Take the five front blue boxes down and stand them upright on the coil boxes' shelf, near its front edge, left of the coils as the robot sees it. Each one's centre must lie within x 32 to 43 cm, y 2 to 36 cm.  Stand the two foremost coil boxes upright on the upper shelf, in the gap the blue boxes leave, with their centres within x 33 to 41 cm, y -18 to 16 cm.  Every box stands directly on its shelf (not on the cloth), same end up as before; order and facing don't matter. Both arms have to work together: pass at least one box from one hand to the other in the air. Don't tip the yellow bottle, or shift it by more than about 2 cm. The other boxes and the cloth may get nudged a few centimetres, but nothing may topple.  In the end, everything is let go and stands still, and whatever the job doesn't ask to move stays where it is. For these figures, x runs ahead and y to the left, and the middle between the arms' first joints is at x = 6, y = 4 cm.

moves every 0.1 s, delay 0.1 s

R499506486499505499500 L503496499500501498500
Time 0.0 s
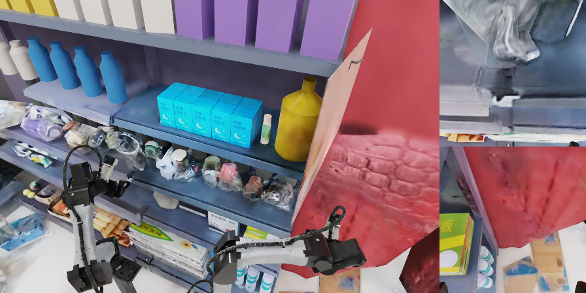C540 R586707380534556576591500459093 L396702439530552580593505463093

R498512472498510497500 L507493498499502497500
R495516461497514496500 L510489497499503495500
R497505468497512494500 L509488497500502495500
R489501476498510494500 L508486497501502496500
R480505481499509496500 L509484496502502496500
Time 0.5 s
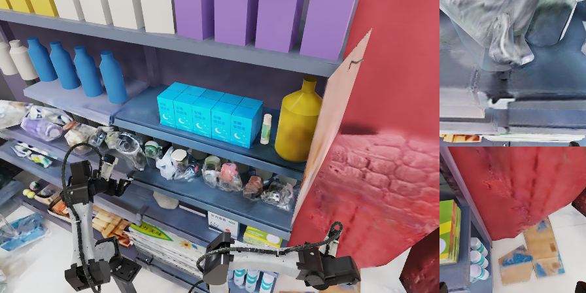C540 R585715368544558569585498447093 L397701439532552579592501462093

R471514479500511499500 L510480496503503496500
R477508482500509498500 L509483497502502496500
R475505491502507499500 L509482498503502496500
R470505498503504501500 L510480498504503496500
R461509501504503503500 L509475498505502497500
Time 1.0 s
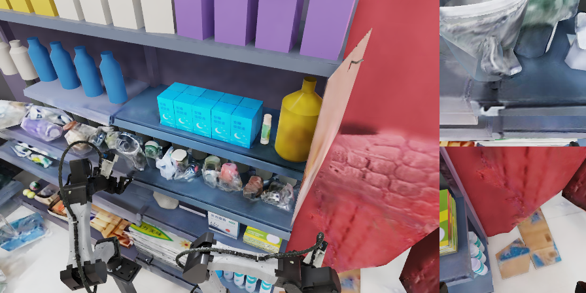C540 R573721363550558564579499439093 L400695438536549579591500458093

R467505501504502503500 L507477499505501498500
R464503507505499503494 L508477499505502497495
R461501513506496503494 L507478500505501497495
R454502517507494504500 L508474500506502497500
R461499515506494502500 L507477500506502497500
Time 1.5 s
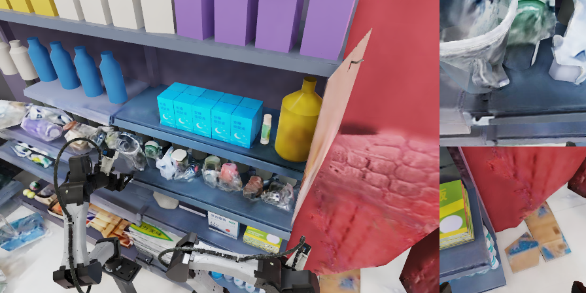C540 R561724364549559564578503438088 L403689437540546579589499455089

R461497518507491501495 L505476501506501497495
R459496521507489501495 L506475501506501497495
R454495524508488501500 L509472501507502497500
R460493521507489501500 L507476501506501498500
R460489523507490501500 L505476502506500498500
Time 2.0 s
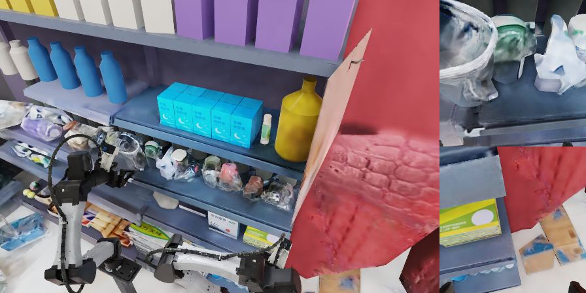C540 R546723369544555571583505445084 L407682436546541579587498451084

R460486525507490502500 L504474503506499497500
R456483528507490502500 L506471503507499497500
R458476528506492499500 L507469503508499496500
R463471527505493498500 L506468503508497496500
R473472522503496497500 L502470504508495496500
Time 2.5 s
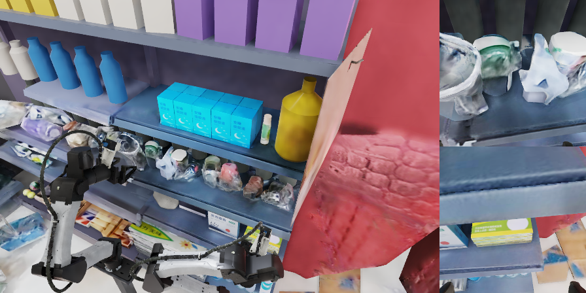C540 R530716380535550579591503458084 L411675435549537579585498447084

R480469517503499496500 L502471505508495496500
R482466515504501494500 L500471505507493496500
R481460515505501491500 L502470505507494496500
R488465510505503492500 L500474505507494496500
R493462507509506493500 L498476505507493496500
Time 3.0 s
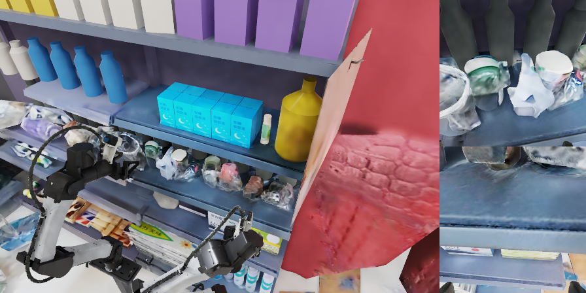C540 R519708387528546584595499469084 L415668434552533579584499446084

R496459506512508495500 L499476503506493496500
R491451508516507494500 L502471501507495495500
R493453506515507494500 L500475502506494496500
R499449505518510496500 L498477503506493496500
R504446505519513498500 L501476501506494495500
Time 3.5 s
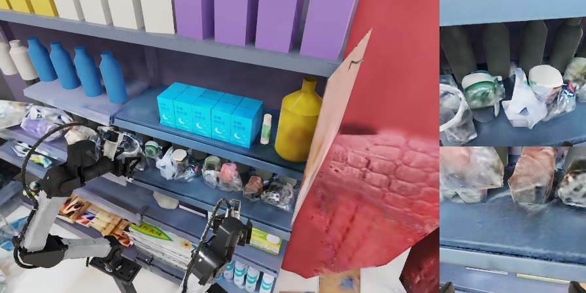C540 R511696392526536590596498473084 L418662434552528581584501446084

R504440507522513498500 L503474500506496495500
R508449504519512499500 L499478502505495495500
R509451504517513500500 L499477502505494495500
R504451504516511500500 L502475500505496494500
R491445508517505500500 L507470497506499493500
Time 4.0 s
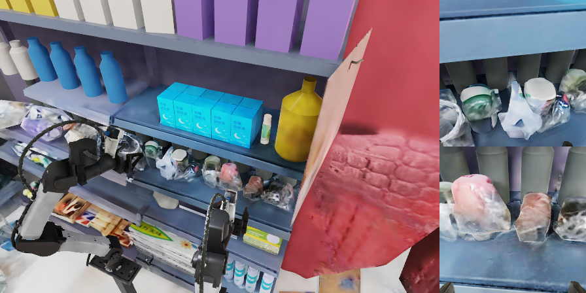C540 R506683397527522594596501472084 L422655431554522581583502444084

R500455503515508500500 L502477501504496494500
R503456501513511500500 L502476502505496494500
R498455501511510500500 L504473500505498494500
R489450503510507500500 L506470499506499494500
R490450504508509499500 L508469498506499494500
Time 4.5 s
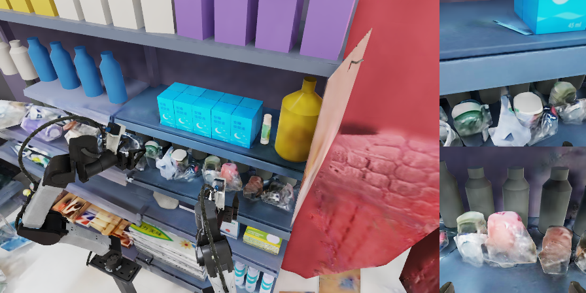C540 R498671400524512596597501476084 L426649431556518581582502443084

R493453503505512497500 L508471499506499495500
R492454503504512496500 L508471499506498495500
R500467499503511497500 L503477501505498495500
R501469499501511496500 L503477500505498496500
R499467500501510495500 L503476500505498496500
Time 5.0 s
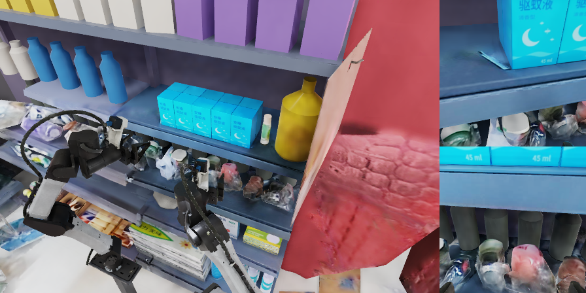C540 R489655405529507596596497472084 L431641429558512580581502441084

R492458502501509495500 L505472499505498495500
R494469502500508495500 L505479500504499496500
R493471503500508495500 L504482501504498498500
R494470503500507496500 L504483500504498498500
R494464502502507498500 L503481499504499498500
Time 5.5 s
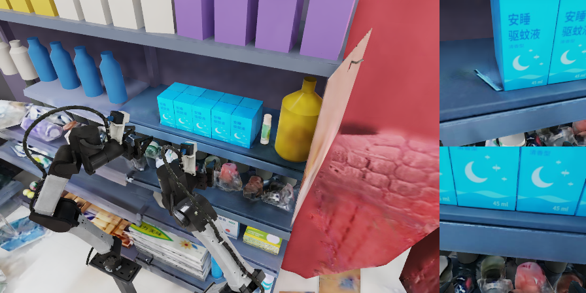C540 R481644409533506594594492467084 L435634429559507581581502441084

R496466500502507499500 L503483499503499499500
R498475500502506499500 L501485500503499498500
R499481500502504500500 L500489500
R501485499502503501500 L500494500
R501484498502502502500 L499493499501499499500
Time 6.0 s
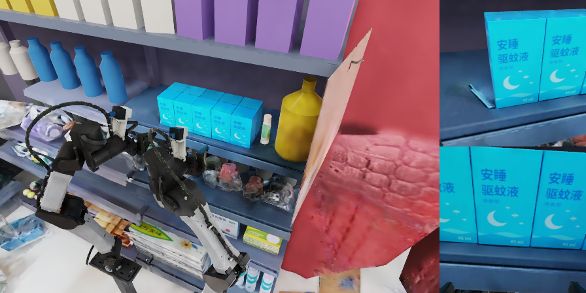C540 R476632412537503593593494463084 L438629429559504581581502441084

R501486497502502502500 L497493499
R501489498502502501500 L498495499501499499500
R500492499501502501500 L497495500
R500491499502502501500 L498496500
R500489499502502502500 L498495500501500499500
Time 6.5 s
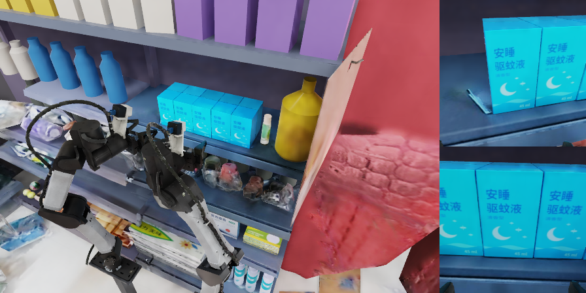C540 R475628412538502593593497462084 L439628428559503581581502441084

R501493498 L497496500
R503494497 L498498500
R503498496 L498498499
R504498496 L498498499
R504498496 L497498499
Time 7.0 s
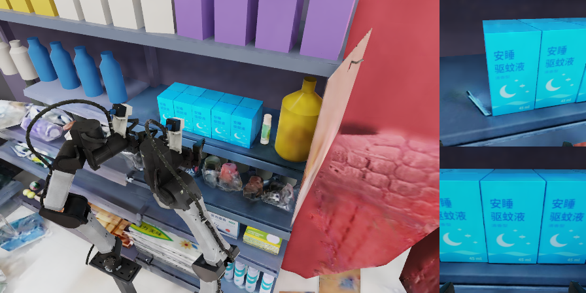C540 R474626413538501593593498462084 L439627428559503581581501441084

R504498497 L497498500
R504498497 L497498500
R503498497 L497498500
R503498497 L498498499
R503498497 L498498499
R504498497 L498498499
R504498497 L497498500
R503498497 L497498500
R503498497 L498498500
R503498497 L498498499
R503498497 L498498499
R503498497 L498498499
R503498497 L497498500
R502499498 L498498500
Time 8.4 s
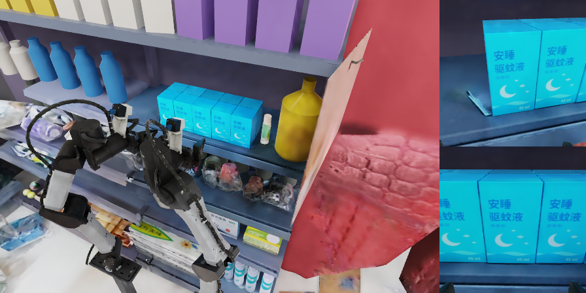C540 R475626412539501592592499461084 L439627428559503581581501441084

L497498499
L498498499
L498498499
L497498500
L497498500
L497498500
R503502515500499500500 L498498499
R505505529500497500500 L498498499
R506507542501496500500 L498498499
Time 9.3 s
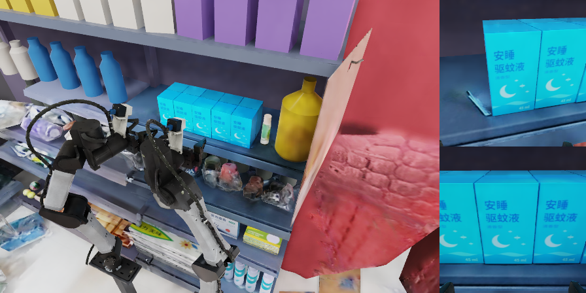C540 R476626413540501591591499460084 L439627428559503581581501441084

R499505537501493501500 L497498500
R498499533503491502500 L497498500
R501494528505492504500 L498498500
R502494527504493504500 L498498499
R502497525502495502504 L498498499
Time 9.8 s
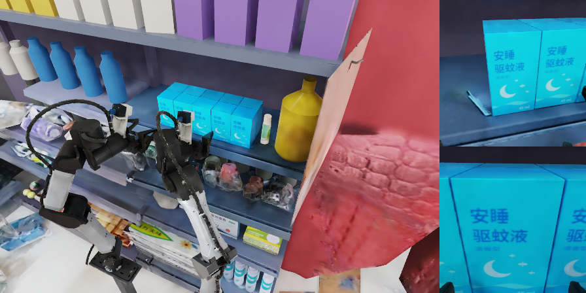C540 R481629427540502591591498460084 L439627428559503581581501441084

R500499522501495501500 L498498499
R500500516500496500500 L497498500
R502499512501497501506 L497498500
R502499512501498501506 L498498500
R503499512 L498498499
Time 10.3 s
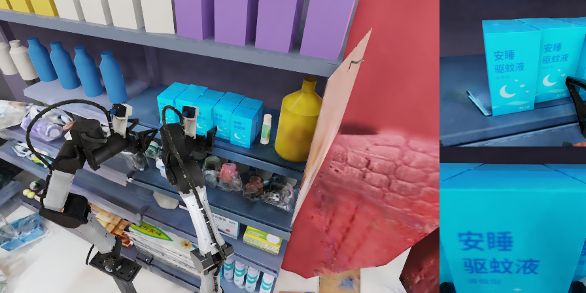C540 R483630433539502592592498461092 L439627428559503581581501441084

R503498511 L498498499
R501498506501499501500 L498498499
R499498500 L497498500
R499498499501499501460 L497498500
R500498499501500501460 L498498500
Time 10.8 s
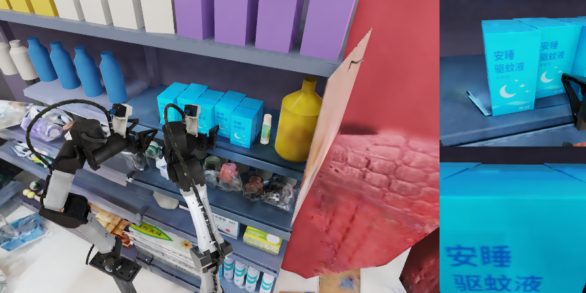C540 R483630435539502592592498461083 L439627428559503581581501441084

R500498499502500501475 L498498499
R500498499502500501490 L498498499
R500498499501500501490 L498498499
R500498499501499501490 L497498500
R500498499 L497498500
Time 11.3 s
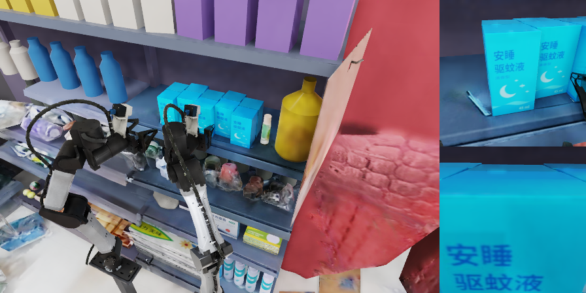C540 R483630435539502592592498461059 L439627428559503581581501441084

R500498500 L497498500
R500498499 L498498499
R500498499 L498498499
L498498499
R500498499 L497498500
L497498500
R500498500 L498498499
R500498499 L498498499
R501498499 L498498499
R501498499 L497498500
R501498499 L497498500
R501498499 L498498500
R501498499 L498498499
R501498499 L498498499
R501498499 L498498499
R500498499 L497498500
R500498499 L497498500
R500498499 L498498500
R501498499 L498498499
R501498499 L498498499
R501498499 L498498499
L497498500
R500498499 L497498500
R499498499 L498498499
R499499497500500500490 L498498499
R499499495498501499490 L498498499
R502495482499504499490 L497498500
R504491471500506500490 L497498500
R497493464500505500490 L497498500
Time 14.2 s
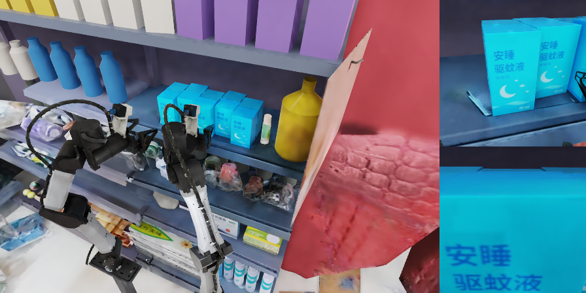C540 R482628431538502592592498462059 L439627428559503581581502441084

R494492458501504501490 L498498499
R494493460502504501490 L498498499
R498493457504499503490 L498498499
R502495455505495505490 L497498500
R504494461506493506490 L497498500
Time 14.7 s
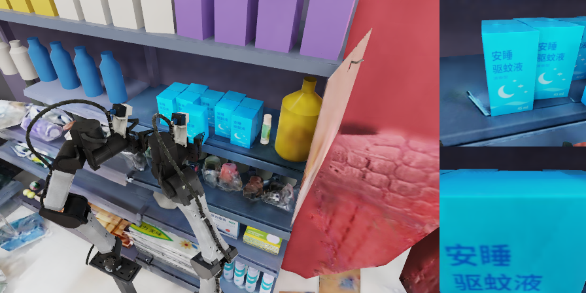C540 R475627416531501595595498469059 L439627428559503581581502441084

R506503465505493507490 L498498500
R505517471502493505490 L498498499
R499528475499492502490 L498498499
R496534483499492502490 L499496501501498498500
R495536488499493502490 L500495503501495498500
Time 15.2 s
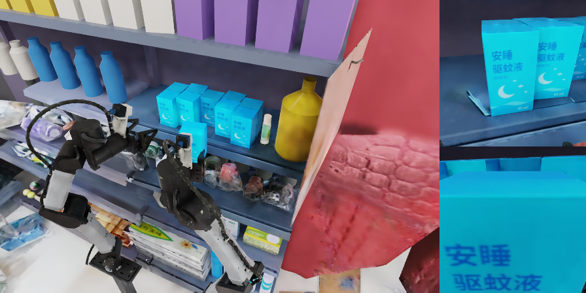C540 R476633403517500599599502483059 L439627428559503581581502441084

R493540492499494502490 L501493504501493497500
R493525496500496503490 L500493504501494497500
R492525499501497504490 L501493505501492497500
R490528502501498504490 L504494505501491497500
R486539503500497502490 L506493506501489497500
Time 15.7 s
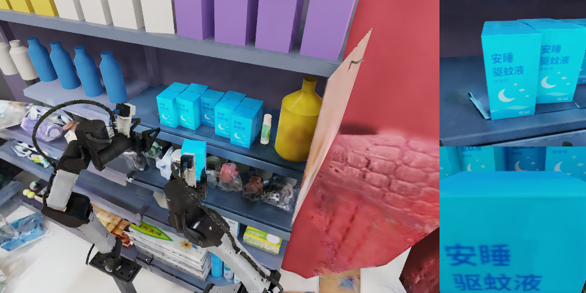C540 R476647399509502600600502491059 L441627429554502584584502446084

R489526502500498503490 L503493505501491497500
R490524503501499503490 L503494505500491497500
R491527505501500503490 L503494505500492498500
R489538507500500500490 L505493505500491497500
R491528506 L505496504500493498500
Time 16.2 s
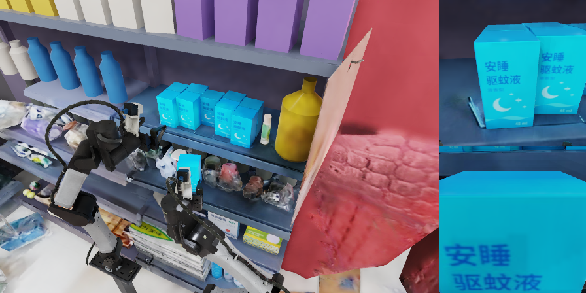C540 R471664401506505600600499494059 L445626431545501590590501455084

R488526507500500502490 L505500502500495500500
R485526509500499503490 L503499502500497499500
R483532510500499503490 L501498502500497499500
R485526509501499503490 L501497501
R483524508501498504490 L500497501
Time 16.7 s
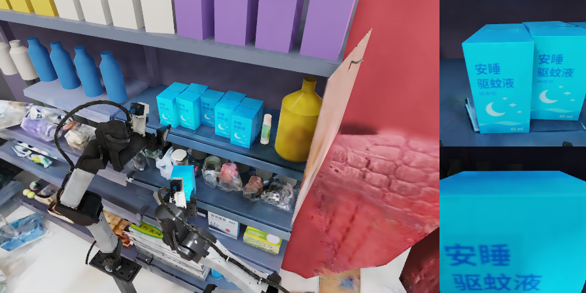C540 R465676404504508600600496497059 L448627432541502591591503459084

R481523508502498505490 L499498501
R476529510501497505490 L498499501
R480524508501498504490 L498499500
R478523508502497504490 L498499500
R476524508502497504490 L498499500
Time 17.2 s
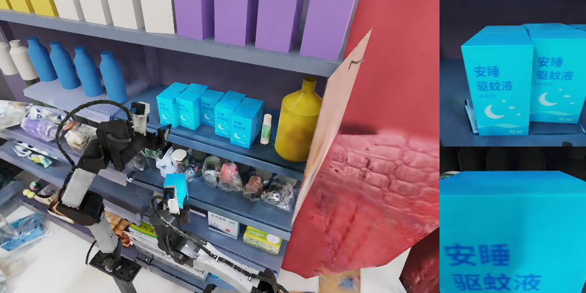C540 R458689407500509600600495501059 L448626432541502591591502459084

R473530509502496502490 L498499500
R479520506502497502490 L498499500
R478519505502496502490
R476519505502496502490
R472527506502495501490
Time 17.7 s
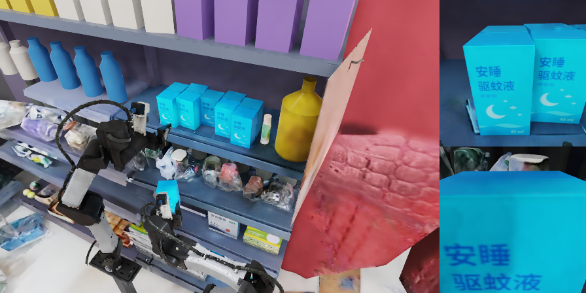C540 R448701410495510599600495506059 L448626432540502592592502460084

R478523505501496500490
R478521504502495500490
R476519504502495501490
R471526505502494499490
R476521504501495499490
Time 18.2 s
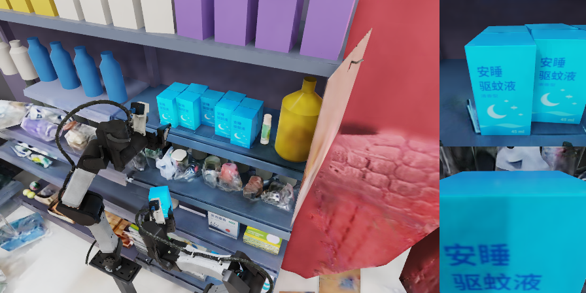C540 R439714412489512599599491512059 L447626432540502592592502460084

R478520506502495499490
R478518509503496500490
R474526512503495499490
R470528515503494499490
R468523516504493501490
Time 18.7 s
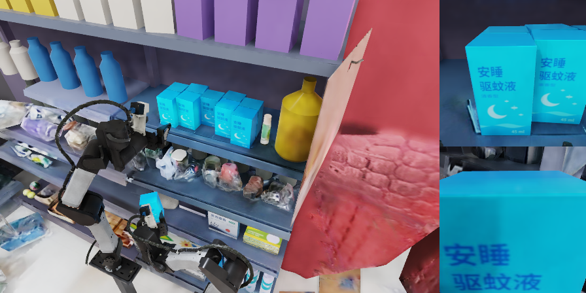C540 R428727415482515597597485520059 L447626432540502592592502460084

R467516518505493504490
R470514522505494507490
R472511526505495510490
R473507529506495512490
R479498522506496512490
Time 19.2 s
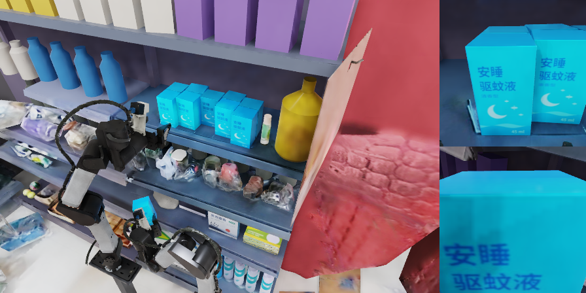C540 R419740422475516596595485527059 L447626432540502592592502460084

R479498523507496513490
R479500526507496514490
R476506533507497515490
R483505525505497512490
R483504524506497510490
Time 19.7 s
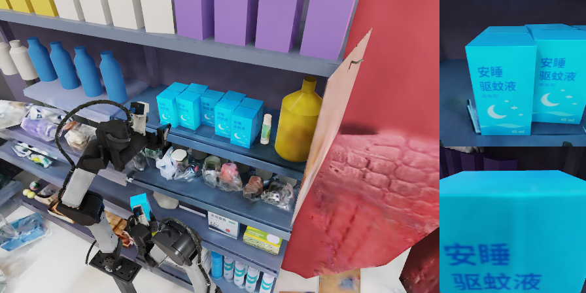C540 R411749434470511595595493531059 L447626432540502592592502460084

R484502524507497509490
R483506528507498508490
R487510525506498505490
R492504516505499504490
R493501511505499504490
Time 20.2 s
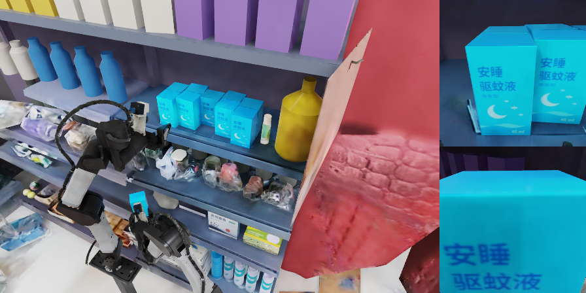C540 R406754442467507594594498533059 L447626432540502592592502460084

R493501509504500503490
R494504510504500502490
R496507509503501501490
R498506508503501501490
R498505508503502501490
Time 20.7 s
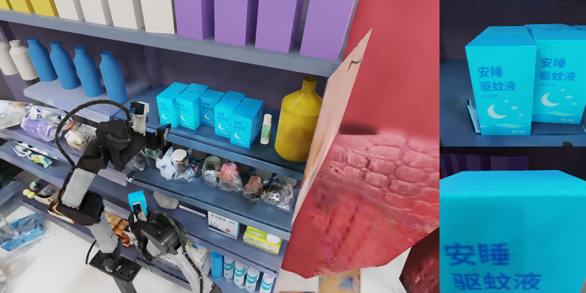C540 R404758445466505594594499534059 L447626432540502592592502460084

R498503508503502501490
R498504508503502501490
R500503507502502501490
R501502505502502501490
R502500504
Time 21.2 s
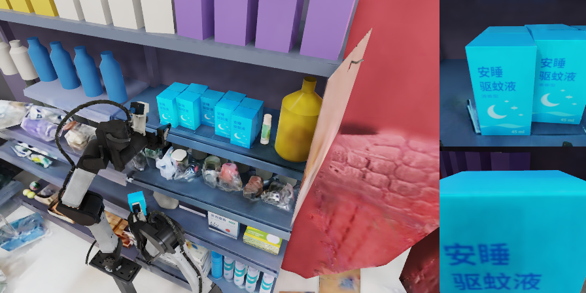C540 R402759446466504594594499534059 L447626432540502592592502460084

R502500504
R502500503
R502500503
R502500503
R502500503
R502500503
R502500503
R501499502
R501498501
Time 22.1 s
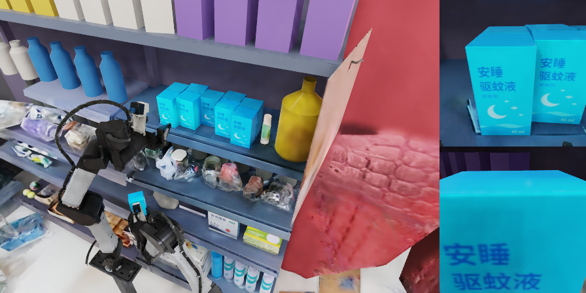C540 R402760447466504594594499534059 L447626432540502592592502460084

R501498501
hold
hold
hold
R502512510500506500490 L509502509500502500500
R504523520500511500490 L517505518500504499500
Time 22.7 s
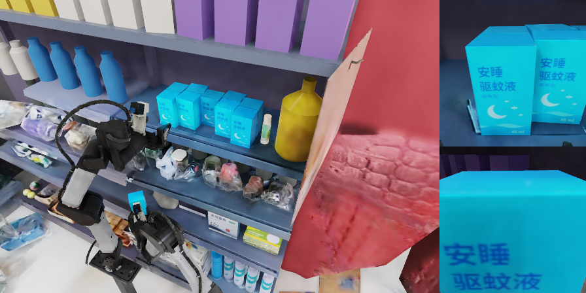C540 R402759447467502594594500533059 L448626432540502592592502460084

R506532526500515500490 L524507523500505499500
R509528520499513499490 L523507518500506500500
R507522515499510499490 L517501515501505498500
R504515512500506499490 L511499515501503498500
R500514512500504500490 L508500517
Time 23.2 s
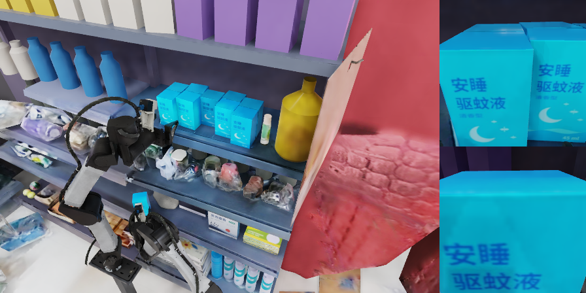C540 R402770456479502598598500521059 L453628440542501591591501458084

R501516510499503499490 L507500515
R501515508 L507500513
R500512506 L506500510500501500500
R499509503 L503500510500499500500
R498508501499500499490 L501502510
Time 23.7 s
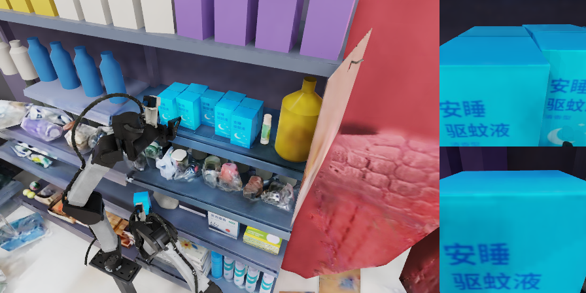C540 R402774459481501598598500519059 L454628445543501590590500457084

R497508500 L500503512500497501500
R495508500499499499490 L500504512500497502500
R496507500 L502504509500498502500
R498505499499499499519 L503504507500498502460
R498504499499499499518 L503503505500499502460
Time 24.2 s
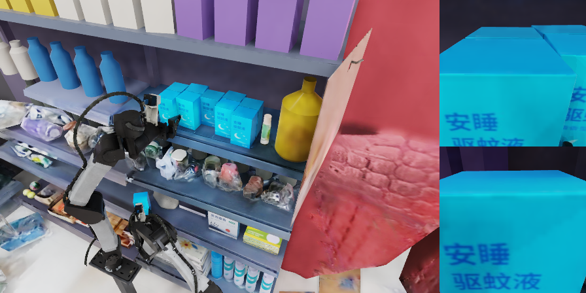C540 R401775460481501598598500519064 L453628447540501592592501460065

R498504498499499499513 L502502505500499501479
R498505498 L502502504500499501491
R498506498 L502502504500499501491
R498507498498499498500 L502502504500499502491
R498507498498499498500 L502502504
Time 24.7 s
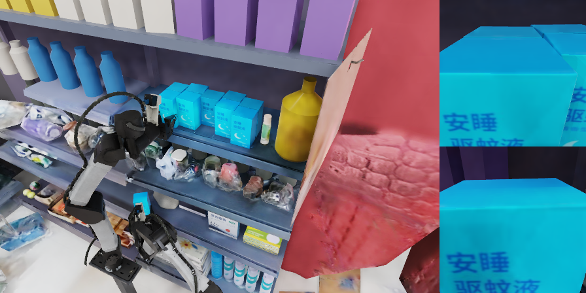C540 R401775460481500598598501519076 L454628447540501592592501460053

R498507498498499498500 L502502504
R498507498498499498500 L500502504
R499507498498499498500 L500502503
R500507499498499498500 L499502503
R500507499498500498500 L499502503
R500507499498500498500 L500502503
R500507499 L499502503
R501506499 L499502503
R501506499 L499502503
R500506499 L500502503
R500506499 L499502503
R500506499 L499502503
R501506499 L500502503
R501506499 L499502503
R501505499 L500502503
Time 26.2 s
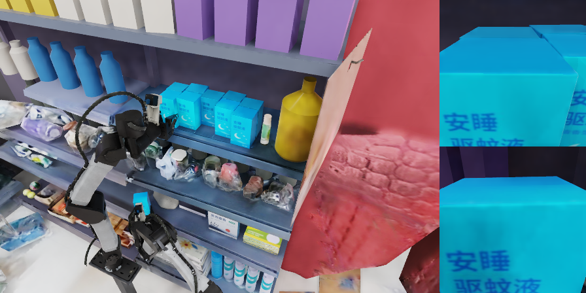C540 R401775460481501598598500519076 L454628448540501592592501460053

R500505499 L499502503
R500505499 L500502503
R500505499 L499502503
R501505499 L499502503
R501504499 L499502503
R501504499 L500502503
R501504499 L500502503
R501504499 L500502503
R501504499 L500502502
R501504499 L500502502
R501496489499500500500 L496502501499498502490
R502487478500499502500 L493501499499497504490
R513478473498498501500 L484499490499495504490
R521468473496498501500 L476498482499494503490
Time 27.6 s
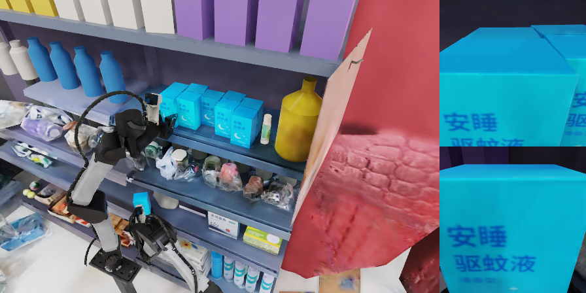C540 R403778455480505598598496521076 L453628448538502592592502462053

R520459483498499503500 L476499481500494503490
R518450485500500505500 L474497476500495501490
R518454481499500504500 L470494471501495499490
R524461475496501502500 L469492466501496498490
R518468482497501502500 L472494476501495498490
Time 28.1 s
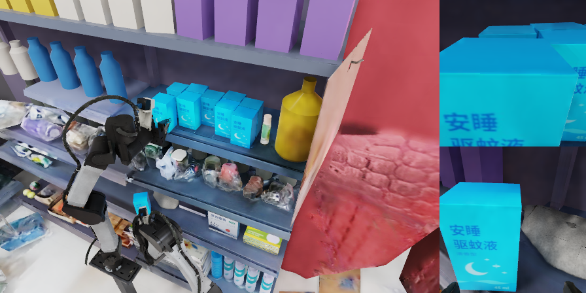C540 R413768446480512597598495521076 L448626435539502592592503461053

R519467482498502503500 L468497481500498497490
R522470479497502502500 L467501481500503496490
R528470473495503500500 L465501476500508494490
R521471480497503501500 L469497482499507492490
R521470480498503502506 L472506491499503494490
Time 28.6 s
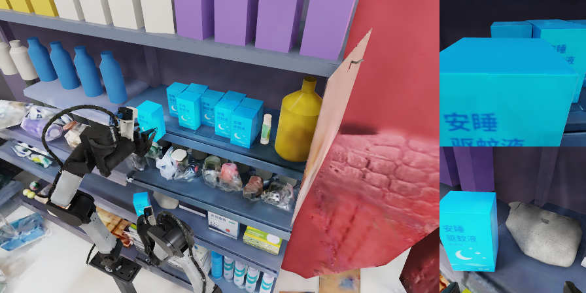C540 R420759439481517597598495520076 L440627426546501589589501454053

R525475478497503500506 L479522496499502499490
R532476472496504499500 L485537495499503503490
R524475479498504500500 L490527496499503501490
R525475479498504501506 L491525498497503497490
R528479478497504499506 L491528500496503494490
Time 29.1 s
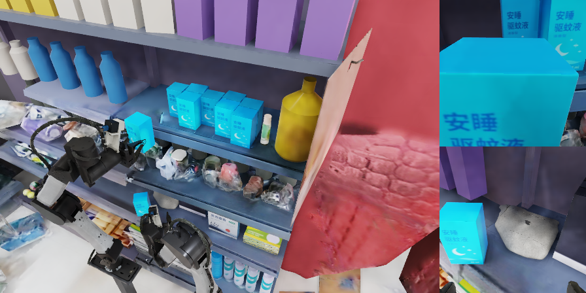C540 R428749431483520597598496519083 L431636423551502586586503449053

R535479473497505498500 L495539498496504495490
R527480480499505499500 L498529497497504495490
R528482481499505499506 L497527498497503494490
R532485481498505498506 L497528499496503493490
R539481477497506498500 L495538501496502493490
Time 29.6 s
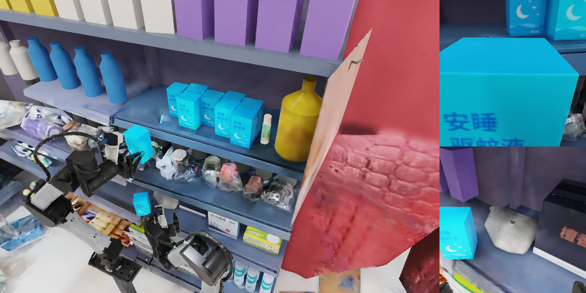C540 R439742423486522596599494515092 L428652423553504585585502447053

R531481482499505499500 L496527501497502493490
R529481483499504499500 L498527499497502493490
R529484482498502497500 L500529498496502492490
R533479480498502498500 L500538497496503493490
R527481484 L500529498497502494490
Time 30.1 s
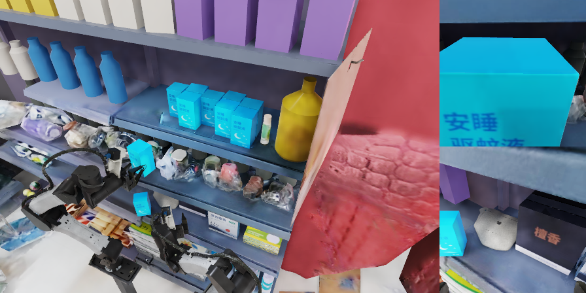C540 R449730416488521597599496513092 L427668423555505583583499445053

R527483484499501498500 L500528498497501493490
R528484484498500498500 L500530498497500493490
R533475482 L500539499496499493490
R525477486 L498527500497498494490
R523476486501498500500 L499526500496498493490
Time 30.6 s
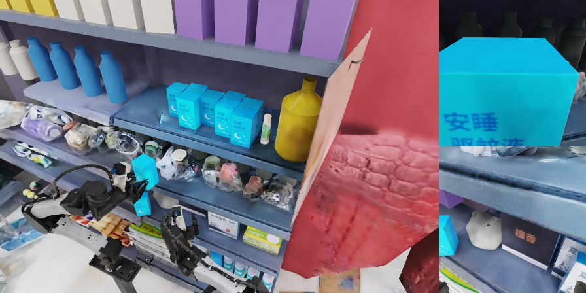C540 R460721411489520597599498512092 L428683422557506582582498443053

R523475486501497500500 L500528499496498492490
R528472484501497501500 L502538498496498492490
R521473486502498502500 L501528498497497493490
R519472486502497502500 L502526497497497493490
R520474486501497501500 L503527496497497492490
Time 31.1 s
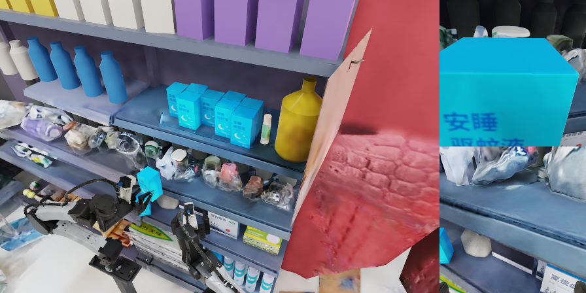C540 R469713407489518598599500511092 L430695421557506582582495443053

R525469484502497501500 L505536495497497493490
R520470485503497502500 L503528497498497494490
R517470487504497501500 L504525496498497494490
R517472489503499500500 L505526495497497493490
R522466489504501501500 L508534492498497494490
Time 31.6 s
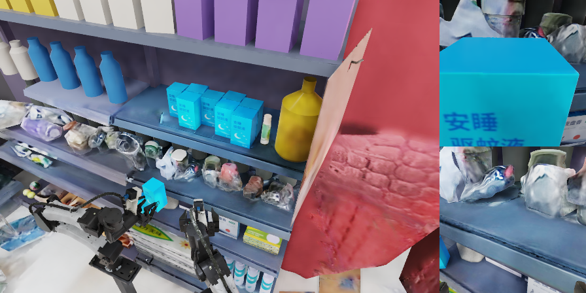C540 R479703404491517598600500509092 L434709418557506582582494443053

R518467488505500502500 L507529494498497495490
R517465488504500501500 L509529495499497496490
R516465488503501500500 L510529495498498497490
R519459488504502500500 L512535493
R514467490503501500500 L510528494499499498490
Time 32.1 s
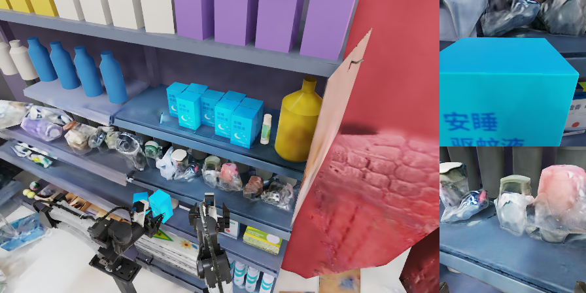C540 R489691402499514599600502501092 L439722415557507582582495443053

R512469492502502499500 L510529496499499499490
R510467493500502498500 L511529499498499500490
R514460493500505498500 L514535500499499502490
R514466492501505499500 L512530500499499502490
R512467492500505499500 L513522507497497498490
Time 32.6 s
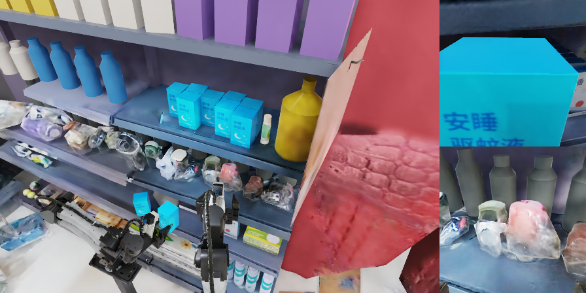C540 R498676401510513599599501490092 L444739414556511582582507443053

R512467492499506499500 L514513513495494494490
R514459493499508499500 L516512519494491493490
R513467493500507499500 L514509514495493493490
R513468492500509498500 L515507516496493492490
R514467492499511498500 L516502520496491490490
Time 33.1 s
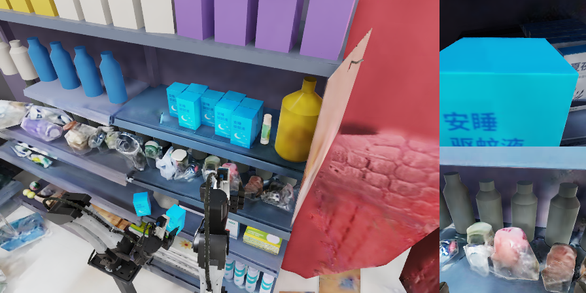C540 R502663402518515597598501482092 L449748419548516586586509450053

R515457492500513497500 L517504527497489491490
R515465492501512498500 L514501521498491491490
R516468492501513497500 L513500521499491490490
R515467491501514497500 L512501521501490490490
R513458491504515496500 L512503525501489492490
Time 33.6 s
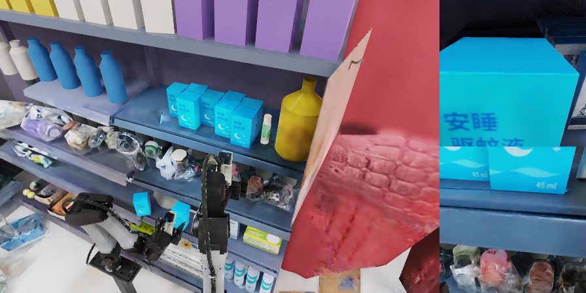C540 R505647403528514595596497472092 L453753429536516592593505463053

R513465491504514496500 L510502521501491493490
R514473491504514498500 L507498516501493493490
R513476490505512499500 L505499511502494494490
R509474489506509499500 L502502509502495497490
R508477489507508500500 L500502508501495498490
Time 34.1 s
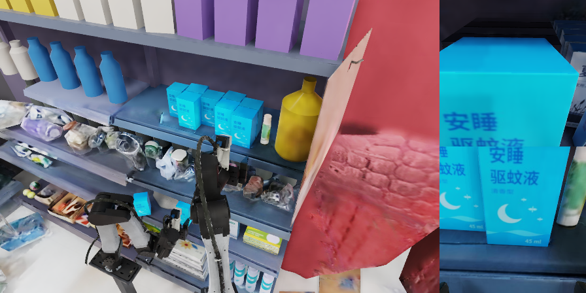C540 R506635406538508592592496462092 L457757435528515595596503471053

R507480489506507500500 L499500507501495498490
R507483489505506500500 L499499507501496498490
R507483490505505500500 L498501506501496499490
R506485490505504500500 L496501506501496499490
R505487490504503500500 L497500505501496499490
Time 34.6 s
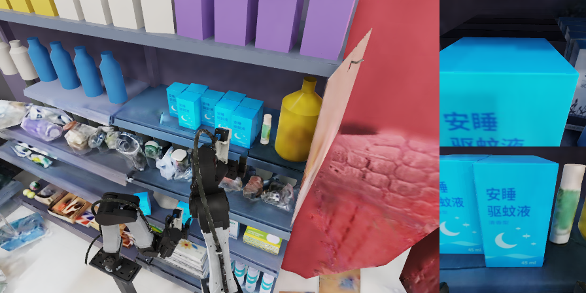C540 R506630406543505590590498457092 L457758437526515595596503473053

R504486490505503500500 L498500505501496499490
R504487489504503500500 L498500505501496499490
R504491489503502500500 L497500504501496499490
R505492488503502500500 L496499503501496499490
R505495489502502500500 L496498503501497499490
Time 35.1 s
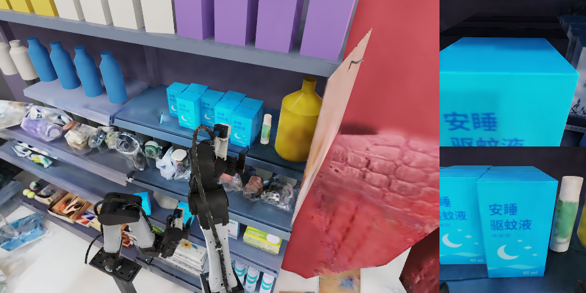C540 R506627407544503590590499456092 L458759437525515596596503474053

R505496489 L496498503501497499490
R505496488 L496498503501497499490
R505495488 L496498503501497499490
R505495488 L496498503501497499490
R504495488 L496498503501497499490
R504495488 L496499502501497499490
R505495488 L497499501
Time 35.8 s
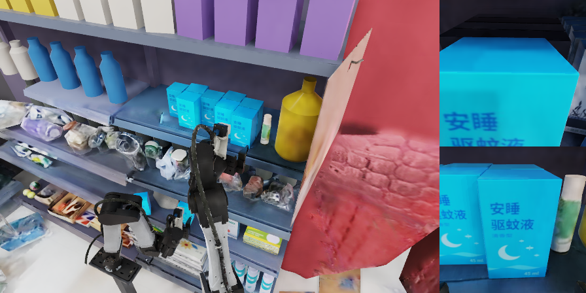C540 R506628408544503590590498456092 L457758438524515596597502475053

R505495489 L498500501
R505495488 L498499500
R504495489
R504495489
R505495488
R505495489
R505495489
R504495489
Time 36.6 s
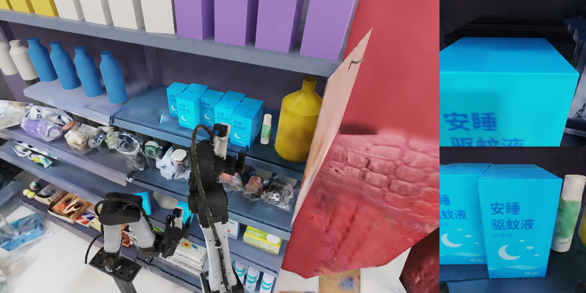C540 R506628408544503590590498456092 L457758438523514596597502477053

R504495489
R504495489
R505495488
R505495488
R505495489
R504495489
R504495489
R504496504503495500500 L504510510501498498490
R504498518504490500500 L507519520501496496490
R501499529504486500500 L510525527501494495490
R496496527505485500500 L510521525501497495490
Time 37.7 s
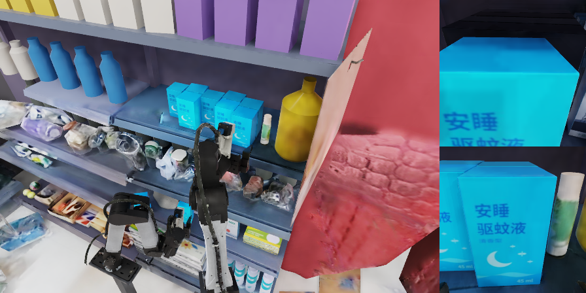C540 R510631413545505589589498455092 L457765443517514598598503483053

R496490519506488500500 L510514518501500495490
R499489511506492500500 L508512513501501497490
R502489506506495499500 L506512510
R502490502505497499500 L506510509
R502490500505498499500 L505509508
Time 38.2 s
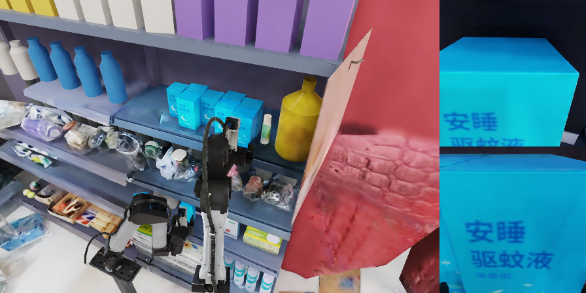C540 R512631421538505593593499462092 L458771448514512598599500486053

R502491499504499499493 L503508506500502501490
R503491498504500499493 L502509504499502502490
R504491497503501499500 L500510503499501503490
R505492496503502499500 L499512504499501504490
R504492496503502499500 L499512504499501504490
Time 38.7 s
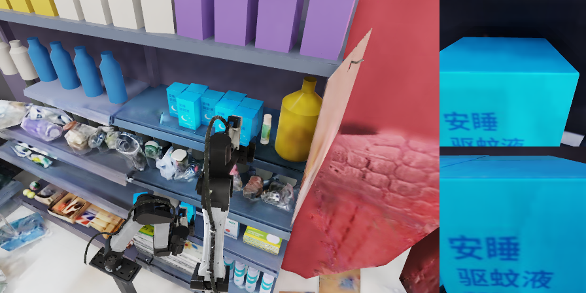C540 R513631422538504593593500462086 L458772449514512598599499486053

R503493494503501499463 L500509503499501503519
R502493494503501499463 L500507502499501503519
R501494494502501499480 L500507502499502503514
R500494494502500500490 L500507502499502503500
R500494494502500500490 L500507501499502503500
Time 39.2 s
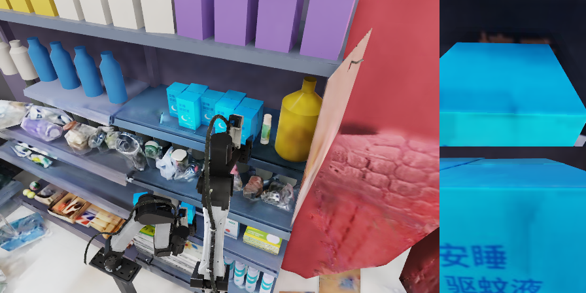C540 R514631423539504592592500461059 L458773450513512598599499487071

R500494494502500500490 L500507501499502503500
R500494493 L500507501499502503500
R500494492 L500507501499502503500
R500494492 L500507501499502503500
R500494493 L500507501499502503500
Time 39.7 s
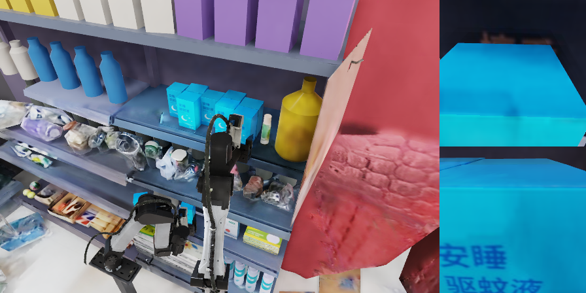C540 R514631423539504592592499461059 L458773450513512598599499487071

R500494492 L500506501499502503500
R500494492 L501504500
R500494492
R500494492
R500494492
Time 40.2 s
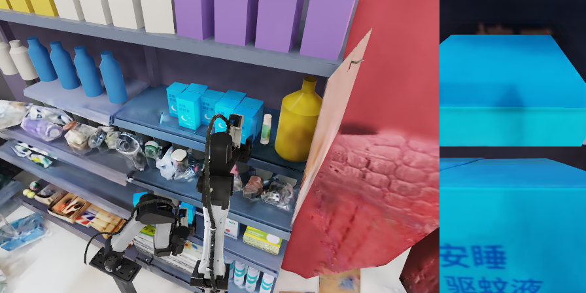C540 R514631423539504592592499461059 L458775450514513598599501486071

R500494492
R500495493
R500495493
R499495493
R499495494
R499495495
R499495495
R499495496
R499495495
R499495495
R499495495
R499495495
R499495495
R499495496
R499496497
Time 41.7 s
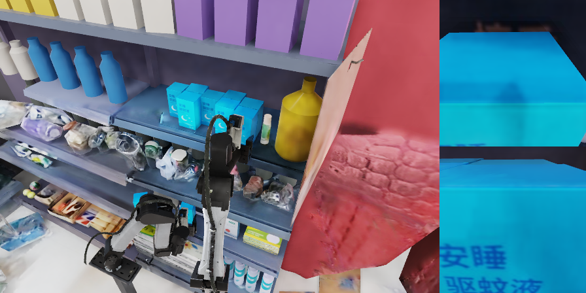C540 R514630422539504592592500461059 L458775450514514598599502485071

R499496498
R499494492 L495496490500499501500
R499493487501501500490 L491492480500498503500
R498490473501503499490 L491484473499501503500
R497489462501505499490 L496473471499504502500
R494493455500505499490 L495470475499505501500
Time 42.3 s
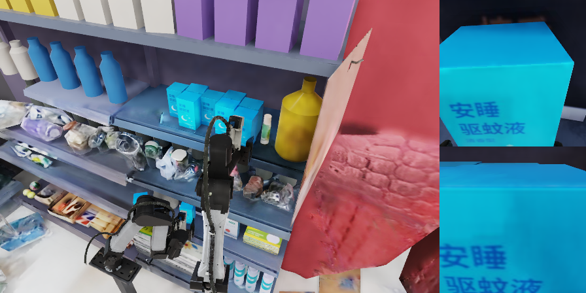C540 R514629418540504592592499460059 L456773444517515597598506482071

R491497451499505498490 L494473478498506502500
R493500458499505498490 L493482483498505504500
R490495464503501498490 L490480483498506506500
R486490469507497499490 L488478483499508507500
R489492480506497500490 L490482486499507506500
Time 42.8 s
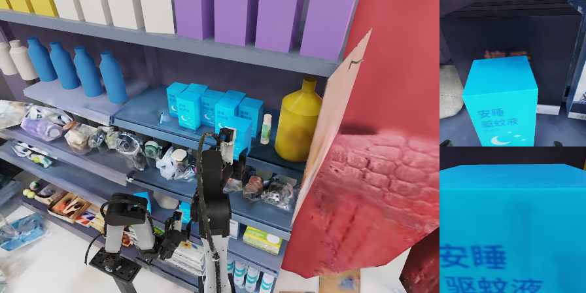C540 R506626400536500593593499464059 L454761436526517595596507472071

R487498487506494501490 L489479486500507505500
R485504489506492502490 L488478485500508507500
R475519498503488502490 L484471483501510506509
R474524501503487502490 L483467485501510505509
R487514501504494503490 L487482490501507507505
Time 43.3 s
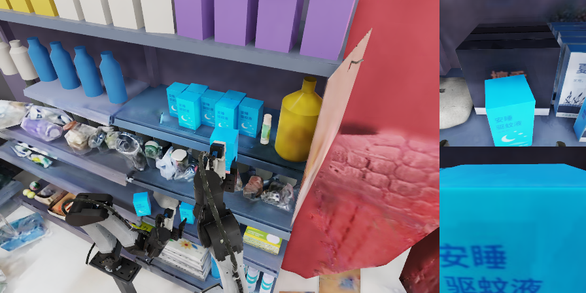C540 R496632394517498599599501483059 L450747430537515592592503462080

R489514502505495503490 L489484491502506508509
R485517502506493504490 L491484491502506508509
R482523502505491503490 L491477491502506505505
R483525502505491503490 L490472492502506502505
R486525502505493504490 L491472493503506503505
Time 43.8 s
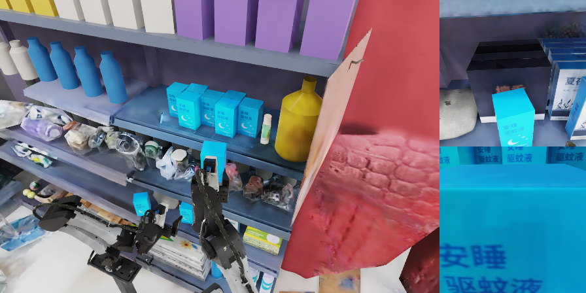C540 R491644395508497600600501492059 L446739427543514589590505456091

R485527502505492504490 L492472493503506503500
R483529502505491504490 L492469494503506502500
R483529502505491504490 L492468494502506502500
R482531502504491504490 L491466494502506501500
R486516502504493504490 L494476495502504502500
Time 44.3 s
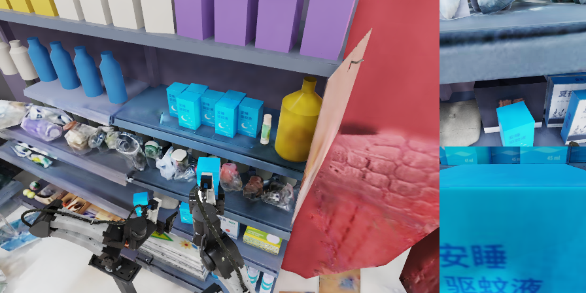C540 R487661396500497600600501500059 L442727426549510587587504451093

R486517502504494505490 L494476496502504502500
R486521503504495506490 L493474497502504503500
R484533503503494505490 L490463497502504499500
R490522503503496504490 L492469497501503498500
R490519503503497505490 L492469498501503499500
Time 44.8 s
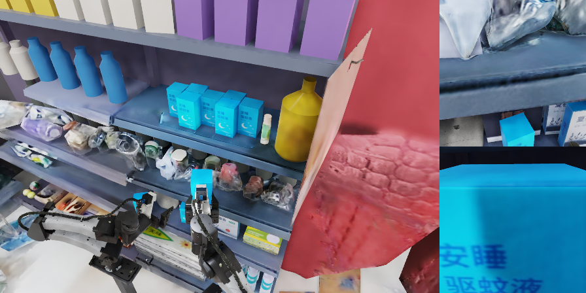C540 R481675398494498600600501506059 L439716425552507585585503448093

R488520504503497506490 L492470499502503502500
R485530505502497506490 L490462500502503500500
R482534507501497505490 L490458500502503499500
R481531507501498505490 L492460499502503500500
R481529508501498505490 L493462499502503501500
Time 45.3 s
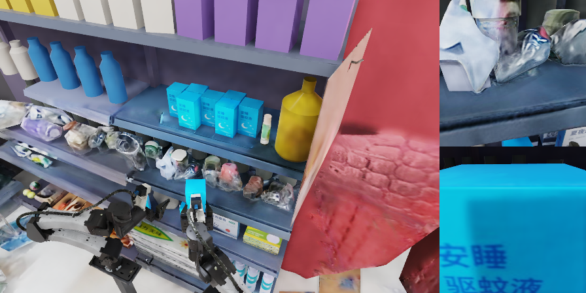C540 R475688400489500599599501511059 L438706424554506584584504446093

R486519506501499505490 L495471500
R486519506501500506490 L496470500
R482521506501500506490 L496466500501502502500
R477528507500499505490 L496459499
R475531508499500504490 L495455499501502499500
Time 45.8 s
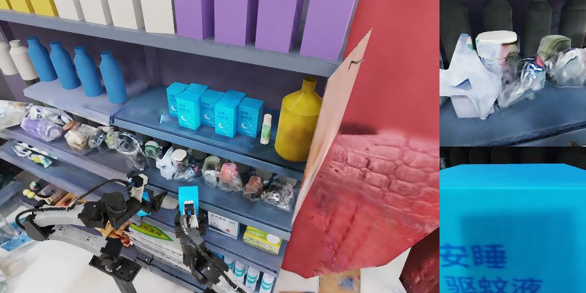C540 R467701402484503599599502516059 L438691424556505583582505444093

R474528508499500505490 L497457499
R475524507500500506490 L498460499502502501500
R475523507500500506490 L500459500502501501500
R474522507501501506490 L500458500
R474520507501501507490 L499459501502499500500
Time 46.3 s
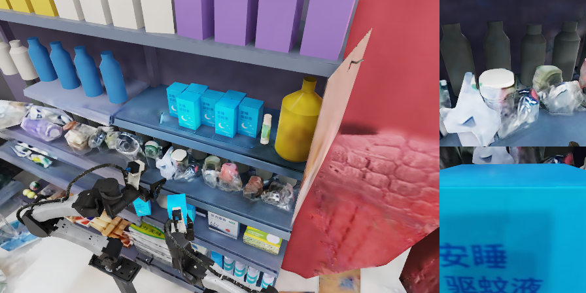C540 R455716405481508598598500519059 L440674424557503582582504443093

R473520508501501507490 L500458502
R473519508502501507490 L500459502502498501500
R474516508502500507490 L500460503
R473514511503500507490 L501460503501498500500
R473510516504500507490 L502461503501497501500
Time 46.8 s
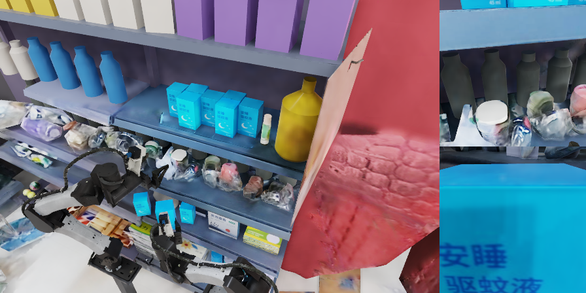C540 R443729409480513597598498520059 L444658424556501583582505444093

R474509517504500507490 L502464503
R475508519504500507490 L504466503502498501500
R473505521505500508490 L504467503
R472503523506500508490 L504467503502498500500
R473506525506499507490 L504466504
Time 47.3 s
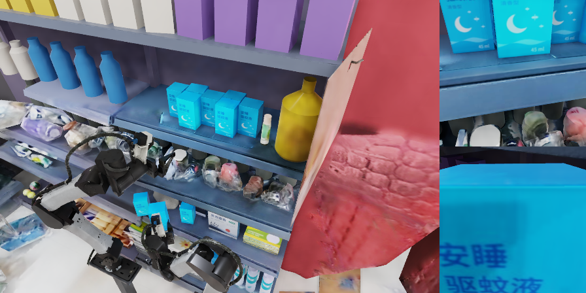C540 R433741417481514597598496520059 L452644424555500583583506445093

R475507527507499507490 L505469506502498500500
R478506527507499507490 L503470507
R478507528508499507490 L505472507502498499500
R480507529509499506490 L507474507
R482505527508499506490 L507478506502499500500
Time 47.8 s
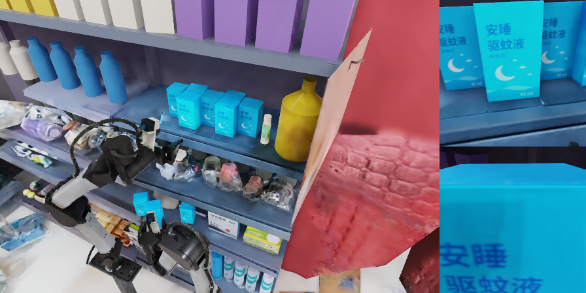C540 R426750428482511598598497519059 L458633427552497585585505448093

R486505524508498505490 L505481506502499499500
R488502520508498505490 L502485505
R490502518507499504490 L500485506501499499500
R491503514506499503490 L498485505
R493499509505499503490 L496490503
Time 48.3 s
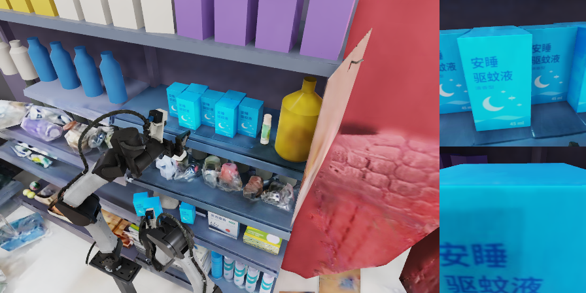C540 R422755436483506598598498518059 L463628429550495586586505450093

R494500506504499502490 L495493502501500499500
R495502505503499502490 L494493501
R495505505 L494492502
R496507505 L495491502500500497500
R496507505 L494490502500500496500
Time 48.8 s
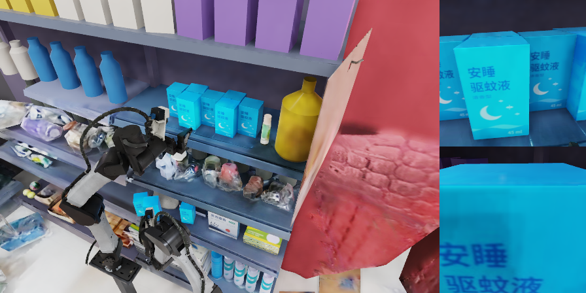C540 R421757439483503598598499517059 L465626430549495587587505451093

R496507505502500501490 L494490501500500496500
R496505503 L492490501500500496500
R497502502 L491490501500500496500
L491492501500500497500
L491492501
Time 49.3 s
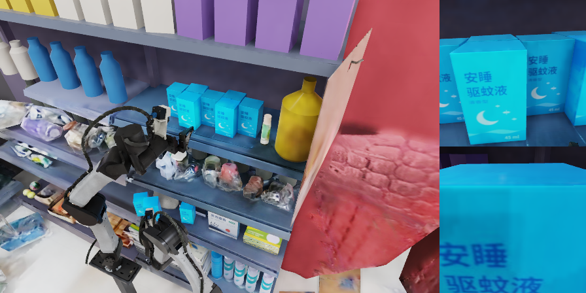C540 R420759440483503598598499517059 L465626430549494587587504451093

L491493501
L491493501
L491493501
L491493501
L491494501
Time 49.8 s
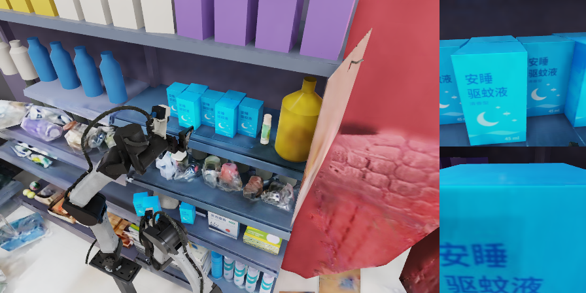C540 R420759440483501598598499517059 L465625430549494587587504451093

L491494501
L491494501
L491494501
L491494501
L491494501
L491494501
L492495501
L494497500
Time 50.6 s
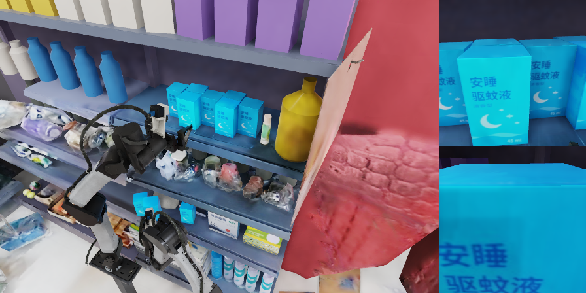C540 R420759440483501598598500517059 L464624430549493587587502451093

L496499500
L496499500
L496499500
L496499499
L496499499
L496499499
L497499499
L497499499
L496499499
R503512510500506500490 L503499509500499498500
R506522519500511500490 L509499519501497497500
R509529525500515501490 L514499525502496496500
R513522519500514501490 L517499518502499496500
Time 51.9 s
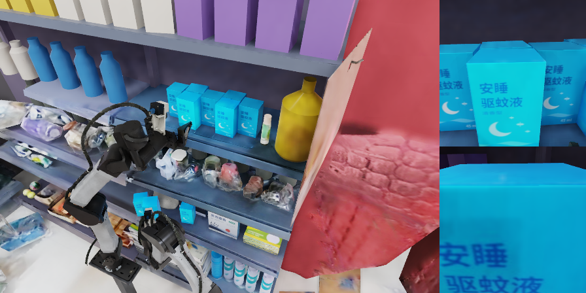C540 R419763444486501599599499514059 L464624434545493589589502455093

R511514515501510502490 L517501514501500498500
R507510512502507502490 L514501512
R504510511502504502490 L512501513
R504511510501503501490 L509501511500501499500
R504508507 L507500508
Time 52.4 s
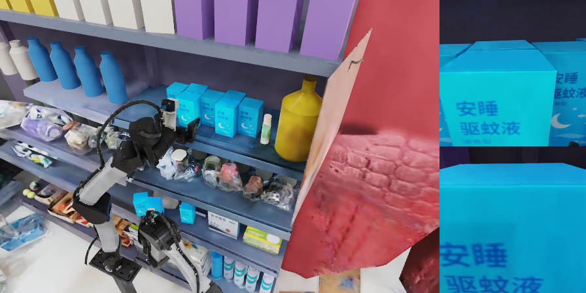C540 R420772450494502600600499506059 L470626442542492590591503458093

R502505507 L506500506500501498500
R501502505 L505500504
R501504503 L504500505499500498493
R501505502500501500490 L504499507500500498493
R501506502 L503498508500499498500
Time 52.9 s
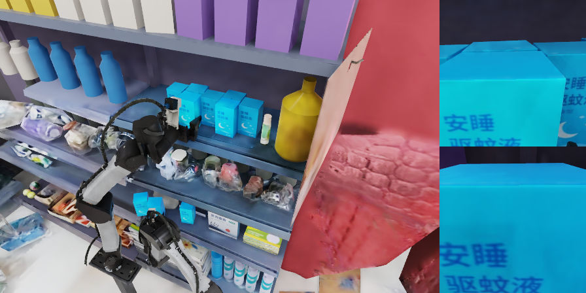C540 R420774452495501600600499505059 L470626445542492590591503458088

R501505502 L502499507
R501503501500501500518 L503499503500500499464
R502501500500501500518 L503500501500501499464
R503500500500501500513 L502500500499501499482
R503501500 L502500500499501499491
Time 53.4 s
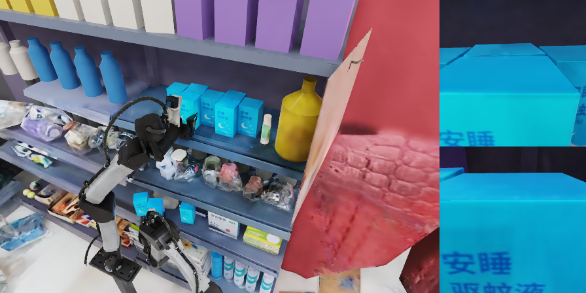C540 R419775453495501600600499505075 L471626447541491591591503459060

R503501500 L502500500499501499491
R503502500 L501500499500501499491
R503502500
R503502500
R503502500
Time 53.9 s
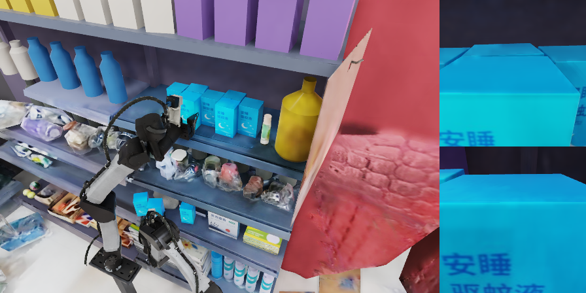C540 R419775453495501600600500505075 L471626447541492591591503459060

R503502500
R503502500
R502502500
R501502499
R501502499
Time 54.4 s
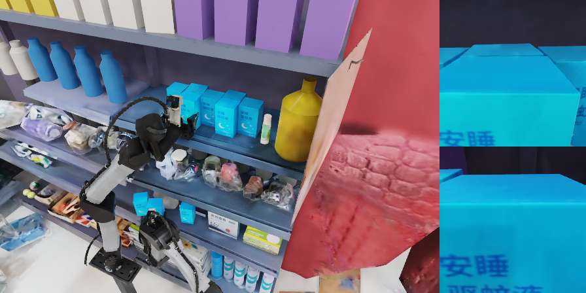C540 R419775453496501600600500504075 L471626447541491591591502459060

R501502499
R501502499
R501502499
R501502499
R501502499
R501502499
R501502499
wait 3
R501502499
hold
hold
R501496489499501500500 L494496497500499501490
R501490479498501500500 L489492494500497501490
R509478475497502500500 L484490487500496500490
R511459476498501503500 L483490482500494499490
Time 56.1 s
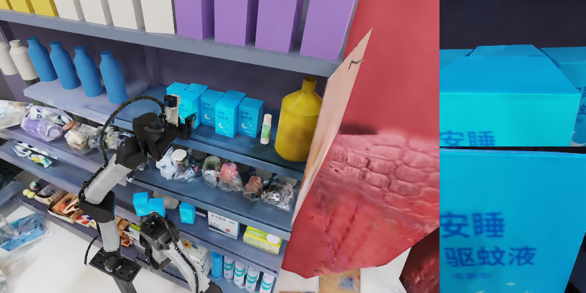C540 R422779449497506600600495504075 L469624445542491591591502458060

R512450484500502505500 L488496483500493500490
R515449486500503506500 L481496478500493500490
R517458483498502503500 L473494473500493498490
R520463478496502501500 L467490467500494496490
R512471485497501502500 L470487479501493494490
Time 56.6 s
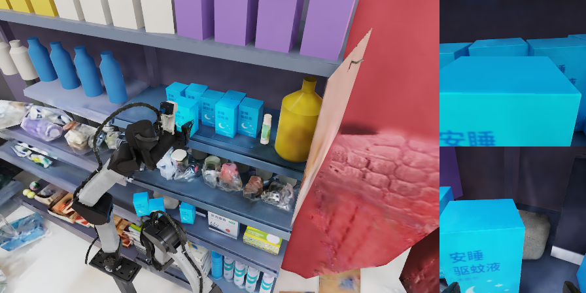C540 R429765440498509600600495502075 L467625434542494590591506458060

R512471484497501502500 L470488480500496493490
R515473481496501500500 L474491476498500493490
R521470475495501499500 L475493467497504494490
R515472482 L479492475498503494490
R514472483499500502507 L478504482497502497490
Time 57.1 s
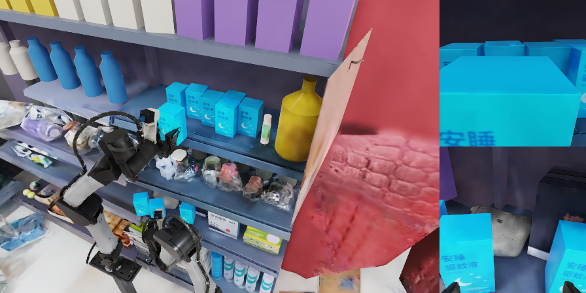C540 R437752432499513599600495501075 L458622419549492587587500451060

R516476481498500501507 L481516483496502499490
R521470476 L482525477495504501490
R515470482 L486519481495503499490
R516469483500500503507 L488523492496499500490
R517474482499500501507 L491530499498496502490
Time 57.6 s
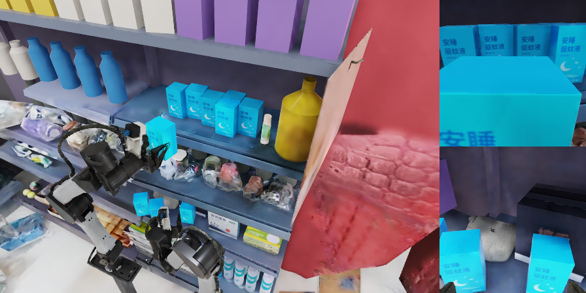C540 R443742426499513599600497502083 L452629411556495583583502444060

R521471478499500501500 L494539500499496504490
R517473481 L495530500499497502490
R519475482500501501500 L495527503497497498490
R523479482 L495529506496497496490
R527475480499502499500 L496535508495497495490
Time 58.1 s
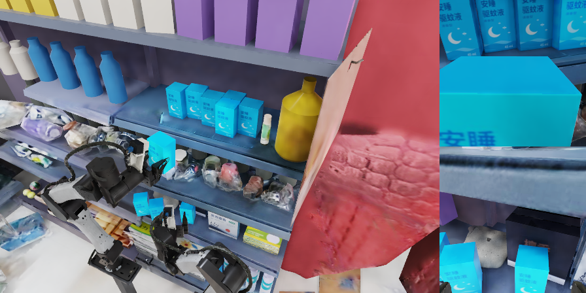C540 R450731420498511599600500502088 L451644411555499583583510445060

R522478483 L497526506496497495490
R523481484498502497500 L497527507495497493490
R524482485496501495500 L496530507494497492490
R528475483497501495500 L495537509494496492490
R522474487498501497500 L496525507495497492490
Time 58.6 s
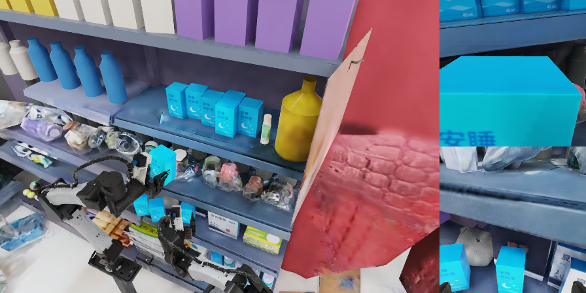C540 R460721413500512599600498500088 L449661413554502584584509446060

R522473489499501498500 L495525505495497492490
R524472490499501498500 L495527503495498491490
R528467488499502499500 L493535503495498492490
R521469489 L494525502495498492490
R521467488501500501500 L495523501495497491490
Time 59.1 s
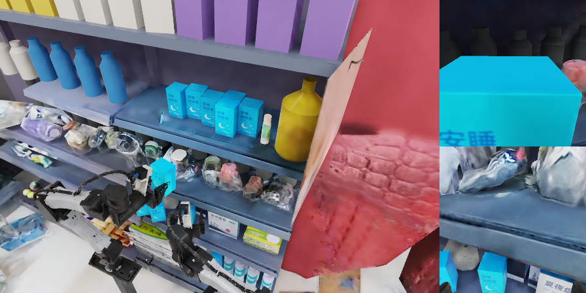C540 R469712410504512599600498496088 L447675414554503584584505445060

R522468488500500501500 L495525501495497491490
R526465486500501500500 L493535502495496492490
R521467487 L493525502496496493490
R519467488500500500500 L496525500496496492490
R518468489498501498500 L499527499496496491490
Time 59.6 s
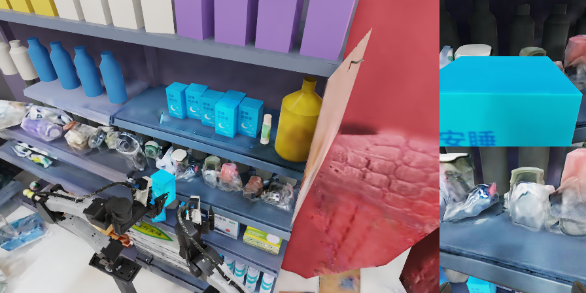C540 R478699406508510599600500492088 L445689414555505583584500445060

R520462488499502498500 L501536497496497492490
R515469490 L501525498496496492490
R516471490499501498500 L503523497496497491490
R517469490498502497500 L504524497495497490490
R519459489499503498500 L507534495496497492490
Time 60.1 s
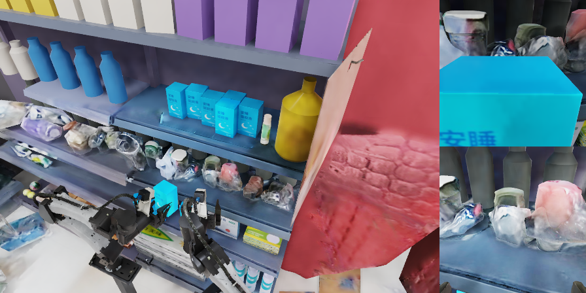C540 R484687404513511598599498487088 L447704413556506583583496444060

R516464489 L506526496496497493490
R515466489499503500500 L507525495496497492490
R514465490499503499500 L508526495495497491490
R515458491499504500500 L509532494495497491490
R515467492500505500500 L507525495496497492490
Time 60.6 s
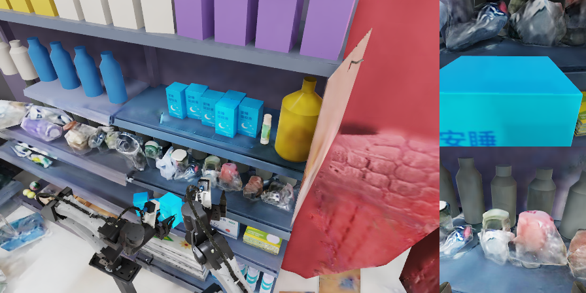C540 R489671402518511598598497482088 L450719410557508582582493443060

R515466492500505500500 L507524498497496493490
R514465493500506499500 L507525500497495493490
R515455495500507499500 L508530502497494494490
R513464495501506499500 L507524502497494495490
R513466497501507499500 L508521507497491494490
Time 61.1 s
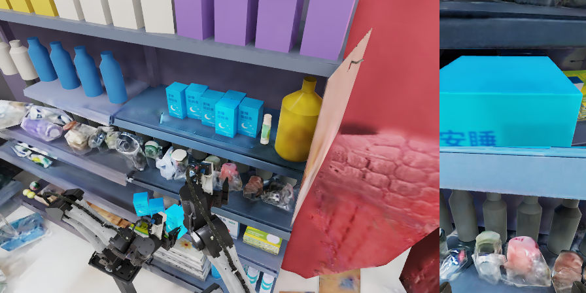C540 R491655403525510596597497475088 L454734408556511582583496444060

R512466498500507498500 L509517513497489493490
R513456500502509499500 L511521517498487494490
R512464499502508499500 L509515514499489494490
R511469503502508498500 L508514516500488494490
R512469505502508498500 L507512518500487494490
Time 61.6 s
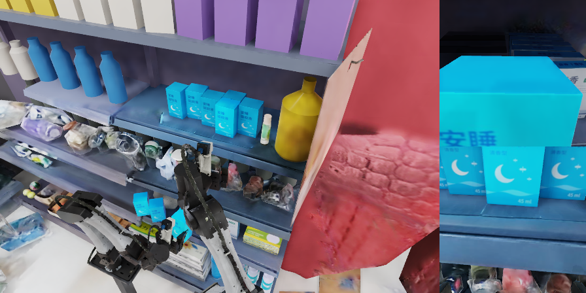C540 R492642408533509594594496468088 L458745413547513587588497453060

R512464507504509499500 L506513521501485496490
R510467506504508499500 L506509519502486495490
R509480500502505499500 L504501513502489494490
R508486500502504499500 L502499511503491495490
R511484495504503501500 L501498510503491496490
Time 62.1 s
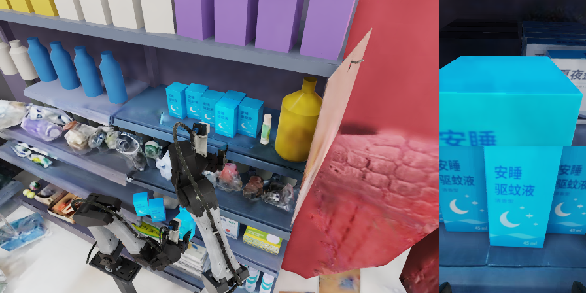C540 R491634416541507591591494460088 L460752418538515591592499462060

R510481496505503502500 L501500510504491498490
R507482498505502502500 L500500509504491499490
R505485499504502501500 L499499509504492499490
R505488498504501501500 L498497509504492499490
R506486496504501501500 L497498509504492499490
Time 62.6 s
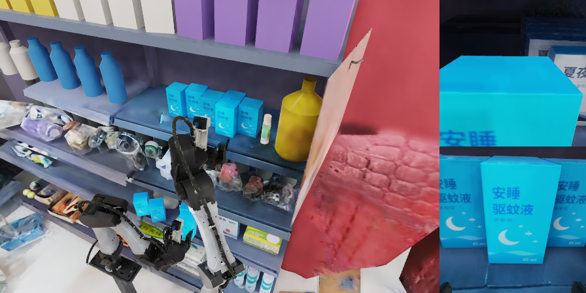C540 R492630419544505590590495457088 L461755420535515592594501465060

R507485495505501502500 L498498508505492499490
R506484495505501502500 L498499508505492500490
R505488494504501502500 L498497507505492499490
R505490493503500502500 L497493506504493498490
R506492491503500501500 L497492506504493498490
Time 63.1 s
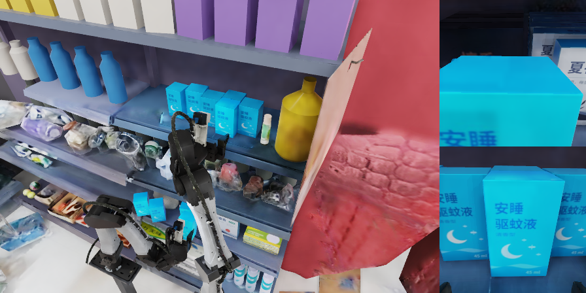C540 R492628421545503589589497455088 L461757421533516593594503466060

R506493489 L496493506504493498490
R506494489 L496492506504494498490
R507492488503500502500 L495493505505494498490
R507491487503500502500 L495493505505494499490
R507491487503500502500 L494494505505494499490
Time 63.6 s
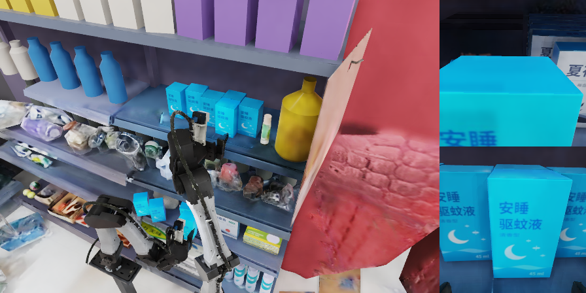C540 R492628422545503589589497455088 L462756421533515593594501466060

R506493488503500502500 L494495505505494500490
R505495490 L493495505505494500490
R505496490 L493495505505494500490
R506495490 L493496505505494501490
R506495490 L493496505505493501490
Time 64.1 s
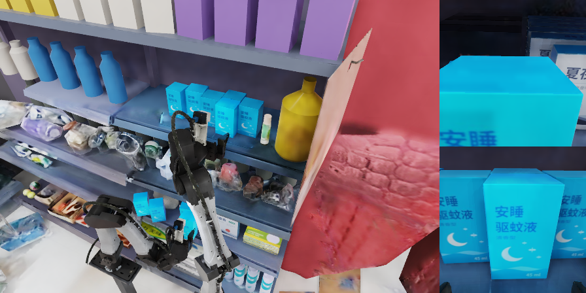C540 R492627421545502589589497455088 L462756421533515593594500466060

R506494489 L492496505504493501490
R506494489 L493496505504494501490
R506494489 L494495505504494500490
R506494489 L495493505505494499490
R506494489 L495493505505494499490
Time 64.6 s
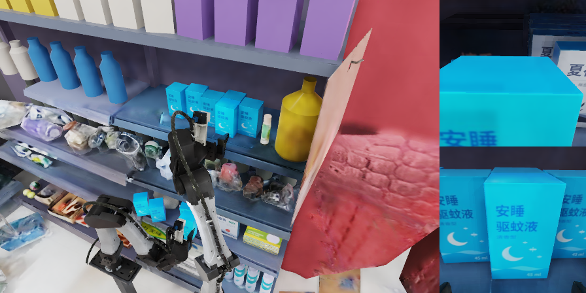C540 R492627421545502589589497455088 L462757421533516593594502467060

R506494489 L495493505504494499490
R506494490 L494494505504494499490
R505495490 L494494505505494499490
R504496493 L495493505505494499490
R502497495 L495494505504494499490
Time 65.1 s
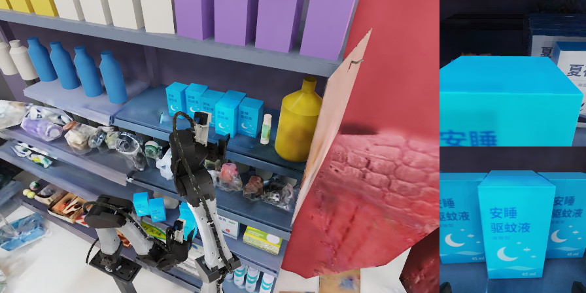C540 R493626420545502589589498455088 L462756421533515593594502467060

R501499498 L494495505505494500490
R501499498 L494495505505494500490
R501499498 L494494505504494499490
R501499498 L494495505504494500490
R501499498 L494495505505494500490
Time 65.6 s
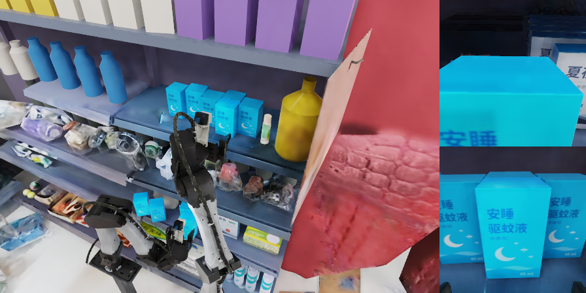C540 R493626419545501589589499455088 L462756421533515593594502467060

R501499498 L494494505505494500490
R501499498 L494494505504494499490
R501499498 L494495505504494500490
R501499498 L494495505505494500490
R501499498 L494494505505494499490
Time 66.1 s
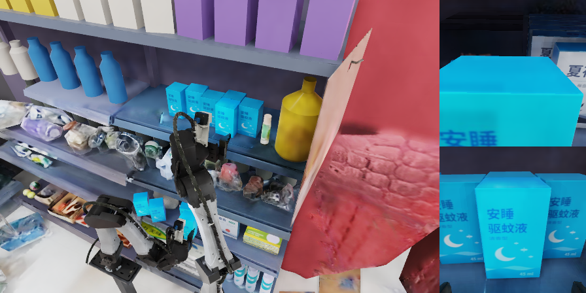C540 R493626419545501589589499455088 L462756421533515593594502467060

R501499498 L494494505504494499490
R501499498 L494495505504494500490
R501499498 L493495505505494500490
L494494505505494499490
L494494505504494499490
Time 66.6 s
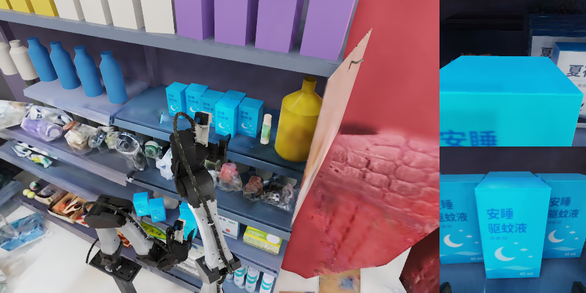C540 R493626419545501589589499455088 L462756421533515593594501467060

L493495505504494500490
L493495505505494500490
L494494505505494500490
L494494505504494499490
L494495505504494500490
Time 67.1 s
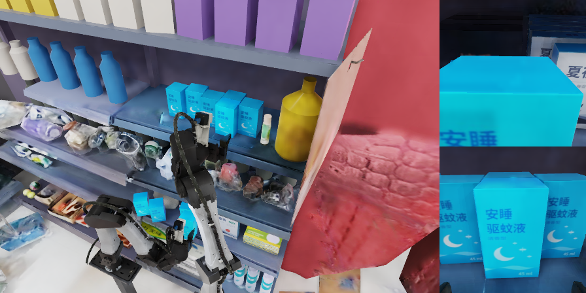C540 R494626419545501589589499455088 L462756421533515593594501467060

L494495505505494500490
L494494505505494499490
L494494505504494499490
L494495505504494500490
L493495505505494500490
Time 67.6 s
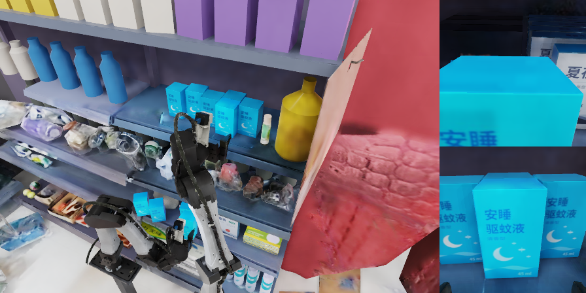C540 R494626418545501589589499455088 L462756421533515593594502467060

L494494505505494499490
L494494505504494499490
L494495505504494500490
L493495505505494500490
L494494505505494500490
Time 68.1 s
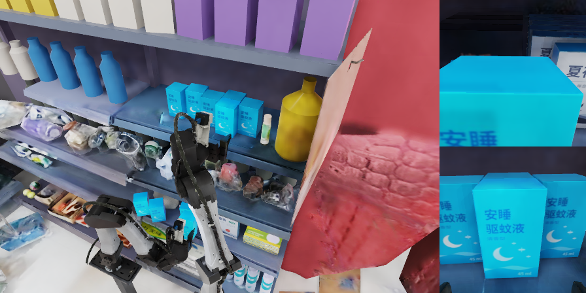C540 R494626418545501589589499455088 L462756421533515593594502467060

L494494505504494499490
L494495505504494500490
L494495505505494500490
L494494505505494499490
L494494505504494499490
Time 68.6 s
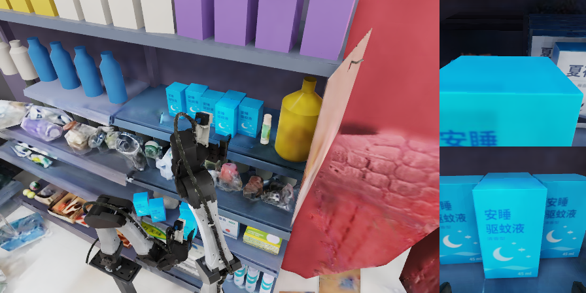C540 R494626418545501589589499455088 L462756421533515593594502467060

L494495505504494500490
L493495505505494500490
L494494505505494499490
L494494505504494499490
L493495505504494500490
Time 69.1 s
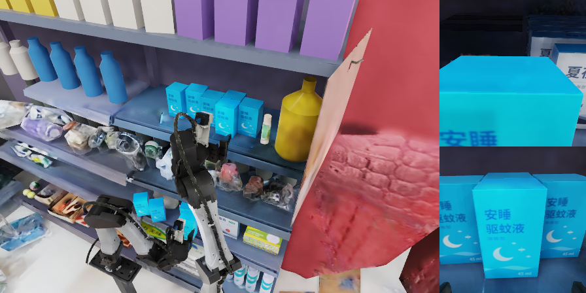C540 R494626418545501589589499455088 L462756421533515593594501467060

L493495505505494500490
L494495505505494500490
L494494505504494499490
L493495505504494500490
L493495505505494500490
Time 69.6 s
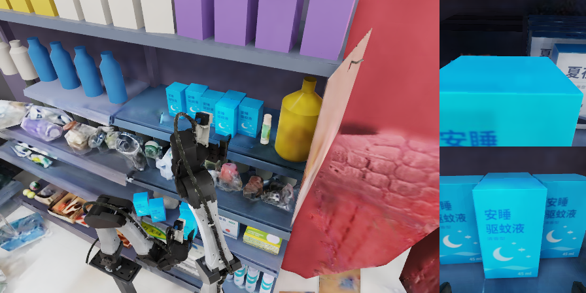C540 R494626418545501589589499455088 L462756421533515593594502467060

L494495505505494500490
L494494505504494499490
L494495505504494500490
L493495505505494500490
L494494505505494500490
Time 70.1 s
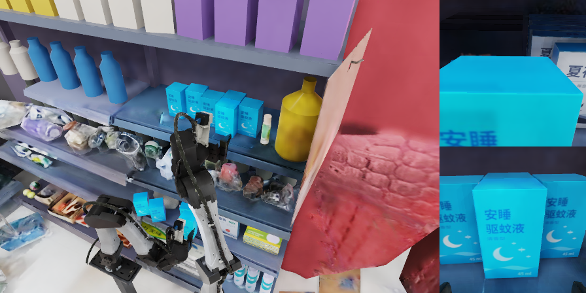C540 R494626418545501589589499455088 L462756421533515593594502467060

L494494505504494499490
L494495505504494499490
L494495505504494500490
R501502516500496499500 L499502515506492496490
R502504530500492500500 L505510525506489492490
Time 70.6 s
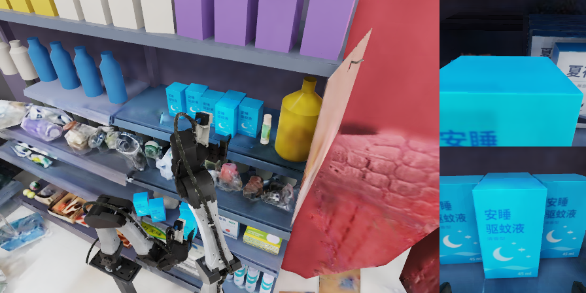C540 R494626419546501589589499454088 L462756422533515593594501467060

R501506538500490500500 L507514530507488490490
R497503536501489500500 L505512526506490492490
R495501531501490500500 L504505519505493491490
R497498524502492500500 L504503515503495492490
R500496518503494500500 L502504513503496494490
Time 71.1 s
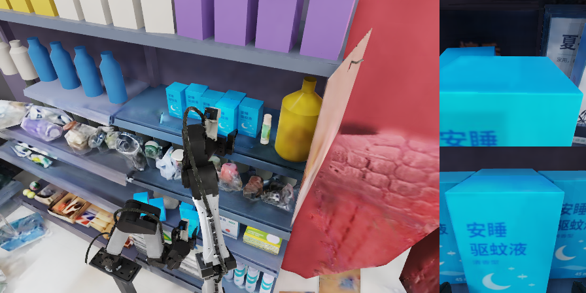C540 R499628429543503590590498457088 L464766431524510596597501475060

R500494513503496500500 L500506512502496497490
R499493510503496500500 L499505509502496498490
R499496510502497500500 L498504507502496499490
R500498509 L496505506502496500490
R501498508501499500500 L494507506501496501490
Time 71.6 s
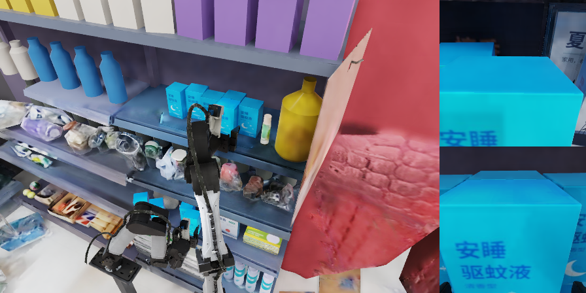C540 R501628432542502591591499458088 L465769433524508597597500476060

R501499508 L493508506501496502490
R501500509500500500500 L493509506501496502490
R501500508 L493509505501496502490
R499499506500499500460 L494506505501496501519
R499500504500499499460 L494504504501496501519
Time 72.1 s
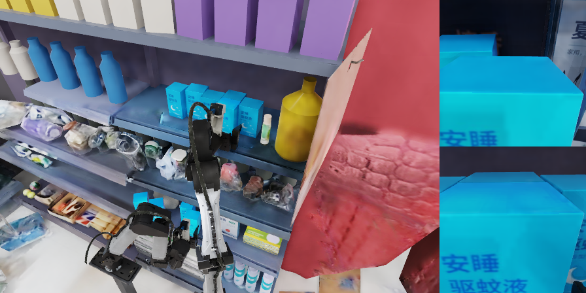C540 R502628434543502590590499457079 L464770434523509597597501477062

R499500503500499500479 L494504504501496501514
R499500503500499500490 L495504504501496501500
R499500503500499500490 L495504504501496501500
R499500503500499500490 L495504504501496501500
R499500503 L494504504501496502500
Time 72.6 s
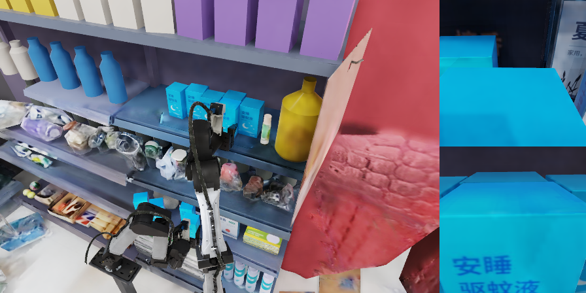C540 R502628434543502590590499457059 L464770434523509597597501477078

R499500503 L494505504501496502500
R499500502 L494505504501496502500
R499500502 L494505504501496502500
L494505503501496502500
L494505503501496502500
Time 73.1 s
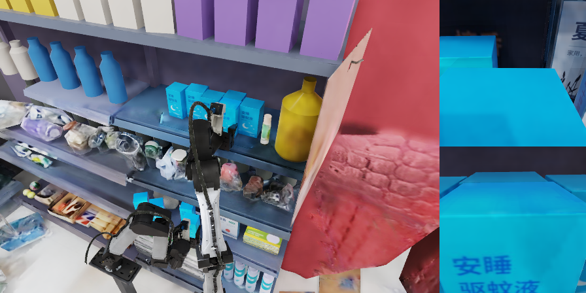C540 R502628434543502590590499457059 L464771434523509597597501477078

L494504503501496502500
L494503503501497501500
L494503503501496501500
L494503503501497501500
L494502503501497501500
L494502503501497501500
L494502503501497501500
L494502502501497501500
L494502502501497501500
L494502502501497501500
L494502502501497501500
L494502502501497501500
L495502502501497501500
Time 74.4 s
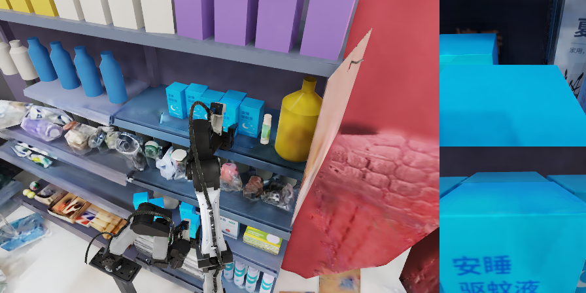C540 R502628434543502590591499457059 L464771434522509597597502478078

L496501502
L497500502
L498499501
hold
R499500498499501499490 L494496491501498501500
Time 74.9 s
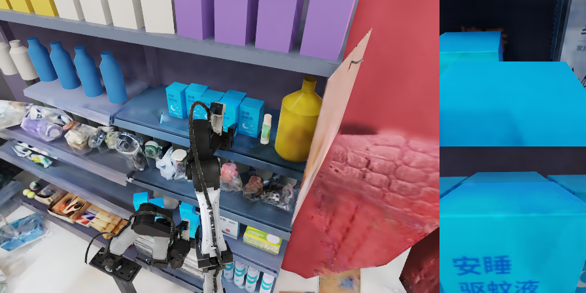C540 R502628434542502591591499458059 L463772435520509598598502479078

R499501496497502499490 L489492482501498503500
R498498481498504499490 L489486472499505504500
R497496467498506499490 L492480465497512504500
R499495465499506499490 L495485474497510503500
R499493457500506499490 L494488480498510505500
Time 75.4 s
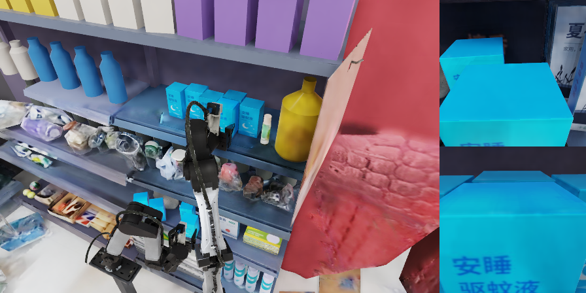C540 R499628432543503590590498457059 L460767427526510596596504474078

R498491451502507499490 L494490484499510507500
R496489446503507500490 L492487483499511507500
R498489443504504501490 L496481482498512505500
R502490444505502502490 L496481483498512505500
R502493445505499502490 L494482485499512507500
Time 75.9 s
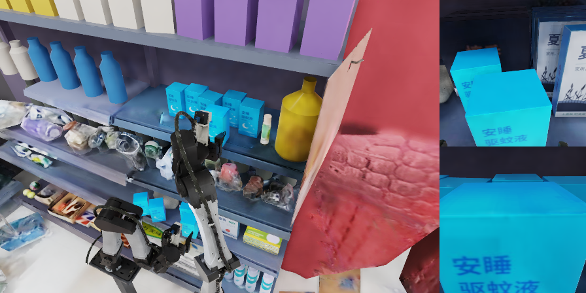C540 R491625415539501592592499461059 L458759420537513592592505462078

R506495460504501501490 L496491490500509507500
R507502463503498503490 L496490491500510508500
R504512466502495504490 L495487491500512508500
R499517469500492504490 L494484490499513506500
R503523471500492504490 L494481492499513505510
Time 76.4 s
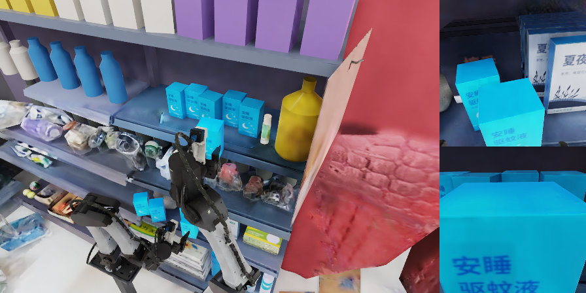C540 R487628400525500597597500475059 L455751418547515587588506452078

R508528475501493505490 L494485495500512507510
R505534480499493503490 L494488496500512508505
R506535485500494504490 L495486496501512507505
R506534488501496505490 L496485496501513506505
R502541492500496503490 L496484497501513505500
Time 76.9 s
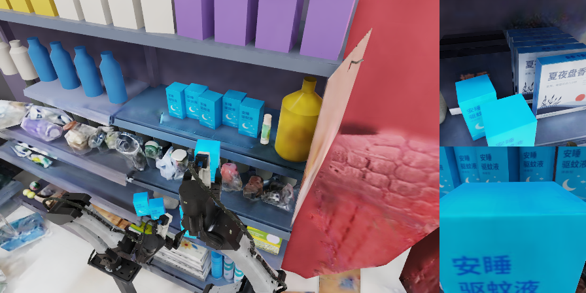C540 R487642392510501599599502490059 L453742417557515580581504441092

R504526494500498504490 L498491497501511506500
R506525496501500506490 L498492496501511506500
R505529497501500506490 L498491496502512505500
R501541497501498505490 L497485496501514503500
R503527497501499505490 L498485496501511501500
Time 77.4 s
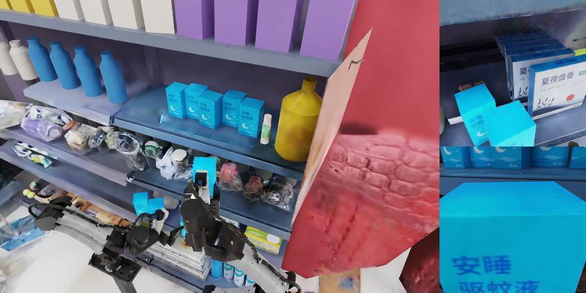C540 R484657391504503600600501496059 L450736417566515574574503433092

R501525499501500506490 L499487495501512502500
R500527500501501507490 L499486494502513503500
R497539501501501506490 L496479495501514500500
R500528501501501505490 L498478494501512498500
R498525502502501505490 L498478493501513498500
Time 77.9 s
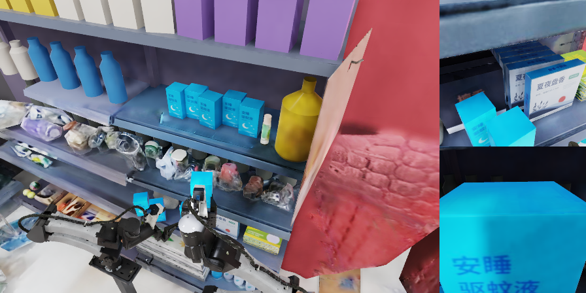C540 R482670392502503600600502498059 L448731418572514568568502427092

R495526503502501505490 L498482492502514500500
R492536504501501502490 L494476493502515498500
R495526502 L496477492501513497500
R493524503 L496478489502514498500
R491525505502501503490 L495478488502514498500
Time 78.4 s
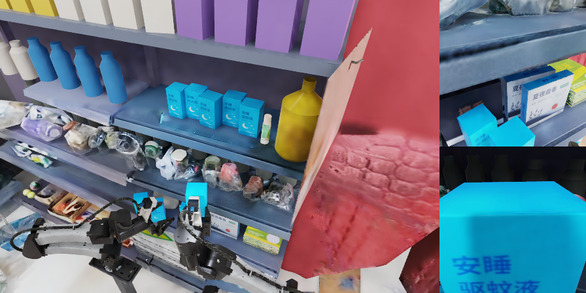C540 R477683394502504600600502498059 L445725419578512561561501421092

R488533507501502502490 L492474489502514496500
R491525506 L493475489502512496500
R489522506502501505490 L494475487502513496500
R486524508503500506490 L493475486503514497500
R481531510503500505490 L489470487503513495500
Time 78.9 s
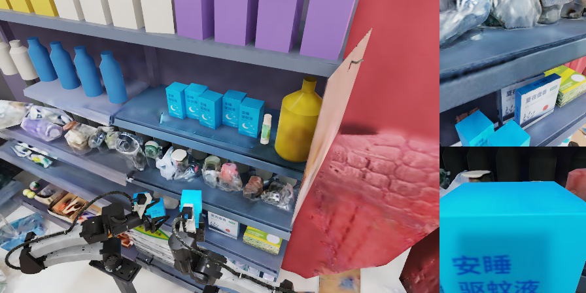C540 R472696396503503600600502497059 L442720419583510554554500416092

R486521507502500504490 L492473486503512495500
R484517507502499506490 L495475482503513496500
R484518508502499507490 L496477483503513498500
R481528510502499506490 L493474486503512498500
R486521507502499505490 L495476486503511497500
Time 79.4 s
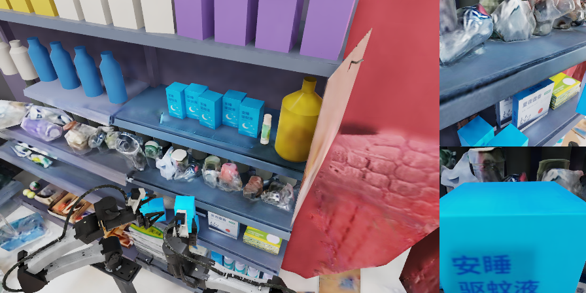C540 R463710400502504600600502498059 L437712419586507550550499413092

R484518507502498505490 L498477482503512497500
R483516509502498507490 L499478481503513498500
R479523511502498505490 L496474483504512498500
R474526514501497503490 L495471485504511497500
R471521516502496504490 L498472480504514498500
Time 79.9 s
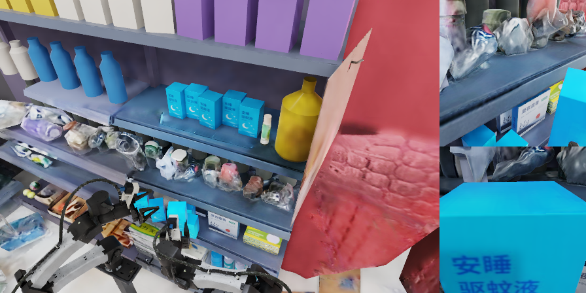C540 R454724404499506600600498502059 L434705419588505547547498412092

R471512517503495506490 L501474478504516498500
R473510518503496507490 L502475479504516498500
R474512519503496507490 L503475479505516498500
R474513521503496506490 L503474479505516498500
R480503516503497507490 L503476480506514498500
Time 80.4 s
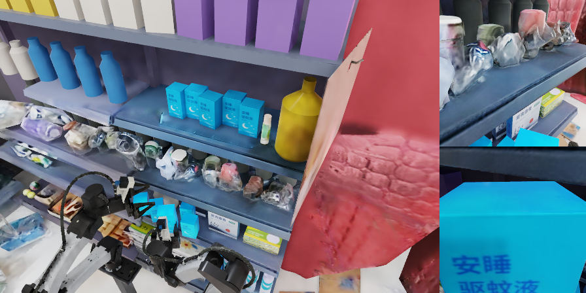C540 R444736411494509599600495507059 L433699418592504540540497408092

R481499520504498508490 L502477481506513498500
R481498524505498509490 L502478482506513498500
R480508530504499507490 L501476485506512498500
R485504521504498505490 L501479485505511499500
R488502522505499507490 L502480485505511499500
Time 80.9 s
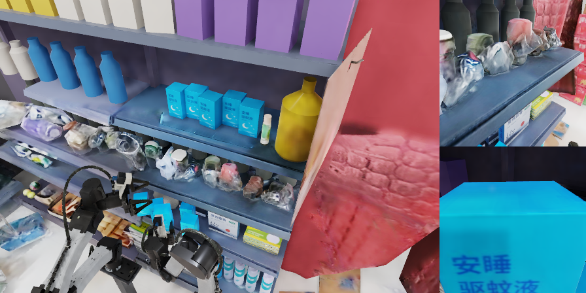C540 R437746420492511599600495509059 L433695417595503532532496405092

R491501524505500508490 L501481486505511499500
R493506528504501507490 L501482488505510499500
R494505522503501506490 L501484489505509499500
R497502515503501505490 L501486488505508499500
R500500511503501504490 L501488488505506499500
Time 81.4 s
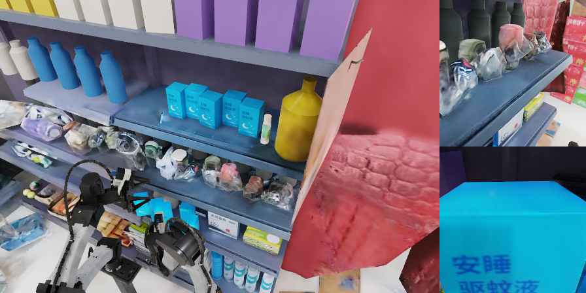C540 R435753429492511599600498508059 L433691417597502525525496403092

R503502509502502503490 L500488490505505499500
R504502508502503503490 L500489491504504499500
R502500507502503503490 L500489492504504500500
R501499507502502503490 L501490492504503500500
R502499507502502502490 L501490492504503500500
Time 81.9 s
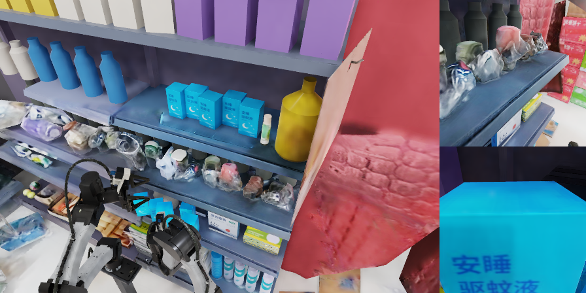C540 R436757431494511599600497507059 L433690417597502523523496403092

R503500506501503502490 L501493492503503500500
R503500506501503502490 L500493492503503500500
R501498505502502502490 L500493492503503500500
R501497504502502502490 L500493492503503500500
R501496503502501502490 L501493491503503500500
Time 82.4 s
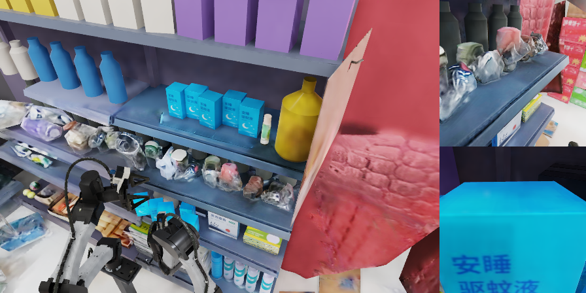C540 R437759433495512599600496505059 L432690417597502523523496403092

R500494502502501503490 L501493491504503500500
R500493502502501503490 L501493491504503500500
R500493502502501503490 L501493491504503500500
R500494502502502503490 L501493491504503500500
R500493502502502503490 L501493491504503500500
R500493502502502502490 L501494492503503500500
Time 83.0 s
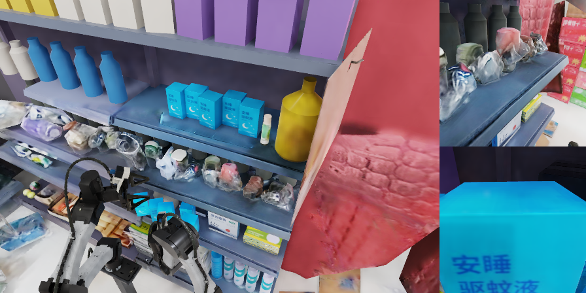C540 R437759433495512599600497506059 L432689417597501523523497403092

R501493502502502502490 L501497494
R501494502502502502490 L500499496
R501494502502502502490 L500500497
R501494502502502502490 L500500498
R501494502502502502490 L500500498
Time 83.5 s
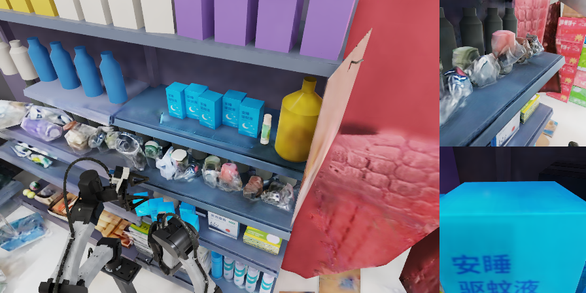C540 R437759433495512599600497506059 L433688416598501521521499402092

R501494502502502502490 L500500498
R501494502502502502490
R501495501
R502497501
R502498500
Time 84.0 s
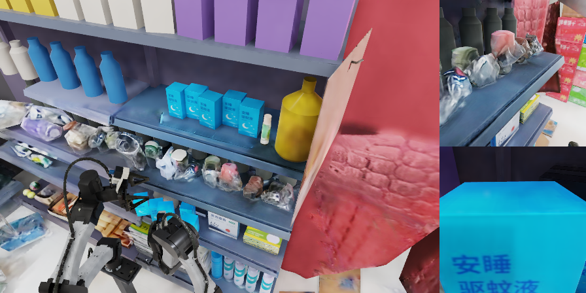C540 R437758433495511599600498505059 L433688416598501521521499402092

R502498500
R502498500
R502499500
R502499500
R502499500
R502499500
R502499500
hold
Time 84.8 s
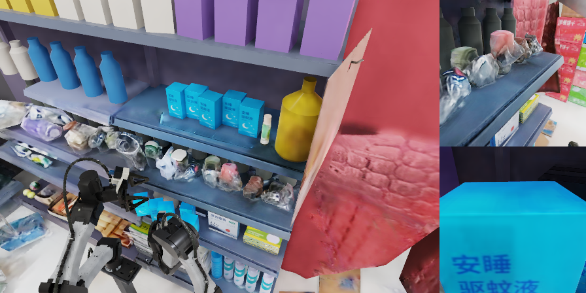C540 R437758433495511599600498505059 L433688415598501520520499402092

hold
hold
hold
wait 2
R503510510501505502490
R507520520502511503490
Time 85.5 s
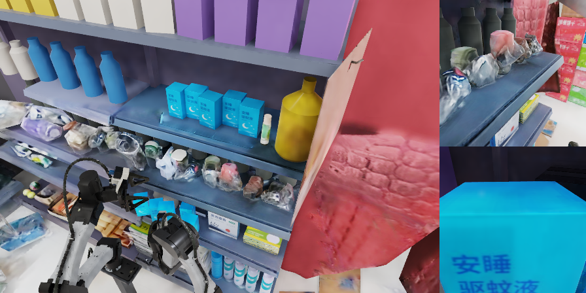C540 R437757433497510599600499503059 L433688415598501520520499402092

R510528527502515504490
R509533526501511502490
R505531525500506501490
R501524518
R500519510499500499490
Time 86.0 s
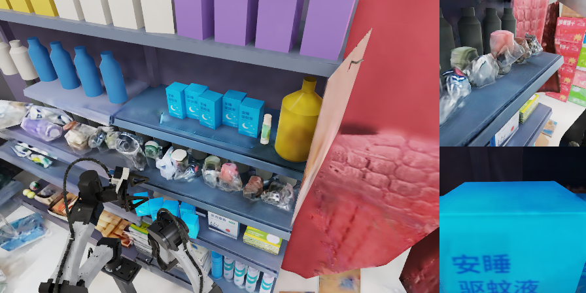C540 R439771444511509599599500489059 L433688415598501520520499402092

R499514504499499499490
R498510502499499499519
R498507501499498499519
R498505500499498499513
R499506499498498498500
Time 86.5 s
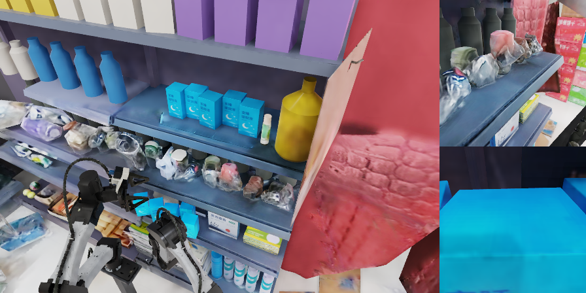C540 R439772446511508599599501489076 L433688415598501520520499402092

R499508499497498497500
R499508499497498497500
R499504489497498497500
R498499480496499497500
R494497468494495497500
R487493459492490498500
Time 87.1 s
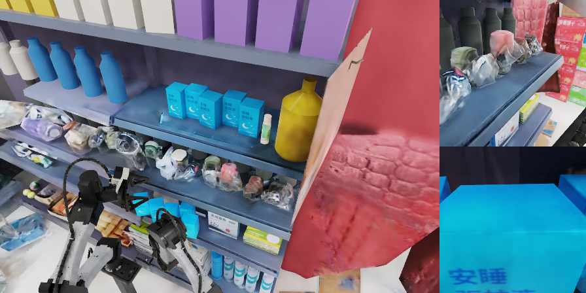C540 R439773443511510599599500489076 L433688415598501520520499402092

R484491456491487499500
R489497467492490498500
R499500468490490497500
R509503465488489496500
R516501457487487496500
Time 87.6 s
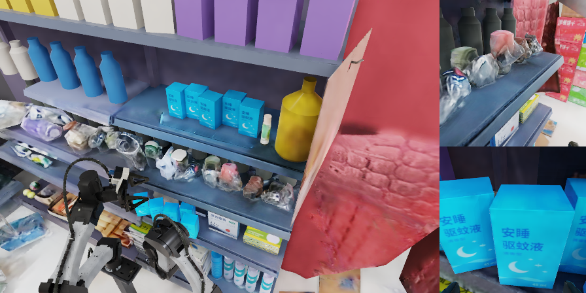C540 R437768428498518598600499502076 L433688415598501520520499402092

R509500467490489497500
R514505472488488497508
R523511474485486495508
R533512470483484494505
R537512477484485495507
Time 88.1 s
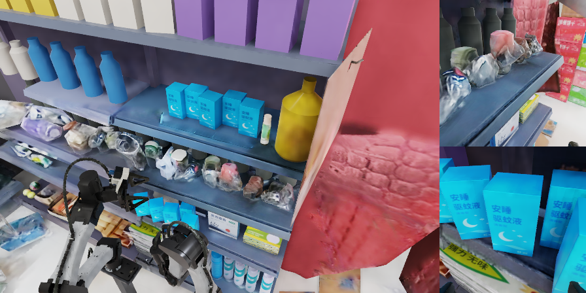C540 R445763417486527595599501515083 L433688415598501520520499402092

R537517481483484495507
R537524483482483493500
R535521488484484492500
R530517491487485493500
R528516494488486493500
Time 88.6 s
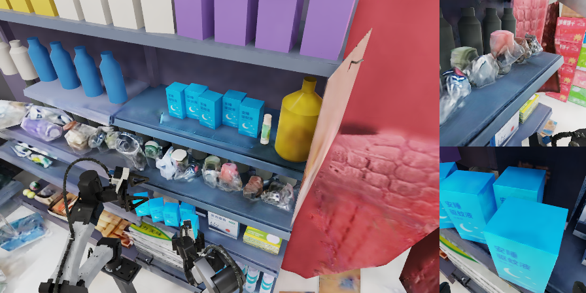C540 R463759417480535592598504519089 L433688415598501520520499402092

R518519491489486494500
R518518488490486494500
R520515487492487495500
R528509488495488495500
R519509489496489496500
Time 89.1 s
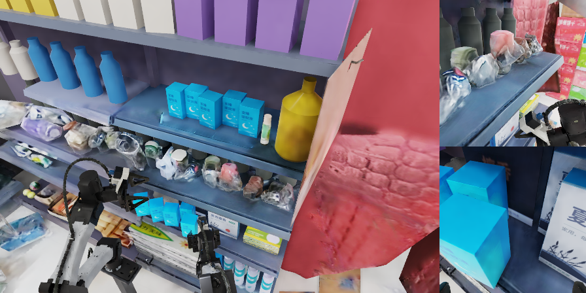C540 R479759419481540590598500521089 L433688415598501520520499402092

R515513485496487497500
R515512483497486497500
R525509482498488498500
R513508484499487498500
R509506485500485500500
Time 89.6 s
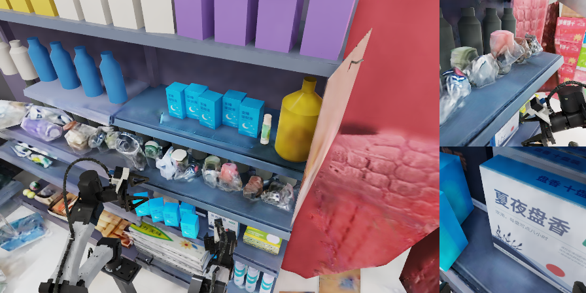C540 R498760416484541590598496519089 L433688415598501520520499402092

R511503488502485502500
R523499488503488503500
R512496491504488503500
R509492495507486503500
R511492497509485505500
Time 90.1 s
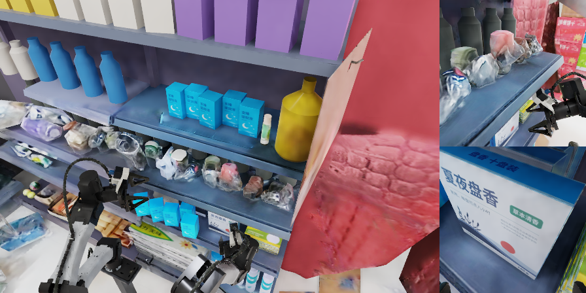C540 R509761414481540590597496522089 L433688415598501520520499402092

R523492499510487507500
R517490499510489505500
R510485501513487503500
R506484501513487504500
R507486502513487505500
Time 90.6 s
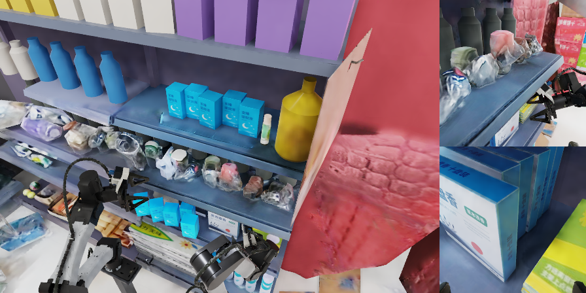C540 R522759415475531592596498527090 L433688415598501520520499402092

R506487501511489505500
R501488500510490505500
R498490499509491505500
R495493498507492505500
R494497499504493506500
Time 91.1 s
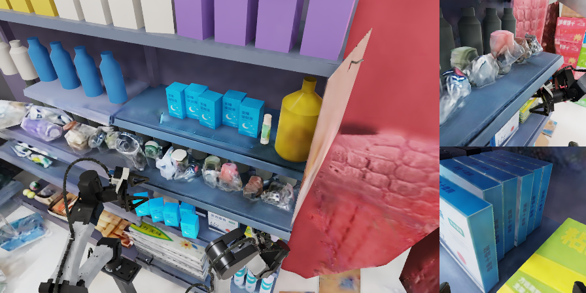C540 R528756417468520593594495534090 L433688415598501520520499402092

R494499500502495506500
R495502501501496507500
R495504501500496508500
R495505501499496508500
R494502500499496507500
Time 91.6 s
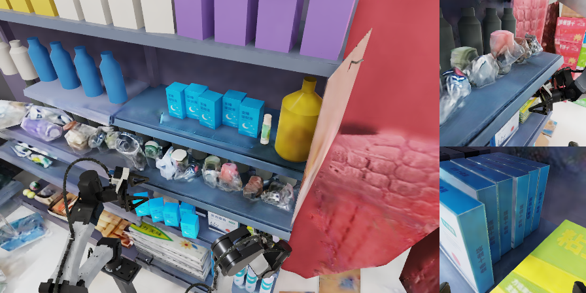C540 R530757418467519593594496534090 L433688415598501520520499402092

R492500498500496506500
R491501497500497507500
R490502497499496507500
R490502496499496507500
R489503496499496507500
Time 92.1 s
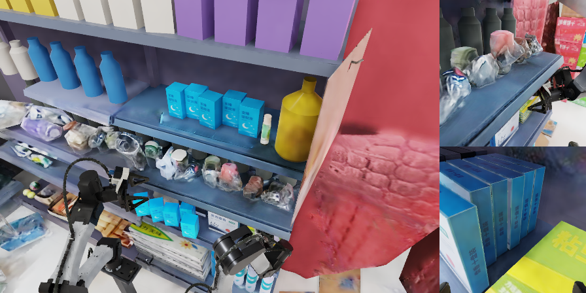C540 R531757419468519593594496534090 L433688415598501520520499402092

R489502496499496507500
R489502496499496506500
R489502496500496506500
R490502496500496506500
R490502496500496506500
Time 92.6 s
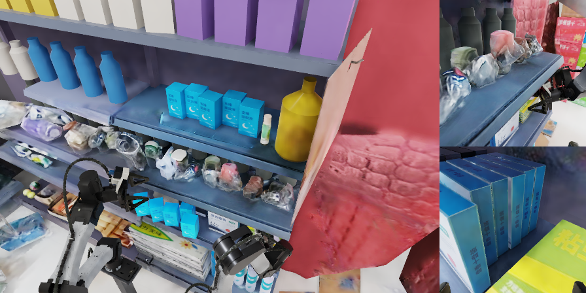C540 R531757419467519593594496534090 L433688415598501520520499402092

R489502496499496506500
R489502496499496506500
R489502496499496507500
R490501496500496506500
R490501496500496506500
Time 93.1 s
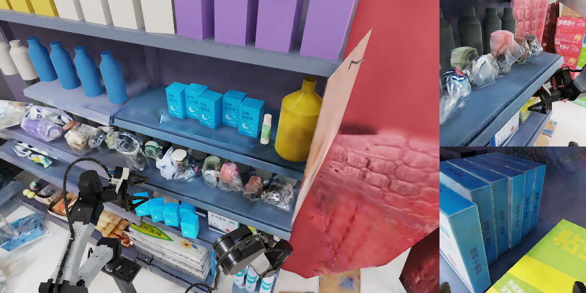C540 R531757419467519593594497534090 L433688415598501520520499402092

R490501497500496506500
R490501497500496506500
R490501496500496506500
R490502496500496506500
R489502496499496506500
R489502496499496506500
R489502496499496507500
R490501496500496506500
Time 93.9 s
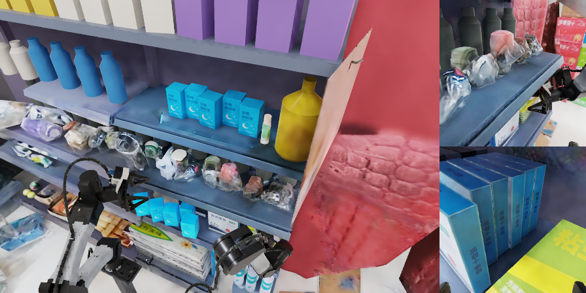C540 R531757419467519593594497534090 L433688415598501520520499402092

R490501497500496506500
R481499502502490505495
R472498507505484505495
R465499509505481507489
R463500508504481509492
R464499507503484509492
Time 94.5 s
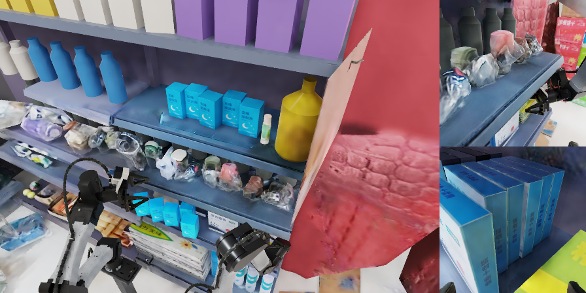C540 R525758422456516588589497545078 L433688415598501520520499402092

R465498508502486509495
R468499507501488508495
R470502505500490507500
R473503503499492507493
R473504503498493507494
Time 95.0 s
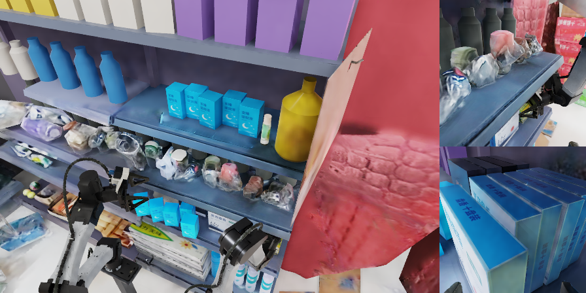C540 R516757427446512583584497554071 L433688415598501520520499402092

R476502502498494506484
R478500501499496504487
R485501489499497504479
R489504479498497504486
R486506470497500504483
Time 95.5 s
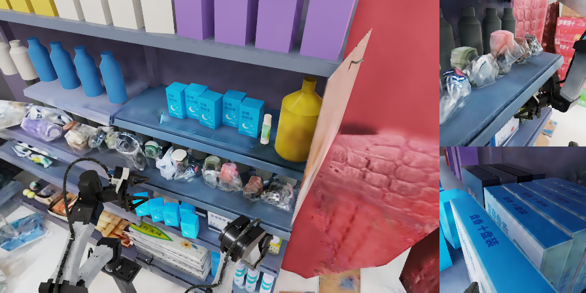C540 R510756428442509581581495559042 L433688415598501520520499402092

R480505465496502504489
R471505466496500505481
R470504473496498505486
R477503482497497504491
R482504485496497505484
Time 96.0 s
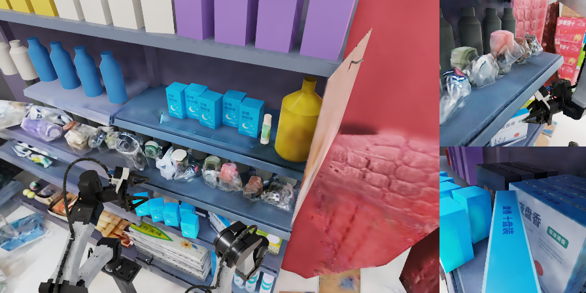C540 R504756419445509583583496556023 L433688415598501520520499402092

R484505487496496506485
R485505488496496506487
R487505490496496506487
R489498488496499505487
R492491487496502505490
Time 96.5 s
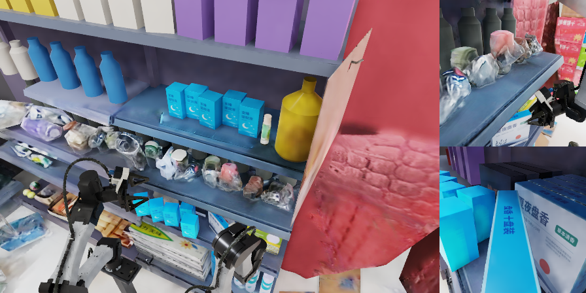C540 R503756418445509583583496555022 L433688415598501520520499402092

R490488484498504505490
R489489484500504504490
R491497487499502505490
R493497492500500503490
R496495496
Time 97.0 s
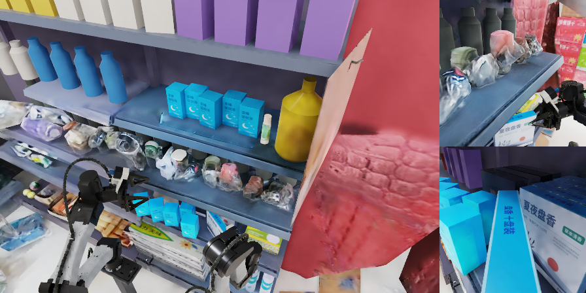C540 R501753414449509586586499551022 L433688415598501520520499402092

R496497496
R495499495
R495499495
R495500495
R494500495
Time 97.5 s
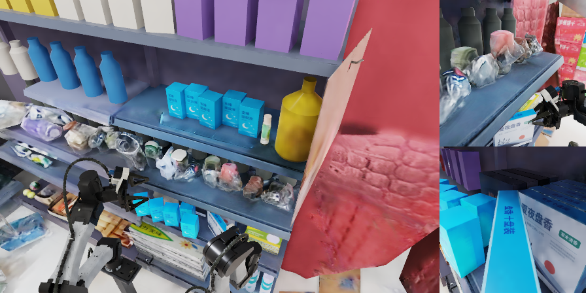C540 R501752414450508586586498550022 L433688415598501520520499402092

R494500495
R494500495
R494500495
R494500495
R495500495
R495500495
R495500496
R495500496
R495500496
R495500496
R495500496
R495500496
R495499496
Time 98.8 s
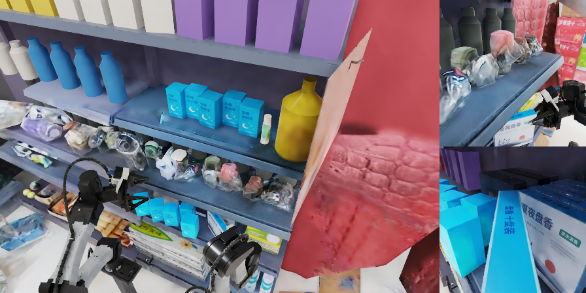C540 R501753413450508586587498550022 L433688415598501520520499402092

R495499496
R496499497
R497500498
R498500498
R498499499
R492500489493500504490
R485501480486502507490
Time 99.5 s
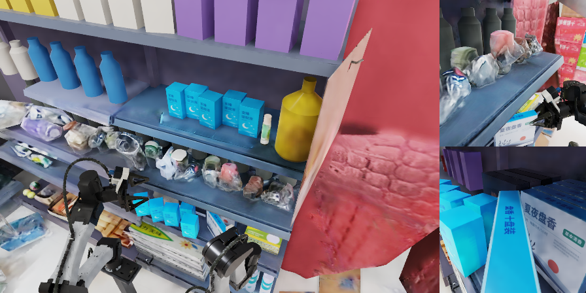C540 R500752412449508586586500551022 L433688415598501520520499402092

R480492474479505509490
R477493473472508514490
R472489468467512515490
R467474462468514510490
R451463455476506505490
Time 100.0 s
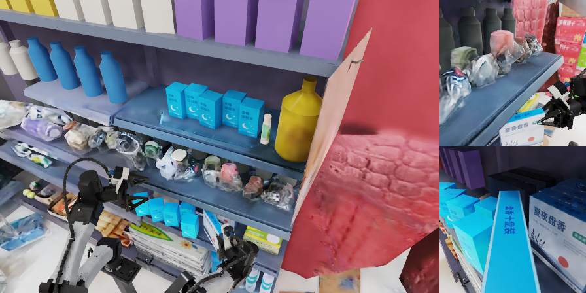C540 R495743406455517588589505545022 L433688415598501520520499402092

R438460449482498502490
R448478455484497504490
R457481467488492507490
R471485486489491509490
R473463496497486507490
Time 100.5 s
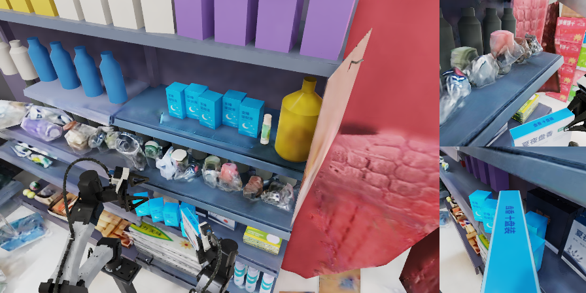C540 R476728393447524581584507553022 L433688415598501520520499402092

R471436500507482505490
R478419506512482504490
R477413507515480504490
R480412506514479505490
R484413505512481506490
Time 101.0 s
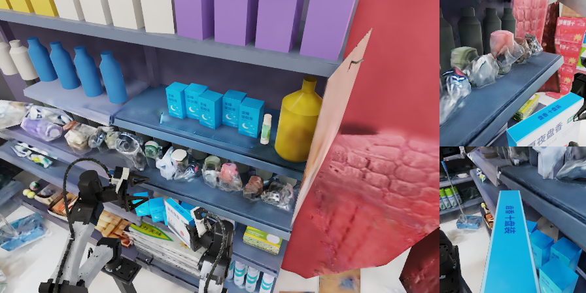C540 R466704395428515567569509572022 L433688415598501520520499402092

R489414503510482506490
R490416500509482505490
R493418498508482504490
R495421496507483504490
R496431495505484503490
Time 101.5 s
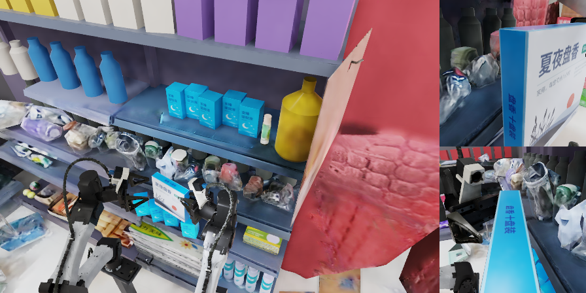C540 R464672399415504553553505585022 L433688415598501520520499402092

R495442494502485503490
R495455494503489501490
R495465496503492500490
R497480498502496500490
R497488497
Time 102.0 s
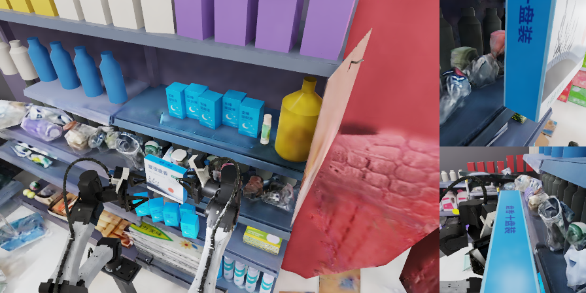C540 R464655401409500542542502591022 L433688415598501520520499402092

R498494496
R499494497
R499495498
R499495498
R499495498
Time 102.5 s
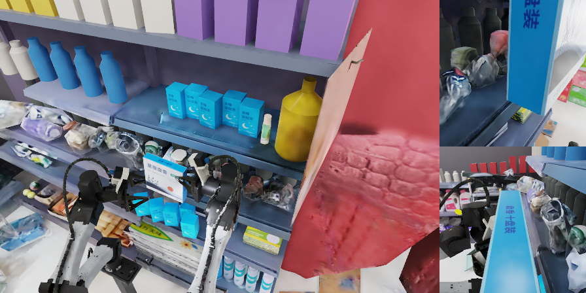C540 R464655400409500541541503591022 L433688415598501520520499402092

R499495498
R499495498
R499495498
R499495498
R499495498
R499496499
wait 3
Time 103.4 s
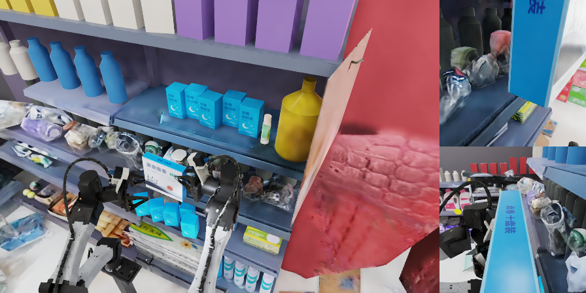C540 R463653399409500541541501591022 L433688415598501520520499402092

hold
L504499496500508499500
L507499493500516499500
L511493490500522498500
L513489489499525499500
L514480489498523499500
L514472490499519499500
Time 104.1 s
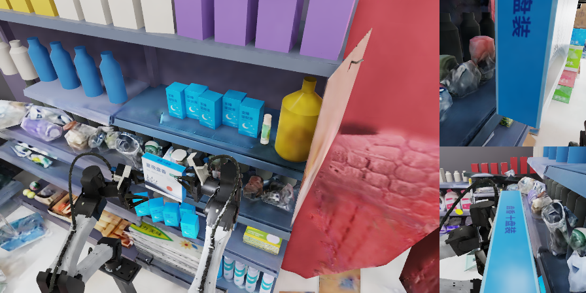C540 R463653399409500540540502591022 L436686413600500499499497400092

L513460491500515498500
L514455492500512498500
L514458491500512499500
L516462490500514499500
L513479494499511500500
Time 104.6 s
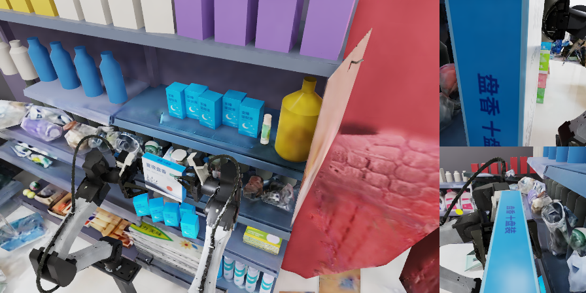C540 R463653399409500540540502591022 L441670410598498481481501402092

L511493497497509501500
L506500499497505501460
L504499498498503500460
L502498498499502500460
L502499498499502500460
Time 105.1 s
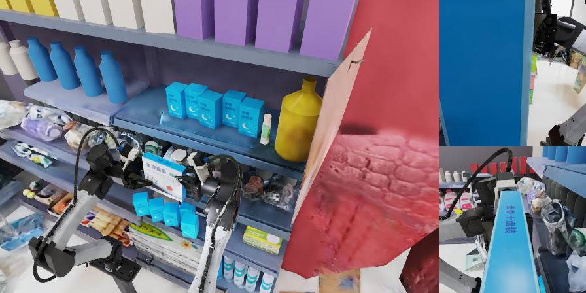C540 R463653399409500541541502591021 L444667409596498473473499404048

L502500499499502500465
L502500499499501500482
L502500502500499499486
R501500503 L503500504500498499486
R502500503 L503500504500498499486
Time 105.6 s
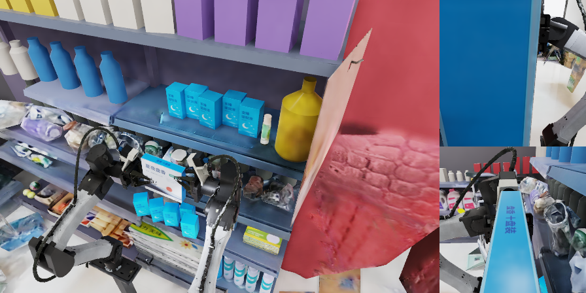C540 R463653398408500539539501592021 L444667407595498469469498405023

R502501503 L504500505
R502501503 L504500505
R502501503 L504500505
R502501503 L504500505
R502501504 L504500505
R502501504 L504500506500497499490
R502501504 L504500506500497499490
R502501504 L504500506500497499490
R502501504 L504500506500497499490
R502501503 L504500506500497499490
R502501503500502500540 L504500506500497499490
R502501503500502500540 L504500506500497499490
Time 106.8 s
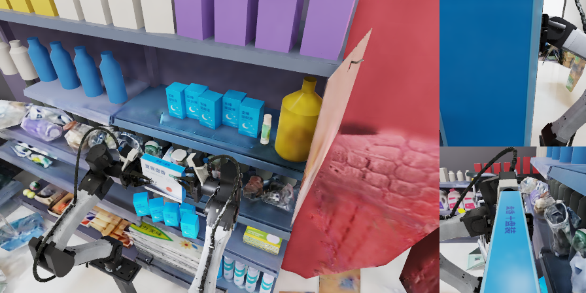C540 R463653399408500539539501592027 L444667407595498469469498405022

R501501502499501500540 L503500506
R500501500499500500533 L502501504
R500502499499499500526
R499504499498498500511
R499505499498498500500
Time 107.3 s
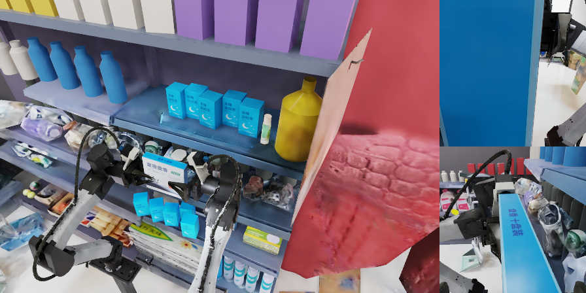C540 R464652400409500542542500591091 L445666409596497472472499404022

R499504498 L500501498
R499504498 L500501498
R503500498497501501500 L500501498
R507495498496504501500
R511487492497508501500
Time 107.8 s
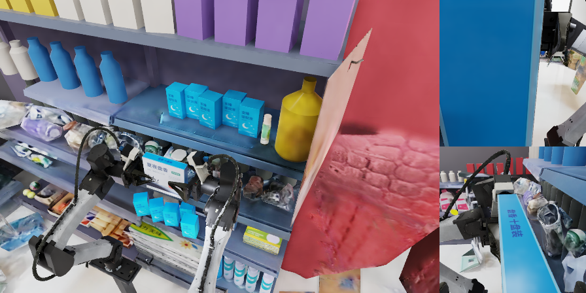C540 R464651400410500544544501590092 L445666409596497472472499404022

R513483486497510501500
R521486485497515501500
R527490486497518501500
R527501494495518500500 L505487504498495500490
R522511501494515500500 L511474509496489499490
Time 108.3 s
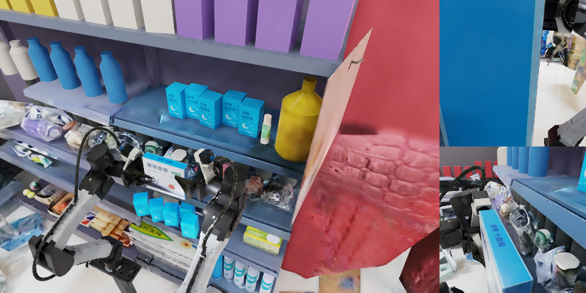C540 R473643396424500565565497576092 L445667409596497472472498404022

R516516505493511500500 L514465512496485498490
R521524509492511500500 L514459511497483499490
R525525508493512498500 L514459511497482500490
R523524505495511497500 L513460510497483501490
R523527502495509498500 L513462510498483502490
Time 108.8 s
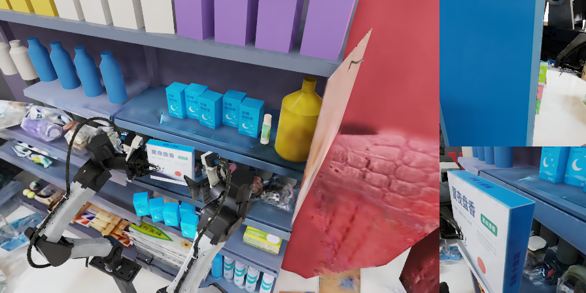C540 R482646397441506580580496560092 L451650410599495486486495401021

R524528501495509499500 L513463510499483502490
R526529501496509499500 L513461509500483502490
R516522500497504500500 L507473508501486501490
R514521498498503500489 L508474510501486500490
R517522497498505499489 L509469508503487499490
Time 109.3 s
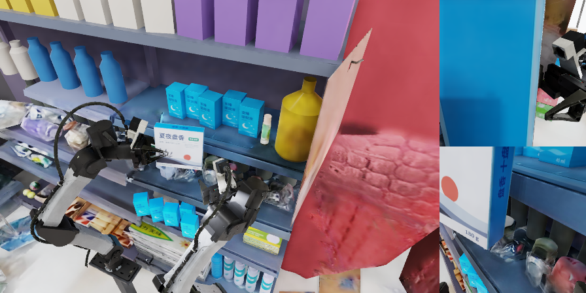C540 R492654398454511588588494547090 L458639411600499499499493400021

R523524497498508499493 L513456506505488496490
R516520497499505500500 L508462505505490495490
R518525496499506500488 L511469511505489496490
R522529494499509500488 L517472514504488497490
R522528494499509500493 L520471513505489497490
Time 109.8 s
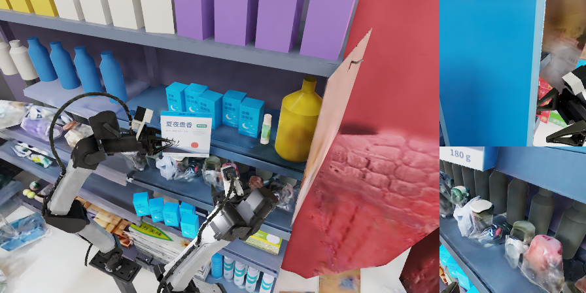C540 R502662397470516594594490532070 L465627411600499509509496400021

R520530493499509501493 L523475523504489495490
R520532492499509501493 L522481532503489495490
R519532492499509502500 L521484536503489494490
R514534491498510504500 L518488530502496494490
R511537490497510506500 L511491524503502494490
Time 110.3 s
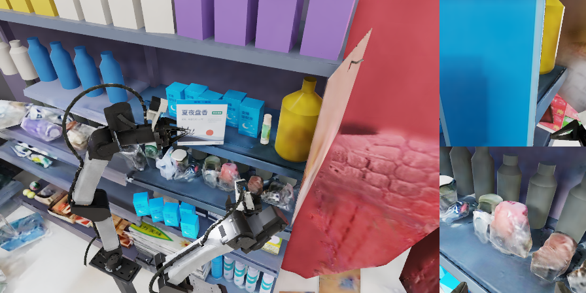C540 R513675395487521597598492515064 L476624420598498518518498402021

R510540489496511508500 L506488521503506492490
R508541490496511508500 L505490517504506493490
R506543491497510508500 L502491510504506494490
R506545491497510508500 L498492507504504495490
R504533494498507507500 L496492503503503496490
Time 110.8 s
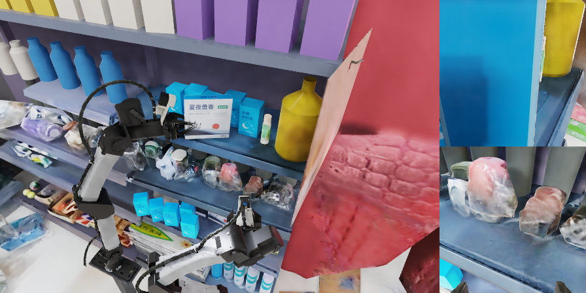C540 R516690391501528596600497500064 L478624428599496516516499401021

R500533497499504506500 L495494502502502496490
R496536500501501504500 L496497502501501497490
R493544500501500504500 L496500503501500497490
R494530501502499503500 L497499503
R495528503504496502500 L498501504
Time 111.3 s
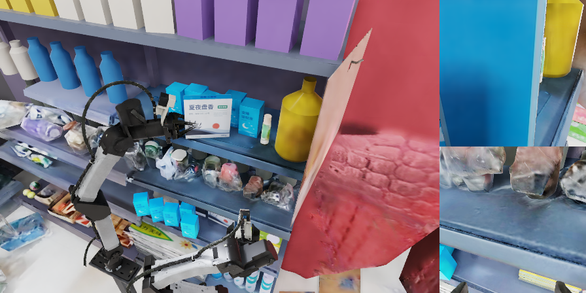C540 R517705389507533594600500492064 L478625429599494515515500401021

R493532506506493502500 L500503504499500500490
R490539508506492503500 L501504504498500501490
R489539511507489502500 L501504504498500501540
R492535513508486501500 L501504504498500501540
R495537514509485501500 L501504504498500501540
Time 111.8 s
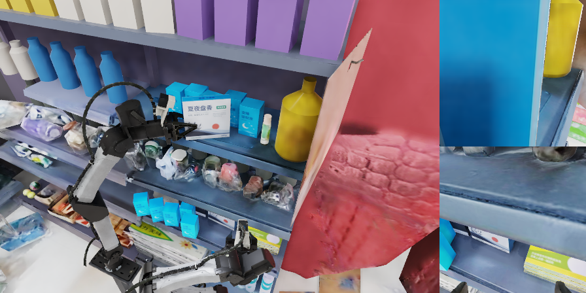C540 R516721391502533594600501498064 L478625429599493515515500401046

R495526512509487501500 L501503504498500501521
R493526512508487500500 L501503504498500501514
R492526513508486498500 L501503504
R491535514508485499500 L501502504
R492528511507488500500 L501502504
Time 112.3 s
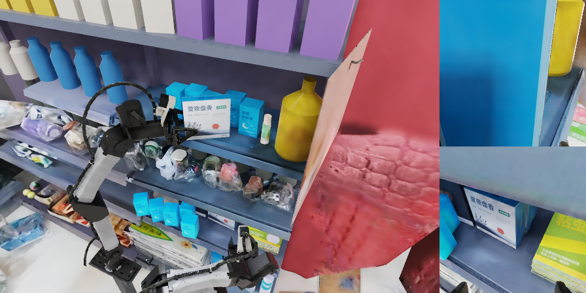C540 R516736395489532594599502510064 L478626429599494515515500401080

R493527511507489499500 L501502504
R493527512507489497500 L501501504
R492535513505488499500 L501502504
R492526509505490500500 L501502504
R497519516507489499500 L496503504499498501500
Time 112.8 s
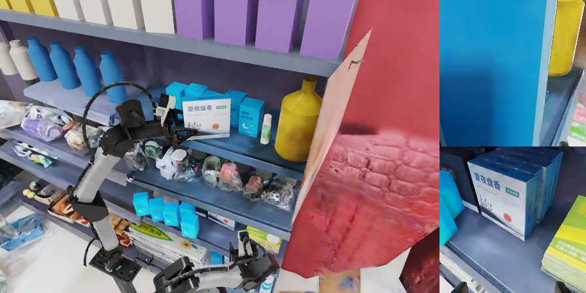C540 R515751400478532592598504521064 L478626429599494515515500401080

R500515524509486498500 L491504504499495502500
R501511534510483500500 L482503504499491502500
R503504539510483502500 L474499502499488502500
R504489532512487499500 L475496500500490500500
R507479531515488499500 L472495500501487500500
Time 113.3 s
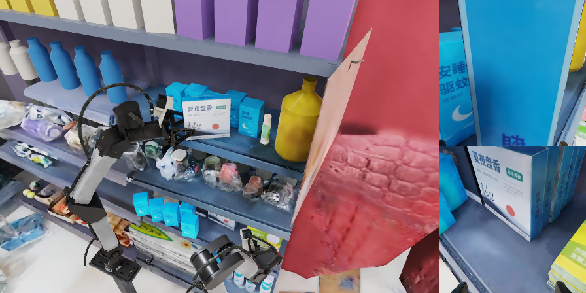C540 R518760412464531588593503537064 L473627431597496525525499403080

R503481526513489502500 L472497503501485500500
R501485525511488505500 L474500504500484501500
R497487516509490505500 L481502505500488501500
R495491507507492506500 L487501499499491501500
R492495501505493507500 L493502495499494501500
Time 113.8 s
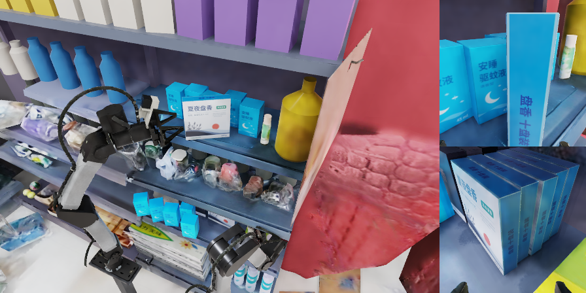C540 R523757422459523588590497543064 L464625431591495541541500409080

R491499499504494507500 L495502491499496500500
R491500498503494507500 L492499492500497499500
R491499497503494506500 L490497492501497499500
R490500497502494506500 L491495492501497498500
R491499497502494506500 L494497492
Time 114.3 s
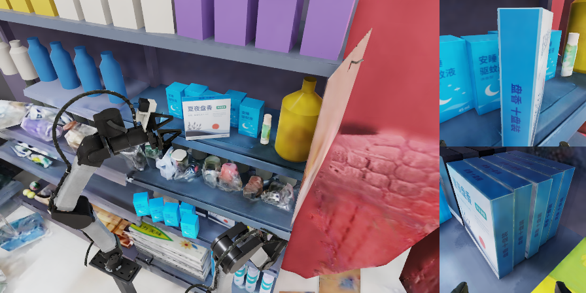C540 R524758423458522588590498543064 L463625426590495544544500410080

R491500497502494506500 L495499493
R490500496502494506500 L496500496
R489500495502494506500 L498500497
R488499495503494506500
R488498495503494506500
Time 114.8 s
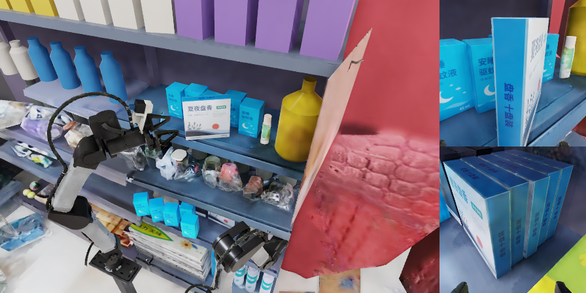C540 R525758424458522588590498543064 L461624425589494545545500411080

R488499495502494506500
R488499494502494506500
R487499494502494507500
R487499494502494507500
R487499494502494506500
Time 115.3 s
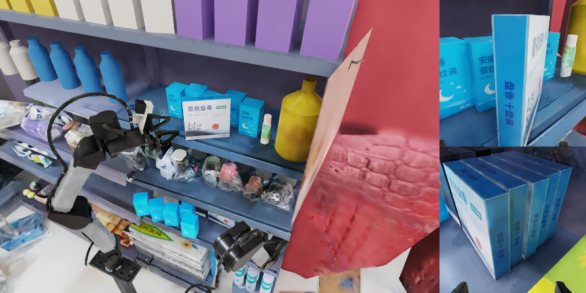C540 R525758424458521588590497543064 L461624425589495546546500411080

R487500494501494506500
R487500494501494506500
R487500494501494506500
R488499494502494506500
R488499494502494506500
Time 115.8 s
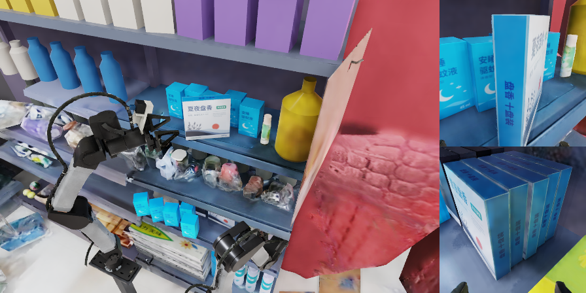C540 R525758424458521588590498543064 L461624425589495546546500411080

R488499494502494506500
R488499494502494506500
R488499494502494506500
R488499494502494506500
R489500495502495505500
R491500496501496504500
R494500496501498502500
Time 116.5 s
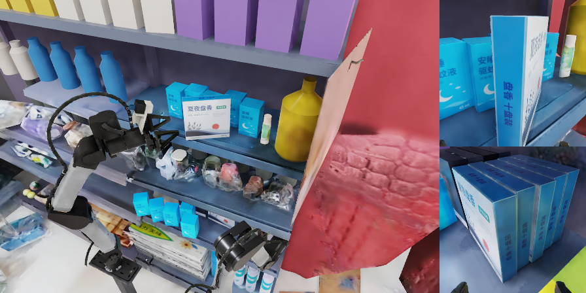C540 R524758424454519587589501546064 L461624425589495545545500411080

R495500497
R495501497
R495501497
R495501497
R495501497
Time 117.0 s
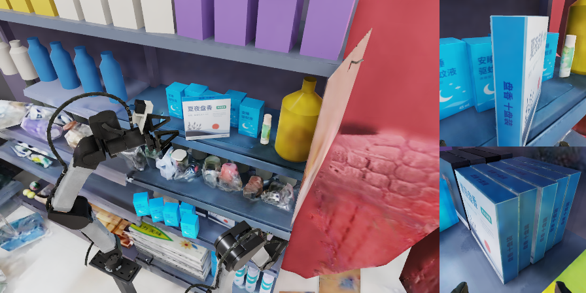C540 R523757423454518587588500547064 L461624425589495545545500411080

R490499508501494503500 L494501495500502497500
R484497520504488504500 L489502490501505495500
R482497528504485504500 L483509486501507495500
R484496531505486503500 L480508484502508493500
R485494525505489502500 L480513486502507493500
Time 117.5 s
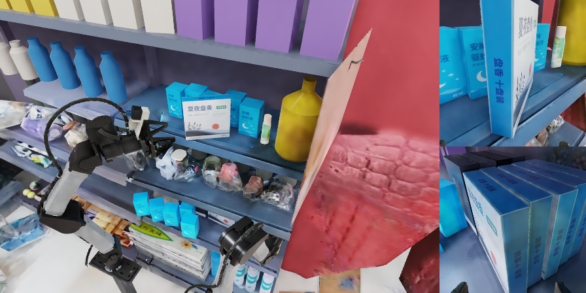C540 R518758431442514581582502558064 L457629420592495540540501408080

R484496520504491503500 L483518488502507494500
R485497514503492503500 L487523492501506496509
R487496511503492502500 L490525495500506497509
R486498510502495501500 L492526496500505498509
R484501509500497501500 L494527498500505499505
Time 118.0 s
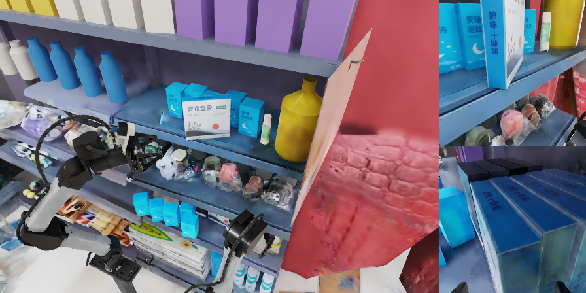C540 R513758437434510575575503566064 L449640416594492534535502406089

R483500506500499501500 L496529499499505500500
R485499504500500500500 L496530501499505500500
R494500496 L496531500499505500500
R502501491500500500500 L495531499499506500500
R502501487500500500491 L495531498499506500500
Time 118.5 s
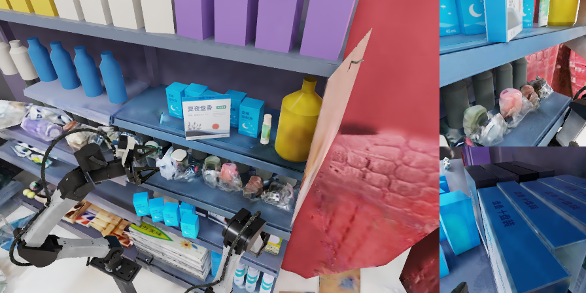C540 R508758439432509573573502568064 L445654416595496531531502405093

R500499484500500500491 L494531497499506501500
R495498487500501500489 L493532495499507501500
R490497490500501499494 L492533494500508501500
R488496498501501499493 L491534493500508501500
R488495505 L490534491501509500500
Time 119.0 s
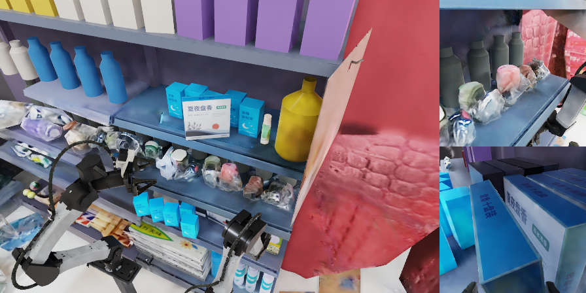C540 R508760435432510573573504568049 L441669416596500527527500404093

R490492502502503498483 L490533490501509500500
R493493496502504498485 L489532490502509500500
R493496489501505499479 L489529490502509500500
R491495488501503499487 L489527491502508500500
R493495490501503499481 L490523495501505500500
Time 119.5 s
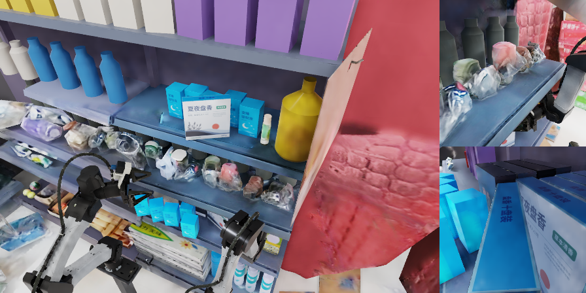C540 R503759433433509573574503567024 L435683415597501523523499403093

R495496493501502499484 L491519500499503500500
R497496496501501499487 L495512501
R499495498500501499487 L498507500
R501488493501502499487 L500504499
R503481489502503498490 L500503500
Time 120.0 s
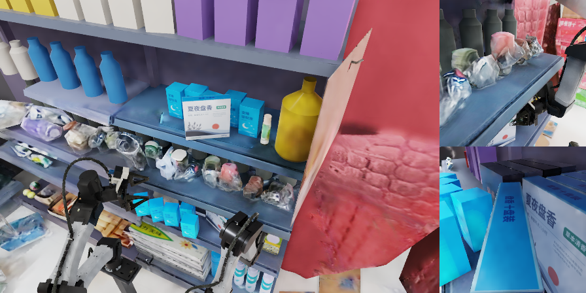C540 R502759431433509573574504567021 L433687415598501520520499402093

R503481490503503498490 L499503502
R504484488504504497490 L499504503
R502490486504505498490 L499504503
R501493484503505498490 L499504504
R502490487504505497490 L499504504
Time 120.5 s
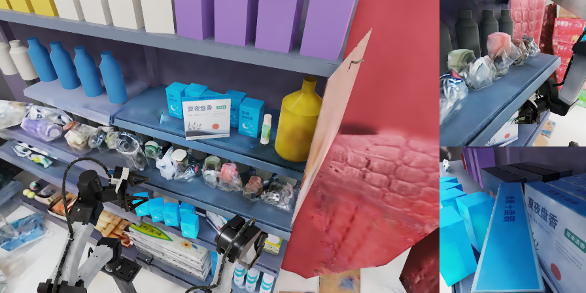C540 R502756427436510576576505564021 L433687414598501519519499402093

R504486490506504496490 L499504504
R504487491506504496490 L499504504
R503489491505504496490 L499504504
R502489490505504496490 L499503503
R502488493505503496490 L499502502
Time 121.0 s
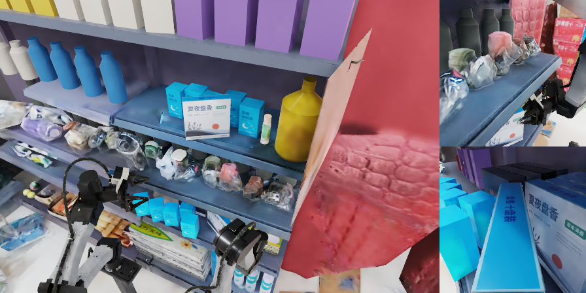C540 R503756422439509579579505561021 L433688415598501520520499402093

R502490496504502496490
R501491498504501497490
R501492499504501497490
R501492499504501497490
R501493499503501497490
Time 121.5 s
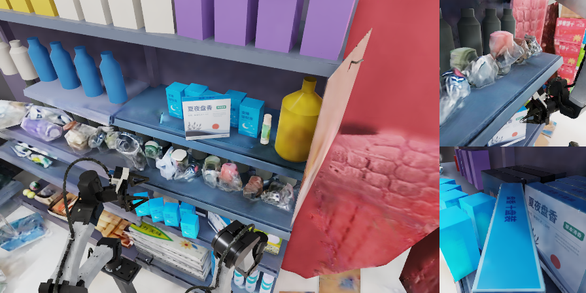C540 R503754422440509580580503560021 L433688415598501520520499402093

R501494498503501498490
R501494498503501498490
R501494498503501497490
R500494498503501498490
R500495498503501498490
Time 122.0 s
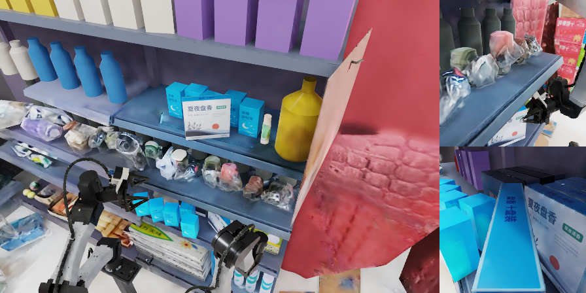C540 R503754422440508580580503560021 L433688415598501520520499402093

R500494498503501497490
R501495498502501498490
R501495498502501498490
R501495499503501497490
R501494499503501497490
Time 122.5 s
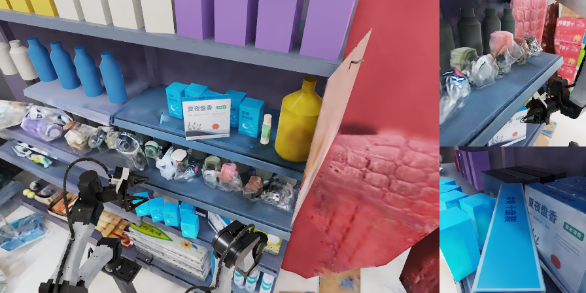C540 R503754421440508580580503560021 L433688415598501520520499402093

R501494499503501497490
R501494499503501497490
R501494499503501497490
R501494499503501497490
R501494499503501497490
R501496499503501497490
R501497500
hold
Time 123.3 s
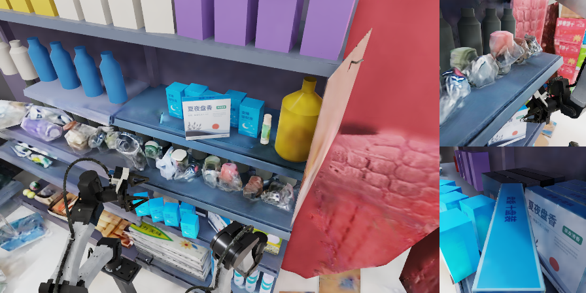C540 R503753421441508580580501559021 L433688415598501520520498402093

hold
hold
R496502486499504501490
R491505473496507503490
R487507462494510504490
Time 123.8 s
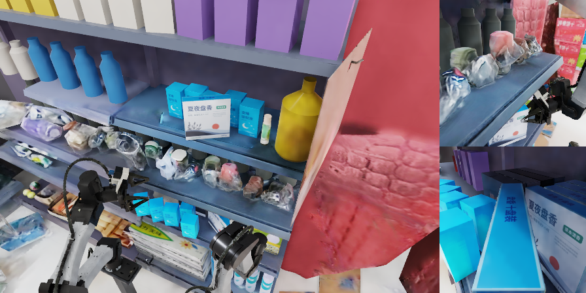C540 R502754417443509582582503557021 L433688415598501520520498402093

R491504473495507503490
R488499479491505504490
R483495482486504505490
R477478480488505500490
R474470479489506497490
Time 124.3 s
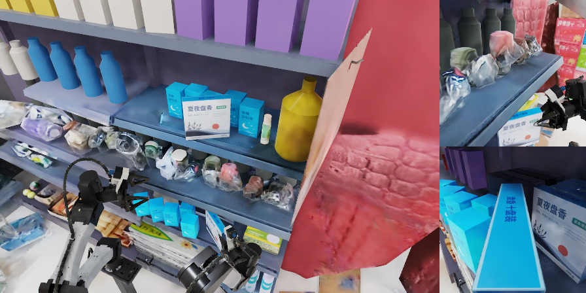C540 R498748408451511586587498550021 L433688415598501520520498402093

R467470472484508499490
R463467464480510500490
R455471459477504507490
R449476457474497514490
R456470470480491516490
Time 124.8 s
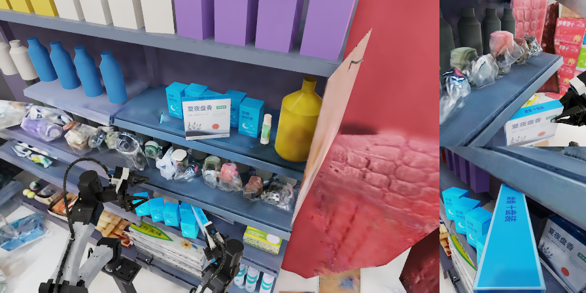C540 R483727397454517587587487548021 L433688415598501520520498402093

R467461485489488515490
R478446500498488512490
R482431509505486509490
R482418510509482508490
R480411508511478508490
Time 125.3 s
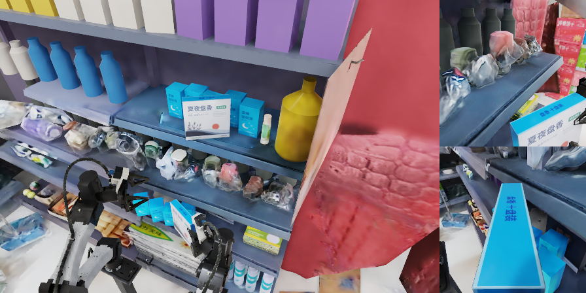C540 R470711393437518575577505564021 L433688415598501520520498402093

R482409505510477508490
R483411502508476508490
R486415500506476507490
R487419498504476507490
R488423497503477505490
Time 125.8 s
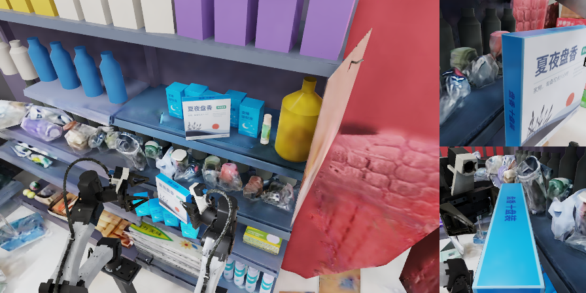C540 R466679398419506558559505581021 L433688415598501520520498402093

R489426497503479504490
R493442498504486501490
R496459499503492500490
R498480500500496500490
R497490498499497501490
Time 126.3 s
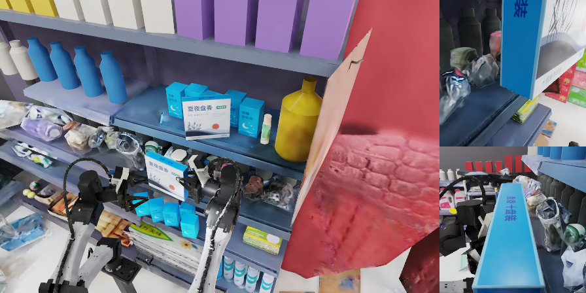C540 R464654400410500543543500590021 L433688415598501520520498402093

R498496498498498501490
R498498500
R499499501
R499498501
R499498501
R499498501
R499498501
R499499501
R499498501
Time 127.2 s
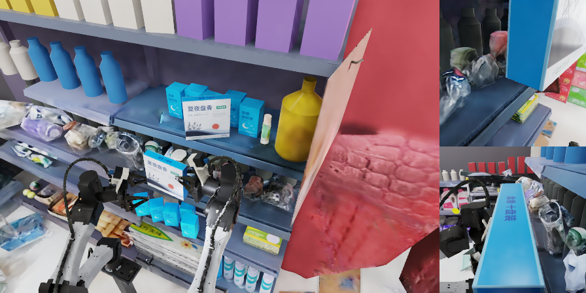C540 R464654399409500542542501591021 L433688415598501520520498402093

R499498501
R499498501
hold
hold
hold
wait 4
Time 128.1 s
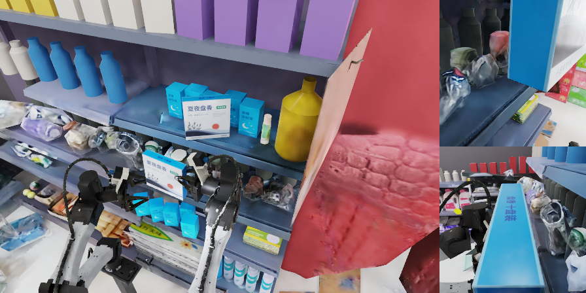C540 R463653399409500541541502591021 L433688415598501520520498402093

hold
L504499497501508500500
L508498494501516499500
L512492491501523499500
L514486490500525499500
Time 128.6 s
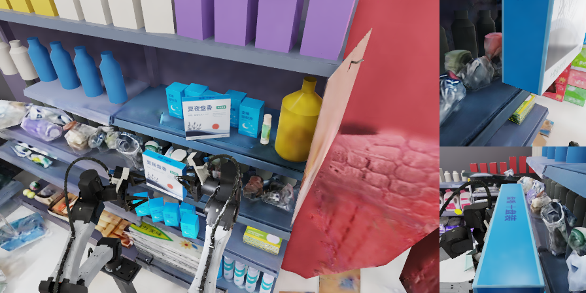C540 R463653399409500541541502591021 L434688415599500511511499401093

L515474488500523499500
L515463487501519498500
L514450487502516498500
L514446489502515498500
L515450491501514498500
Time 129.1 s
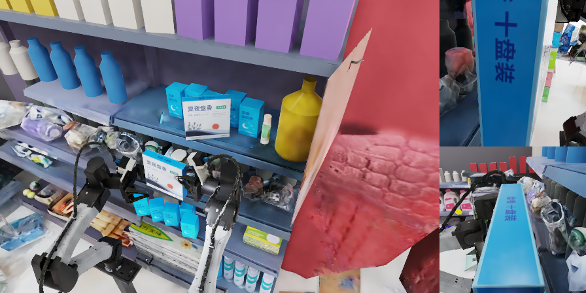C540 R463653399409500541541502591021 L440675411599498484484498401093

L517458492501513498500
L515475493500511499500
L511485494500509500500
L506492496500505500460
L503495497500502500460
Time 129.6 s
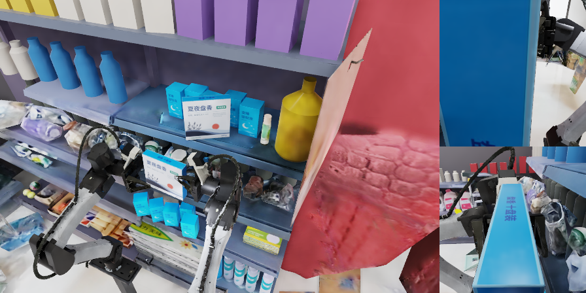C540 R463653399409500541541502591021 L445666409595498470470498405074

L502495497501501500460
L501495497501501500460
L501496498501501499464
L502497500501500499482
R501500502 L503497503501498499486
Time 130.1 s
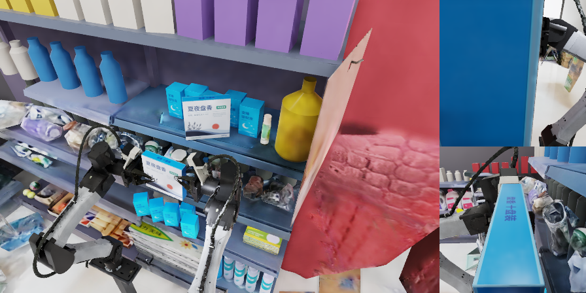C540 R463653399408500539539502592021 L445665407594498467467498406022

R502501503 L503497504500497499487
R502501503 L503497505500497499487
R502501503 L504497505500497499490
R502501503 L504497505500497499490
R502501503 L504497505500497499490
R502501503 L504497505500497499490
R501501503 L504497505500497499490
R501501502 L504497505500497499490
R501501503 L504497505500497499490
R501501503 L504497506500497499490
R501501503500502500540 L504497506500497499490
R502501503500502500540 L503497506500497499490
R501501501500501500540 L503497505500497499490
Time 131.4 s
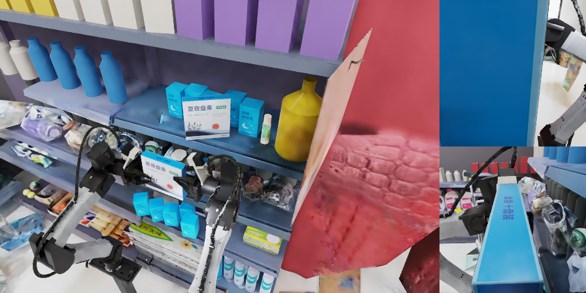C540 R463653400409500541541501591059 L445665408594498467467498406022

R500501499499499500534 L502497503
R499502498499498500527 L502497502
R499502498499498500511 L502497501
R499503498 L501497501
R499504499 L501497501
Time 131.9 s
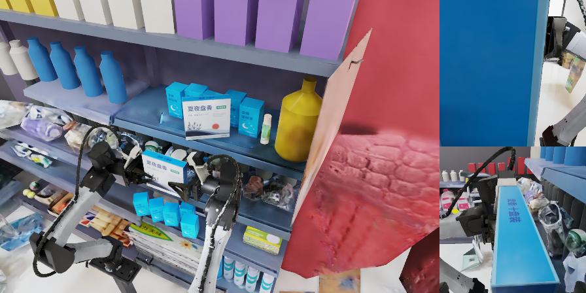C540 R464653400409500542542500591092 L445665408595498468468497405022

R499504499 L501497501
R503499499497502501500 L501497501
R507494498495505501500 L501497501
R511486491496508501500 L501497500
R513482485497510501500 L501497500
R521486485497515501500 L500497499
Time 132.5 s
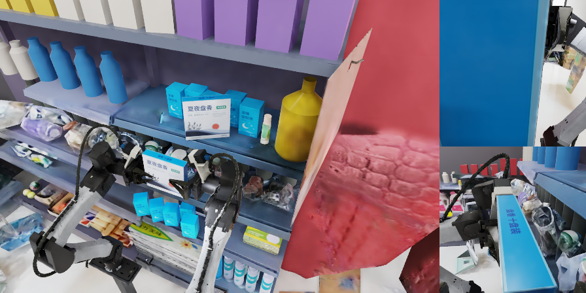C540 R467647398414500551551499586092 L446665409595498469469497405022

R527490487496519502500 L500497499
R523494491496518502500 L494484498500494498490
R515498494496515503500 L488470497499489497490
R507500496496511503500 L484459495498485496490
R510502500495512503500 L481452496497483496490
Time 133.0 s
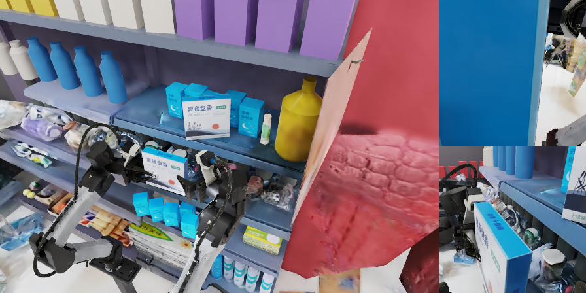C540 R475641394430499572571496570092 L444660409597496476476497403021

R512502501496512503500 L481453498495484497490
R512502500496512503500 L482455504491485498490
R509505501497508503500 L489472507490489499490
R508505500497507502500 L491474511491490499490
R508504499498507502500 L491471512494489499490
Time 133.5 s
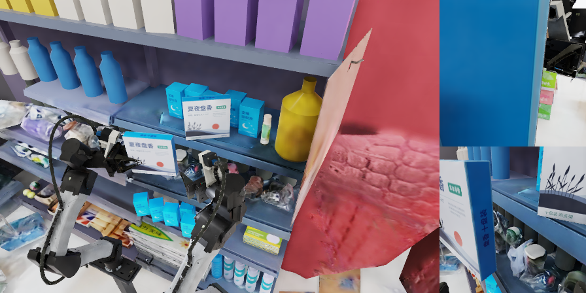C540 R479640394442499581581498558092 L437643407599492493492497400021

R510504499498509502500 L487461513497486499490
R506504498498506501500 L490468508498489499490
R506505498498506502500 L490471510498490499490
R508505499498507502500 L490472515497489498490
R510506499498508502500 L487466524498486498490
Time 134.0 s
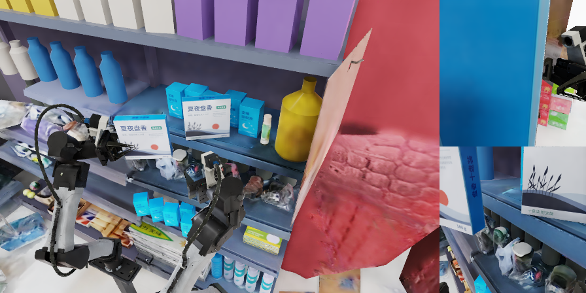C540 R482640394451499587587498549092 L433630410599490507507500400021

R508507500497506502500 L490471521498489498490
R508507500497506503500 L494477526501493498490
R509507500497507502500 L497482532503497499490
R511506499498509502500 L497481541505497499490
R507506498498506501500 L497486536504497499490
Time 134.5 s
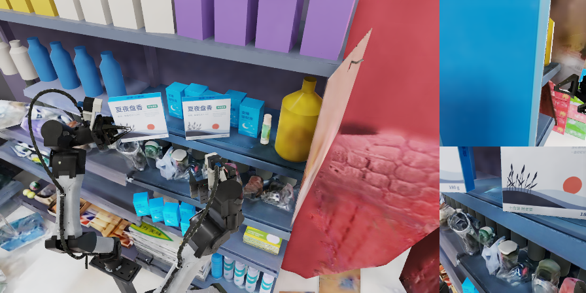C540 R487640394463499593593499537092 L430619421598488517518502402021

R506506498498506501500 L503494537502500499490
R506506498498506501500 L508500536501503498490
R508506498498508501500 L513500537502505498490
R505505497499506501500 L510499528502503498490
R506505497499508501500 L514498529503504498490
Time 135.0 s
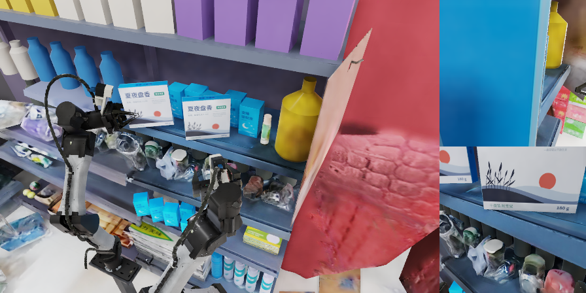C540 R490640393474499597597499526092 L434620438599489511511498401021

R508506497499509501500 L519498527504506498490
R509507498498508502500 L521503521504508499490
R510507500498506502500 L518511520501507499490
R506507501498503503500 L510511510501503499490
R502507501 L505508499503502499490
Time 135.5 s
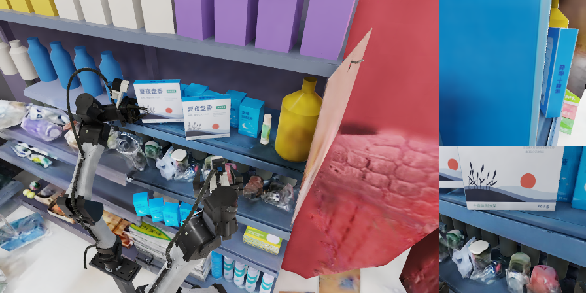C540 R493640392484499599599498516092 L441625448599489501501496400021

R500507501 L500503498503500499490
R500507501498499502500 L498499498503498499490
R500507501498498502500 L498496495503498499540
R499507501498498502500 L498495494503499499540
R499507501498497502500 L498496494502499499540
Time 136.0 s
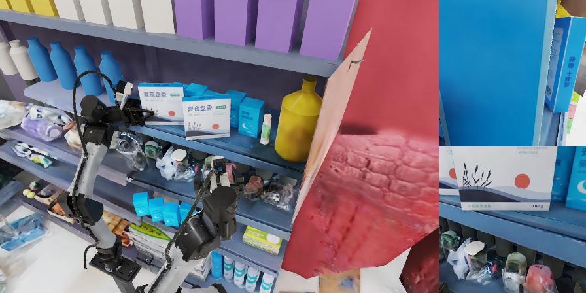C540 R494640392486499599599498514092 L441626449599489501501496400046

R498507501498497502500 L498497495502499499521
R498507501498497502500 L498498496500499499514
R498507501498497502500 L499499497
R498507501498497502500
R498507501498497502500
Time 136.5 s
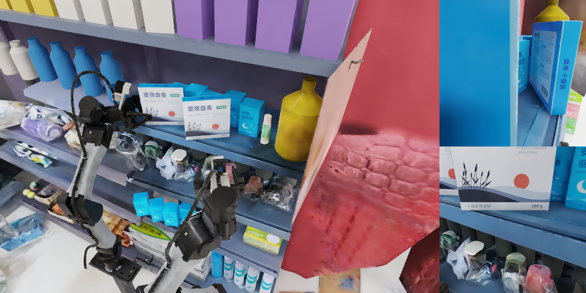C540 R494640392487499599599498513092 L441625448599488501501500400080

R497507501498497502500 L499502500
R497507501498497502500 L494501498
R498507501498497502500 L489500496498498501500
R498507501498497502500 L481499497497495501500
R498507501498497502500 L474499498496491501500
R498507501498497502500 L471500499497488501500
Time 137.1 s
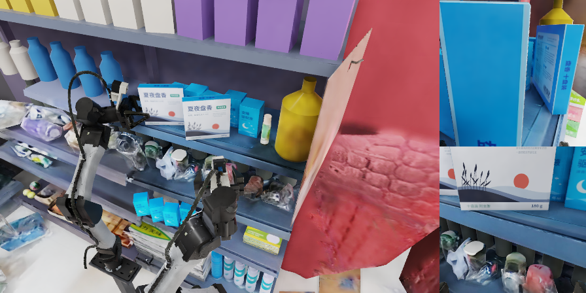C540 R494640392487499599599498513092 L437624448599487506506498400080

R498507501498497502500 L473500499498487501500
R498507501498497502500 L476502501499488501500
R498507501498497502500 L486504503498492501500
R498507501498497502500 L489506502497494501500
R498507501498497502500 L491506500497495501500
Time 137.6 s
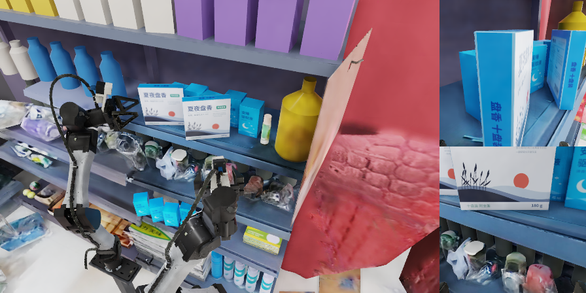C540 R494640392487499599599499513092 L428622446597487522522500402080

R498505501498497502500 L490505498497494500500
R498503501 L491504495498495501500
R498502500 L492503495499495501500
L492503497498495501500
L492504498498495500500
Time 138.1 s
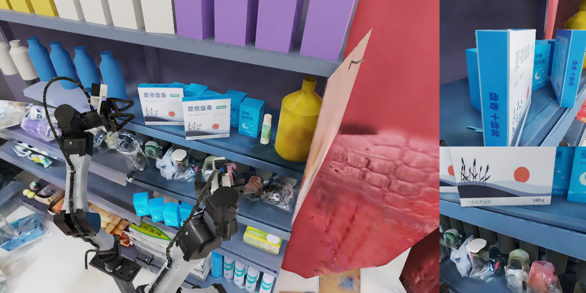C540 R494642392485500599599501515092 L425622444595487528529500404080

L494504499498496500500
L496504500498498500500
L497504502
L497505505497499500500
L497505505497499500500
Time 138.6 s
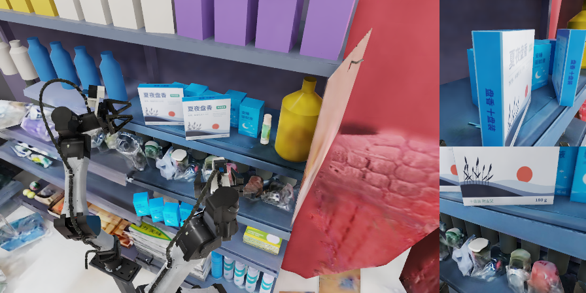C540 R493642392484500599599501516092 L424622443594487531531500405080

L498504504
L498503504
L498504504
L498503504
L498503504
L498503504
L498503504
L498503503
L498503503
L499502502
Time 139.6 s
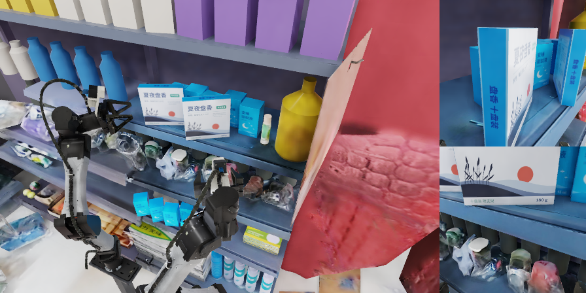C540 R493642392484500599599501516092 L423623443594488531531498405080

L499502502
L499502502
L499502501
L499502501
L499502502
L499501501
L499502501
L499502501
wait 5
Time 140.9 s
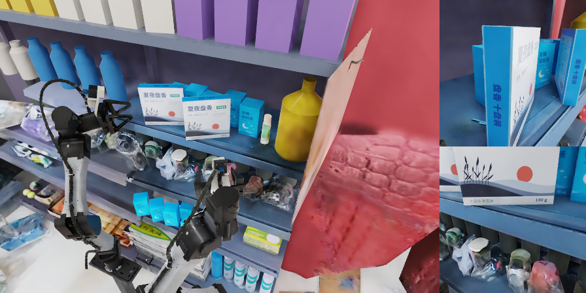C540 R493642392484501599599501516092 L423623444594488532532498405080

hold
hold
hold
hold
hold
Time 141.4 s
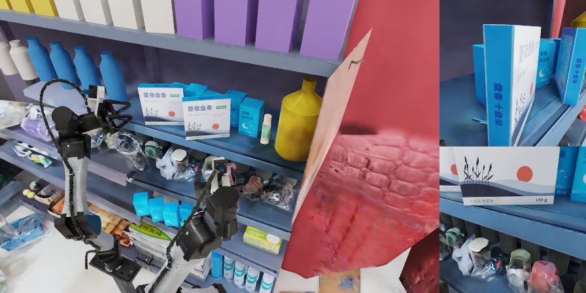C540 R493642392484501599599501516092 L423623444594488532532498405080

hold
hold
hold
hold
hold
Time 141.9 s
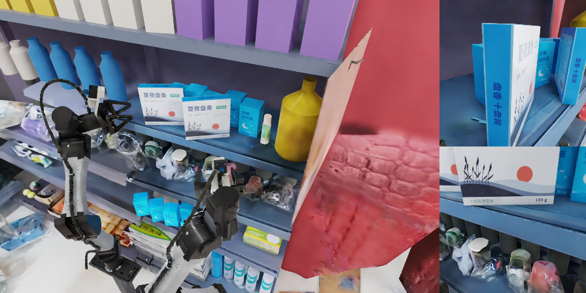C540 R493642392484501599599501516092 L423623444594488532532498405080

hold
hold
hold
hold
hold
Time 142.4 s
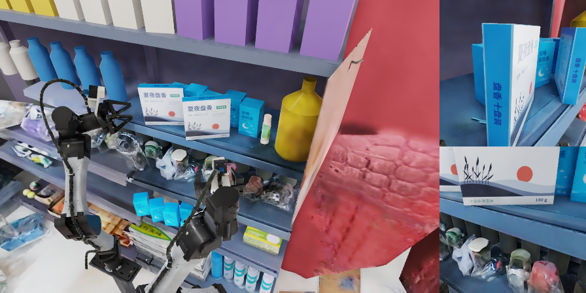C540 R493642392484501599599501516092 L423623444594488532532498405080

done
